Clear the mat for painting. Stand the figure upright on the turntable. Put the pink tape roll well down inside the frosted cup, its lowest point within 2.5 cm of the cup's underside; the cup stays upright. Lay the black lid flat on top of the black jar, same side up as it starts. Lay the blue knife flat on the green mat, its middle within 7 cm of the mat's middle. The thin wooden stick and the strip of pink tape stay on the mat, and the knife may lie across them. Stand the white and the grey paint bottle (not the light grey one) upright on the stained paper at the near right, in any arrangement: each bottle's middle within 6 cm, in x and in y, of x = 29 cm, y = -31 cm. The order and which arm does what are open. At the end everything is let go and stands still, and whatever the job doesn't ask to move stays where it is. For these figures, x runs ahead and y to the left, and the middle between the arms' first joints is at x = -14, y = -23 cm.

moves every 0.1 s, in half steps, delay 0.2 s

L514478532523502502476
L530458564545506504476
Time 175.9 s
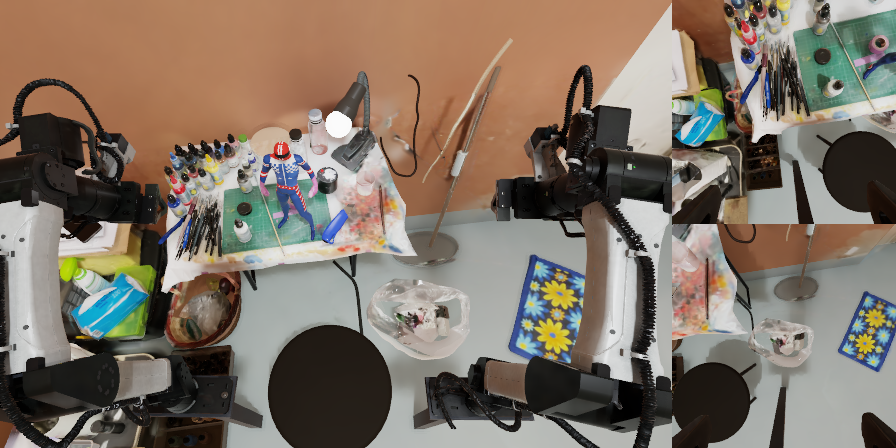C558 R581633346500588547600500500094 L406633345502588548600500497089

L560444573563508502487
L579426566577510497500
L591420548583510491500
L592418538584508486500
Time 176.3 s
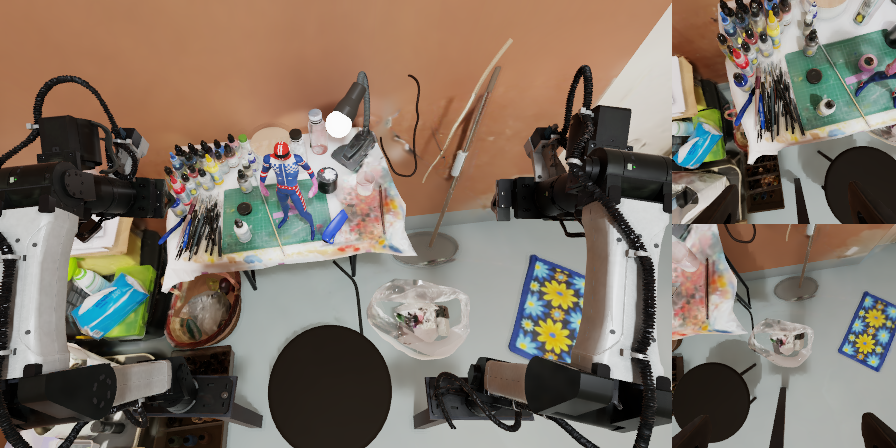C558 R581633346500588547600500500094 L415633352505579561599501490071

L587422531582508483500
L580422531582506480500
L571422528580506479500
L566416524580506476500
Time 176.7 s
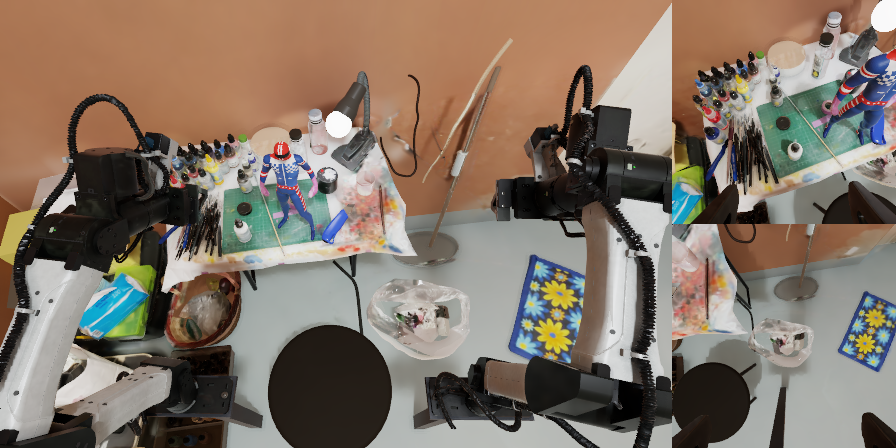C558 R581633346500588547600500500094 L431631353516556581598501480071

L561412520579504475500
L558410515576504474500
L553408511572504472500
L548408507571504470500
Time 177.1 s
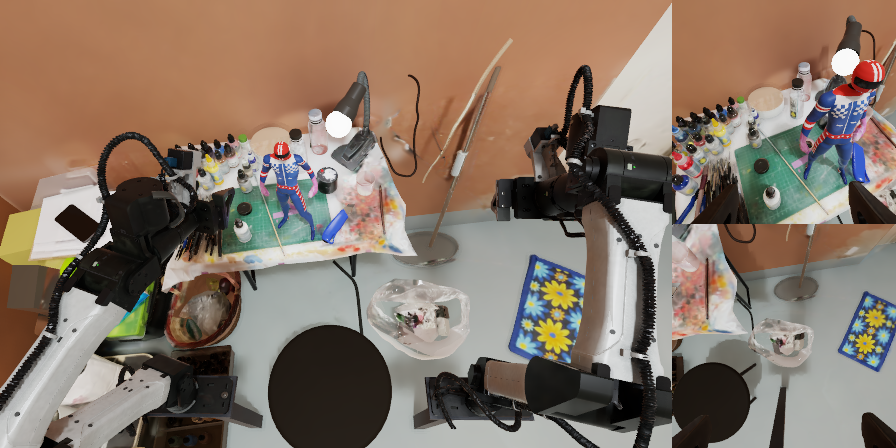C558 R581633346500588547600500500094 L443631355526531592596501472071

L544410505569504470500
L543412500567504471500
L542422506559504473500
L543440510552504478500
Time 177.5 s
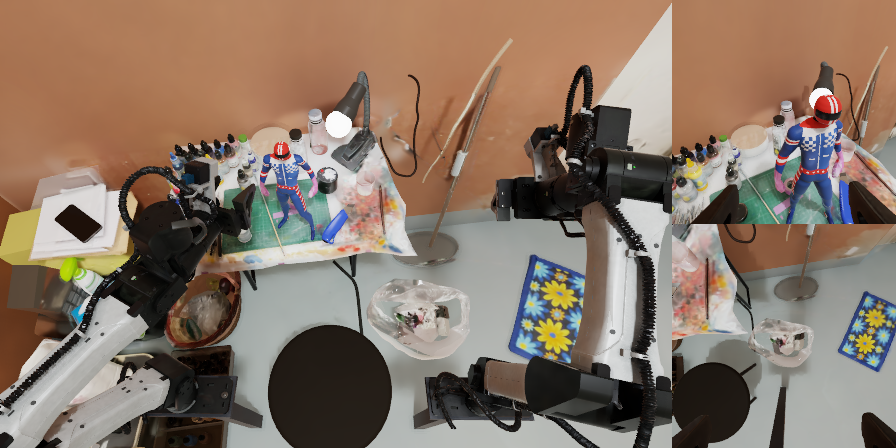C558 R581633346500588547600500500094 L452629357532506594595499468071

L538462518541504485500
L536478522534504490500
L525482524527502494500
L520486523521502496500
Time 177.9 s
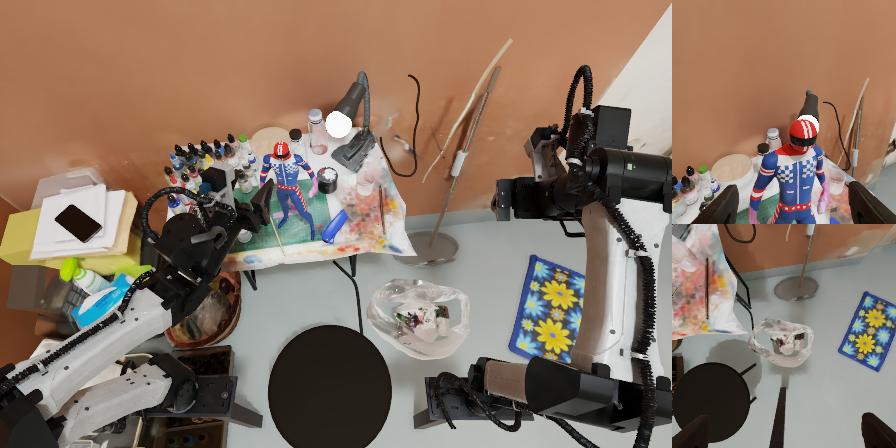C558 R581633346500588547600500500094 L460632362536491593593499464071

L512480518517502496500
L506478517515502497500
L505474508513502498500
L504468502515504497500
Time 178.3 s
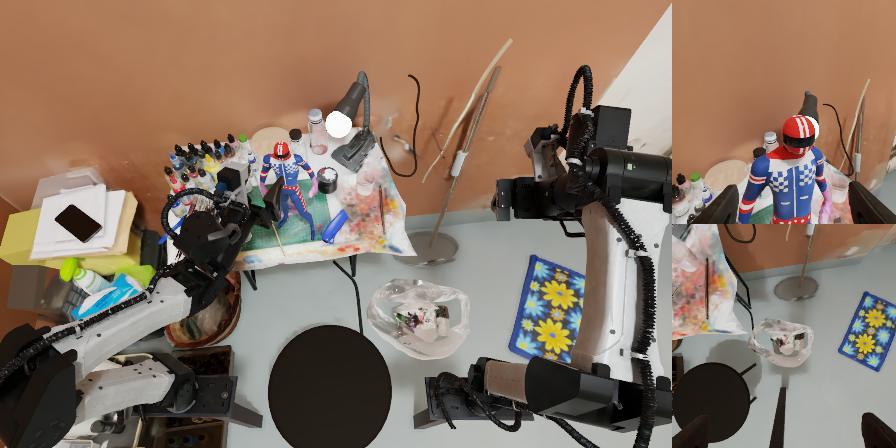C558 R581633346500588547600500500094 L463635365536490593593500464071

L502462499514502496500
L502462499514502496500
L502466499512502497500
L502468499512502497500
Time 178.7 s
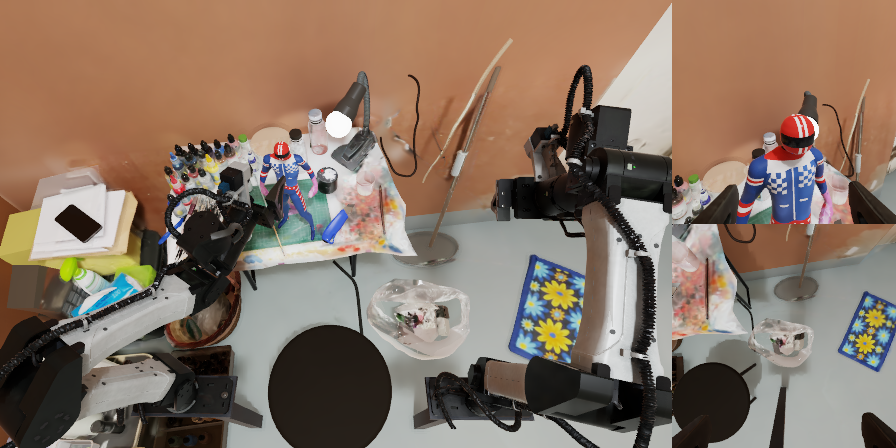C558 R581633346500588547600500500094 L463635366536489593593500464071

L502470499511502498500
L500476500508502497500
L501482502
L501486502
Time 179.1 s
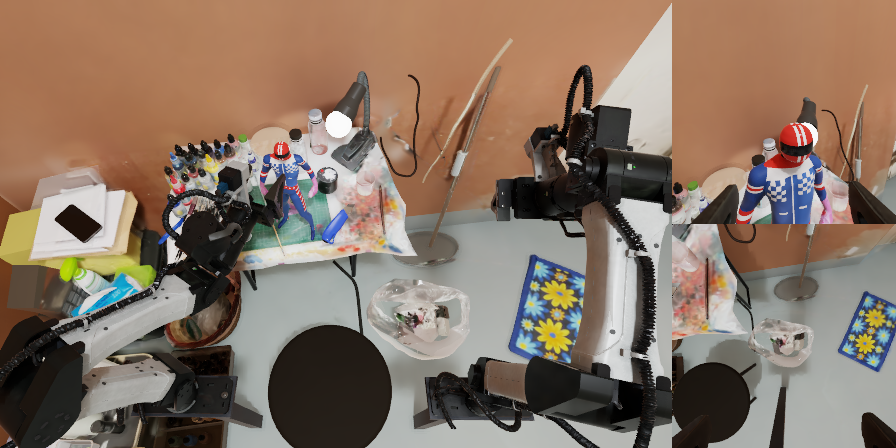C558 R581633346500588547600500500094 L463632366536485592593501463071

L501492502
hold
hold
hold
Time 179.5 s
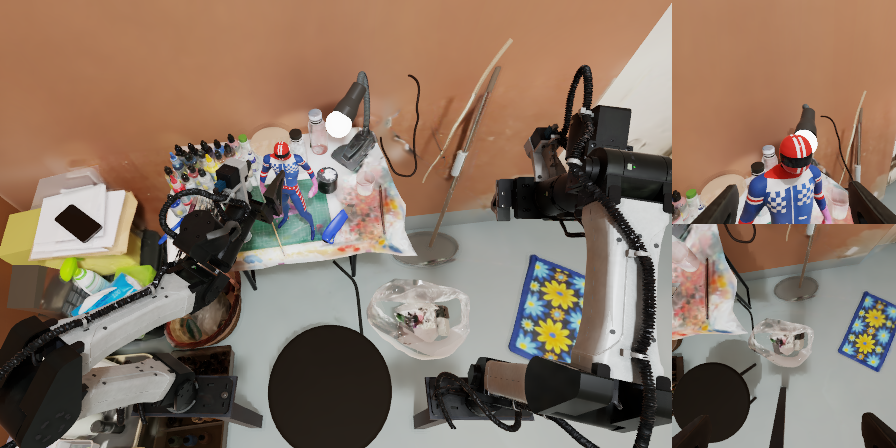C558 R581633346500588547600500500094 L463631366537483592593501463071

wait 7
L508502516
L516500532
L527498552
L529496560
L526492555
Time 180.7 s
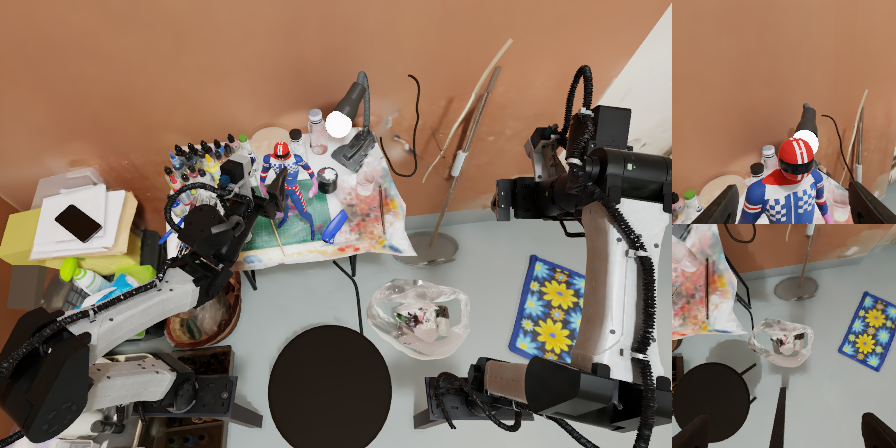C558 R581633346500588547600500500094 L466632372536486592593501463071

L521488546
L515486533
L512486526505502497500
L509488518
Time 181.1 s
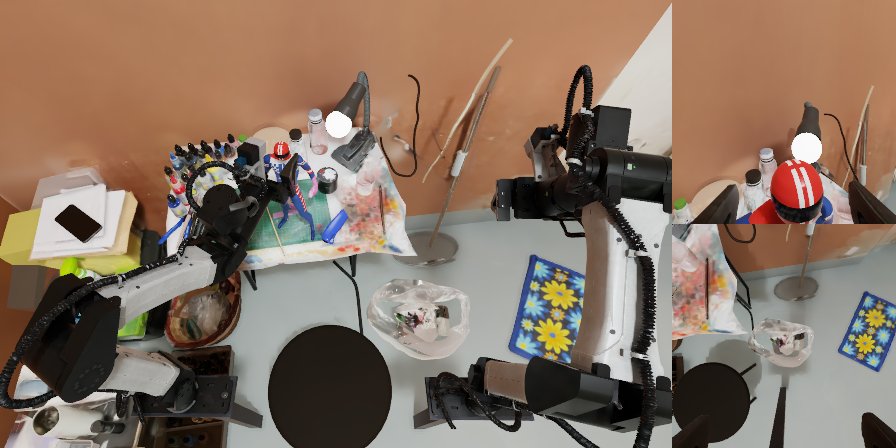C558 R581633346500588547600500500094 L469632380536486592593501464071

L509492513
L505494508
L504494502
L502494499
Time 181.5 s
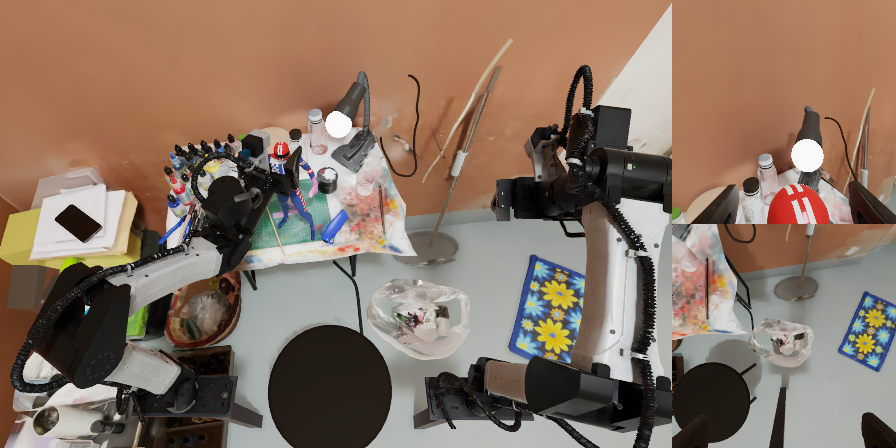C558 R581633346500588547600500500094 L471631383537486592593502463071

L502494499
L502494499
L502494499
L502494499
hold
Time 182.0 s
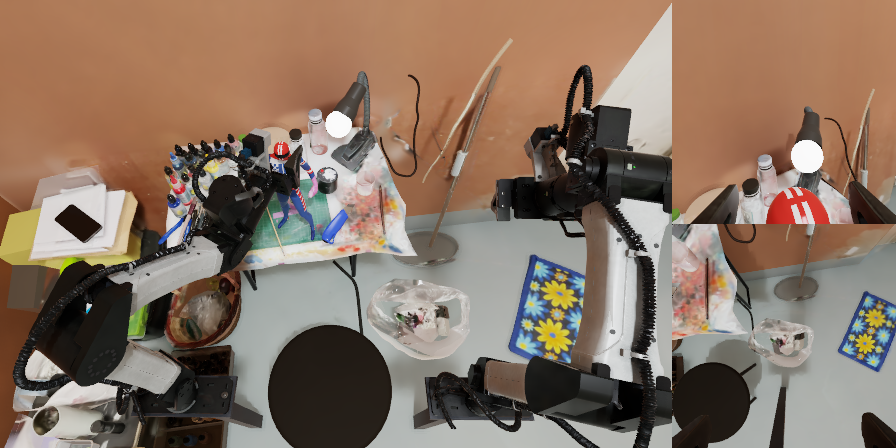C558 R581633346500588547600500500094 L471631383537485592593501463071

hold
hold
hold
hold
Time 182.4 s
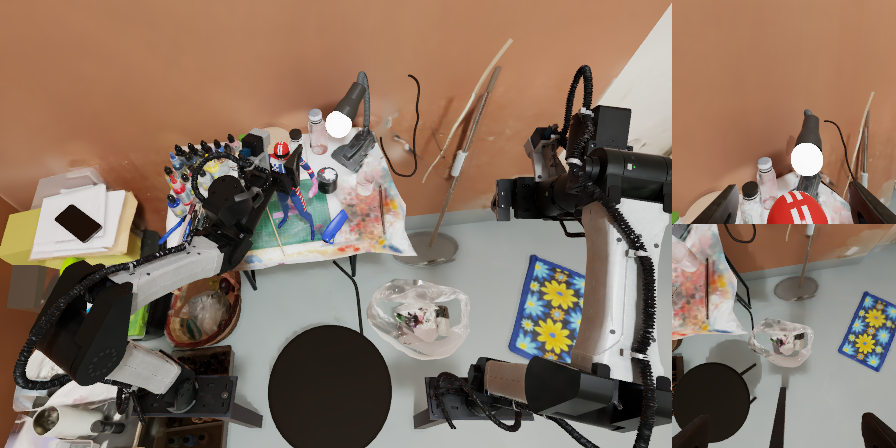C558 R581633346500588547600500500094 L471631383537484592593501463071

R500500500500500500470 L500500500500500500460
R500500500500500500470 L500502500500500500460
R500500500500500500484 L500502500500500500460
L500502500500500500476
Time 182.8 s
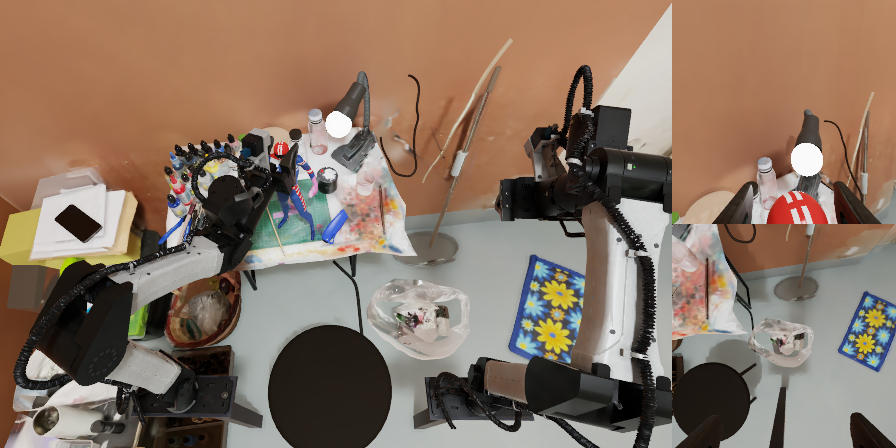C558 R581633346500588547600500500064 L471631383537484592593501463032

L500502500500500500482
L500502500500500500482
L500502500500500500482
R483496528511498498500 L500492500
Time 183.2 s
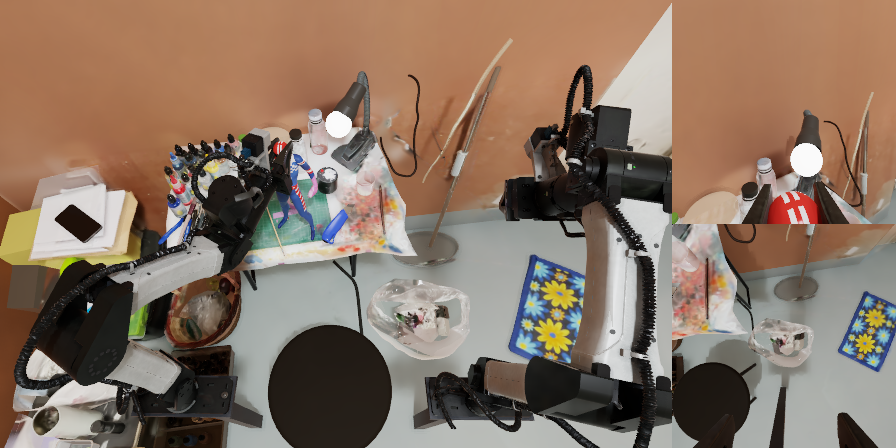C558 R581633346500588547600500500064 L471631383537484591593501463027

R465492556522494497500 L500482500
R428504576526490500500 L500466500
R404514584528490503500 L499450498
R379524586527488504500 L496424498
R367530589528488506500 L493398497
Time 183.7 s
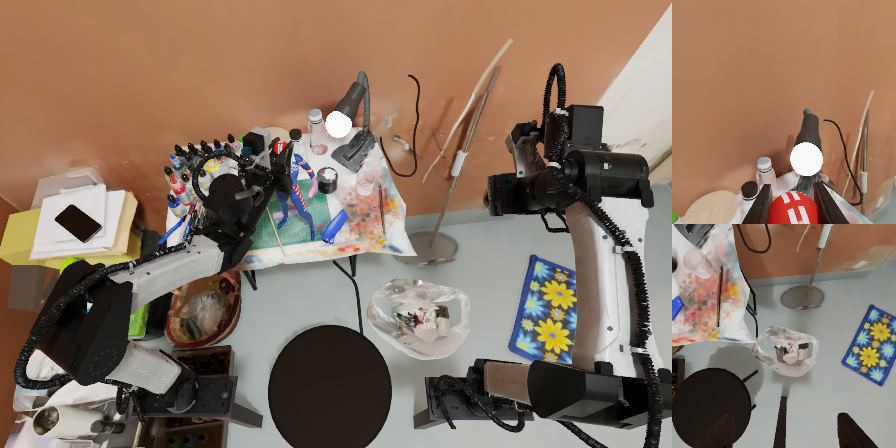C558 R567638354494585552599500512064 L472630384537487592593502463027

R359534592529486508500 L479376511508498495490
R360542596526486507500 L463360524513498491490
R358546597524484508500 L445362550516496492490
R355542597527482509500 L437376572513496494490
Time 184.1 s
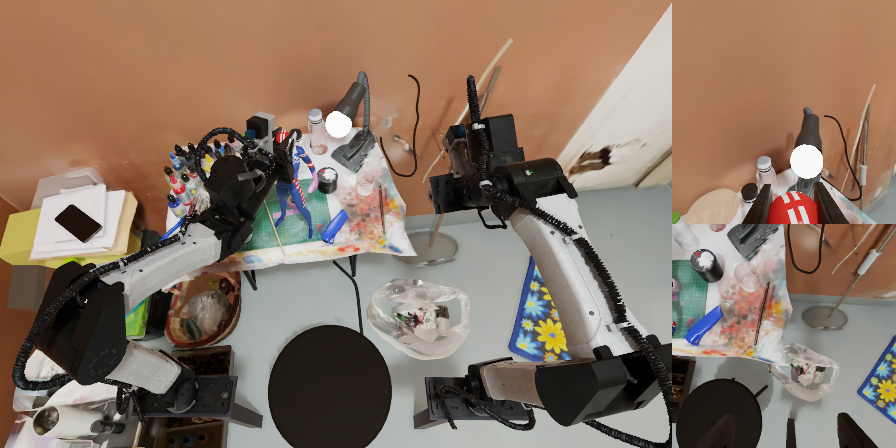C558 R546645363485581556597501525064 L471622388537490592593502463027

R355544592525478510500 L436402589509496496490
R354544588525476510500 L441428596504498499490
R355548585523474509500 L438442595503498498490
R353550582522472507500 L437438594506498498490
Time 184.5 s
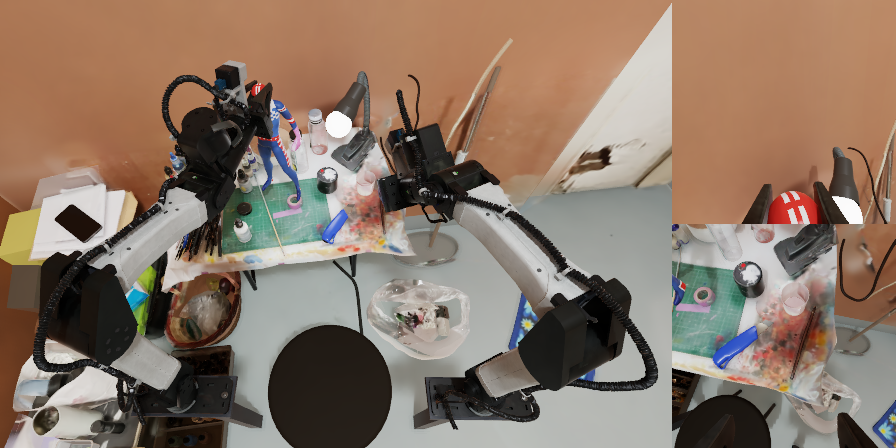C558 R523656374474577558592501539064 L460607404531484594595502469027

R347546581520470509500 L438434588508498497490
R343536581521466510500 L440432584511498498490
R340530580522466512500 L454442580511498498490
R338532577520466513500 L466454580511498498490
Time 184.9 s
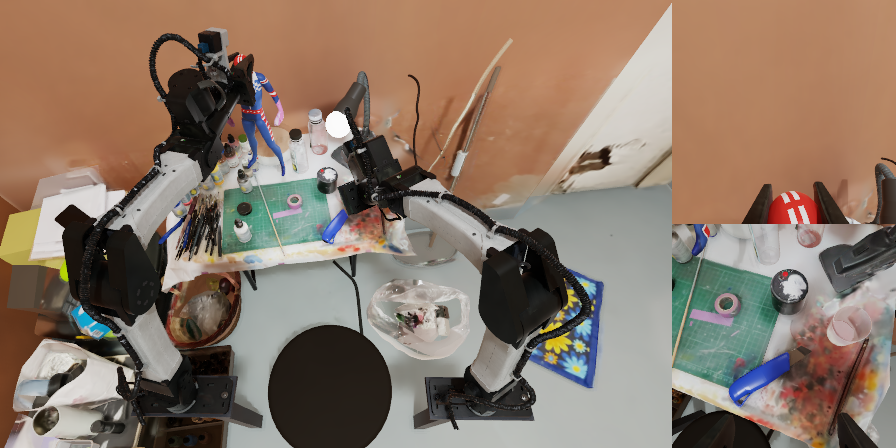C558 R502671384467577555586499551064 L448605423527486595596501473027

R344538573519468514500 L481474577509498496490
R353542567516470513500 L490488576508498497490
R385538554513476513500 L496496567508498497490
R409532543512480511500 L496498560508496497490
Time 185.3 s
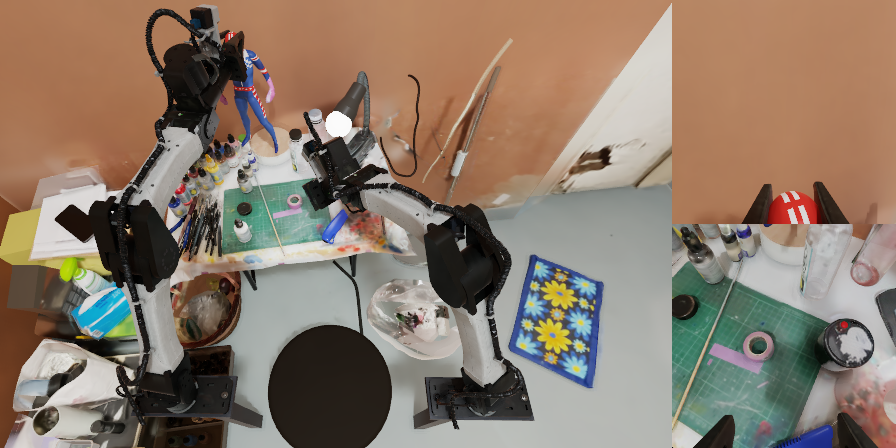C558 R480681395457573554578499563064 L444605440525484595597501475027

R440526525508486509500 L493486545513496498490
R456520517507488507500 L490472533519496497490
R468510509506490506500 L489478519518494498490
R471500507507492507500 L489488509515494497490
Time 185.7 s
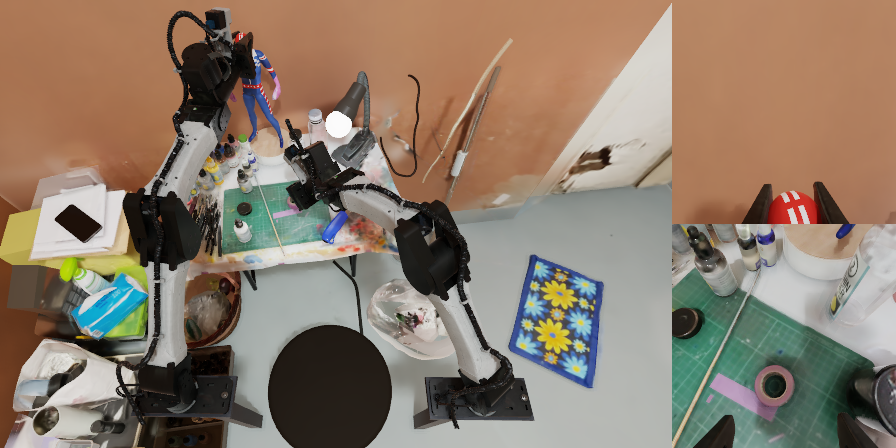C558 R472689399454571552574499567064 L446613451525484595597501475027

R473492506507492507500 L488488500511494498490
R474490507505492508500 L488482496511494498490
R474494505504492507500 L488474493511494498490
R474494505504494507500 L487468492513496498490
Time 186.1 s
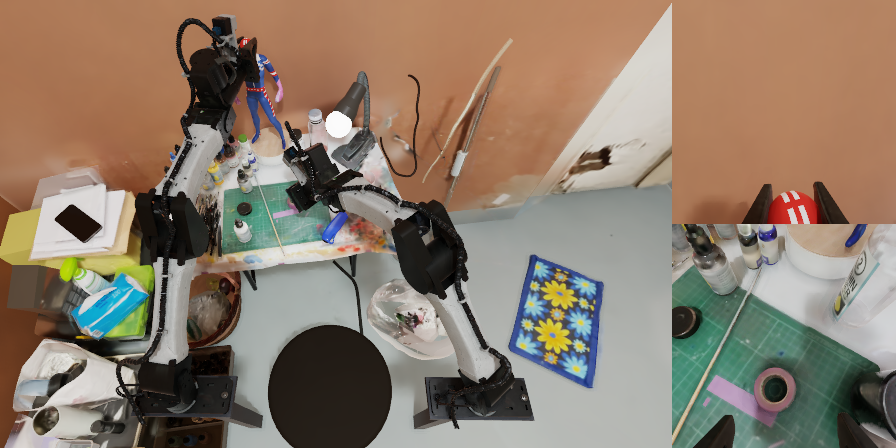C558 R471690399453571552573499568064 L446618454525485596597501475027

R479496504504496507500 L488458489515496497490
R485500503 L488458489515496497490
R491500501 L488456489515494497490
L488454489515494497490
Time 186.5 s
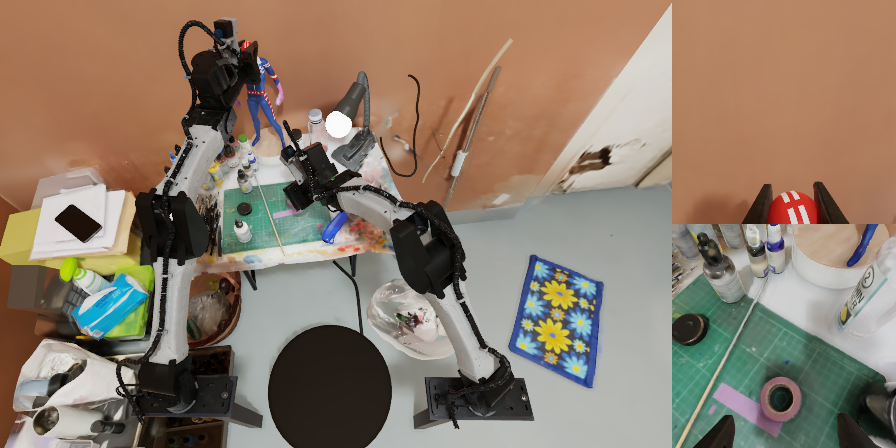C558 R468689400449568552572500570064 L446620454525487596597501475027

L488454489515496497490
L490456488515496497490
L491462489513496498490
L493468490509498499490
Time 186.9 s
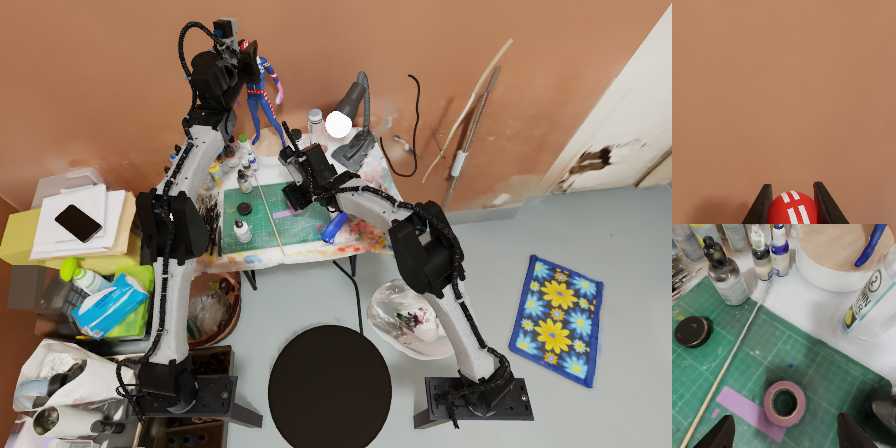C558 R468689400449568553572500570064 L445618454524483596597501476027

L495468489
L498472489
L499474491
L501476490
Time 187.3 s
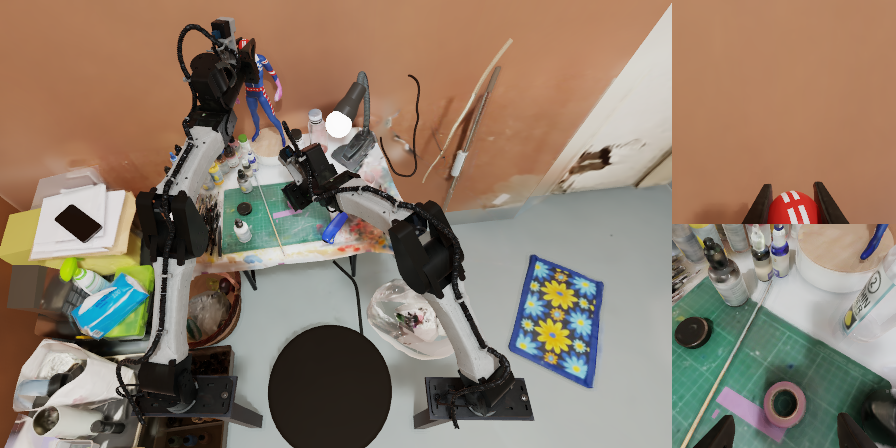C558 R468689400449568553572500570064 L445618454523481596597501477027

L501478490
L500478493
L500480493
L500482493
L501486494
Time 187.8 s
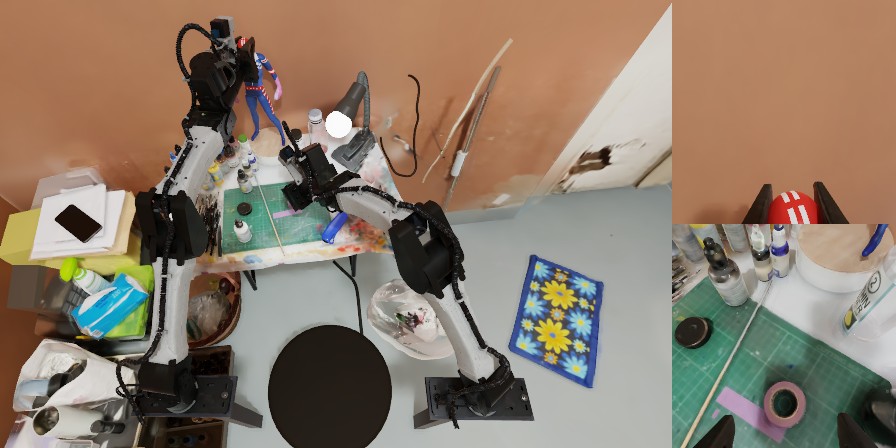C558 R468689400449568553572500570064 L444617454523481595597501477027

L501492497
hold
hold
L501504502
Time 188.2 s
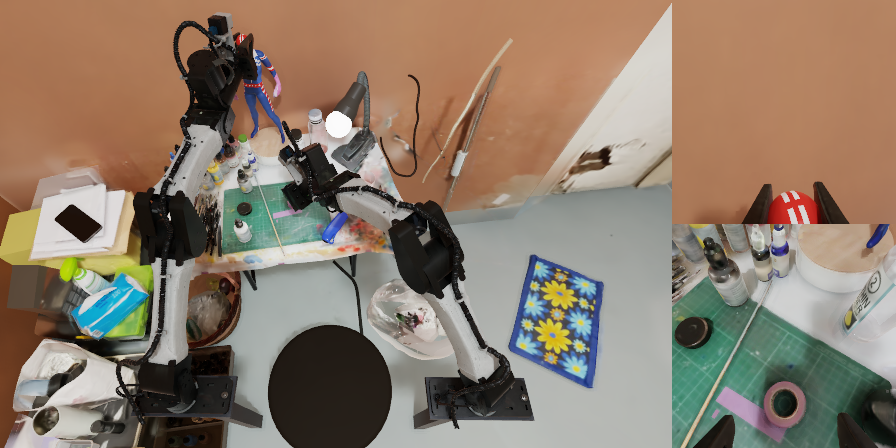C558 R468689400449568553572500570064 L444614453523479595597501477027

L501504502
L501504502
L501504502
L501504502
L501504502
L501504502
hold
R498516501 L501504502
R495530503 L501506502
R490550507 L501508504496500501490
R487568509 L502512506
R486566507 L503514508494500502490
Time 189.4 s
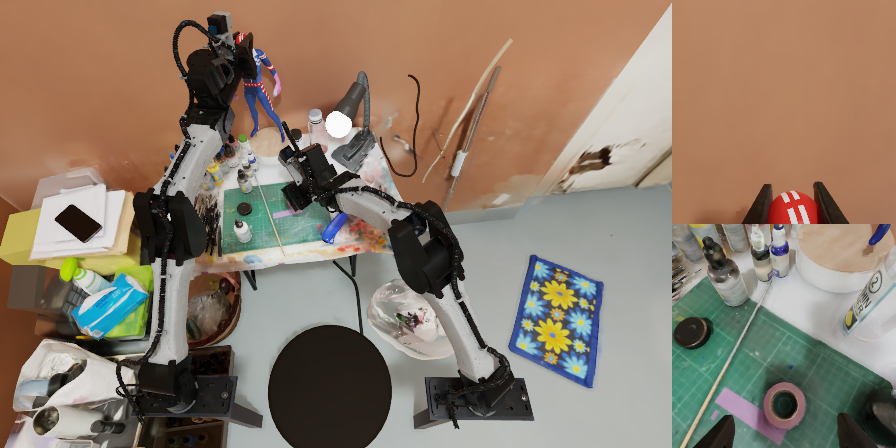C558 R467691401449568553572500570064 L444614453523479595597501477027

R486552507 L502526511492500503490
R486532507 L503540515489500502490
R485518510 L503552519489500502490
R487510509 L504556521489500502490
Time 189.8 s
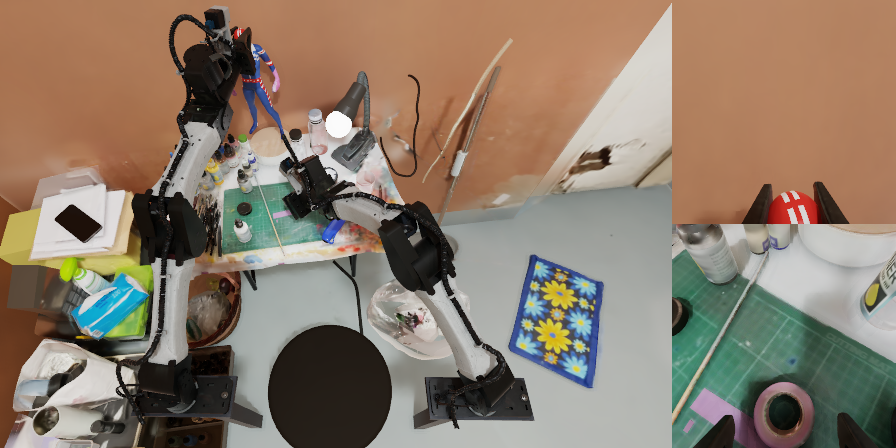C558 R466702401450570551571500570064 L444610452523478595597501477027

R488510508 L504556521489500502490
R491506504 L504558524489500502490
R491504504 L504562524489500502490
R492502503 L505566526489500502490
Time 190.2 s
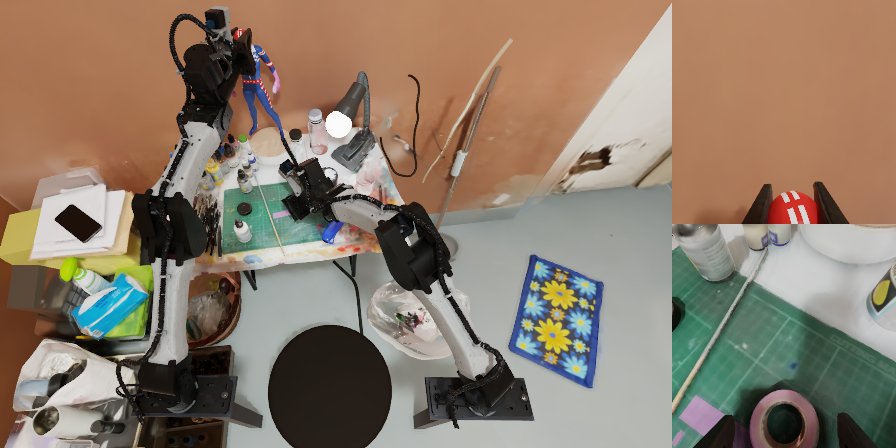C558 R465704402449569552571500570064 L444610452523479595597501477027

R491500501 L504576528488500503490
R493502500 L505578530488500503490
R493502500 L505582530488500503490
R496502501 L504584531487500502490
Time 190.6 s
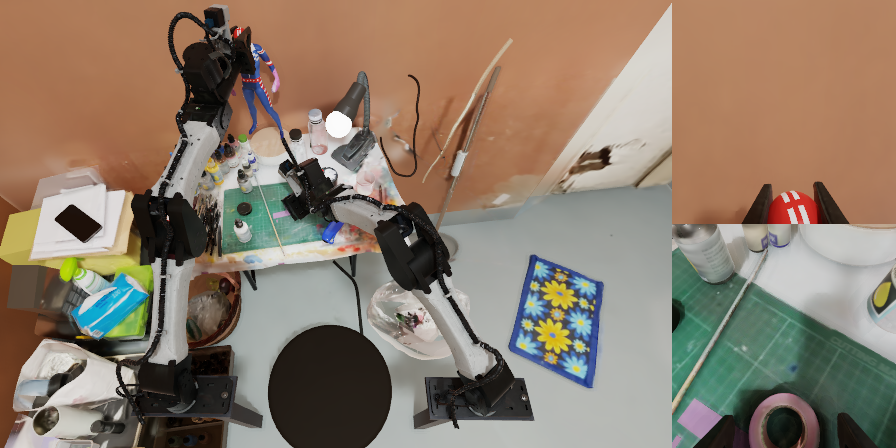C558 R465704402449569552571500570064 L444610452523479595597501477027

L505586533485500503490
L505586533485500503490
L505586533485500503490
L505586533488500503490
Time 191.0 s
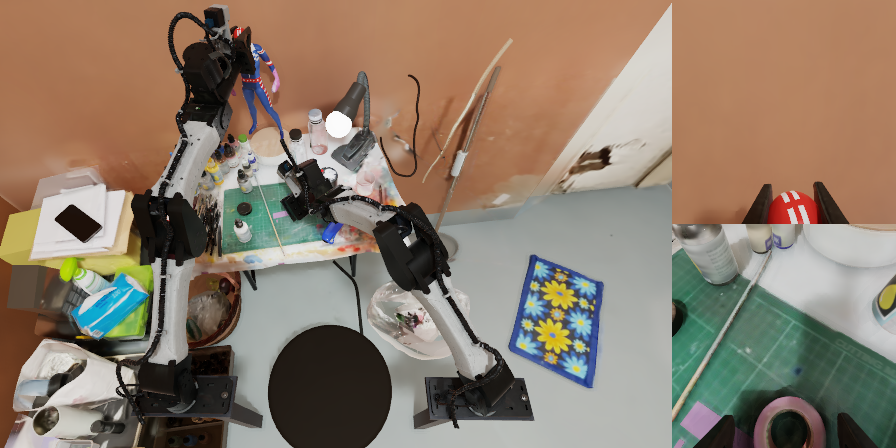C558 R464704402449568552571500570064 L444610452523479595597501477027

L505586533488500503490
L505582530488500503490
L503560522489500502490
L501528509
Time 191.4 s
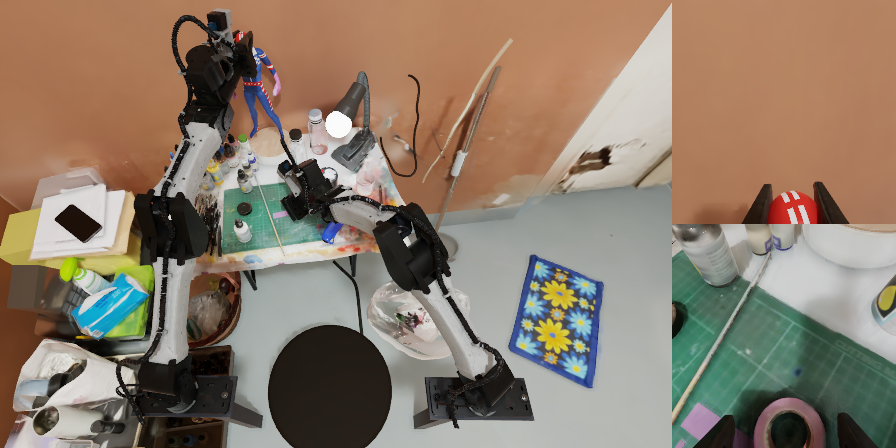C558 R464704402448568552571500570064 L445617455523483596597501477027

hold
hold
R502502499499500498467 L499502498498500501540
R502500499501500497467 L499502498498500501540
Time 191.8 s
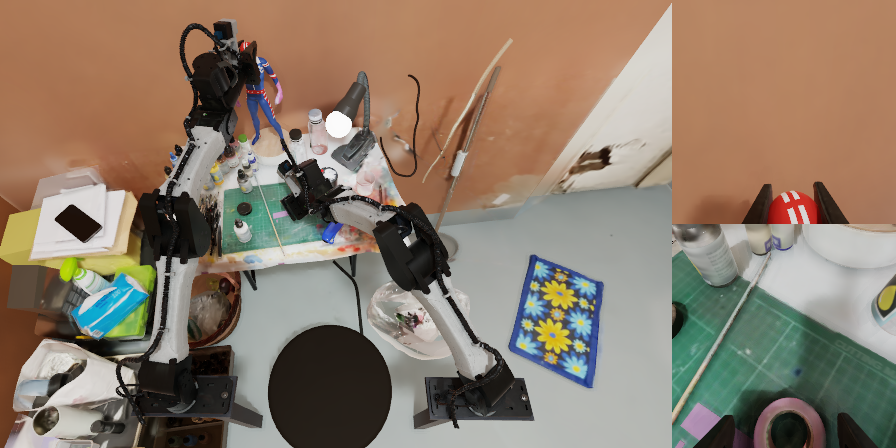C558 R464704402448568552571500570064 L445621456523485596597501477027

R502500499501500497483 L500504500498500501533
R502500499499500498491 L500508500496500501506
R502502499499500498491 L500508500
R500502500499498498491 L500508500
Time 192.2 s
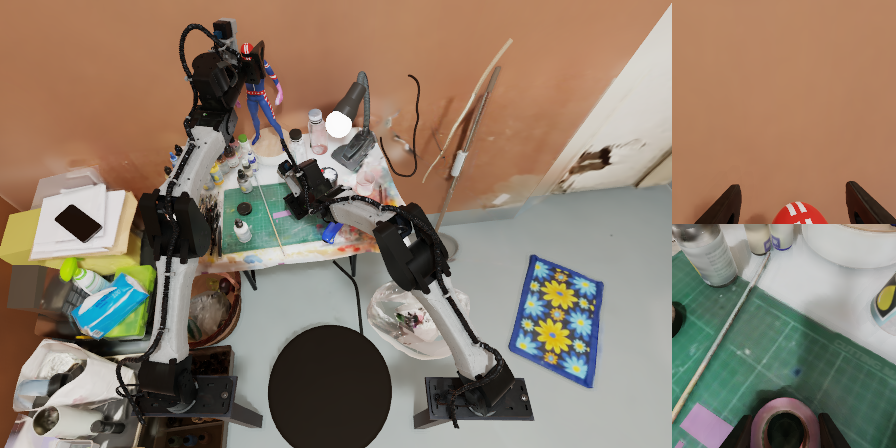C558 R464704402449568552571500570041 L445620456523483596597501477069

L500508500
L500508500
R502494496 L497508495
R502486496 L495504489
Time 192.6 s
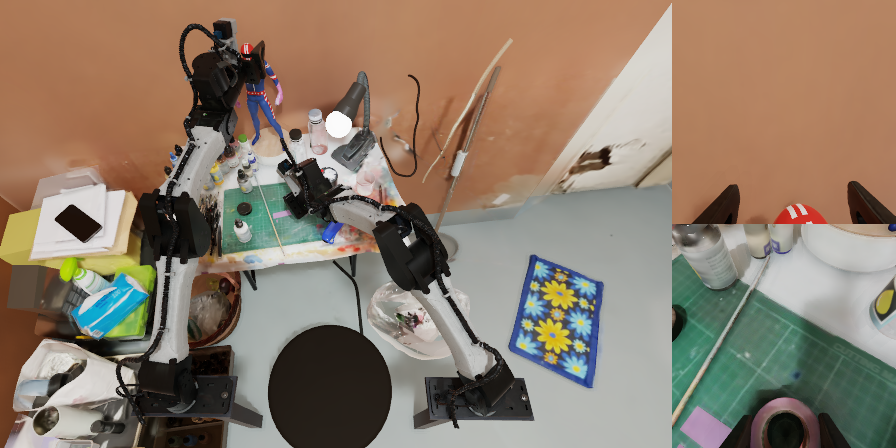C558 R464703403449568553571500570041 L445620456523484596597501477069

R502468496 L491488468
R502452499 L486458449
R509424503505500504490 L482442428508500497500
R515394509509500506490 L481424417512500497500
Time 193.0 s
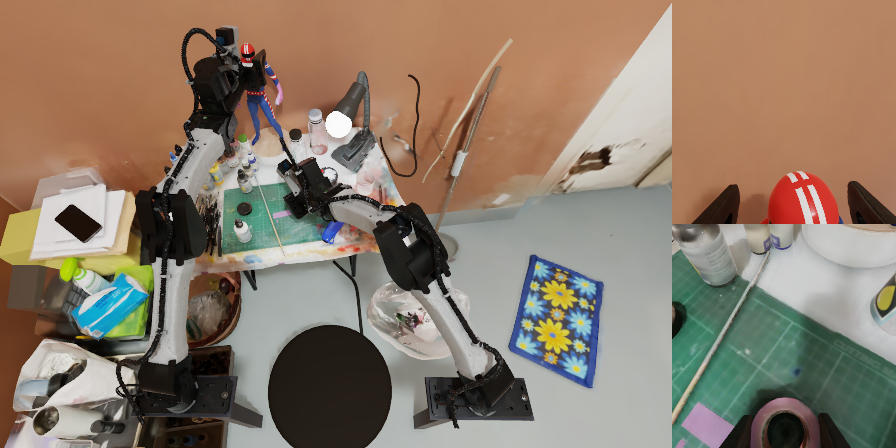C558 R464703402450570551571500570041 L443625452523492597597501477069

R550382503512500507490 L483418416517500496500
R578362499515498509490 L485414422519502497500
R625368495514498507490 L489428443517502496500
R652384499512496507490 L492450458512502497500
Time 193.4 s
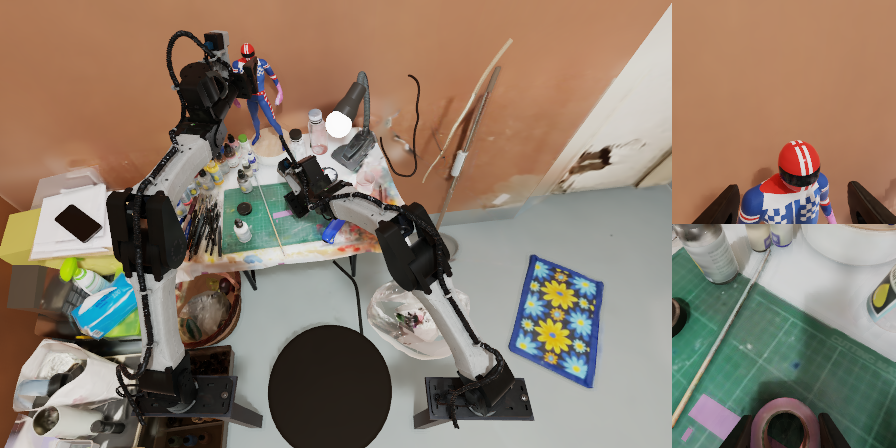C558 R471697400452571551572499569041 L440618440522490597598501478069

R657408517513494508490 L497470478509502499500
R647428528514490510490 L501484487506502498500
R622450533514486510490 L503484493506504498500
R605462529513484508490 L503482493506504498500
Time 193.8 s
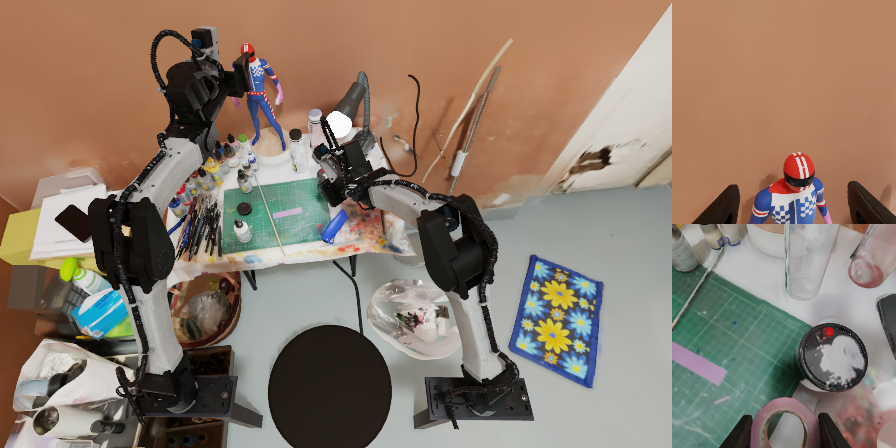C558 R496689404454571554575498566041 L439615437521488597598501479069

R573464517513482508490 L503480493508504497500
R551466509513482508490 L503480493508504497500
R531468499513484508490 L503482493506502498500
R519470497511486510490 L501486494
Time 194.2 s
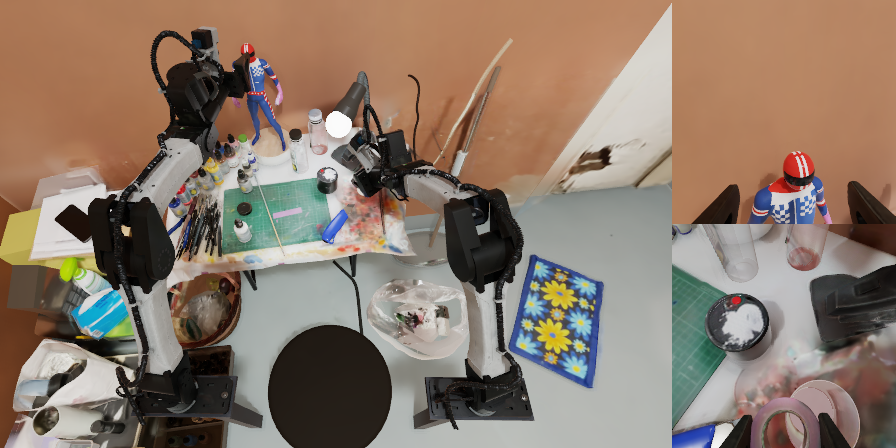C558 R514690410453570554574498567041 L439614436522487597598502478069

R507468496510488508490 L502488496
R499464496510490508490 L502492496
R497464495510490508490 L501496497
R496464493510492508490
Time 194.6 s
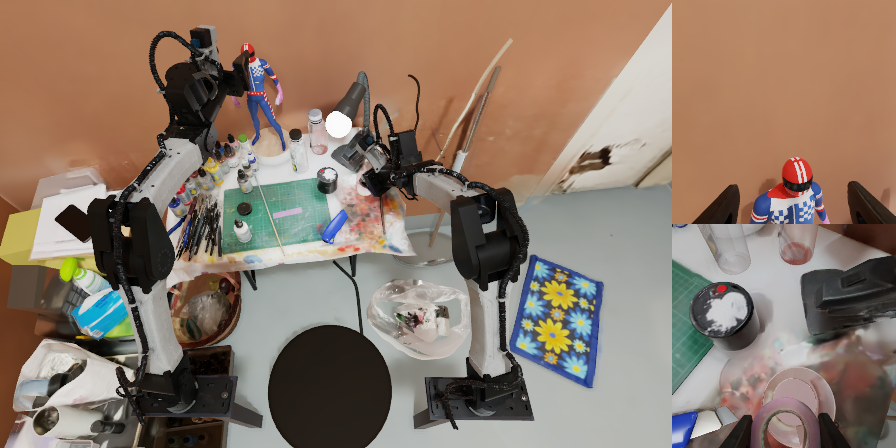C558 R516690410452569553573498569041 L440613436522485596597502478069

R497464495510492508490
R497464495510492508490
R498464494509494506490
R499464498508496505490 L501504502
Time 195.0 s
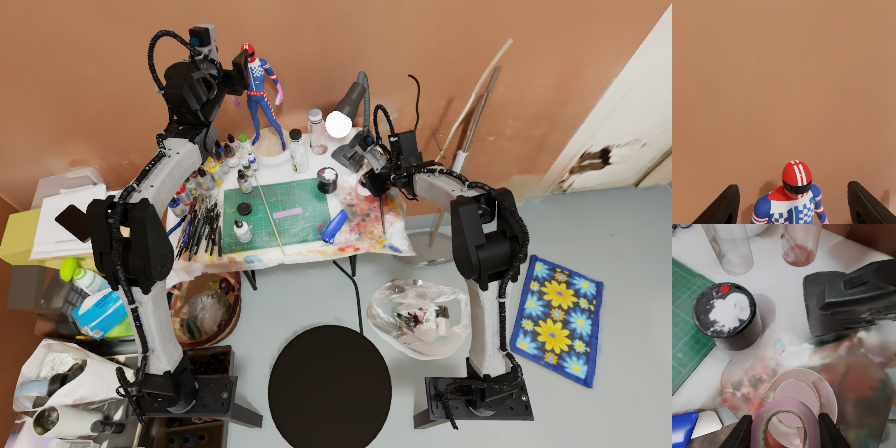C558 R516691410450569553571498570041 L440612436522485596597502478069

R498468501507498503490
R498480501
hold
R502506499
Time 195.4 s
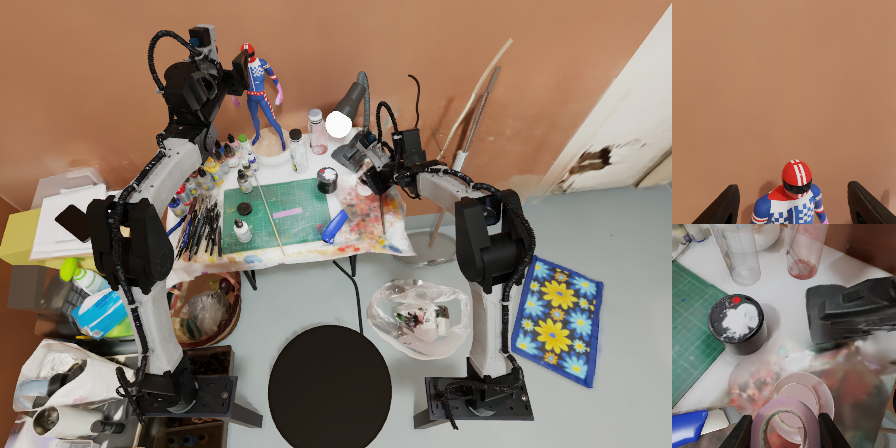C558 R516685410447565555570497571041 L440612436522485596597502478069

R503506501
R503506501
R502506499
R502506499
R503506501
R502506499
R500506500
R500506500
R501506504
R499504510
R498506518
R498510525
R497522528
R498544523492500498490
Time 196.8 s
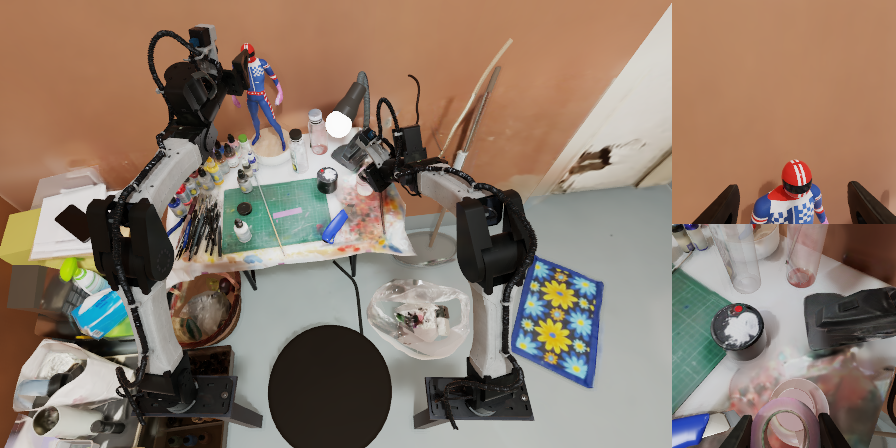C558 R515682412447563556570495571041 L440612436522485596597502477069

R500558514486500497490
R499558510486500497490
R499552506488500496490
R497548502489500498490
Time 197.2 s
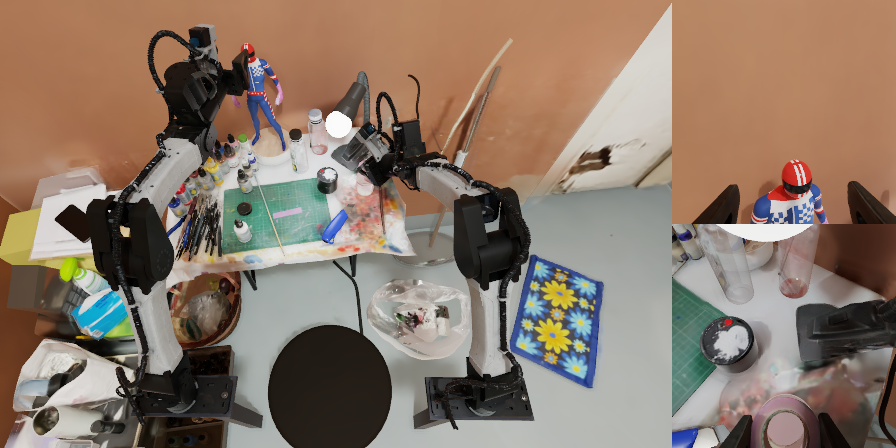C558 R515684415447564556570496571041 L440612436522485596597502477070

R498548501489500498490
R498550501489500498490
R498550501489500498490
R498550501491500497490
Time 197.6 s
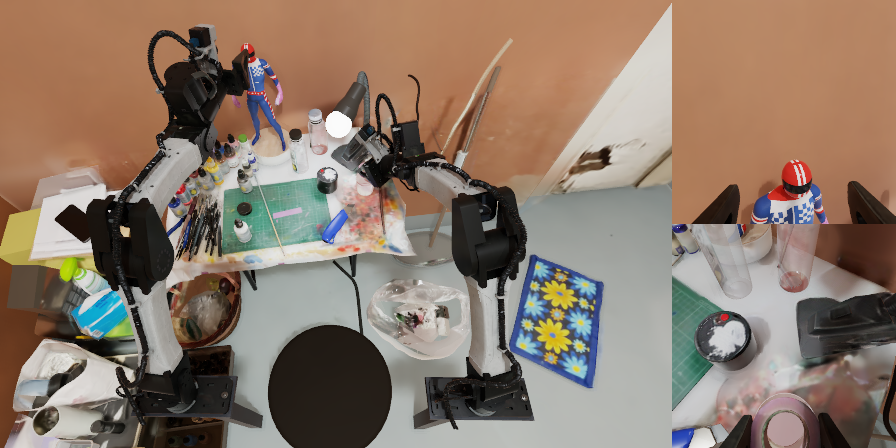C558 R515686415447565555570497571041 L440612436522485596597502477070

R498546501492500498490
R498546501492500498490
R498546501492500498490
R498550501491500497490
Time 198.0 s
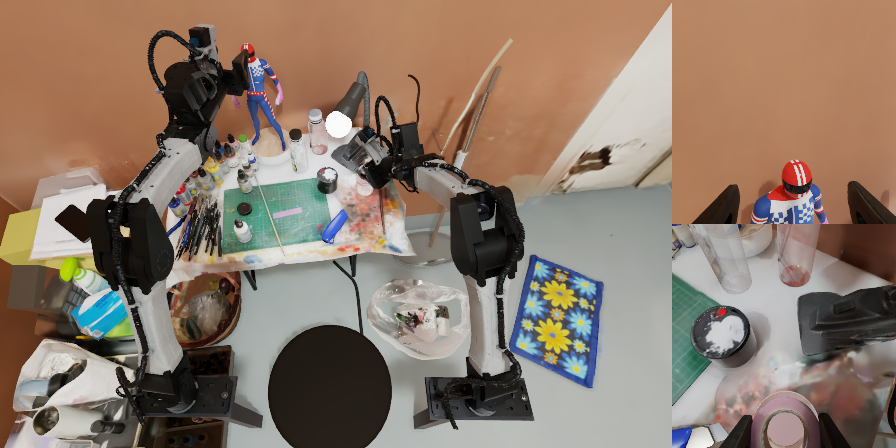C558 R515687415448566554570497571041 L440612436522485596597502477070

R498548501492500498490
R498544501492500498490
R498540501492500498490
R498538501492500498490
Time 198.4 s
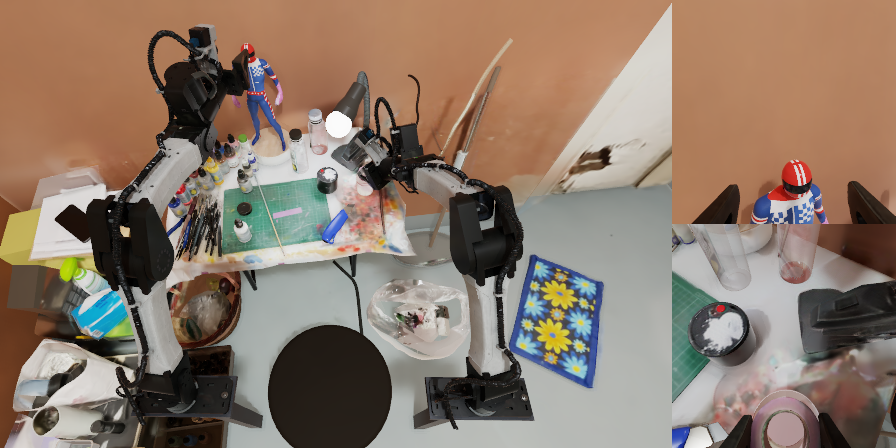C558 R515688415448566554570498571041 L440612436522485596597502477070

R498538501492500498490
R498538501492500498490
R499534498492500498490
R499520498
R497504499
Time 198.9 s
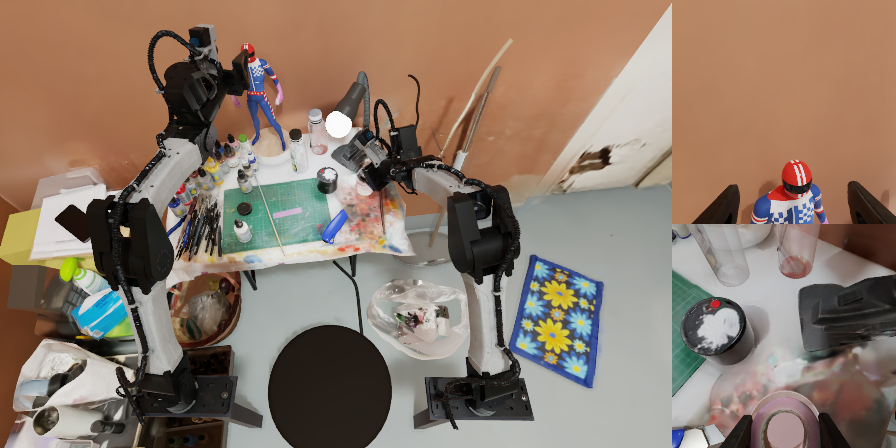C558 R515693415448568551570500571041 L440612436522485596597502477070

hold
hold
hold
hold
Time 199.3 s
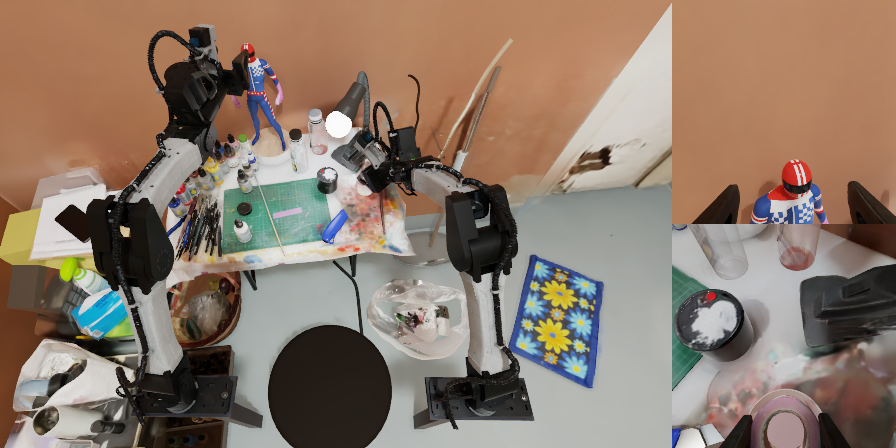C558 R515693415448569551570500571041 L440612436522485596597502477070

hold
R500500500500500500514 L500500500500500500489
R500500500502500499509 L500500500500500500489
R500500500502500499506 L500500500500500500493
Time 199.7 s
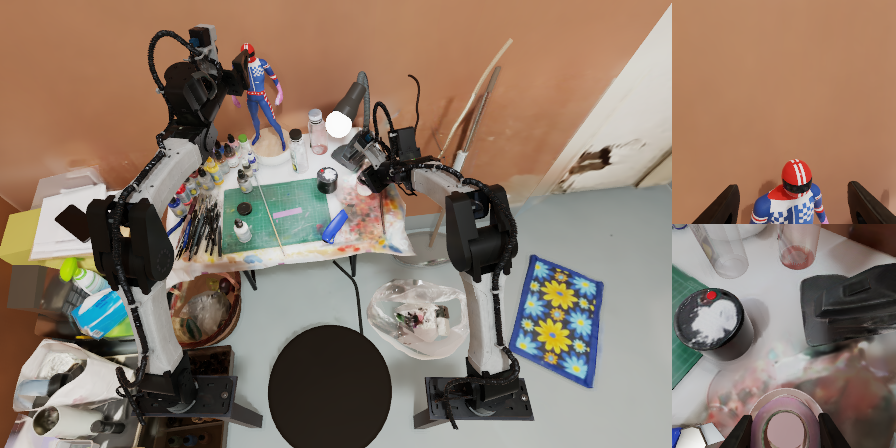C558 R515693415448569551570500571047 L440612436522485596597502477062

hold
hold
hold
hold
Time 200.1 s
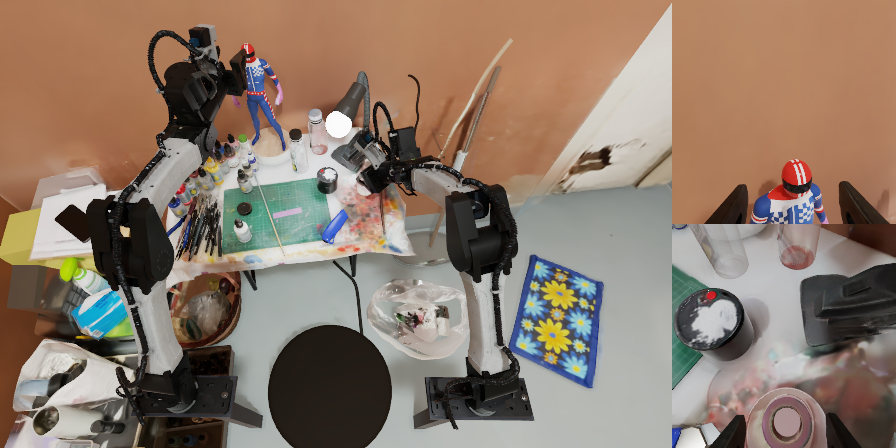C558 R515693415448569551570500571050 L440612436522485596597502477058

R500490500 L498508489498500501500
R499480498 L497518478496502501500
R499462498 L494542454488502503500
R500444500 L491556432483504504500
R515416490500504500500 L487564399476504506500
R527394480502510499500 L484568379472506509500
R556380442498518497500 L480582367463508512500
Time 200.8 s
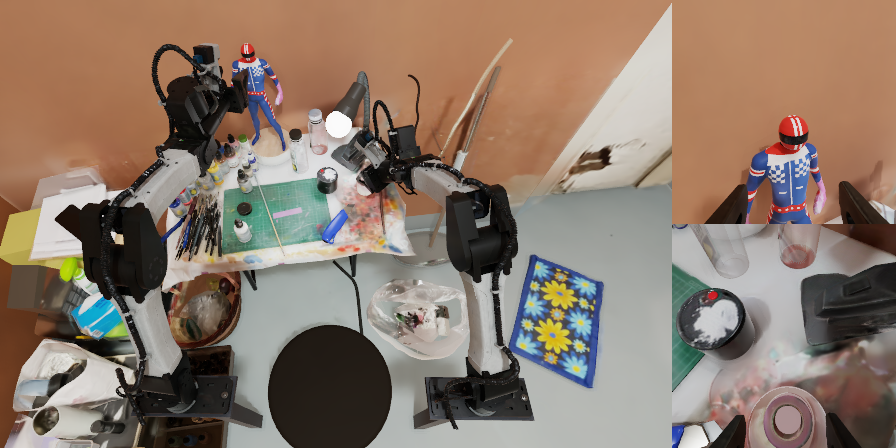C558 R515691414449570550570501571050 L438626425523501597597500477058

R580362417498526494500 L480596367455510515500
R608368394493536493500 L481616369447512518500
R622384387490542492500 L485636367441512519500
R628410381485548491500 L485648364435514521500
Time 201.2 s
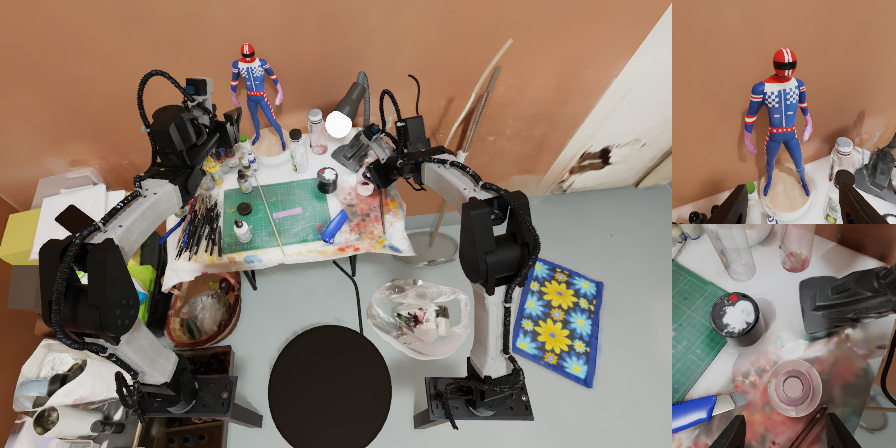C558 R525672403455571554577500564050 L435637404525522594597500475058

R626428375479550490500 L486652361433514522500
R626434370476552489500 L484652358435514521500
R625434366475552490500 L485654352437514520500
R627436362476554492500 L486646366445512519500
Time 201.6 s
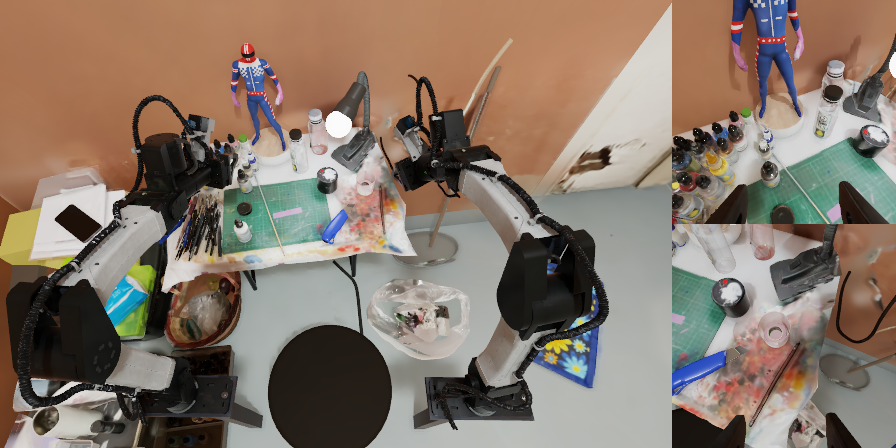C558 R540660389468575557587500549050 L432652387525547584596500472058

R627440358474554493500 L489634381455512515500
R626444353472552494500 L495616415465510513500
R622444351471548495500 L500602441473510510500
R612438360475542495500 L503580465481508508500
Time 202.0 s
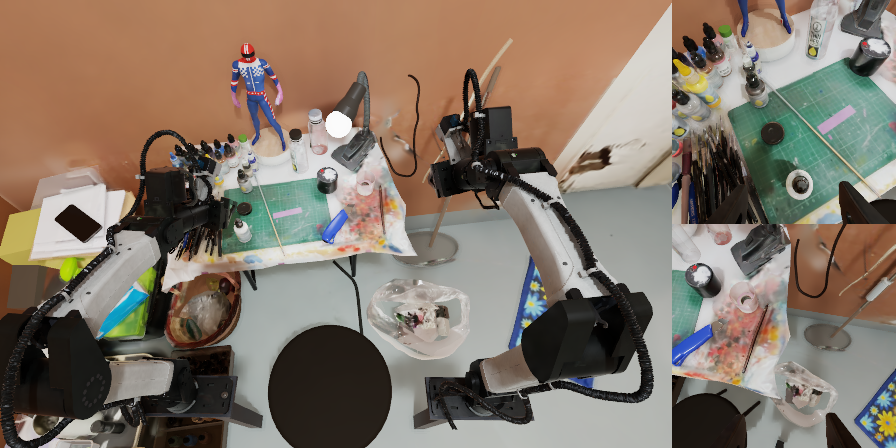C558 R558648371484581557596501526050 L431671369524568570595500468058

R602434367481536496500 L505570478483508506500
R578446382483528496500 L505554485487506506500
R561460396484520498500 L502546489491504504500
R537472418486510497500 L502536489493504504500
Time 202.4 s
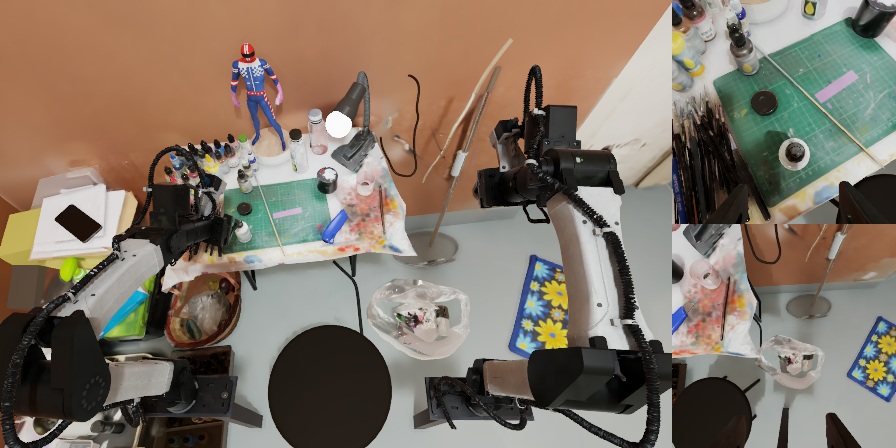C558 R576638356496585552600502505050 L430677367523573565594499467058

R524480434489506498500 L502532489493504504500
R509484451493500497500 L502530492495504503500
R502488463 L502530492495504503500
R499486469 L502526492495504503500
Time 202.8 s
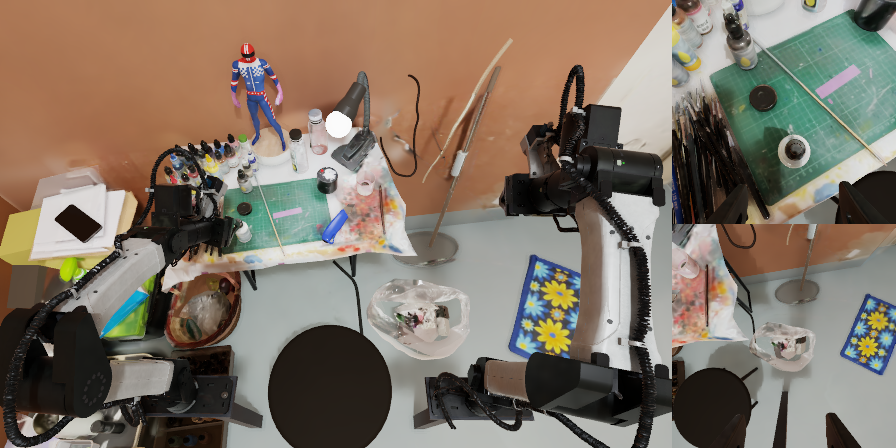C558 R581636349499588547600501499050 L430678366523573564594499467058

R500486474 L503516498
R499484477
R499484477 L501498504
R499484479
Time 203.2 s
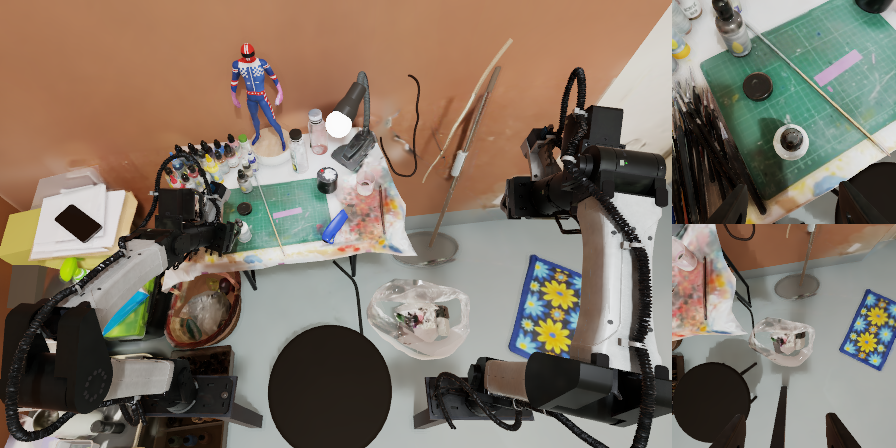C558 R581636347499589545600501500050 L431682365523576561594500465058

R500488486
R500494493
hold
R499504503
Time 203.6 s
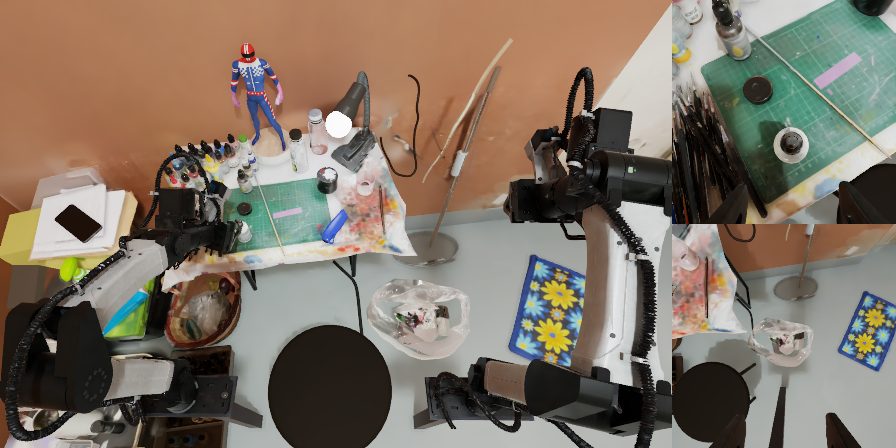C558 R581633345500588547600500500050 L431682365523575562594500465058

R501504504
R501504504
R501504504
R501504504
R501504504
R499504503
R499504503
R499504503
R499504503 L503516508
R499504503 L506530517
R499502503 L510550530
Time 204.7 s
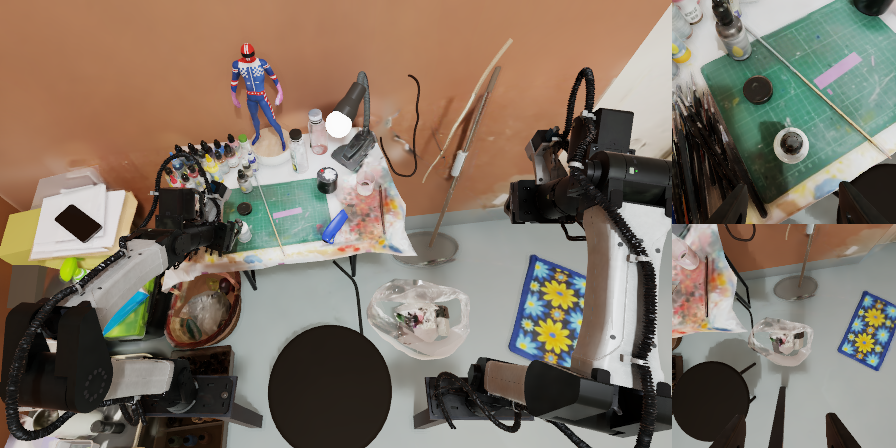C558 R581633344500588547600500500050 L431683366523575561594500465058

R499502503 L515558538
R499502503 L516550540
L515536538508500497500
L512520533509498496500
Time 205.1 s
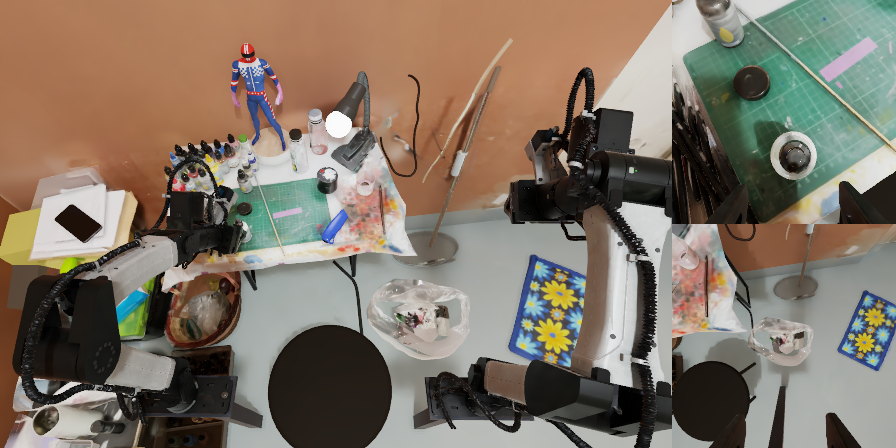C558 R581634345500588547600500500050 L432693369523578558593500464058

L510512530509498496500
L510508522508498497500
L509508518505498497500
L508504512
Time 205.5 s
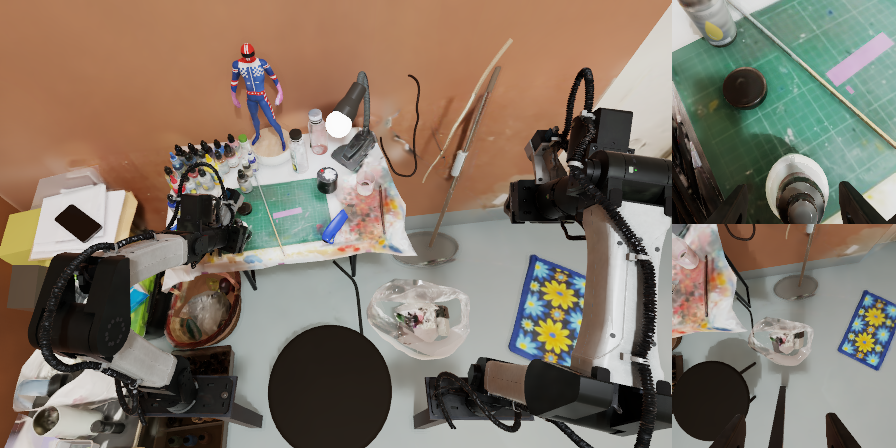C558 R581634345500588547600500500050 L433697372523576560593500464058

L505500508
L504496507
L505496504
L504498502
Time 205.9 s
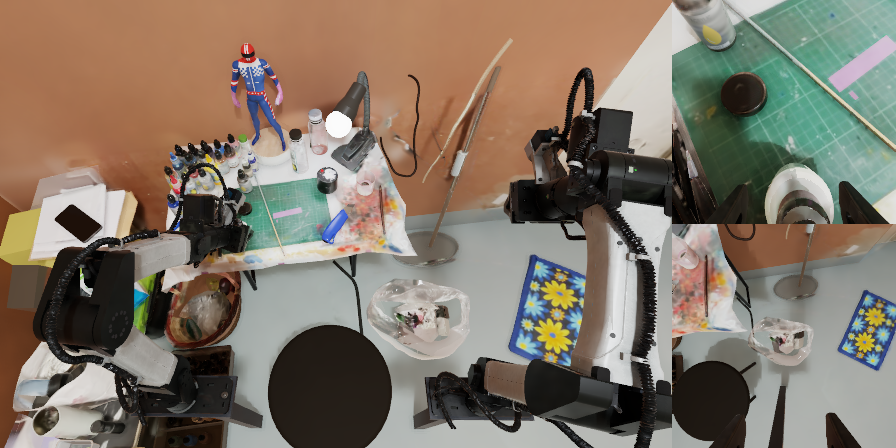C558 R581634345500588547600500500050 L433698374523576561593501464058

hold
hold
hold
hold
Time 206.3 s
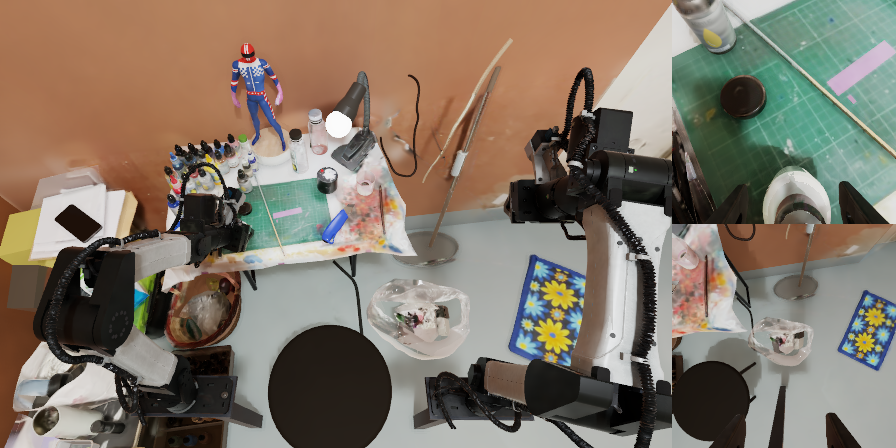C558 R581634345500588547600500500050 L434698374524575562594500465058

L500500500500500500463
L501500502500500500463
L501500502500500500481
L500500500500500500491
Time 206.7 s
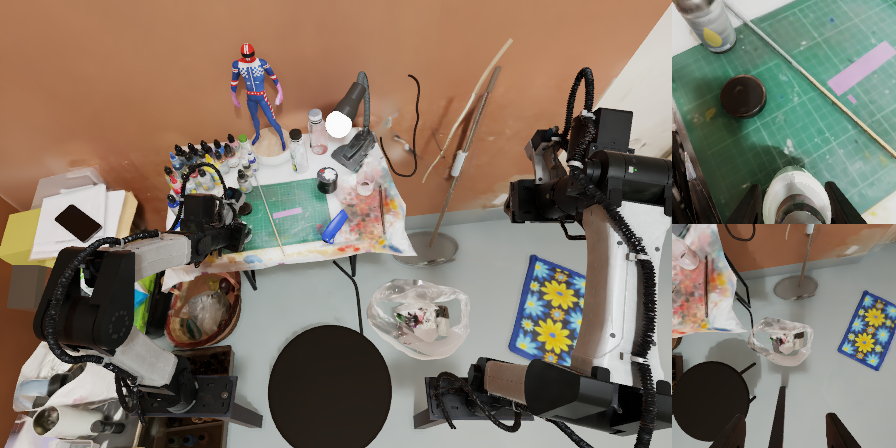C558 R581634345500588547600500500050 L434698374524575562594500465031

L500500500500500500491
L500500500500500500492
L500490500
L500482500
L500464500
L500448500
L513426501501502502490
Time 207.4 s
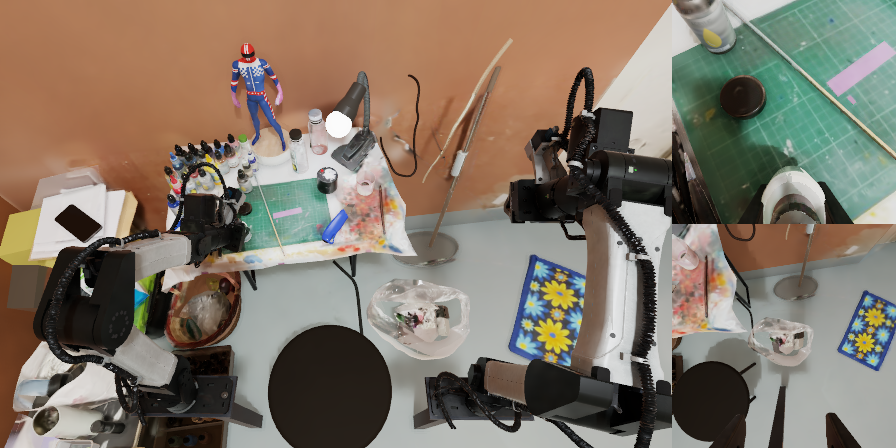C558 R581634345500588547600500500050 L434698374524575561594499465030

L525406505503504501490
L567410511504508499490
L599426512504510499490
L632454512502514499490
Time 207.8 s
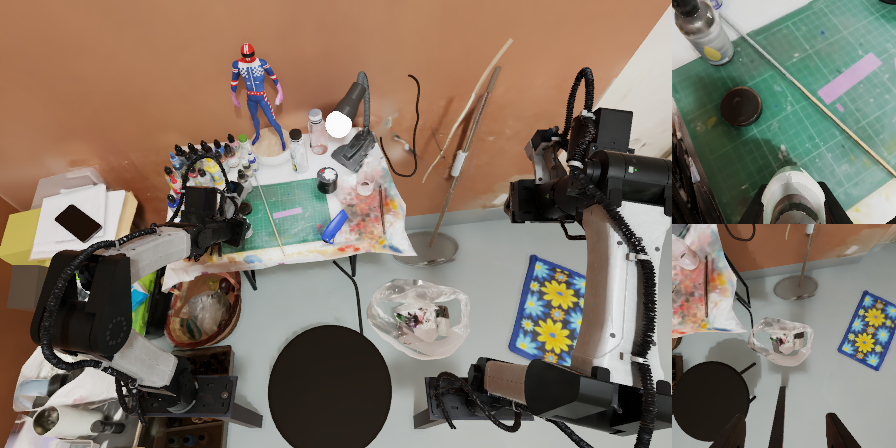C558 R581634345500588547600500500050 L438690376525575561593500462030

L644474516497516499490
L647492524496514501490
L647498524494514502490
L645492525497516502490
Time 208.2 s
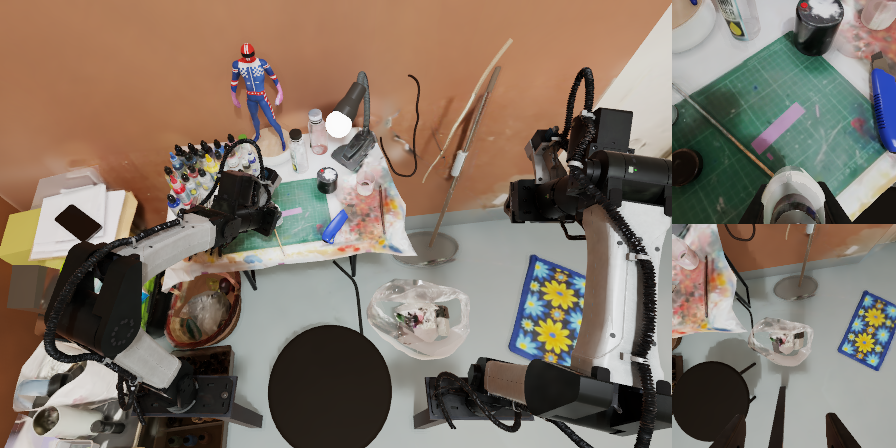C558 R581634345500588547600500500050 L464685379534574558587500450030

L646486526498516501490
L647486528498516501490
L648488525497516502490
L640494524498514501490
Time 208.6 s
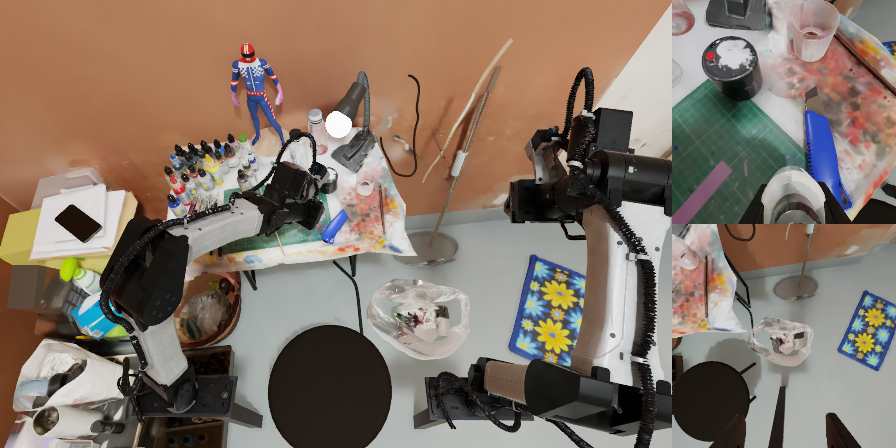C558 R581634345500588547600500500050 L491685383541574554580500440029

L631498522498512501490
L595518517499508503490
L566532517501506502490
L523548506498502504490
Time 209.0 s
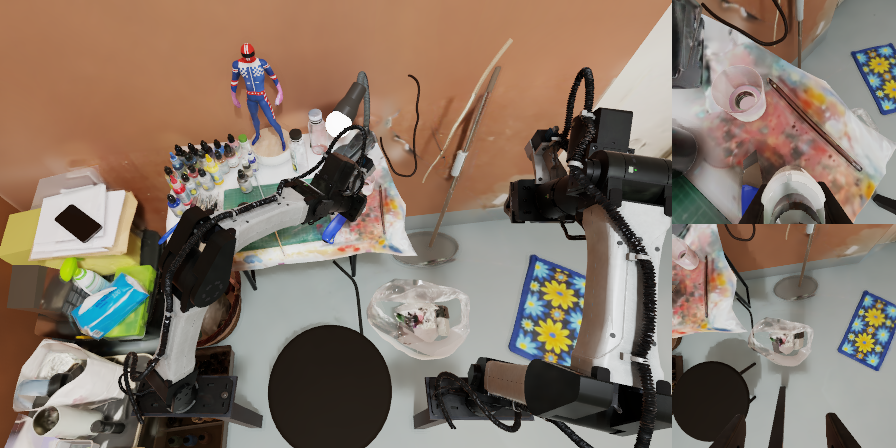C558 R581634345500588547600500500050 L516685388548571551574499432029

L502550506496500505490
L495534508
L495526508
L494524506501498502490
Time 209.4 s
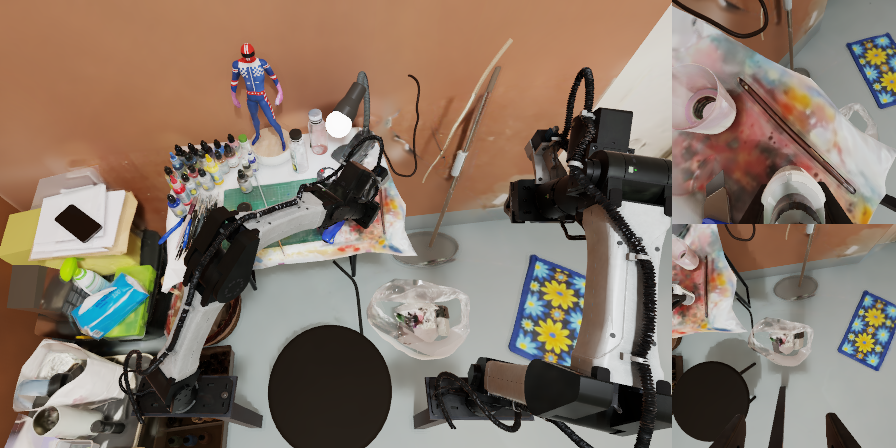C558 R581634345500588547600500500050 L519695387546575548572499431029

L492528505
L493520507
L494512509
L494506509
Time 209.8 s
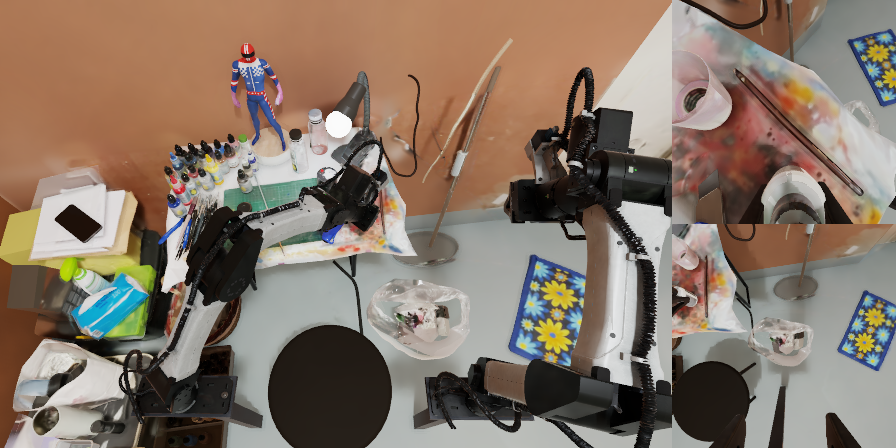C558 R581634345500588547600500500050 L519697386545575547573500431029

L494504509
L494504509
L494504509
L496504505
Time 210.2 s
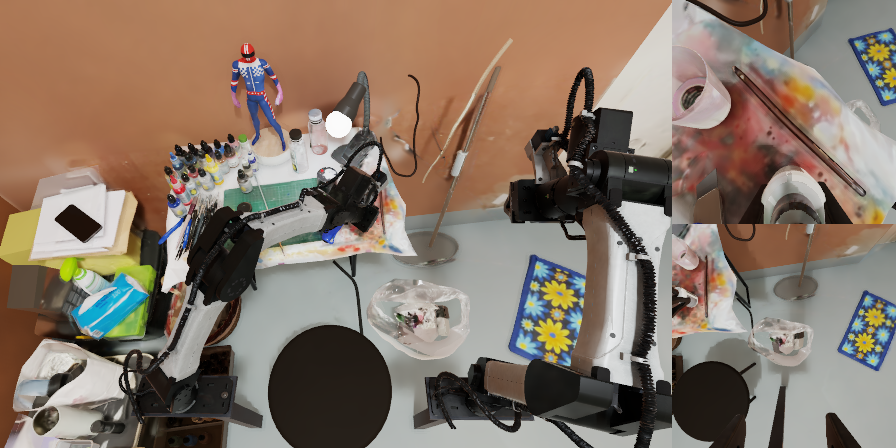C558 R581634345500588547600500500050 L519698386546575548573500431029

L497506502
L498504501
hold
hold
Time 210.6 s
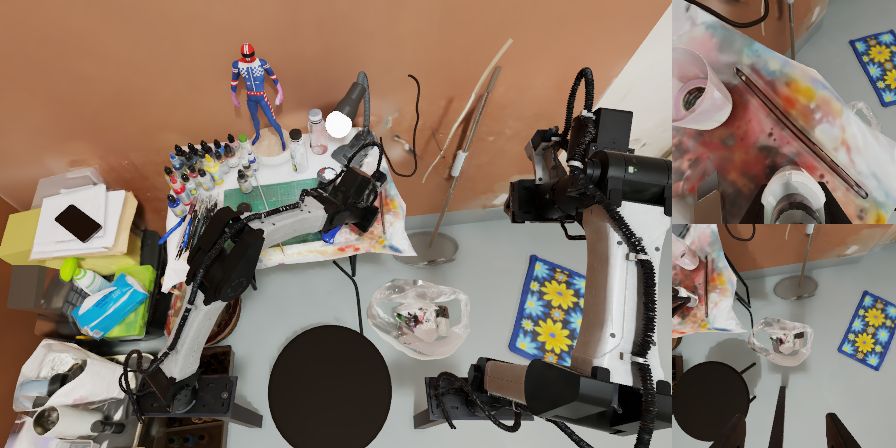C558 R581634345500588547600500500050 L519698387545575548573500431029

hold
hold
hold
L500498500500500500528
L501498502500500500528
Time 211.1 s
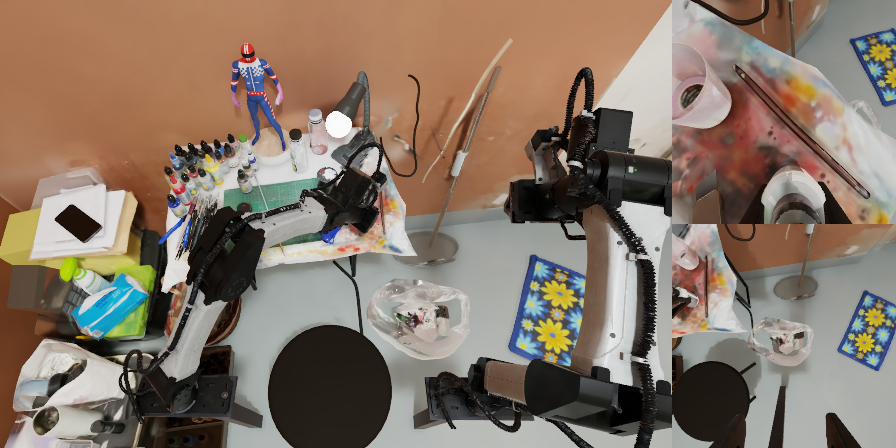C558 R581634345500588547600500500050 L519699387545575548573500431029

L500498500500500500519
hold
hold
hold
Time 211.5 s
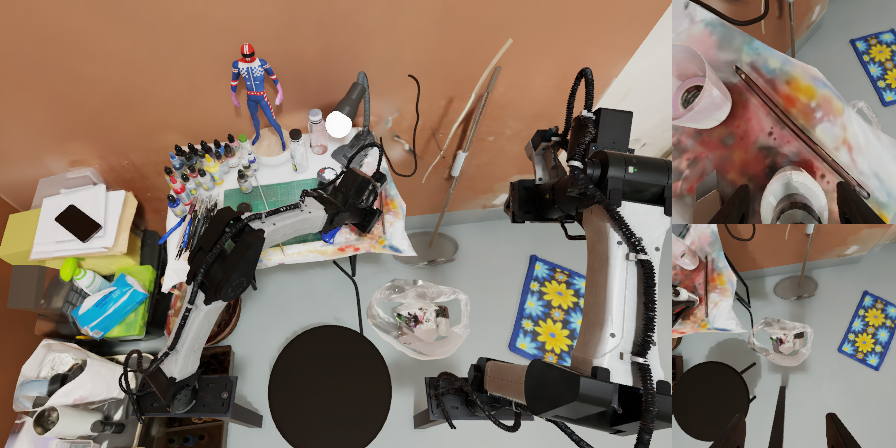C558 R581634345500588547600500500050 L519699387545575548573500431056

hold
L495490496
L493482493
L486468485
L479452478
L474416474506498494500
L472372475513496487500
L447350492522486479500
L423350510530478473500
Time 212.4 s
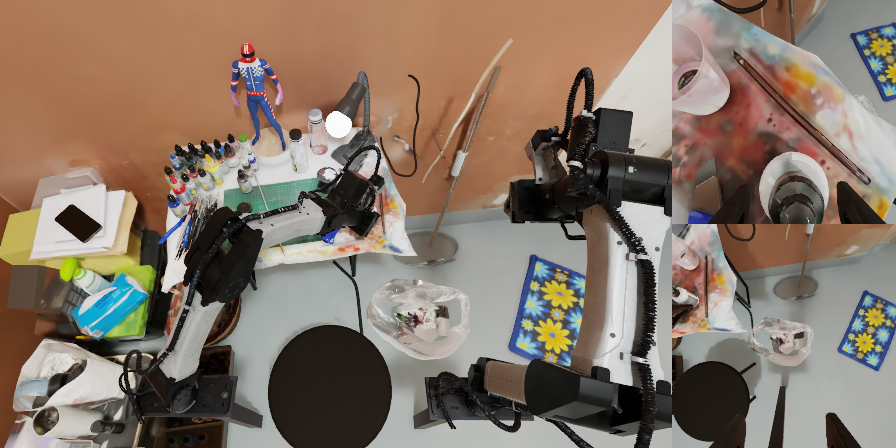C558 R581634345500588547600500500050 L515694383545575549573500432056

L374392523530464473500
L339426535529452474500
L320450536530442476500
L321448533532438476500
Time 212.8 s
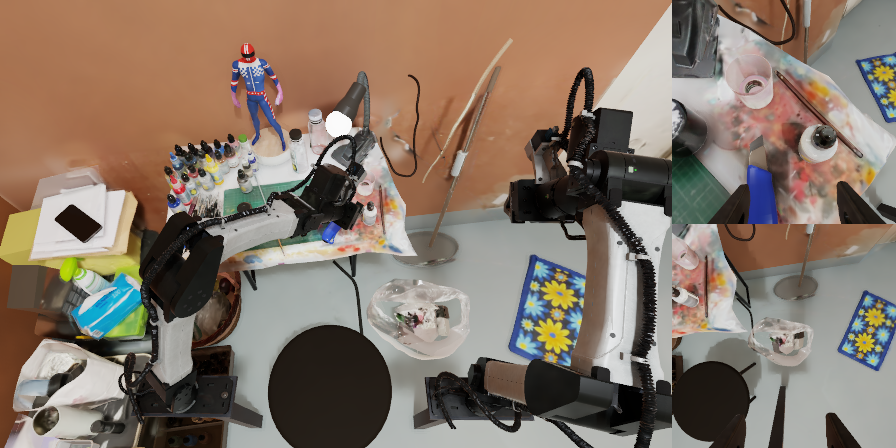C558 R581634345500588547600500500050 L499684383543567561582500442056

L329440530538436478500
L329432530542436477500
L324434531545436480500
L318442528542436484500
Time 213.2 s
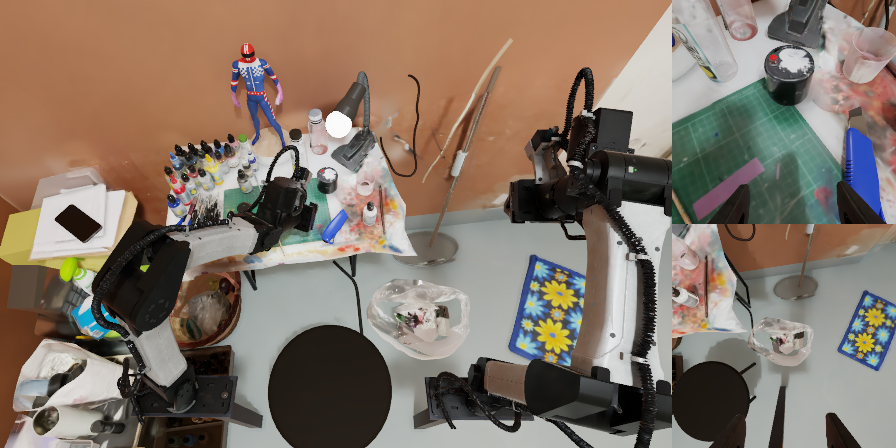C558 R581634345500588547600500500050 L470687386523559577596501470056

L329452528538444489500
L342460524535450491500
L383480519526464495500
L417502516518474498500
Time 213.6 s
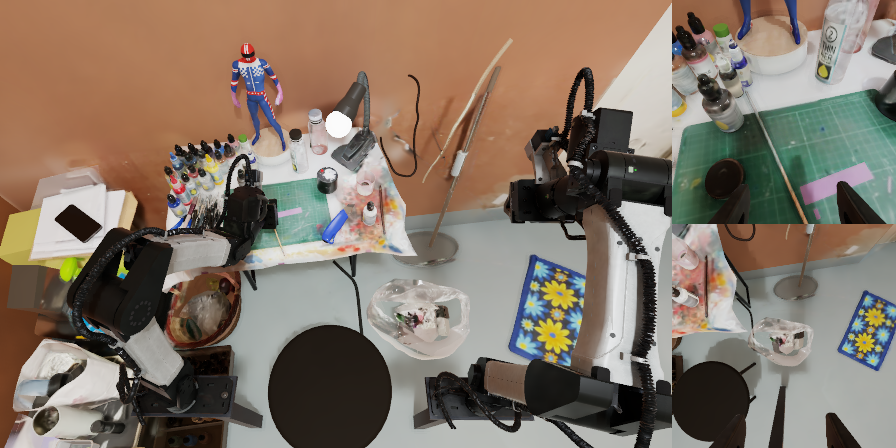C558 R581634345500588547600500500050 L440687390496547588600501503056

L457520511509484499500
L476538504501490502500
L486528497498494501500
L488508496
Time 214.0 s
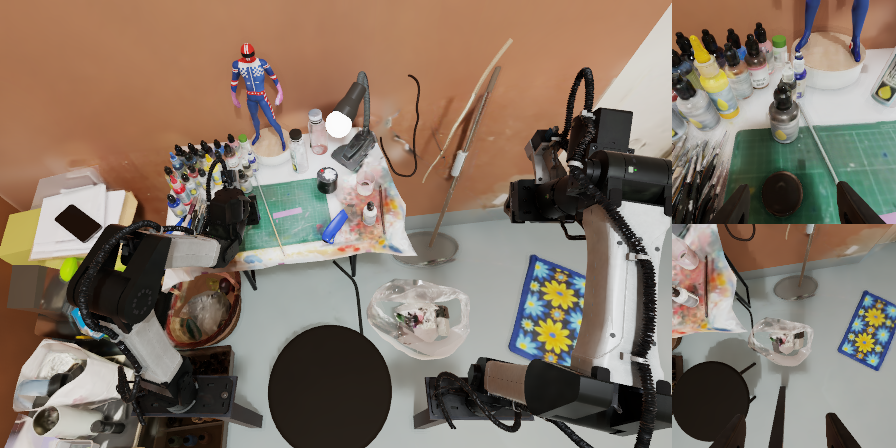C558 R581634345500588547600500500050 L433690392489544589599501511056

L491496497
L491496497
L490496495
L490498495
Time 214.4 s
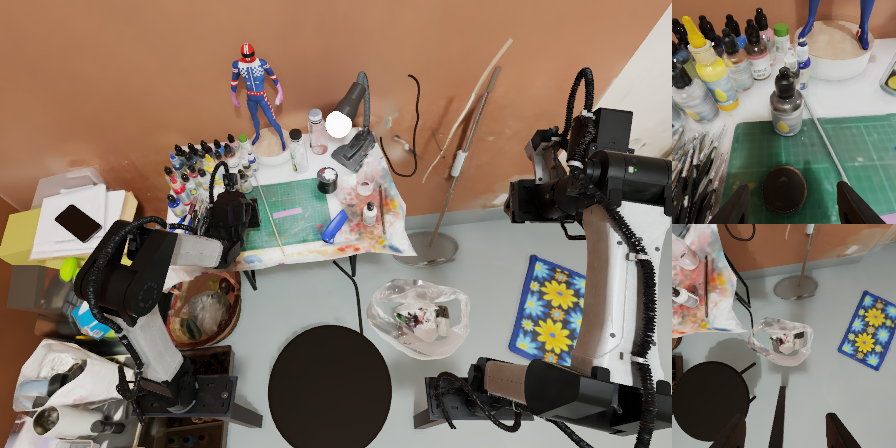C558 R581634345500588547600500500050 L433692392489545589599502511056

L491498497
L493494497
L497494499
L500494500
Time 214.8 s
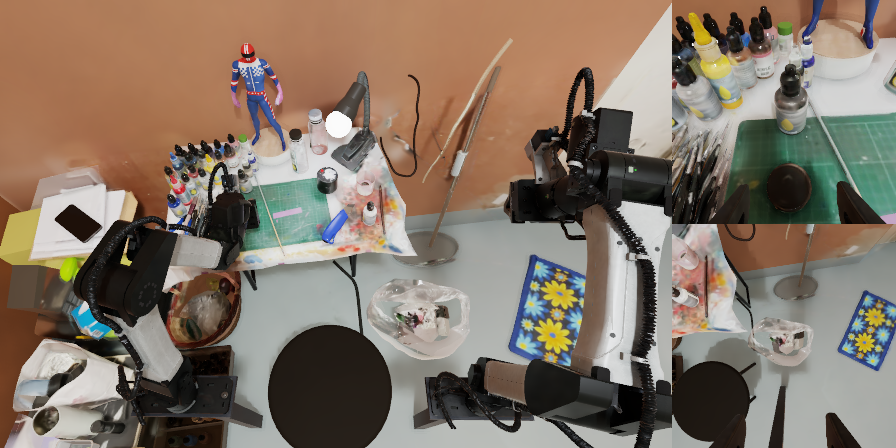C558 R581634345500588547600500500050 L432692392488544589599502513056

L500494500
L500494500
L500494500
L500494500
L501494502
L500494500
L500494500
L501494502
L498512508502500499509
L496530517502500499509
L495546522502500499505
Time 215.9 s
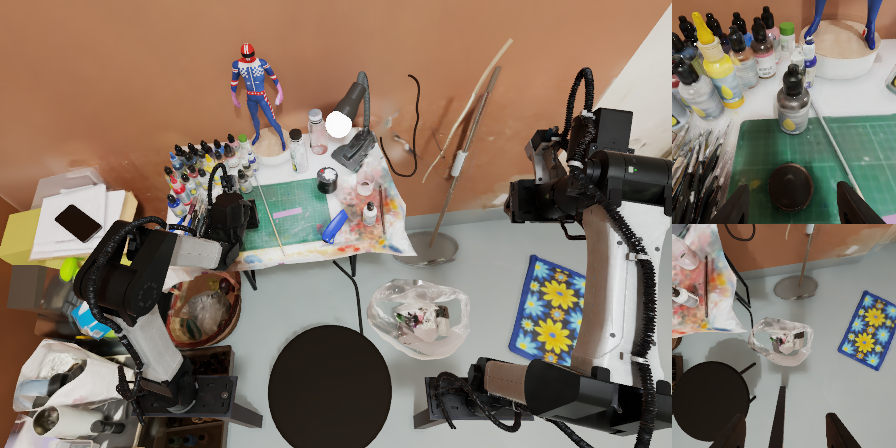C558 R581634345500588547600500500050 L431692392487543589599501513062

L498570525
L502568525
L506550527
L510526530
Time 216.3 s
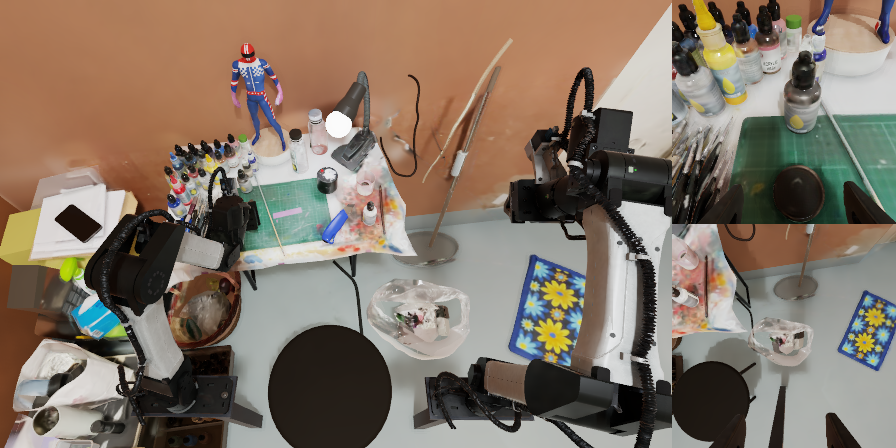C558 R581634345500588547600500500050 L429701393485545588599502515064

L511518528504506499500
L510516522502506499500
L511518517
L512518514
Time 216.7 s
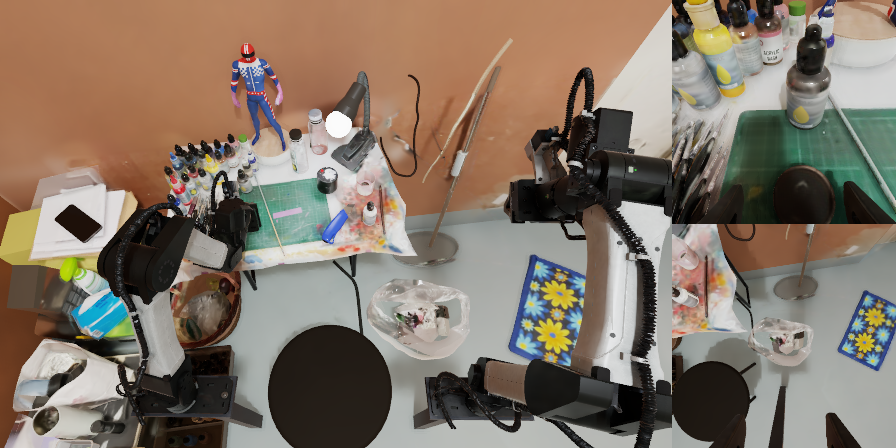C558 R581634345500588547600500500050 L429702395485543589599501516064

L513518513498506501500
L513520513498506501500
L512520511498506501500
L513518508497506499500
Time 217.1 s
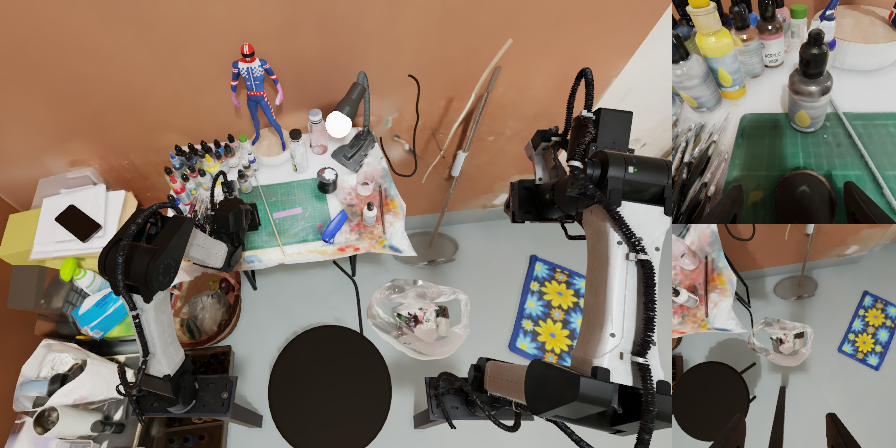C558 R581634345500588547600500500050 L429702396485542589599501516064

L508510505
L508502505
L504500502
hold
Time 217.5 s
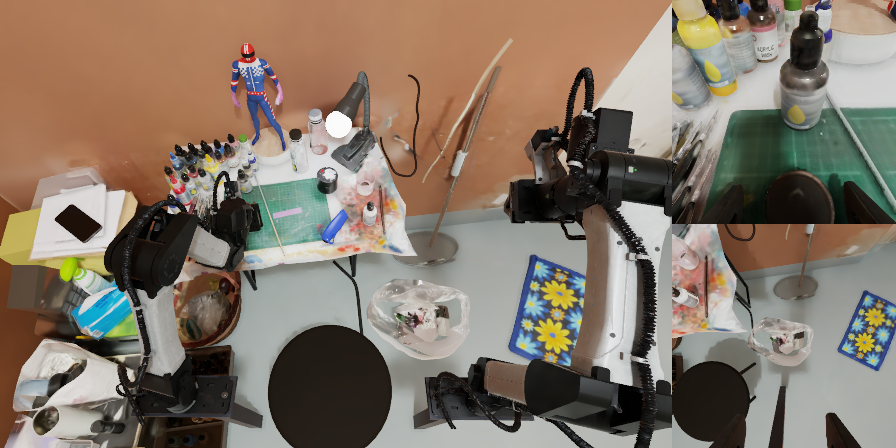C558 R581634345500588547600500500050 L430704397487543589599500514064

hold
hold
L500502500498500501465
L499502498498500501465
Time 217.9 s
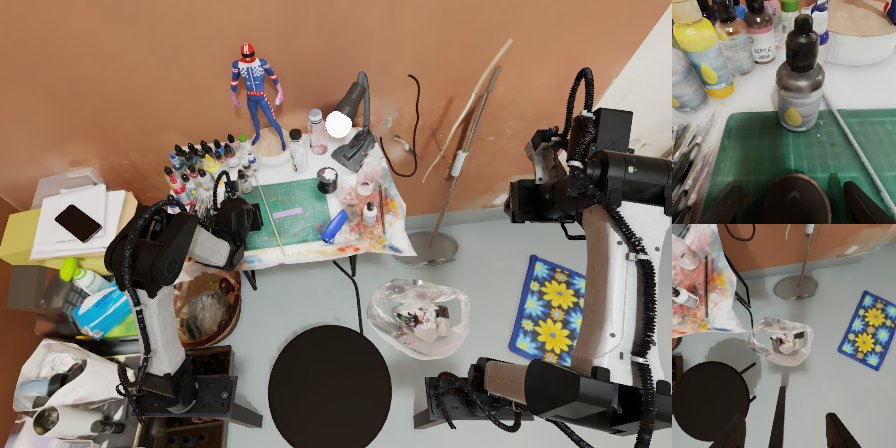C558 R581634345500588547600500500050 L430704397488543589599500514064

L499502498498500501481
L499502498498500501490
L499502498498500501490
L499502498498500501490
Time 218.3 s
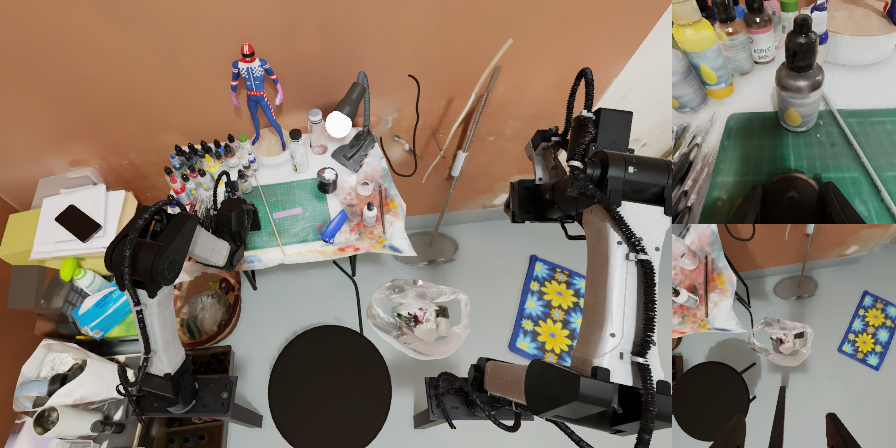C558 R581634345500588547600500500050 L430704397487544589599501513040

L499492498
L499482498
L499466498
L499448498
L517426504500510500490
L534406509503518501490
L570410519504536499490
L596426523502548499490
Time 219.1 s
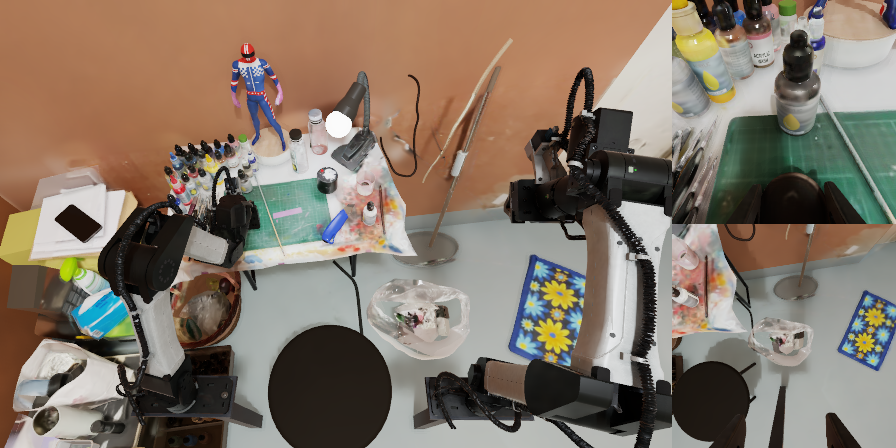C558 R581634345500588547600500500050 L431698398490544589599501511040

L619452525498562501490
L633466521497570502490
L637474520495574503490
L636488519493576504490
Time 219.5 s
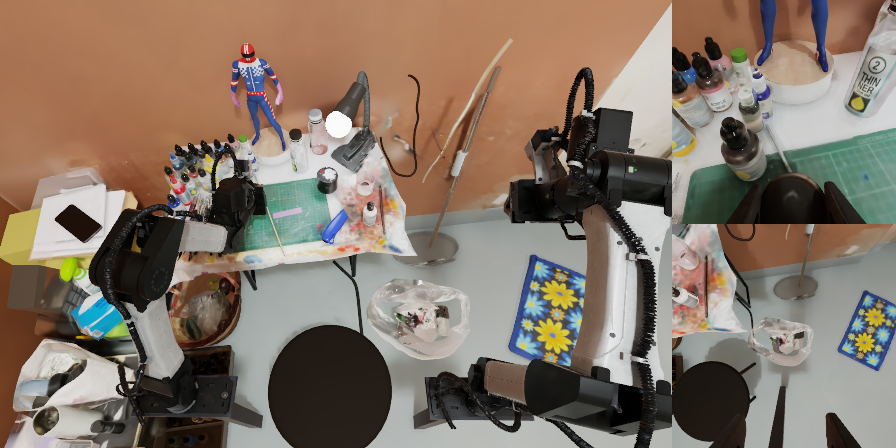C558 R581634345500588547600500500050 L445687404512540591599500486040

L632508512491574504490
L628518502489572505490
L615520494489562505490
L606516491489554505490
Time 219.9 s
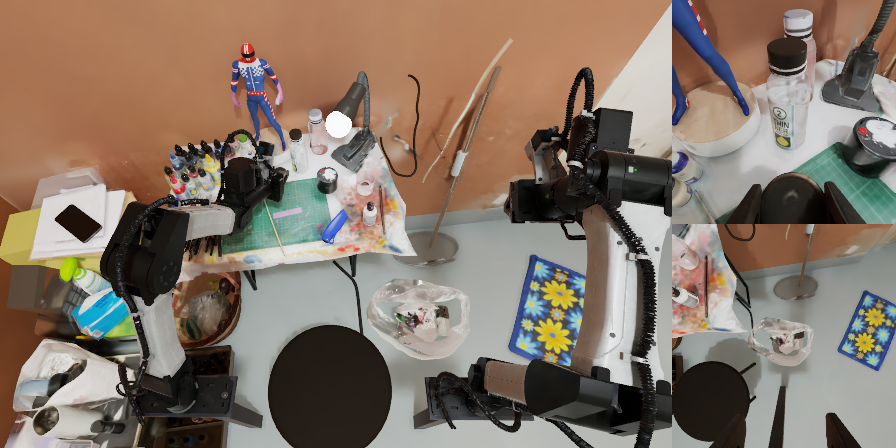C558 R581634345500588547600500500050 L462683411541539582589502454040

L588514488489542502490
L573516488489534502490
L556520487489526502490
L546522489489522502490
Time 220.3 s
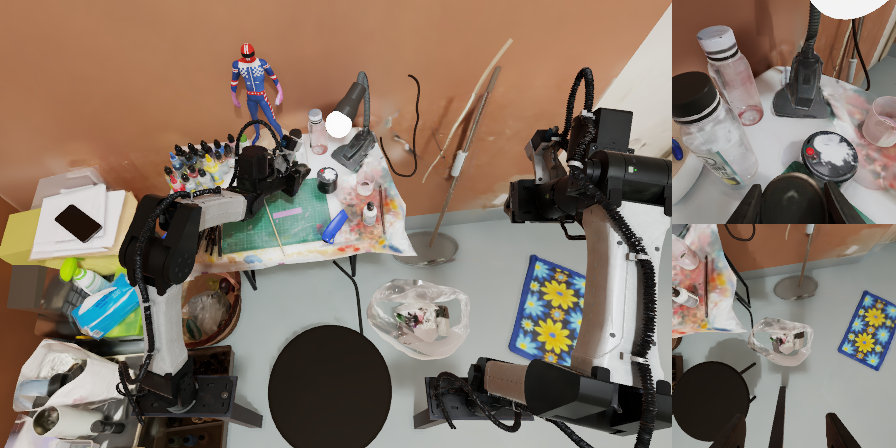C558 R581634345500588547600500500050 L476682413559540571576502435040

L537520488489516502490
L531518489491514501490
L525516486492510503490
L518516488492508503490
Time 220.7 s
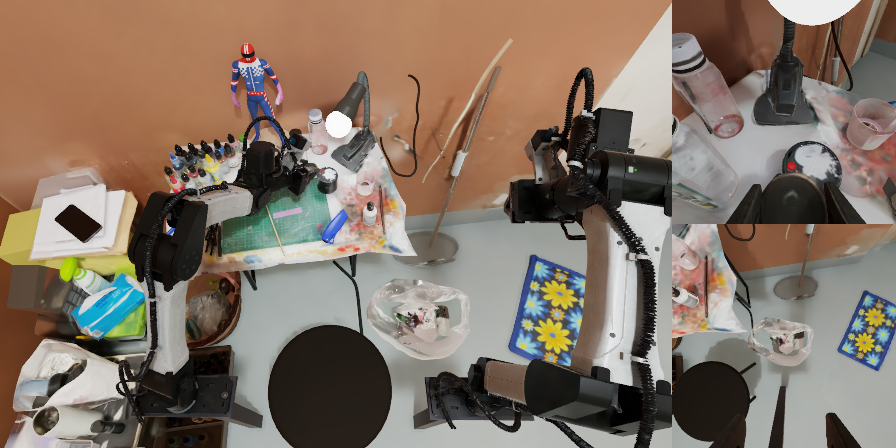C558 R581634345500588547600500500050 L480683413563541566572502431040

L514516488492506503490
L514514488493506500490
L512514490493506500490
L514514488493506500490
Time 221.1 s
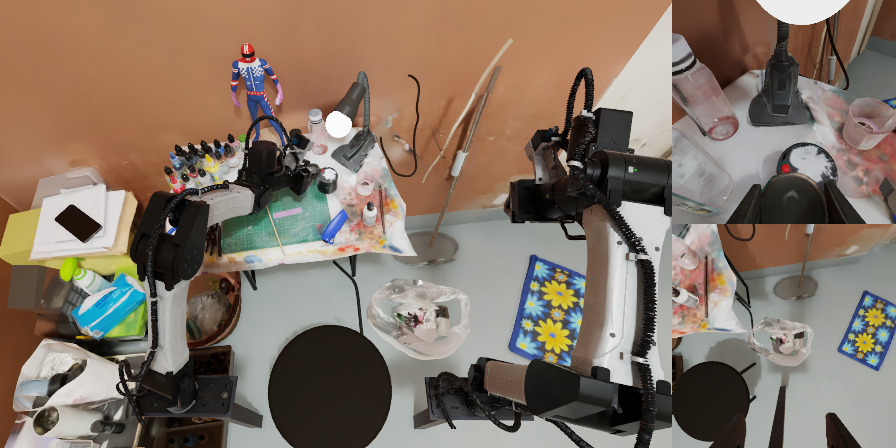C558 R581634345500588547600500500050 L481683413563541566571502430040

L511512491493504500490
L507508493
L502502496
hold
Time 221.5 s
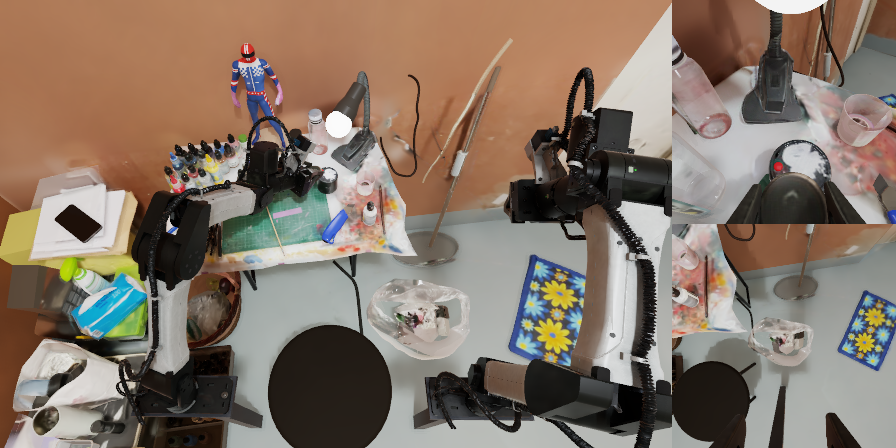C558 R581634345500588547600500500050 L482684412564543563570500429040

hold
hold
hold
L506498506
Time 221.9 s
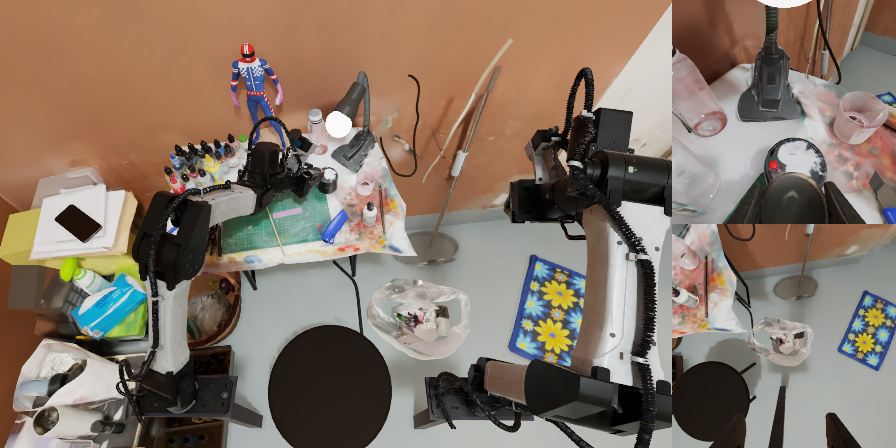C558 R581634345500588547600500500050 L482685412565544563570500428040

L511498510502500499490
L520498516504500499490
L526502519
L529506519503498498490
L529508522
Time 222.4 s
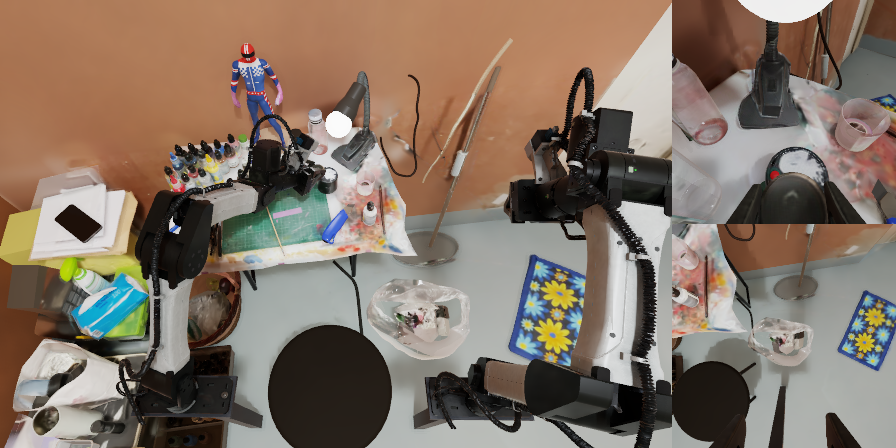C558 R581634345500588547600500500050 L485684414566542563569501428040

L519512519
L511512521503494501490
L503514515501494502490
L499516513498492501490
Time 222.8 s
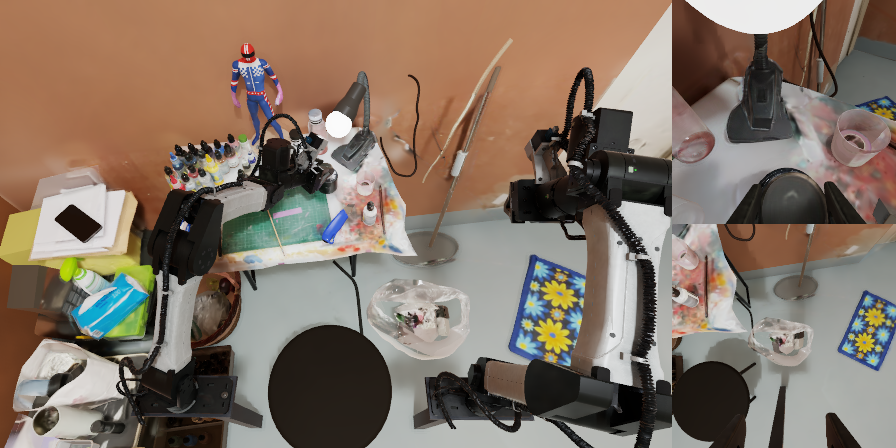C558 R581634345500588547600500500050 L490686416567541562567501426040

L497520509498492501490
L495522508497492502490
L495520508497494502490
L495518508498494501490
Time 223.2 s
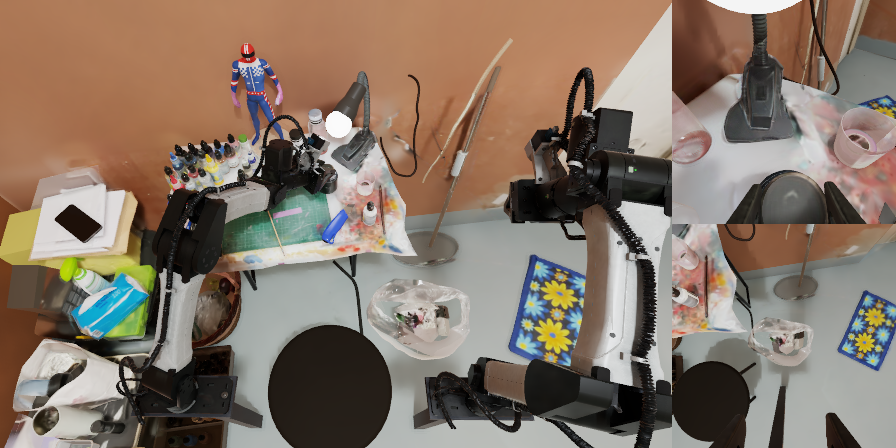C558 R581634345500588547600500500050 L490688417567542561568500426040

L496512505499494503490
L496508505499494503490
L496506505501494502490
L494506506501494502490
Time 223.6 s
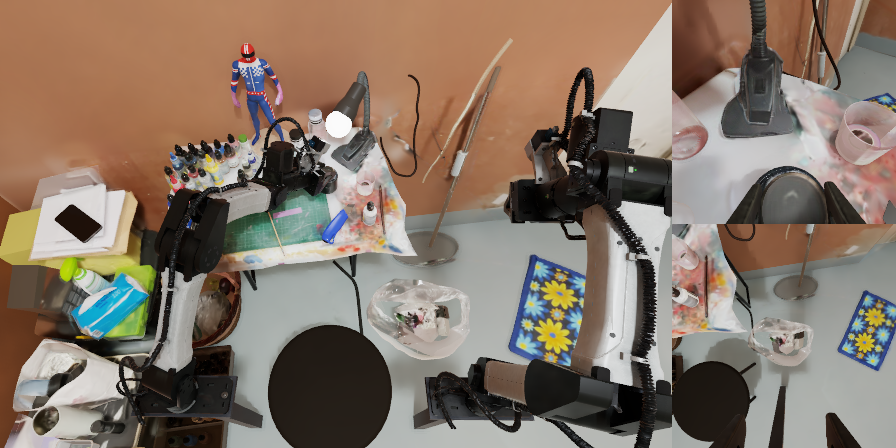C558 R581634345500588547600500500050 L490690417567543561568500426040

L494506506501494502490
L494506506501494502490
L495506503
L497504502
hold
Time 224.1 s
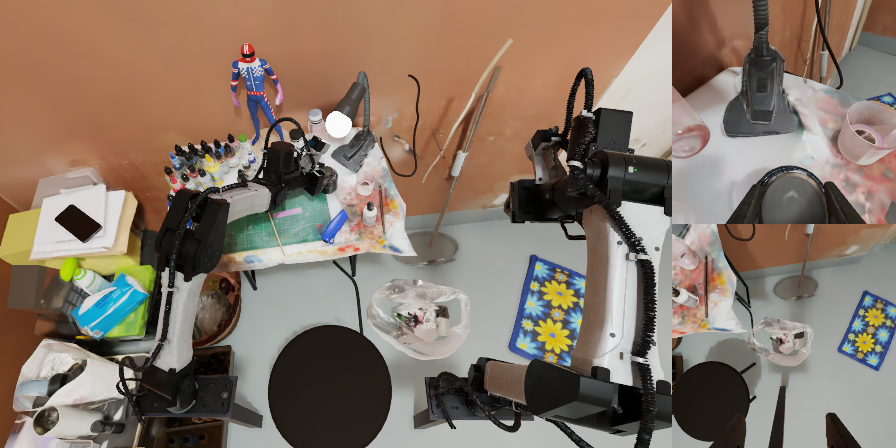C558 R581634345500588547600500500050 L490690417565543562569500427040

hold
hold
hold
L500502500499500498514
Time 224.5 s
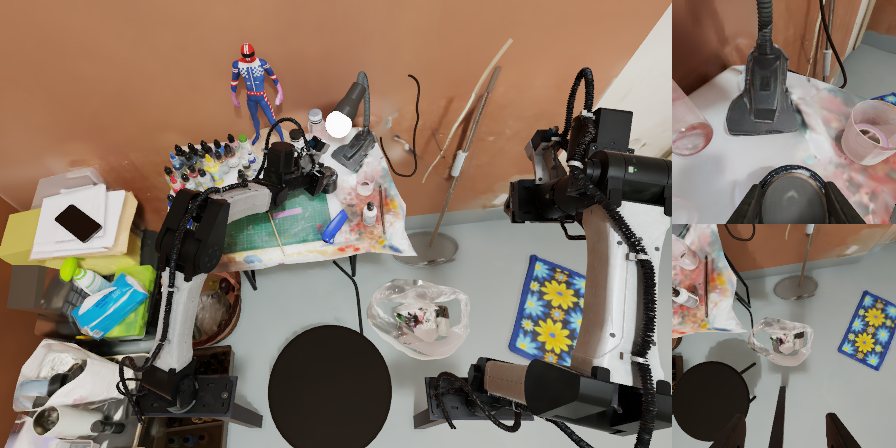C558 R581634345500588547600500500050 L489690417564544563570501428040

L500502500500500500510
L502502499500500500506
hold
hold
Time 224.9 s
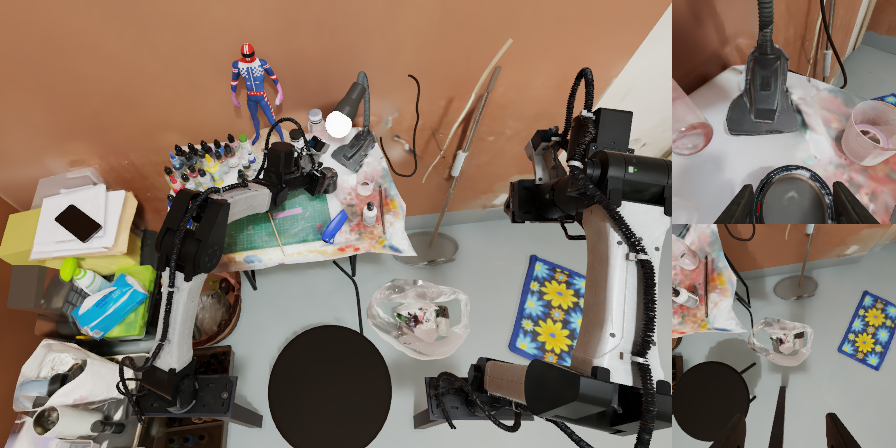C558 R581634345500588547600500500050 L489690418564543563570500428050

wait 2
L499492498
L499482498
L499468498
L498452497
L500436481493496504500
L501420466489494509500
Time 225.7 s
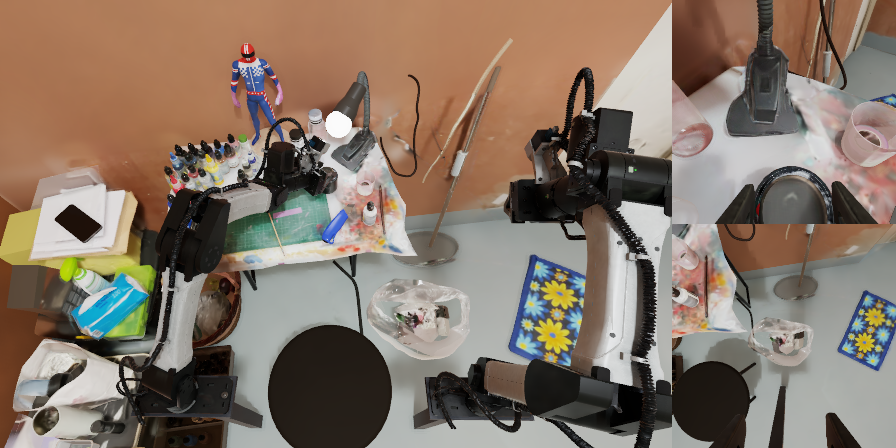C558 R581634345500588547600500500050 L489691417564544563570500429049

L505418430482488516500
L507416397480484520500
L505438361469478530500
L499466341458472535500
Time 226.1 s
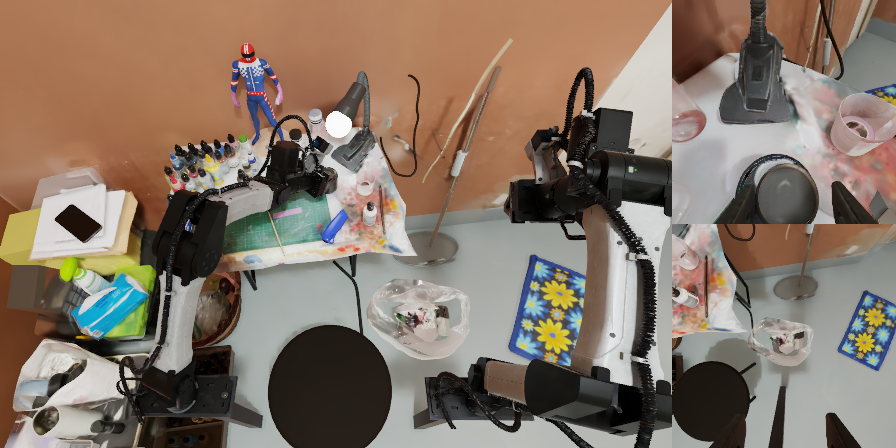C558 R581634345500588547600500500050 L492686410559553561572500431049

L489490347455470537500
L475506356455470534500
L464522397464472528500
L463530429472474523500
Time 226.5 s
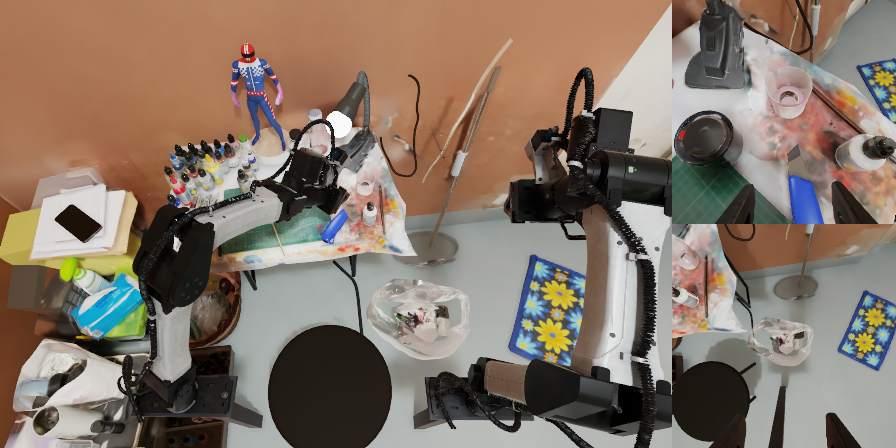C558 R581634345500588547600500500050 L499684385544572553578499437049

L465524461480480518500
L467520479486486512500
L470512486489490509500
L473508489491494508500
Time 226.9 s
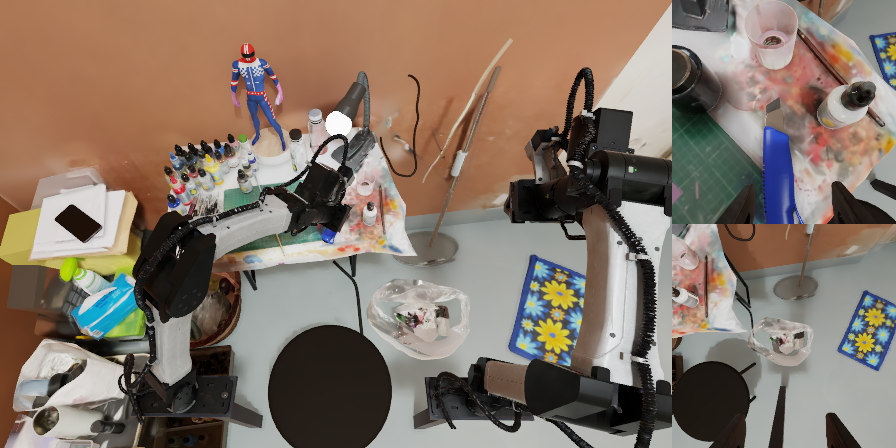C558 R581634345500588547600500500050 L498688380535579551583499444049

L475508488491496508500
L475506488493496507500
L477506486493496507500
L477506486493496507500
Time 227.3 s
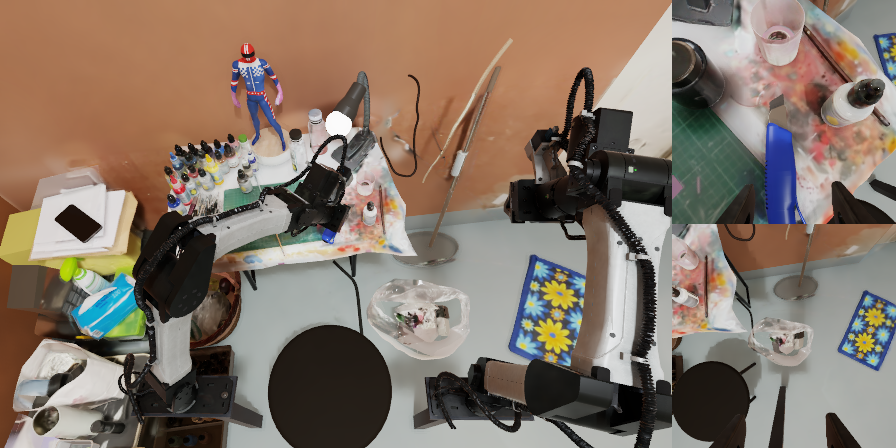C558 R581634345500588547600500500050 L497688380535579551583499445049

L481502489494498506500
L487498492496498505500
L491494494
L496490498
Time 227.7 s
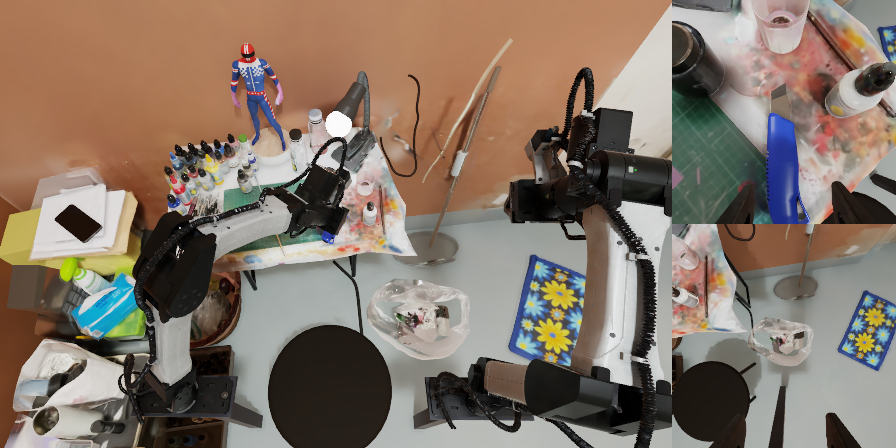C558 R581634345500588547600500500050 L496690378532582548584500445049

L500486500
L501486502
L502484503
L502484503
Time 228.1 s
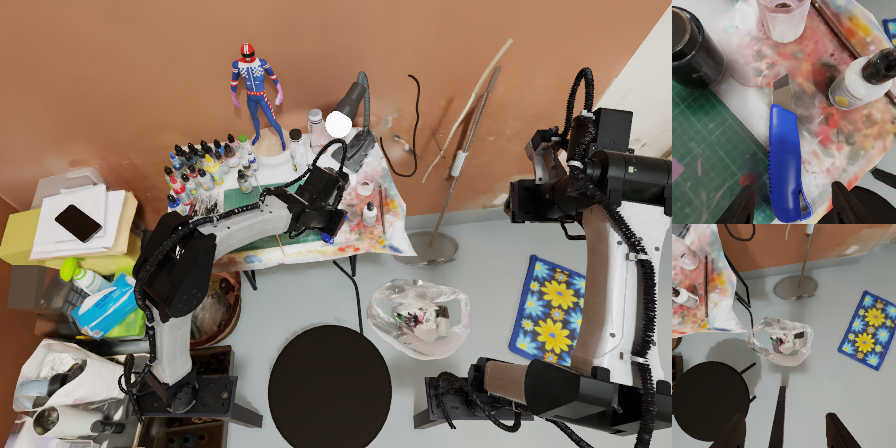C558 R581634345500588547600500500050 L495691378530583547584500446049

L502484503
L502486503
L502490503
L501494502
hold
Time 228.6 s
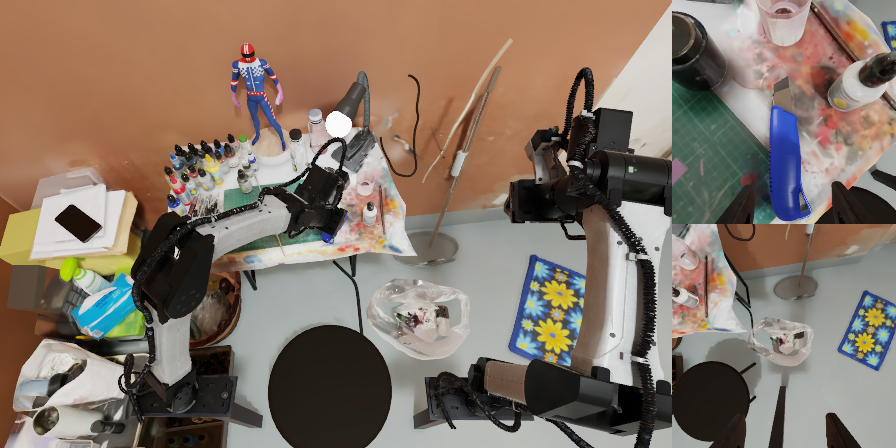C558 R581634345500588547600500500050 L495689378531582548584500446049

hold
L503514508500500500513
L502528513500498500513
L504548521500498500507
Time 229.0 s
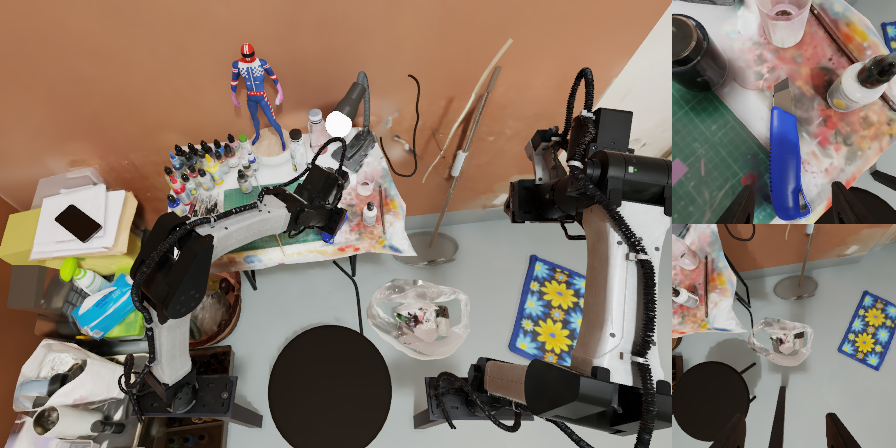C558 R581634345500588547600500500050 L495689378531582548584500446055

L506568527
L505582530
L503592527
L503586519
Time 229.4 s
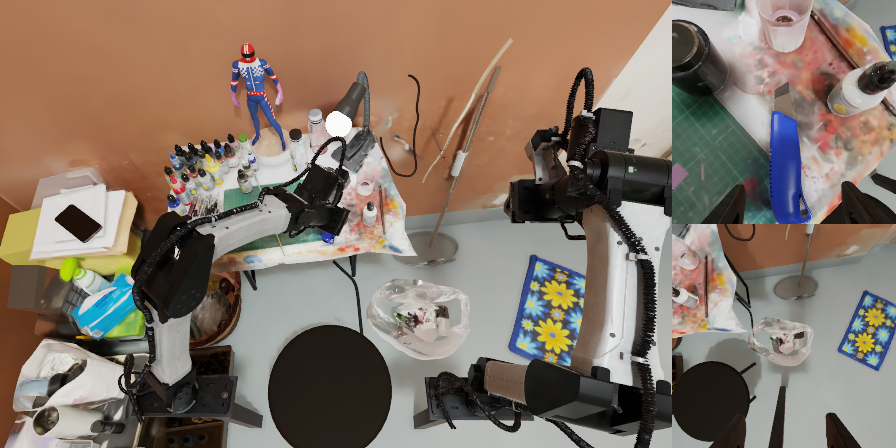C558 R581634345500588547600500500050 L495691380532581549584500446062

L504576517
L505566516
L504564514
L501560509
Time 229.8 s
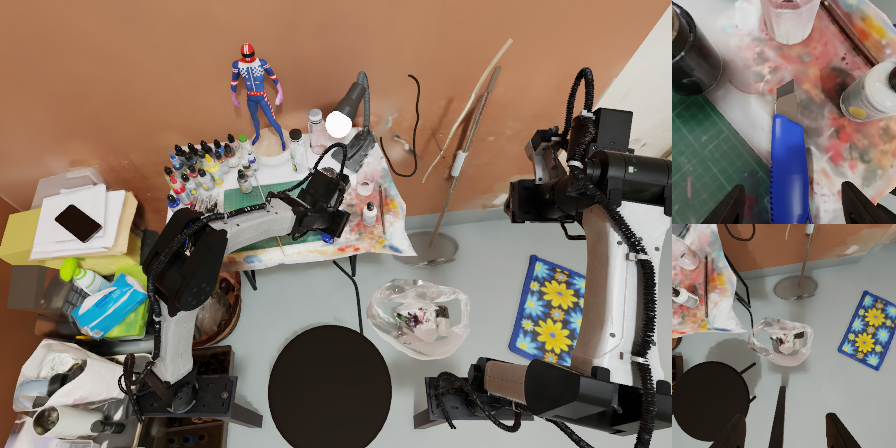C558 R581634345500588547600500500050 L496697381531581550585500447062

L500556507
L499554506
L499552506
L496554505
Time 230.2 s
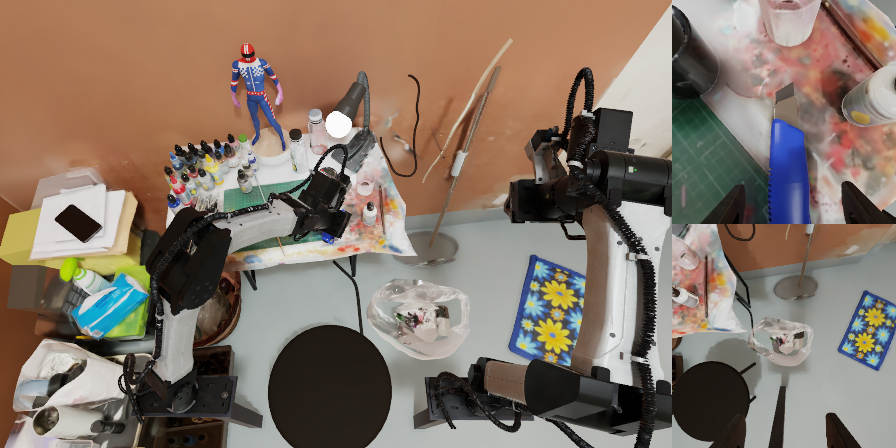C558 R581634345500588547600500500050 L496697382532581550585500447062

L498554504
L497548502
L497530499
L501508502
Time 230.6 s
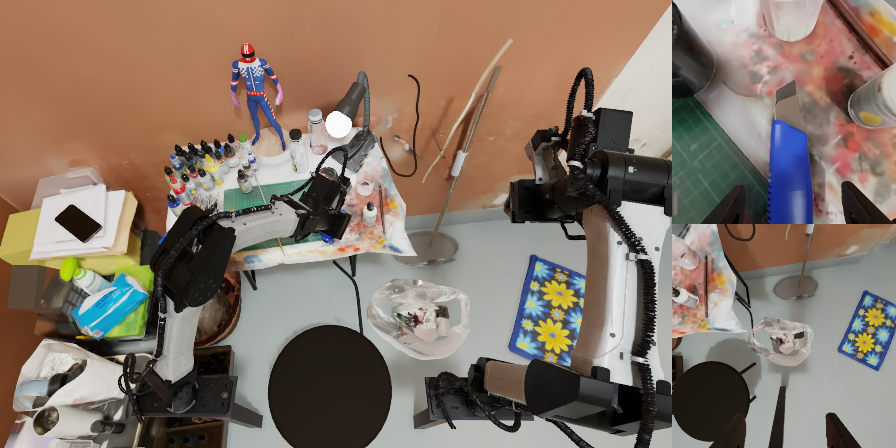C558 R581634345500588547600500500050 L496703382530582549585500447062

L505494504
L504494502
L501496502
hold
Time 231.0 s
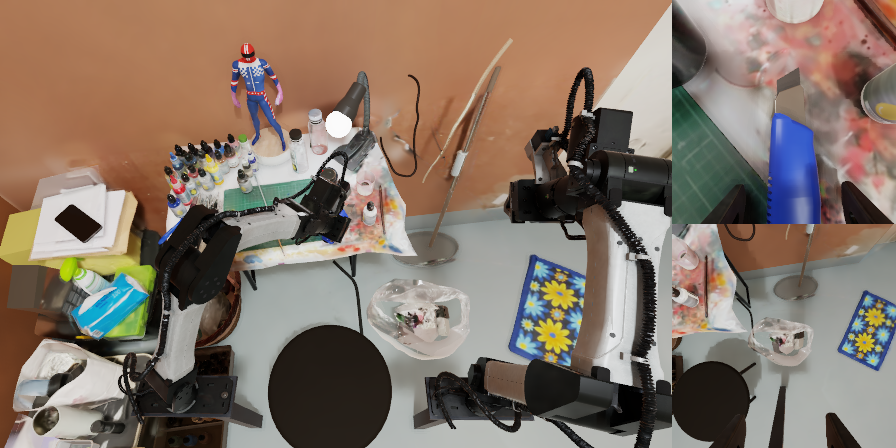C558 R581634345500588547600500500050 L496704382530582549585500447062

hold
L500498500500500500460
L500498500500500500460
L500498500502500499476
L500498500500500500487
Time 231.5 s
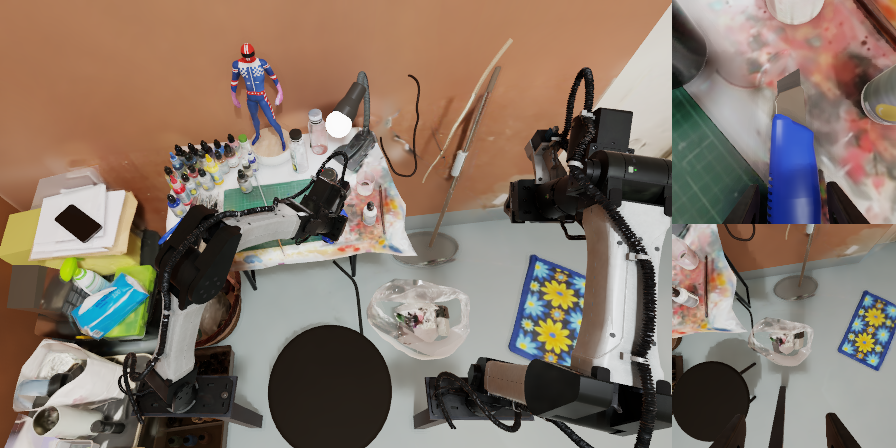C558 R581634345500588547600500500050 L496704382530582549585500447033

L500498500500500500487
L500498500500500500487
L502488499
L502478499
L502460499
L502444499
L498418497502490499490
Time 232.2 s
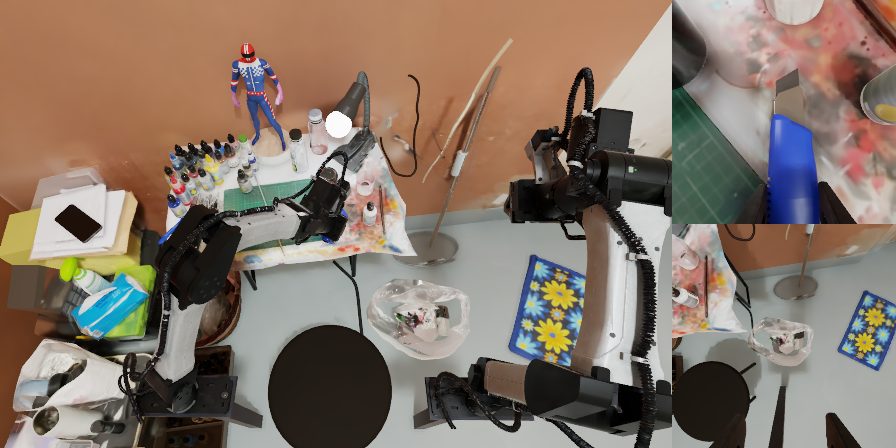C558 R581634345500588547600500500050 L496704382530582548585500447033

L491394494503480498490
L461388492503464498490
L432384492505450497490
L410400494505442497490
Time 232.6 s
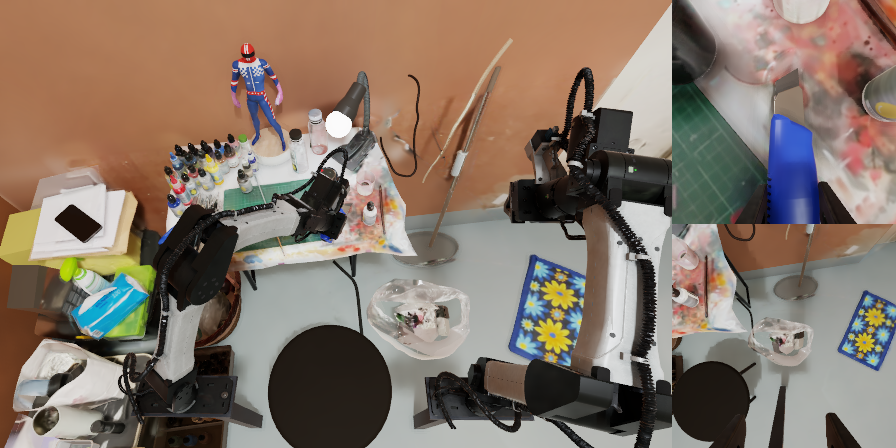C558 R581634345500588547600500500050 L494699382526583549588501452033

L395422492503438498490
L376458511500432500490
L364484529498426501490
L372500550502428499490
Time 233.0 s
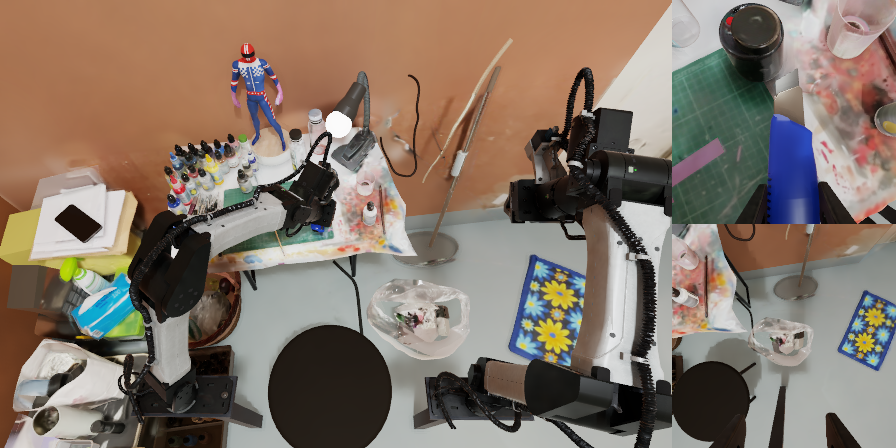C558 R581634345500588547600500500050 L483688383514581557597499476033

L385508561505432497490
L418530551505446497490
L447554537503456498490
L475558516502472499490
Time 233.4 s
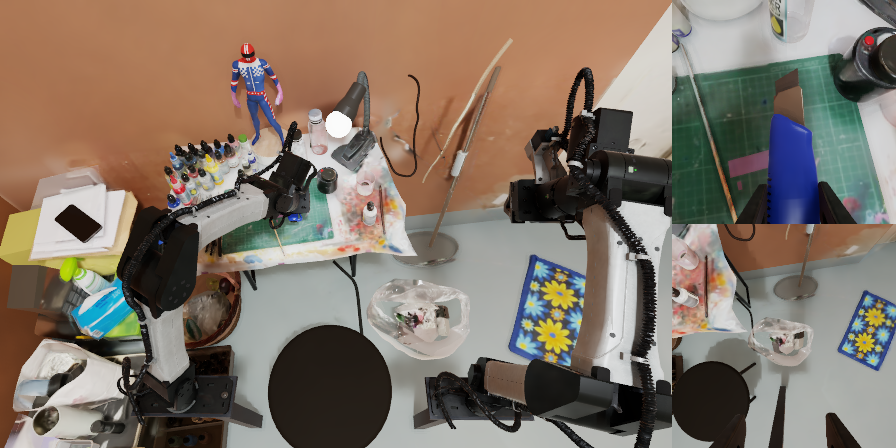C558 R581634345500588547600500500050 L465690392496581559600498509033

L491550508503482501490
L496538501503490501490
L494534499502492503490
L494532494501494504490
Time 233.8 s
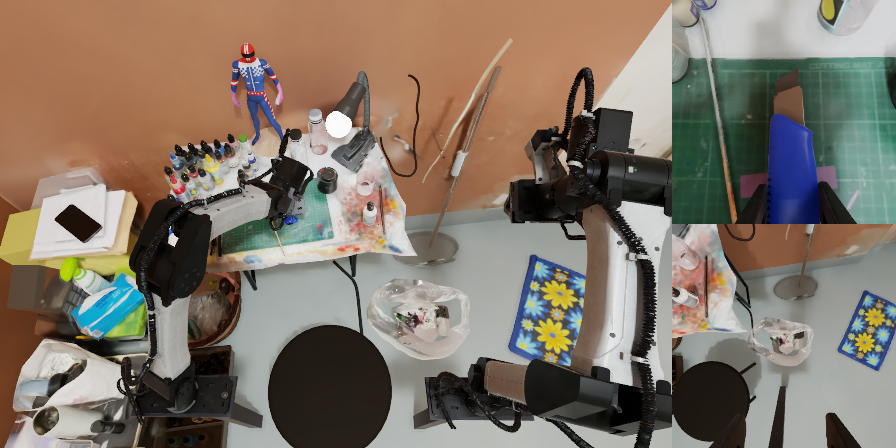C558 R581634345500588547600500500050 L462699394491582557598498518033

L494530494499494506490
L494522494499494503490
L495514496499494503490
L495510496501494502490
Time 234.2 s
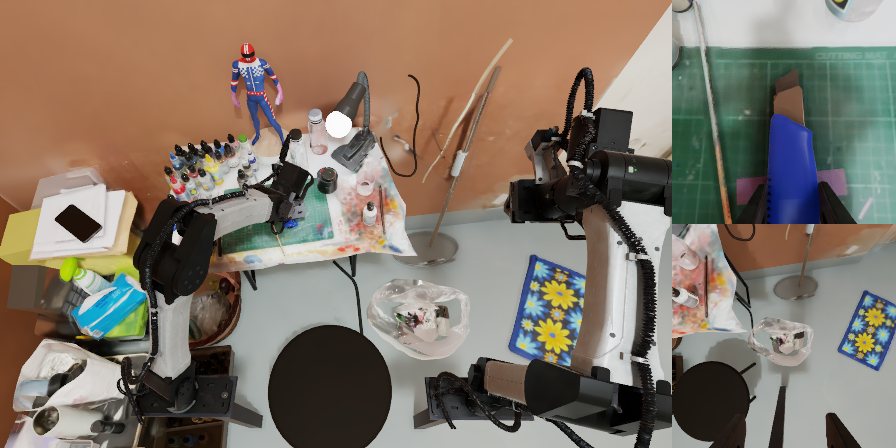C558 R581634345500588547600500500050 L461702393490582556598499518033

L496508498502494503490
L495508496501494504490
L495510496499494503490
L497508495
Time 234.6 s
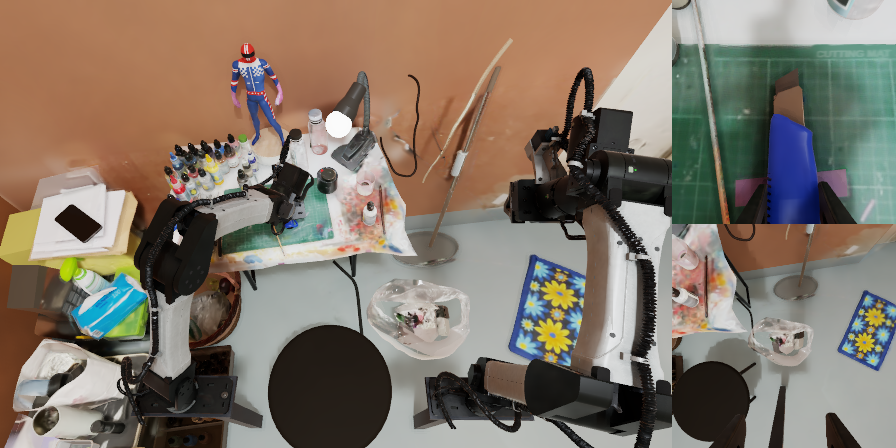C558 R581634345500588547600500500050 L461702394490582557598499519033

L497508495
L498504497
L498502497
hold
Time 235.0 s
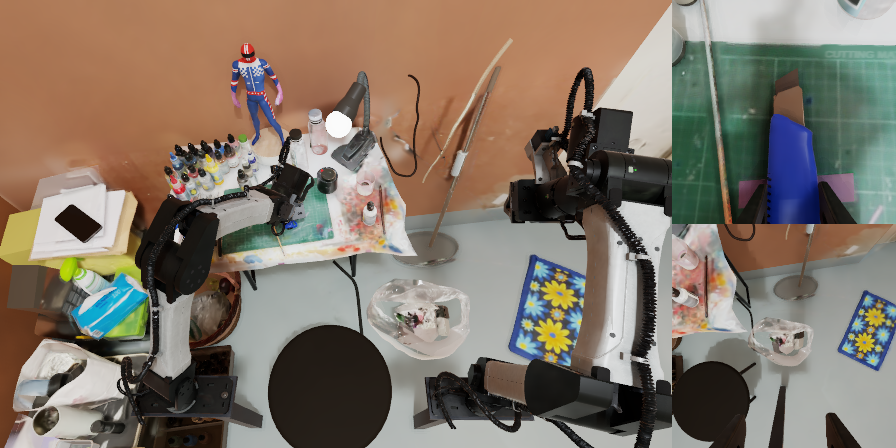C558 R581634345500588547600500500050 L460703394488582557598500521033

hold
hold
L501502497498502501521
L501502497498502501521
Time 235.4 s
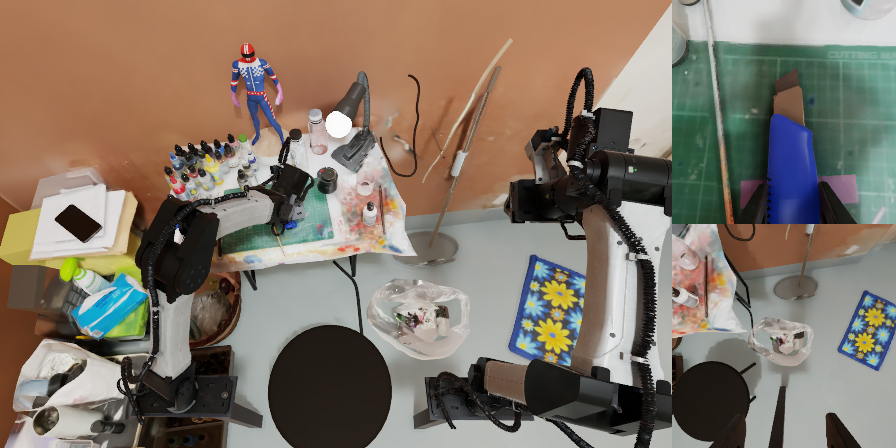C558 R581634345500588547600500500050 L460703394488581557598500522035

L501502497498502501515
hold
hold
hold
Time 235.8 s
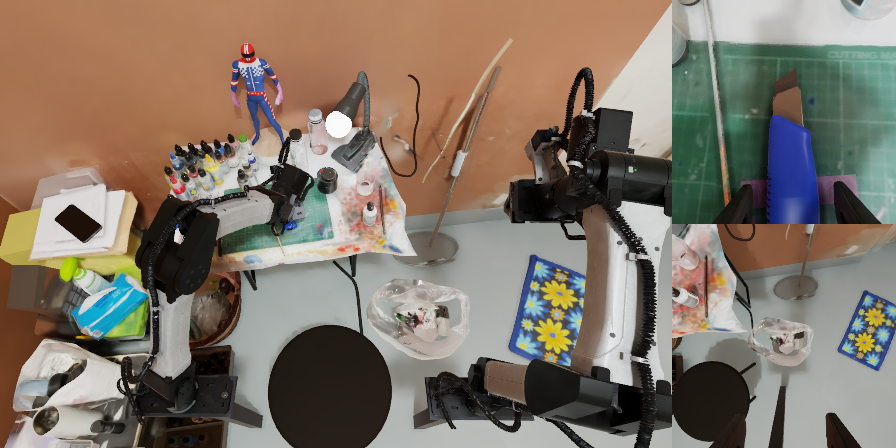C558 R581634345500588547600500500050 L460703394487581557598500522052

L501492497
L501482497
L501466497
L501446497
L497410514508506497500
L495374529517514494500
L457364537520526494500
L424360540521536496500
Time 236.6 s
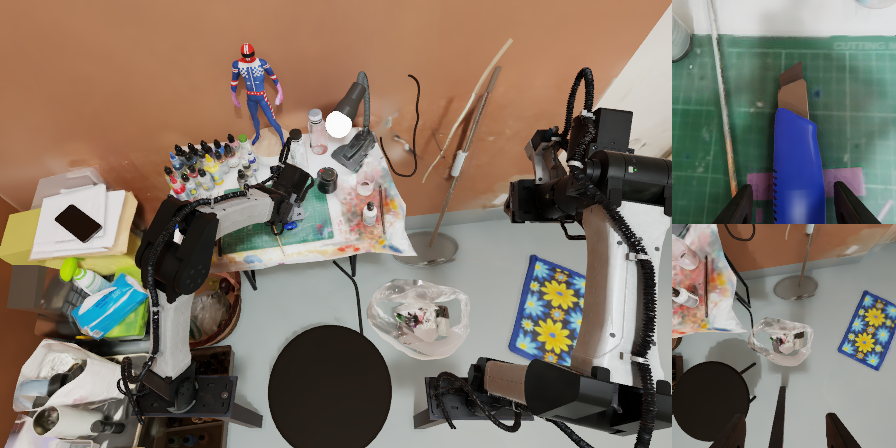C558 R581634345500588547600500500050 L460702393487583555598503520052

L382374539518550498500
L366398532514562500500
L389408539516566499500
L417406545522566497500
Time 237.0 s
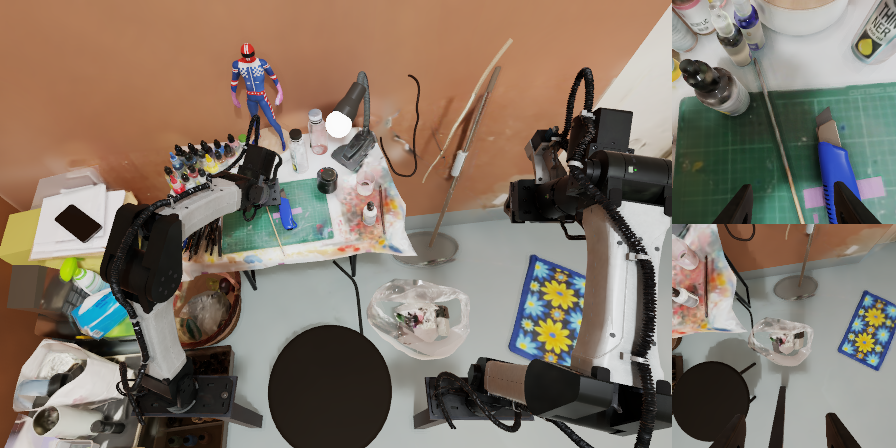C558 R581634345500588547600500500050 L440687398494581559600502506052

L463426546523558495500
L492436553526550493500
L516452547523540492500
L523474540517530494500
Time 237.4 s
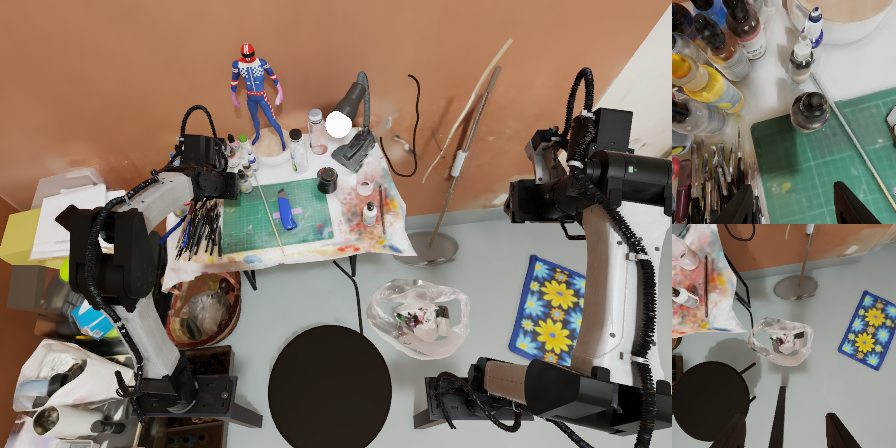C558 R581634345500588547600500500050 L423684401507580559599502486052

L521482532513520494500
L514476529513514494500
L510464530514510493500
L510456530517508494500
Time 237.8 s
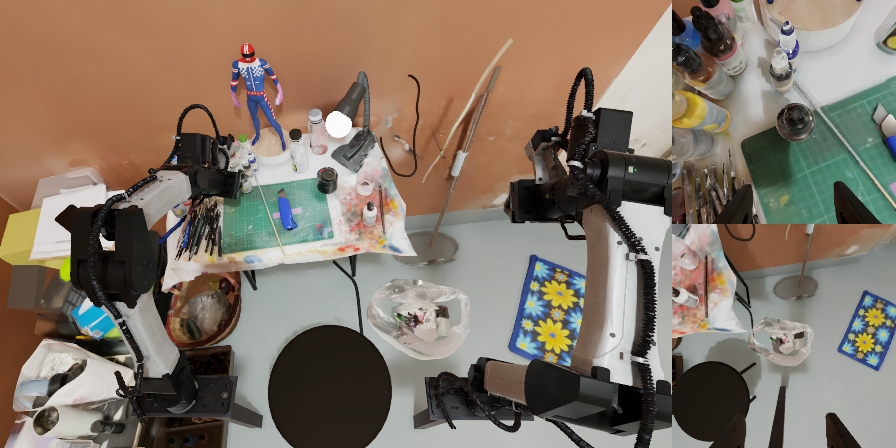C558 R581634345500588547600500500050 L426687402513580558597501477052

L508456531517508494500
L507458529516508492500
L505462526514506493500
L504474517509504496500
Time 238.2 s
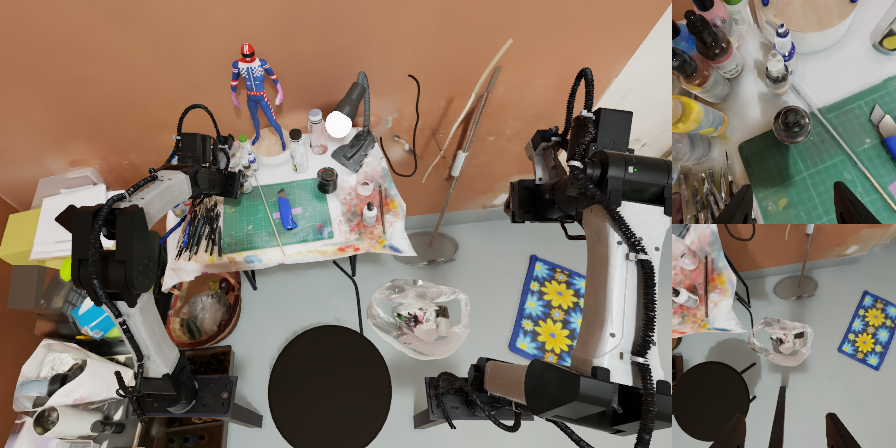C558 R581634345500588547600500500050 L426684404515578561597501475052

L504488507
L503496501
hold
hold
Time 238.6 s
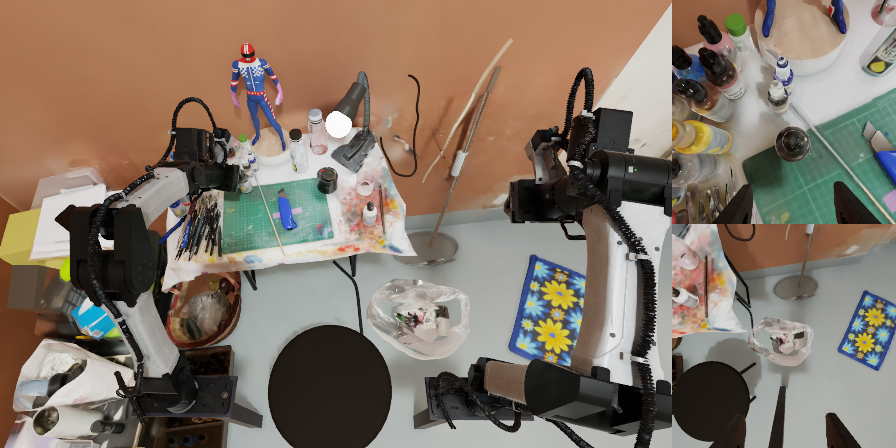C558 R581634345500588547600500500050 L427682406518575563596500473052

hold
L505514508500500500506
L509528518500500500506
L514550532
L515570541
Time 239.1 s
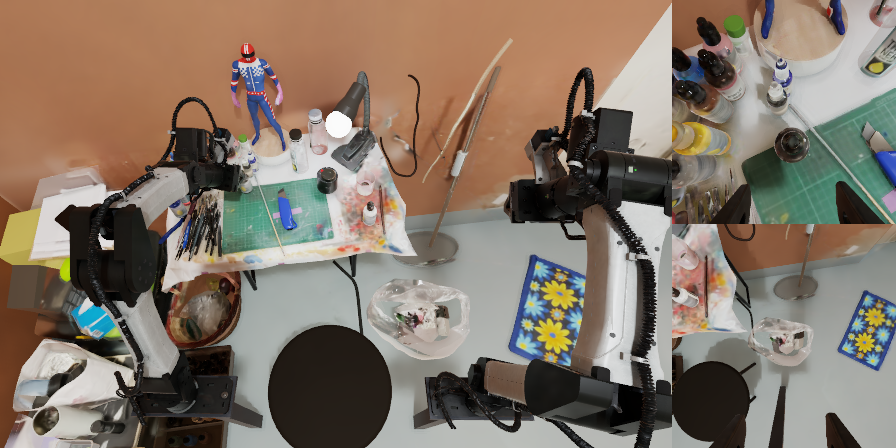C558 R581634345500588547600500500050 L427682407518575564596500473058

L512570537
L515558533
L515536526
L514524525
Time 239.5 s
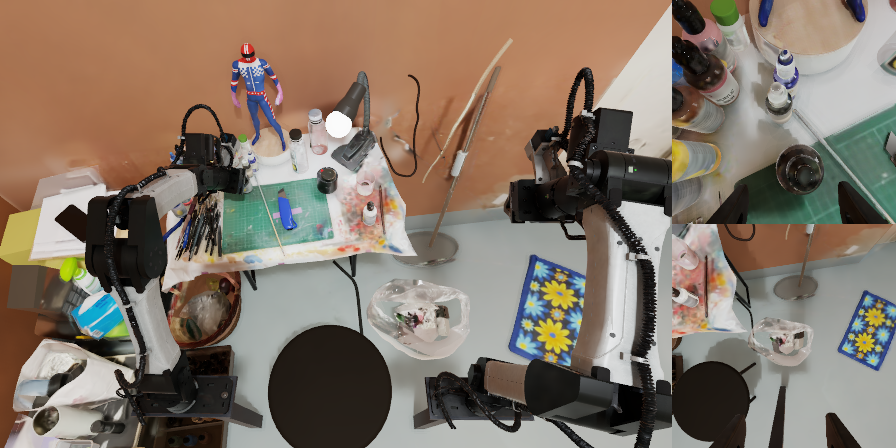C558 R581634345500588547600500500050 L427693412518576562596499473058

L512518518
L509522513
L507520507
L508516505
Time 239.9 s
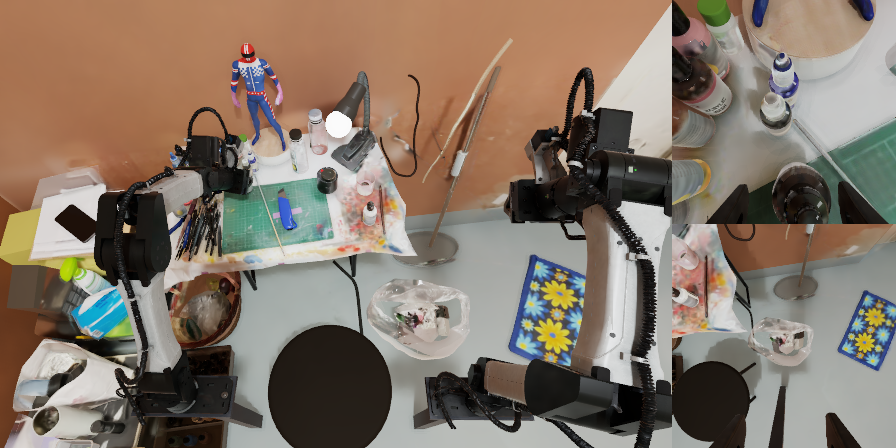C558 R581634345500588547600500500050 L428696415519575564596500472058

L507512503
L507512503
L507512500
L506514498
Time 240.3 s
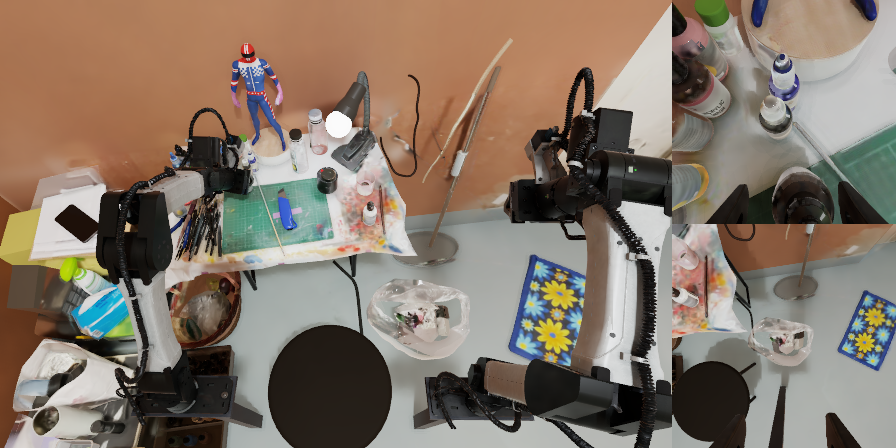C558 R581634345500588547600500500050 L428696416519574564596500472058

L506514498
L500510500
L496506501
L496500501
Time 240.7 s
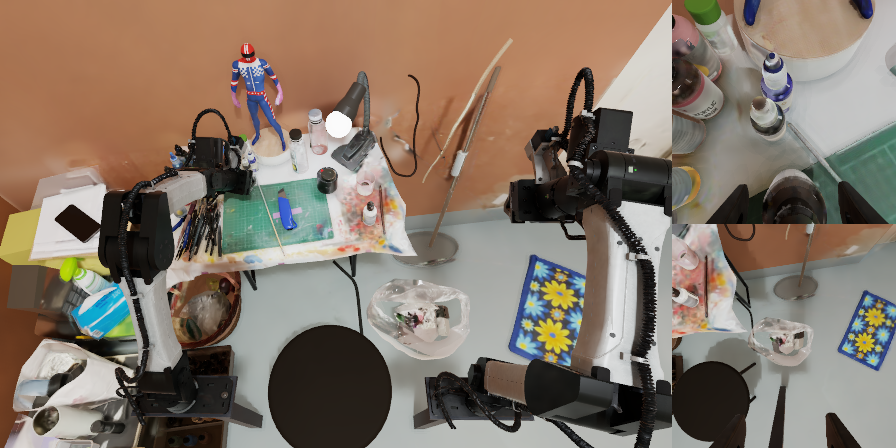C558 R581634345500588547600500500050 L430698415519575563596500472058

L496498501
hold
hold
hold
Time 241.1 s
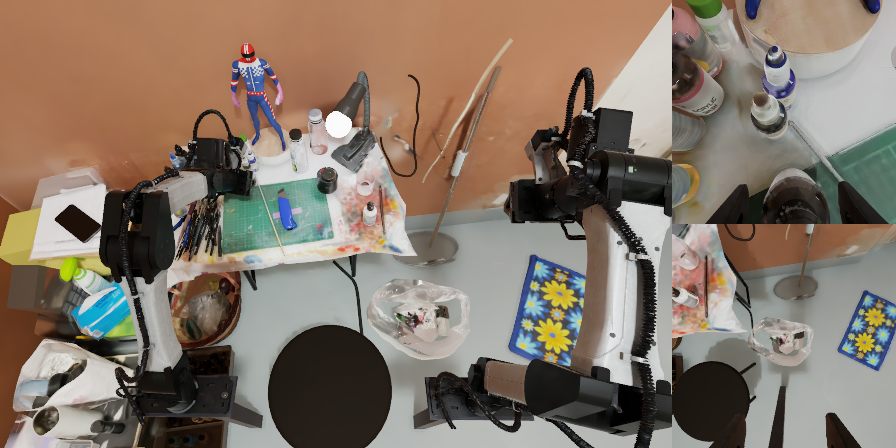C558 R581634345500588547600500500050 L429698416518575563596500473058

L500498500500502500463
L500498500500502500463
L500498500500502500481
L500498500500500500492
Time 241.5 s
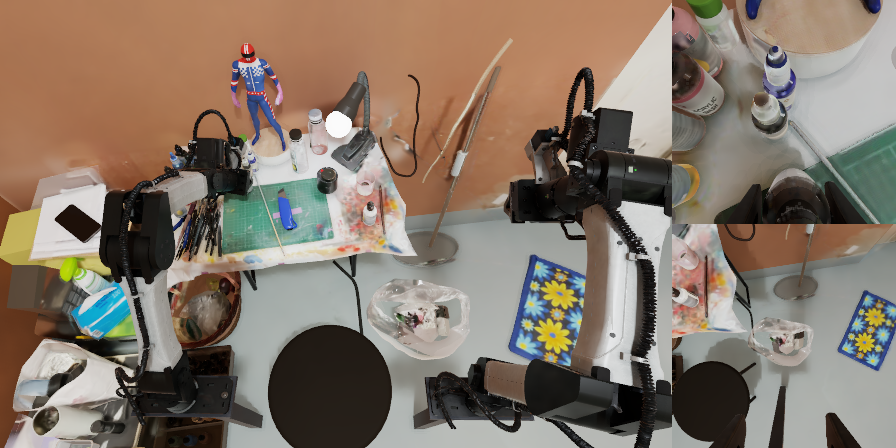C558 R581634345500588547600500500050 L429698416518575563596500473030

L500498500500502500493
L500498500500502500493
hold
L502490499
L502480499
L502464496
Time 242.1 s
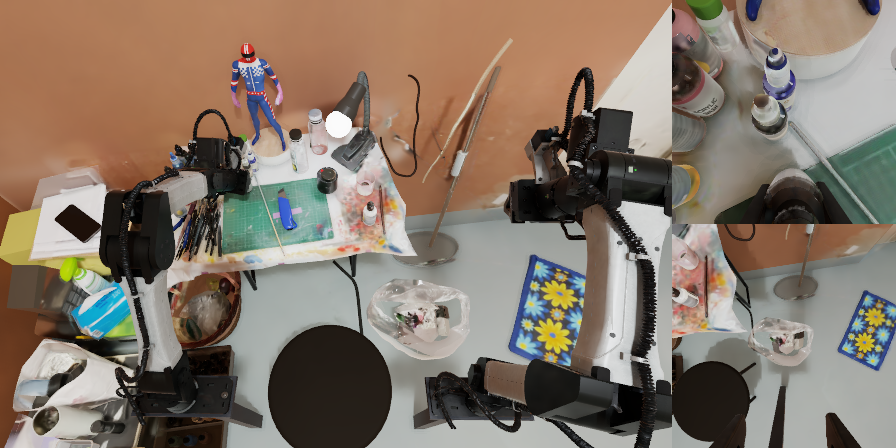C558 R581634345500588547600500500050 L429697416518575564596500473029

L503450493
L520438482
L536424474497506499490
L573422455500512500490
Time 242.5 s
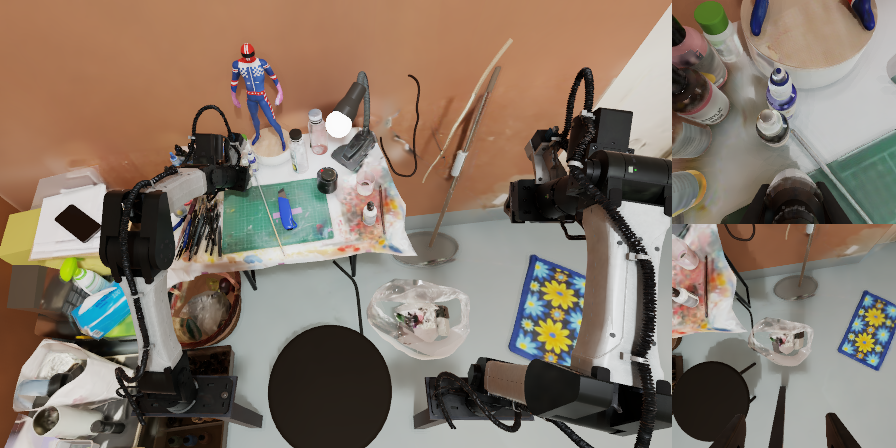C558 R581634345500588547600500500050 L429694417518575564596500473029

L609414443504518499490
L639424428504522499504
L648448413502522499500
L645476408496522501500
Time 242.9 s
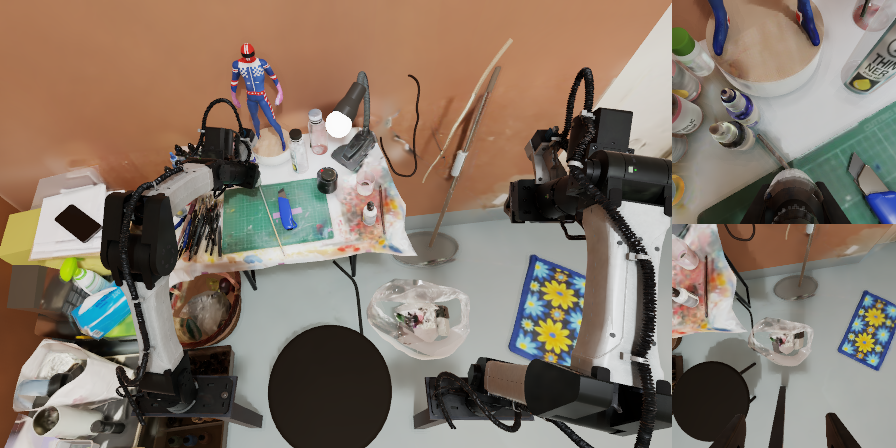C558 R581634345500588547600500500050 L445686413524574563593501463028

L637488410496520501500
L633490415496520501490
L630488418498520501490
L633484418500518500490
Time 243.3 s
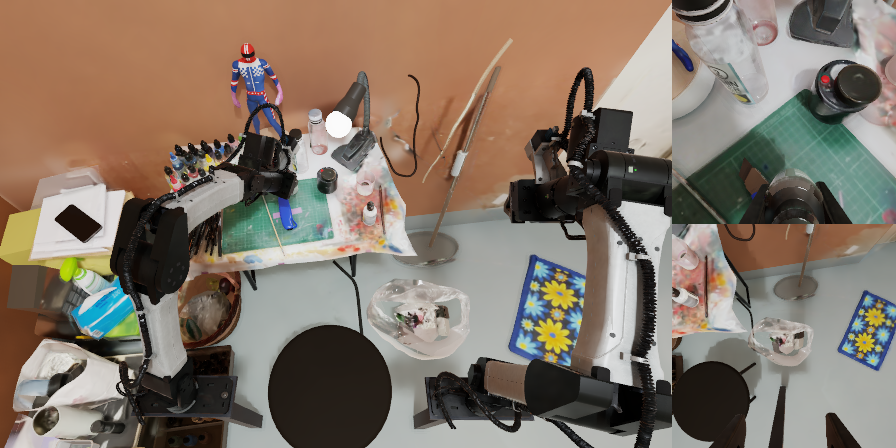C558 R581634345500588547600500500050 L472685400534575557586500448029

L632484421502518499490
L630486432505514497490
L625486447507512493490
L594506468506506494504
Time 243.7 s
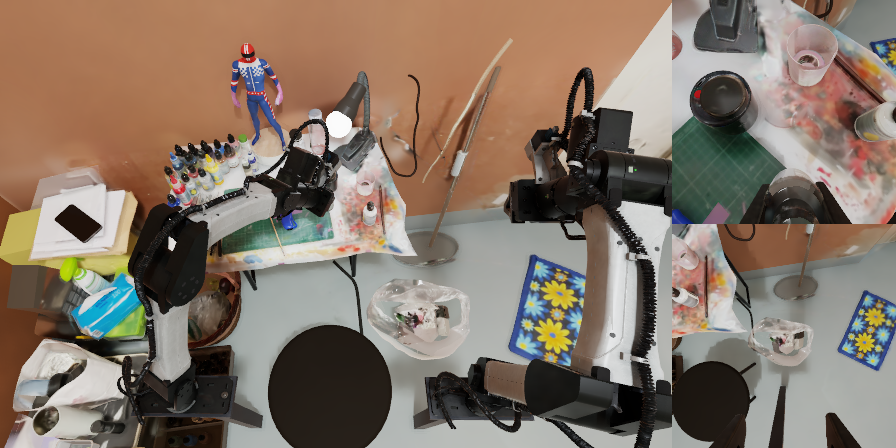C558 R581634345500588547600500500050 L499685385544575550575500434028

L567534482504502495500
L527554494500496500490
L504560502499494503490
L491550504501492502490
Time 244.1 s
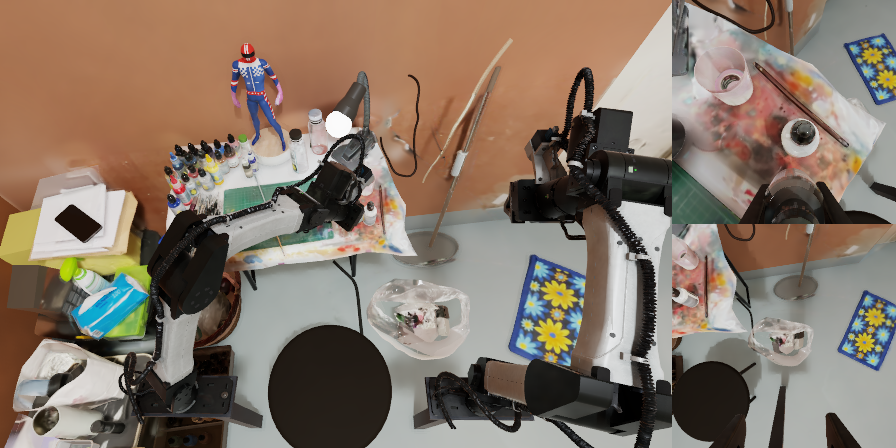C558 R581634345500588547600500500050 L511689380547574548572499430029

L488548500501494502490
L488546496498494501490
L488544496497494502490
L488534496497496502504
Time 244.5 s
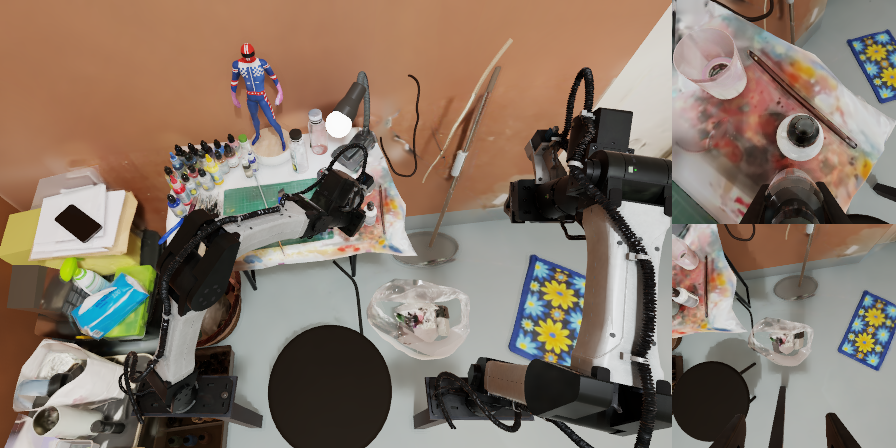C558 R581634345500588547600500500050 L510694380546574549572500431028

L489526498
L491520497499496503490
L491520497
L491520497
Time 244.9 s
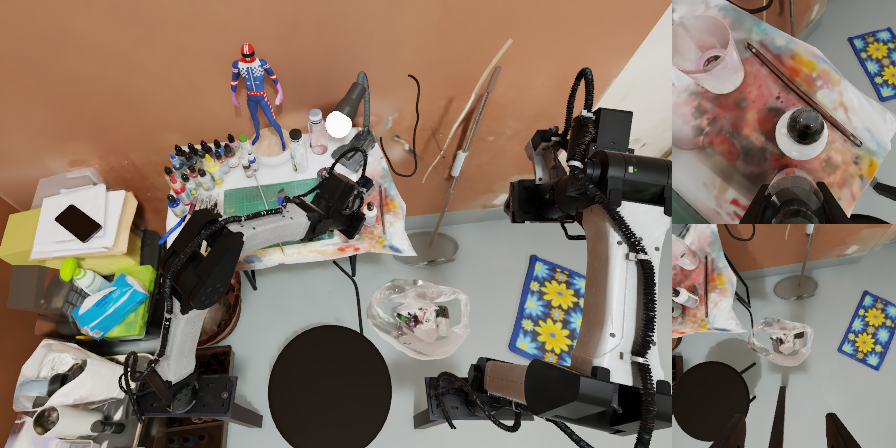C558 R581634345500588547600500500050 L510695380546574548573500431029

L489520498
L489520498
L492514498
L497506499498498501504
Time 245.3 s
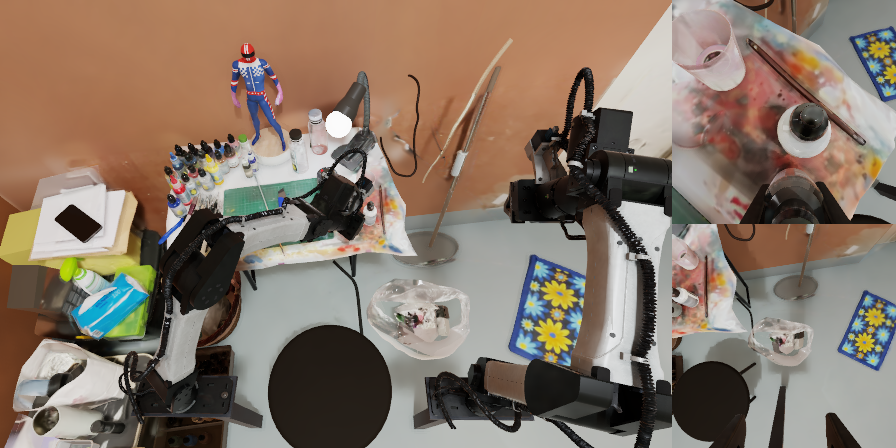C558 R581634345500588547600500500050 L510697380545575549573500432029

hold
L500498500499500498490
hold
hold
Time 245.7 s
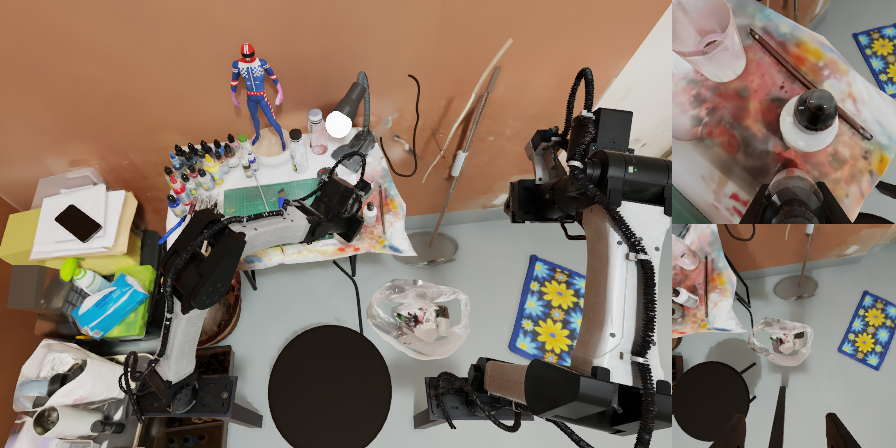C558 R581634345500588547600500500050 L509698380544575549574500433029

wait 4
L500496500500500500504
L500498500500500500529
L500498500500500500528
L500498500500500500517
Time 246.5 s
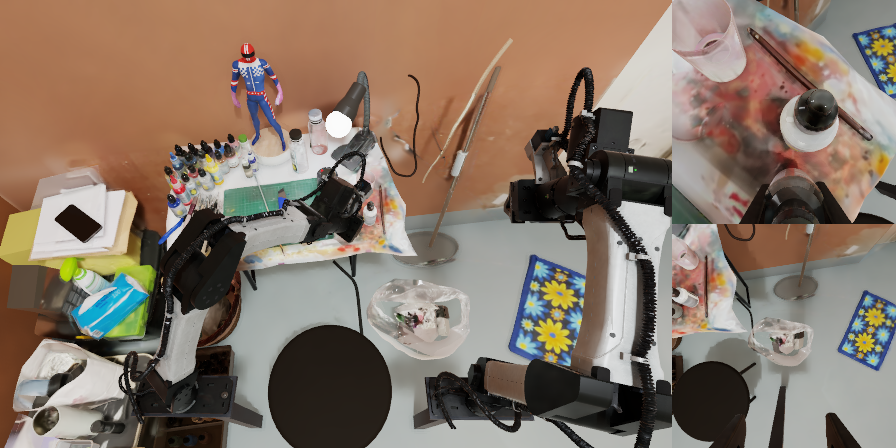C558 R581634345500588547600500500050 L509698380544575549574500433047

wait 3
L493482493
L485466488
L473434473
L460400457
L452366448
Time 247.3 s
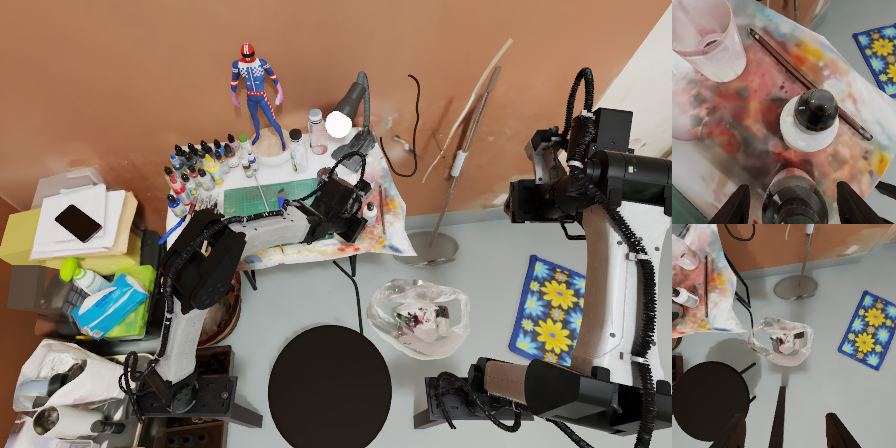C558 R581634345500588547600500500050 L508696378544576548574500433056

L448350446
L452380448
L453418450494500506500
L460456457491500508500
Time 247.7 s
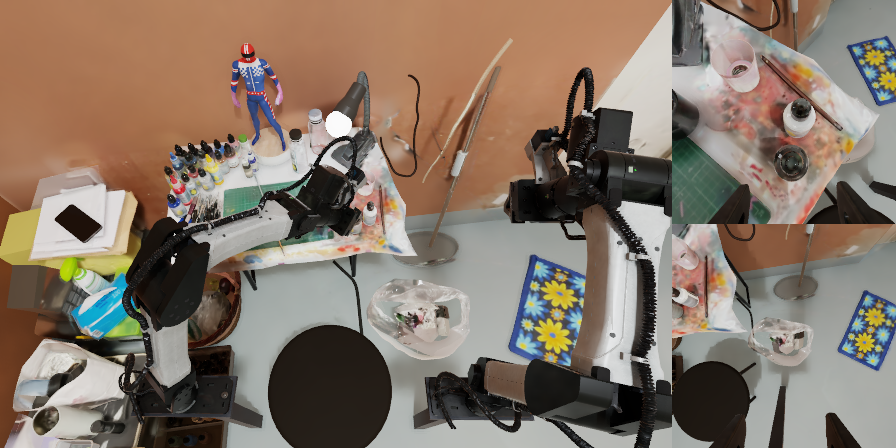C558 R581634345500588547600500500050 L504675374547571552574500433056

L465470465491500508500
L474474474493500507500
L480472480
L484468487
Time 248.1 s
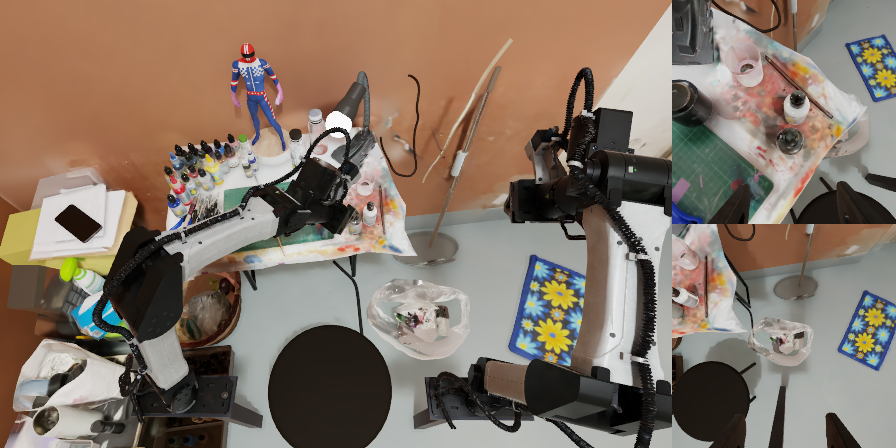C558 R581634345500588547600500500050 L501673370545575549574500433056

L488464489
L489462490
L490460492
L492462495
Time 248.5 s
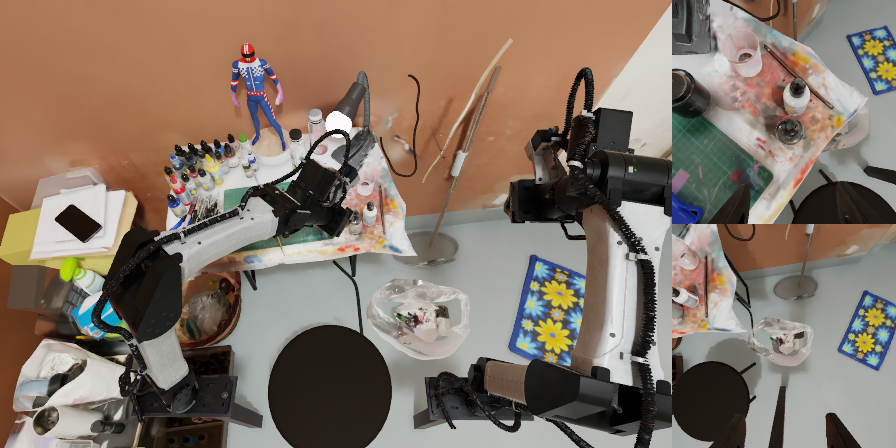C558 R581634345500588547600500500050 L500674369543577548574500433056

L496472498
L496492498
L496508498
L497512499
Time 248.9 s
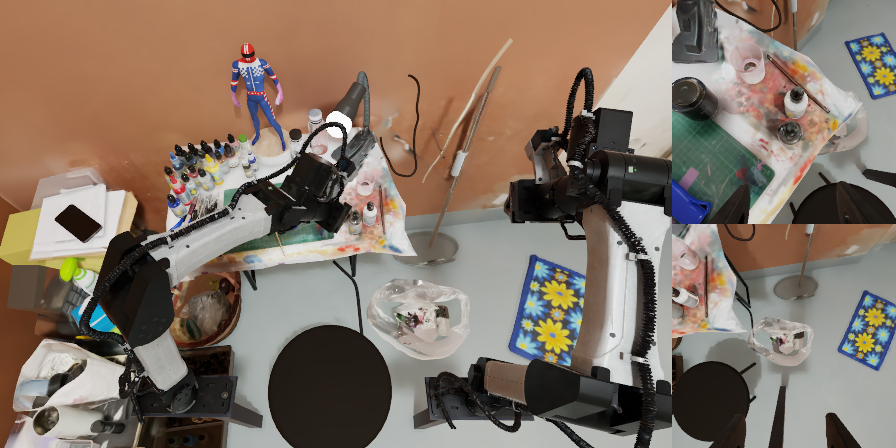C558 R581634345500588547600500500050 L499667369545575549574500433056

L498510501
L500508500
L502508499
L502508499
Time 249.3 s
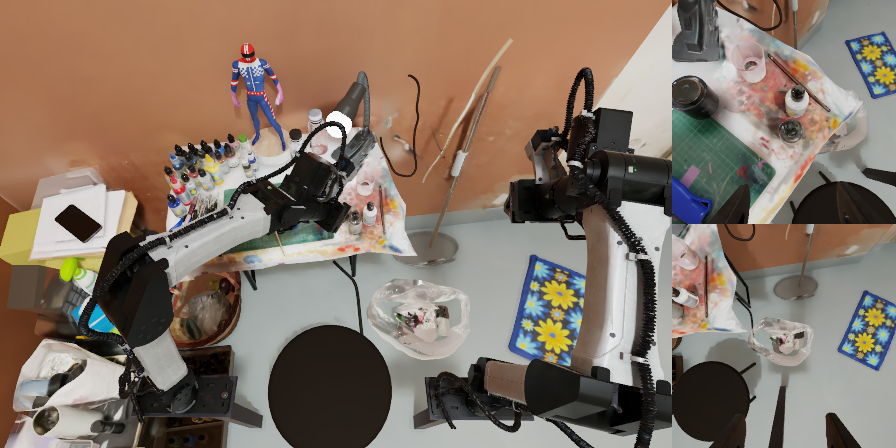C558 R581634345500588547600500500050 L498668369544575549574500433056

L502508499
L500508500
L502508499
L502508499
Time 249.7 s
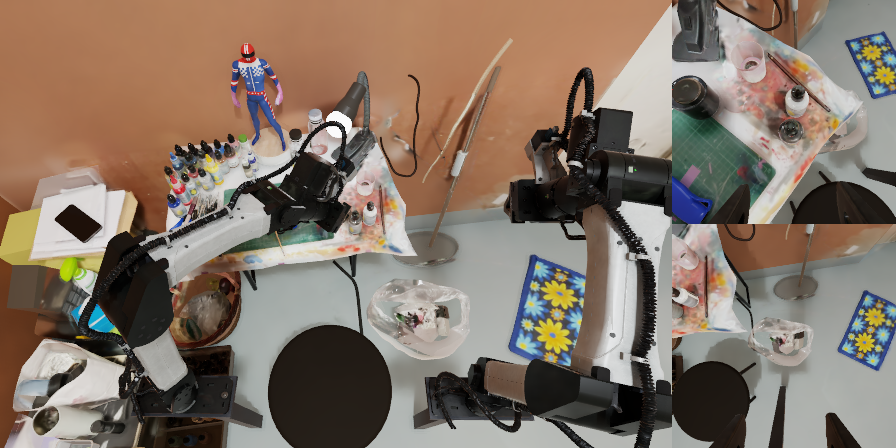C558 R581634345500588547600500500050 L498668369544575549574500433056

L502508499
L502508499
L500508500
L500508500
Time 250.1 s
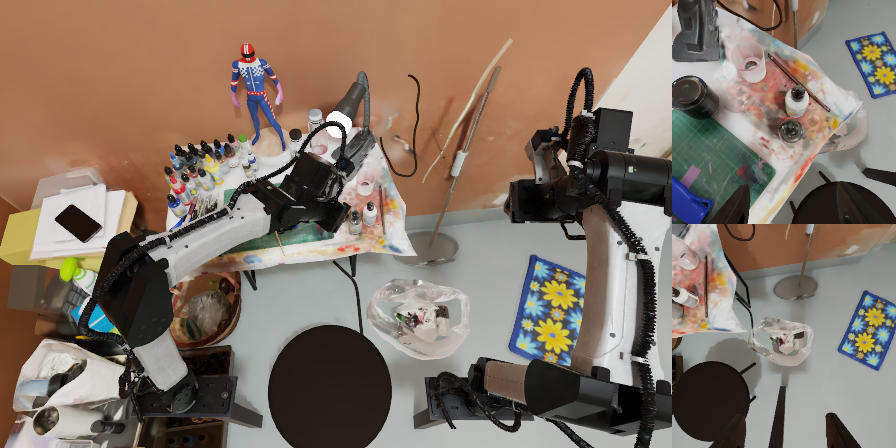C558 R581634345500588547600500500050 L498668369544575549574500433056

L500508500
L500506500
L500506500
L500506500
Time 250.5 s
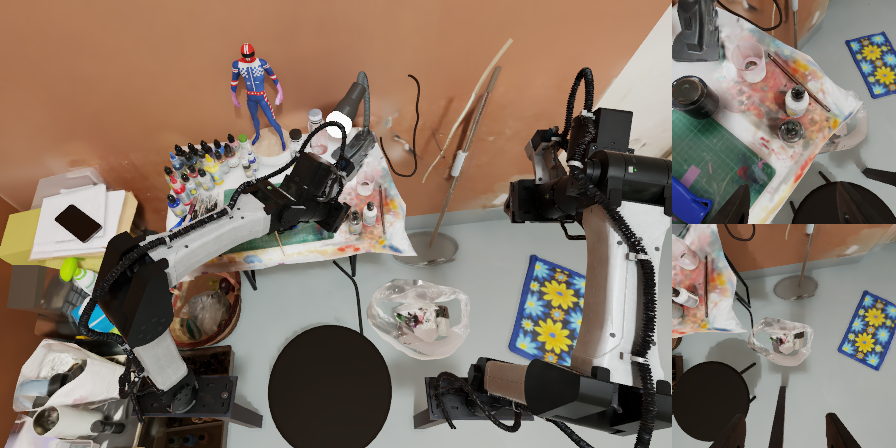C558 R581634345500588547600500500050 L498668369544575549574500433056

L500506500
done
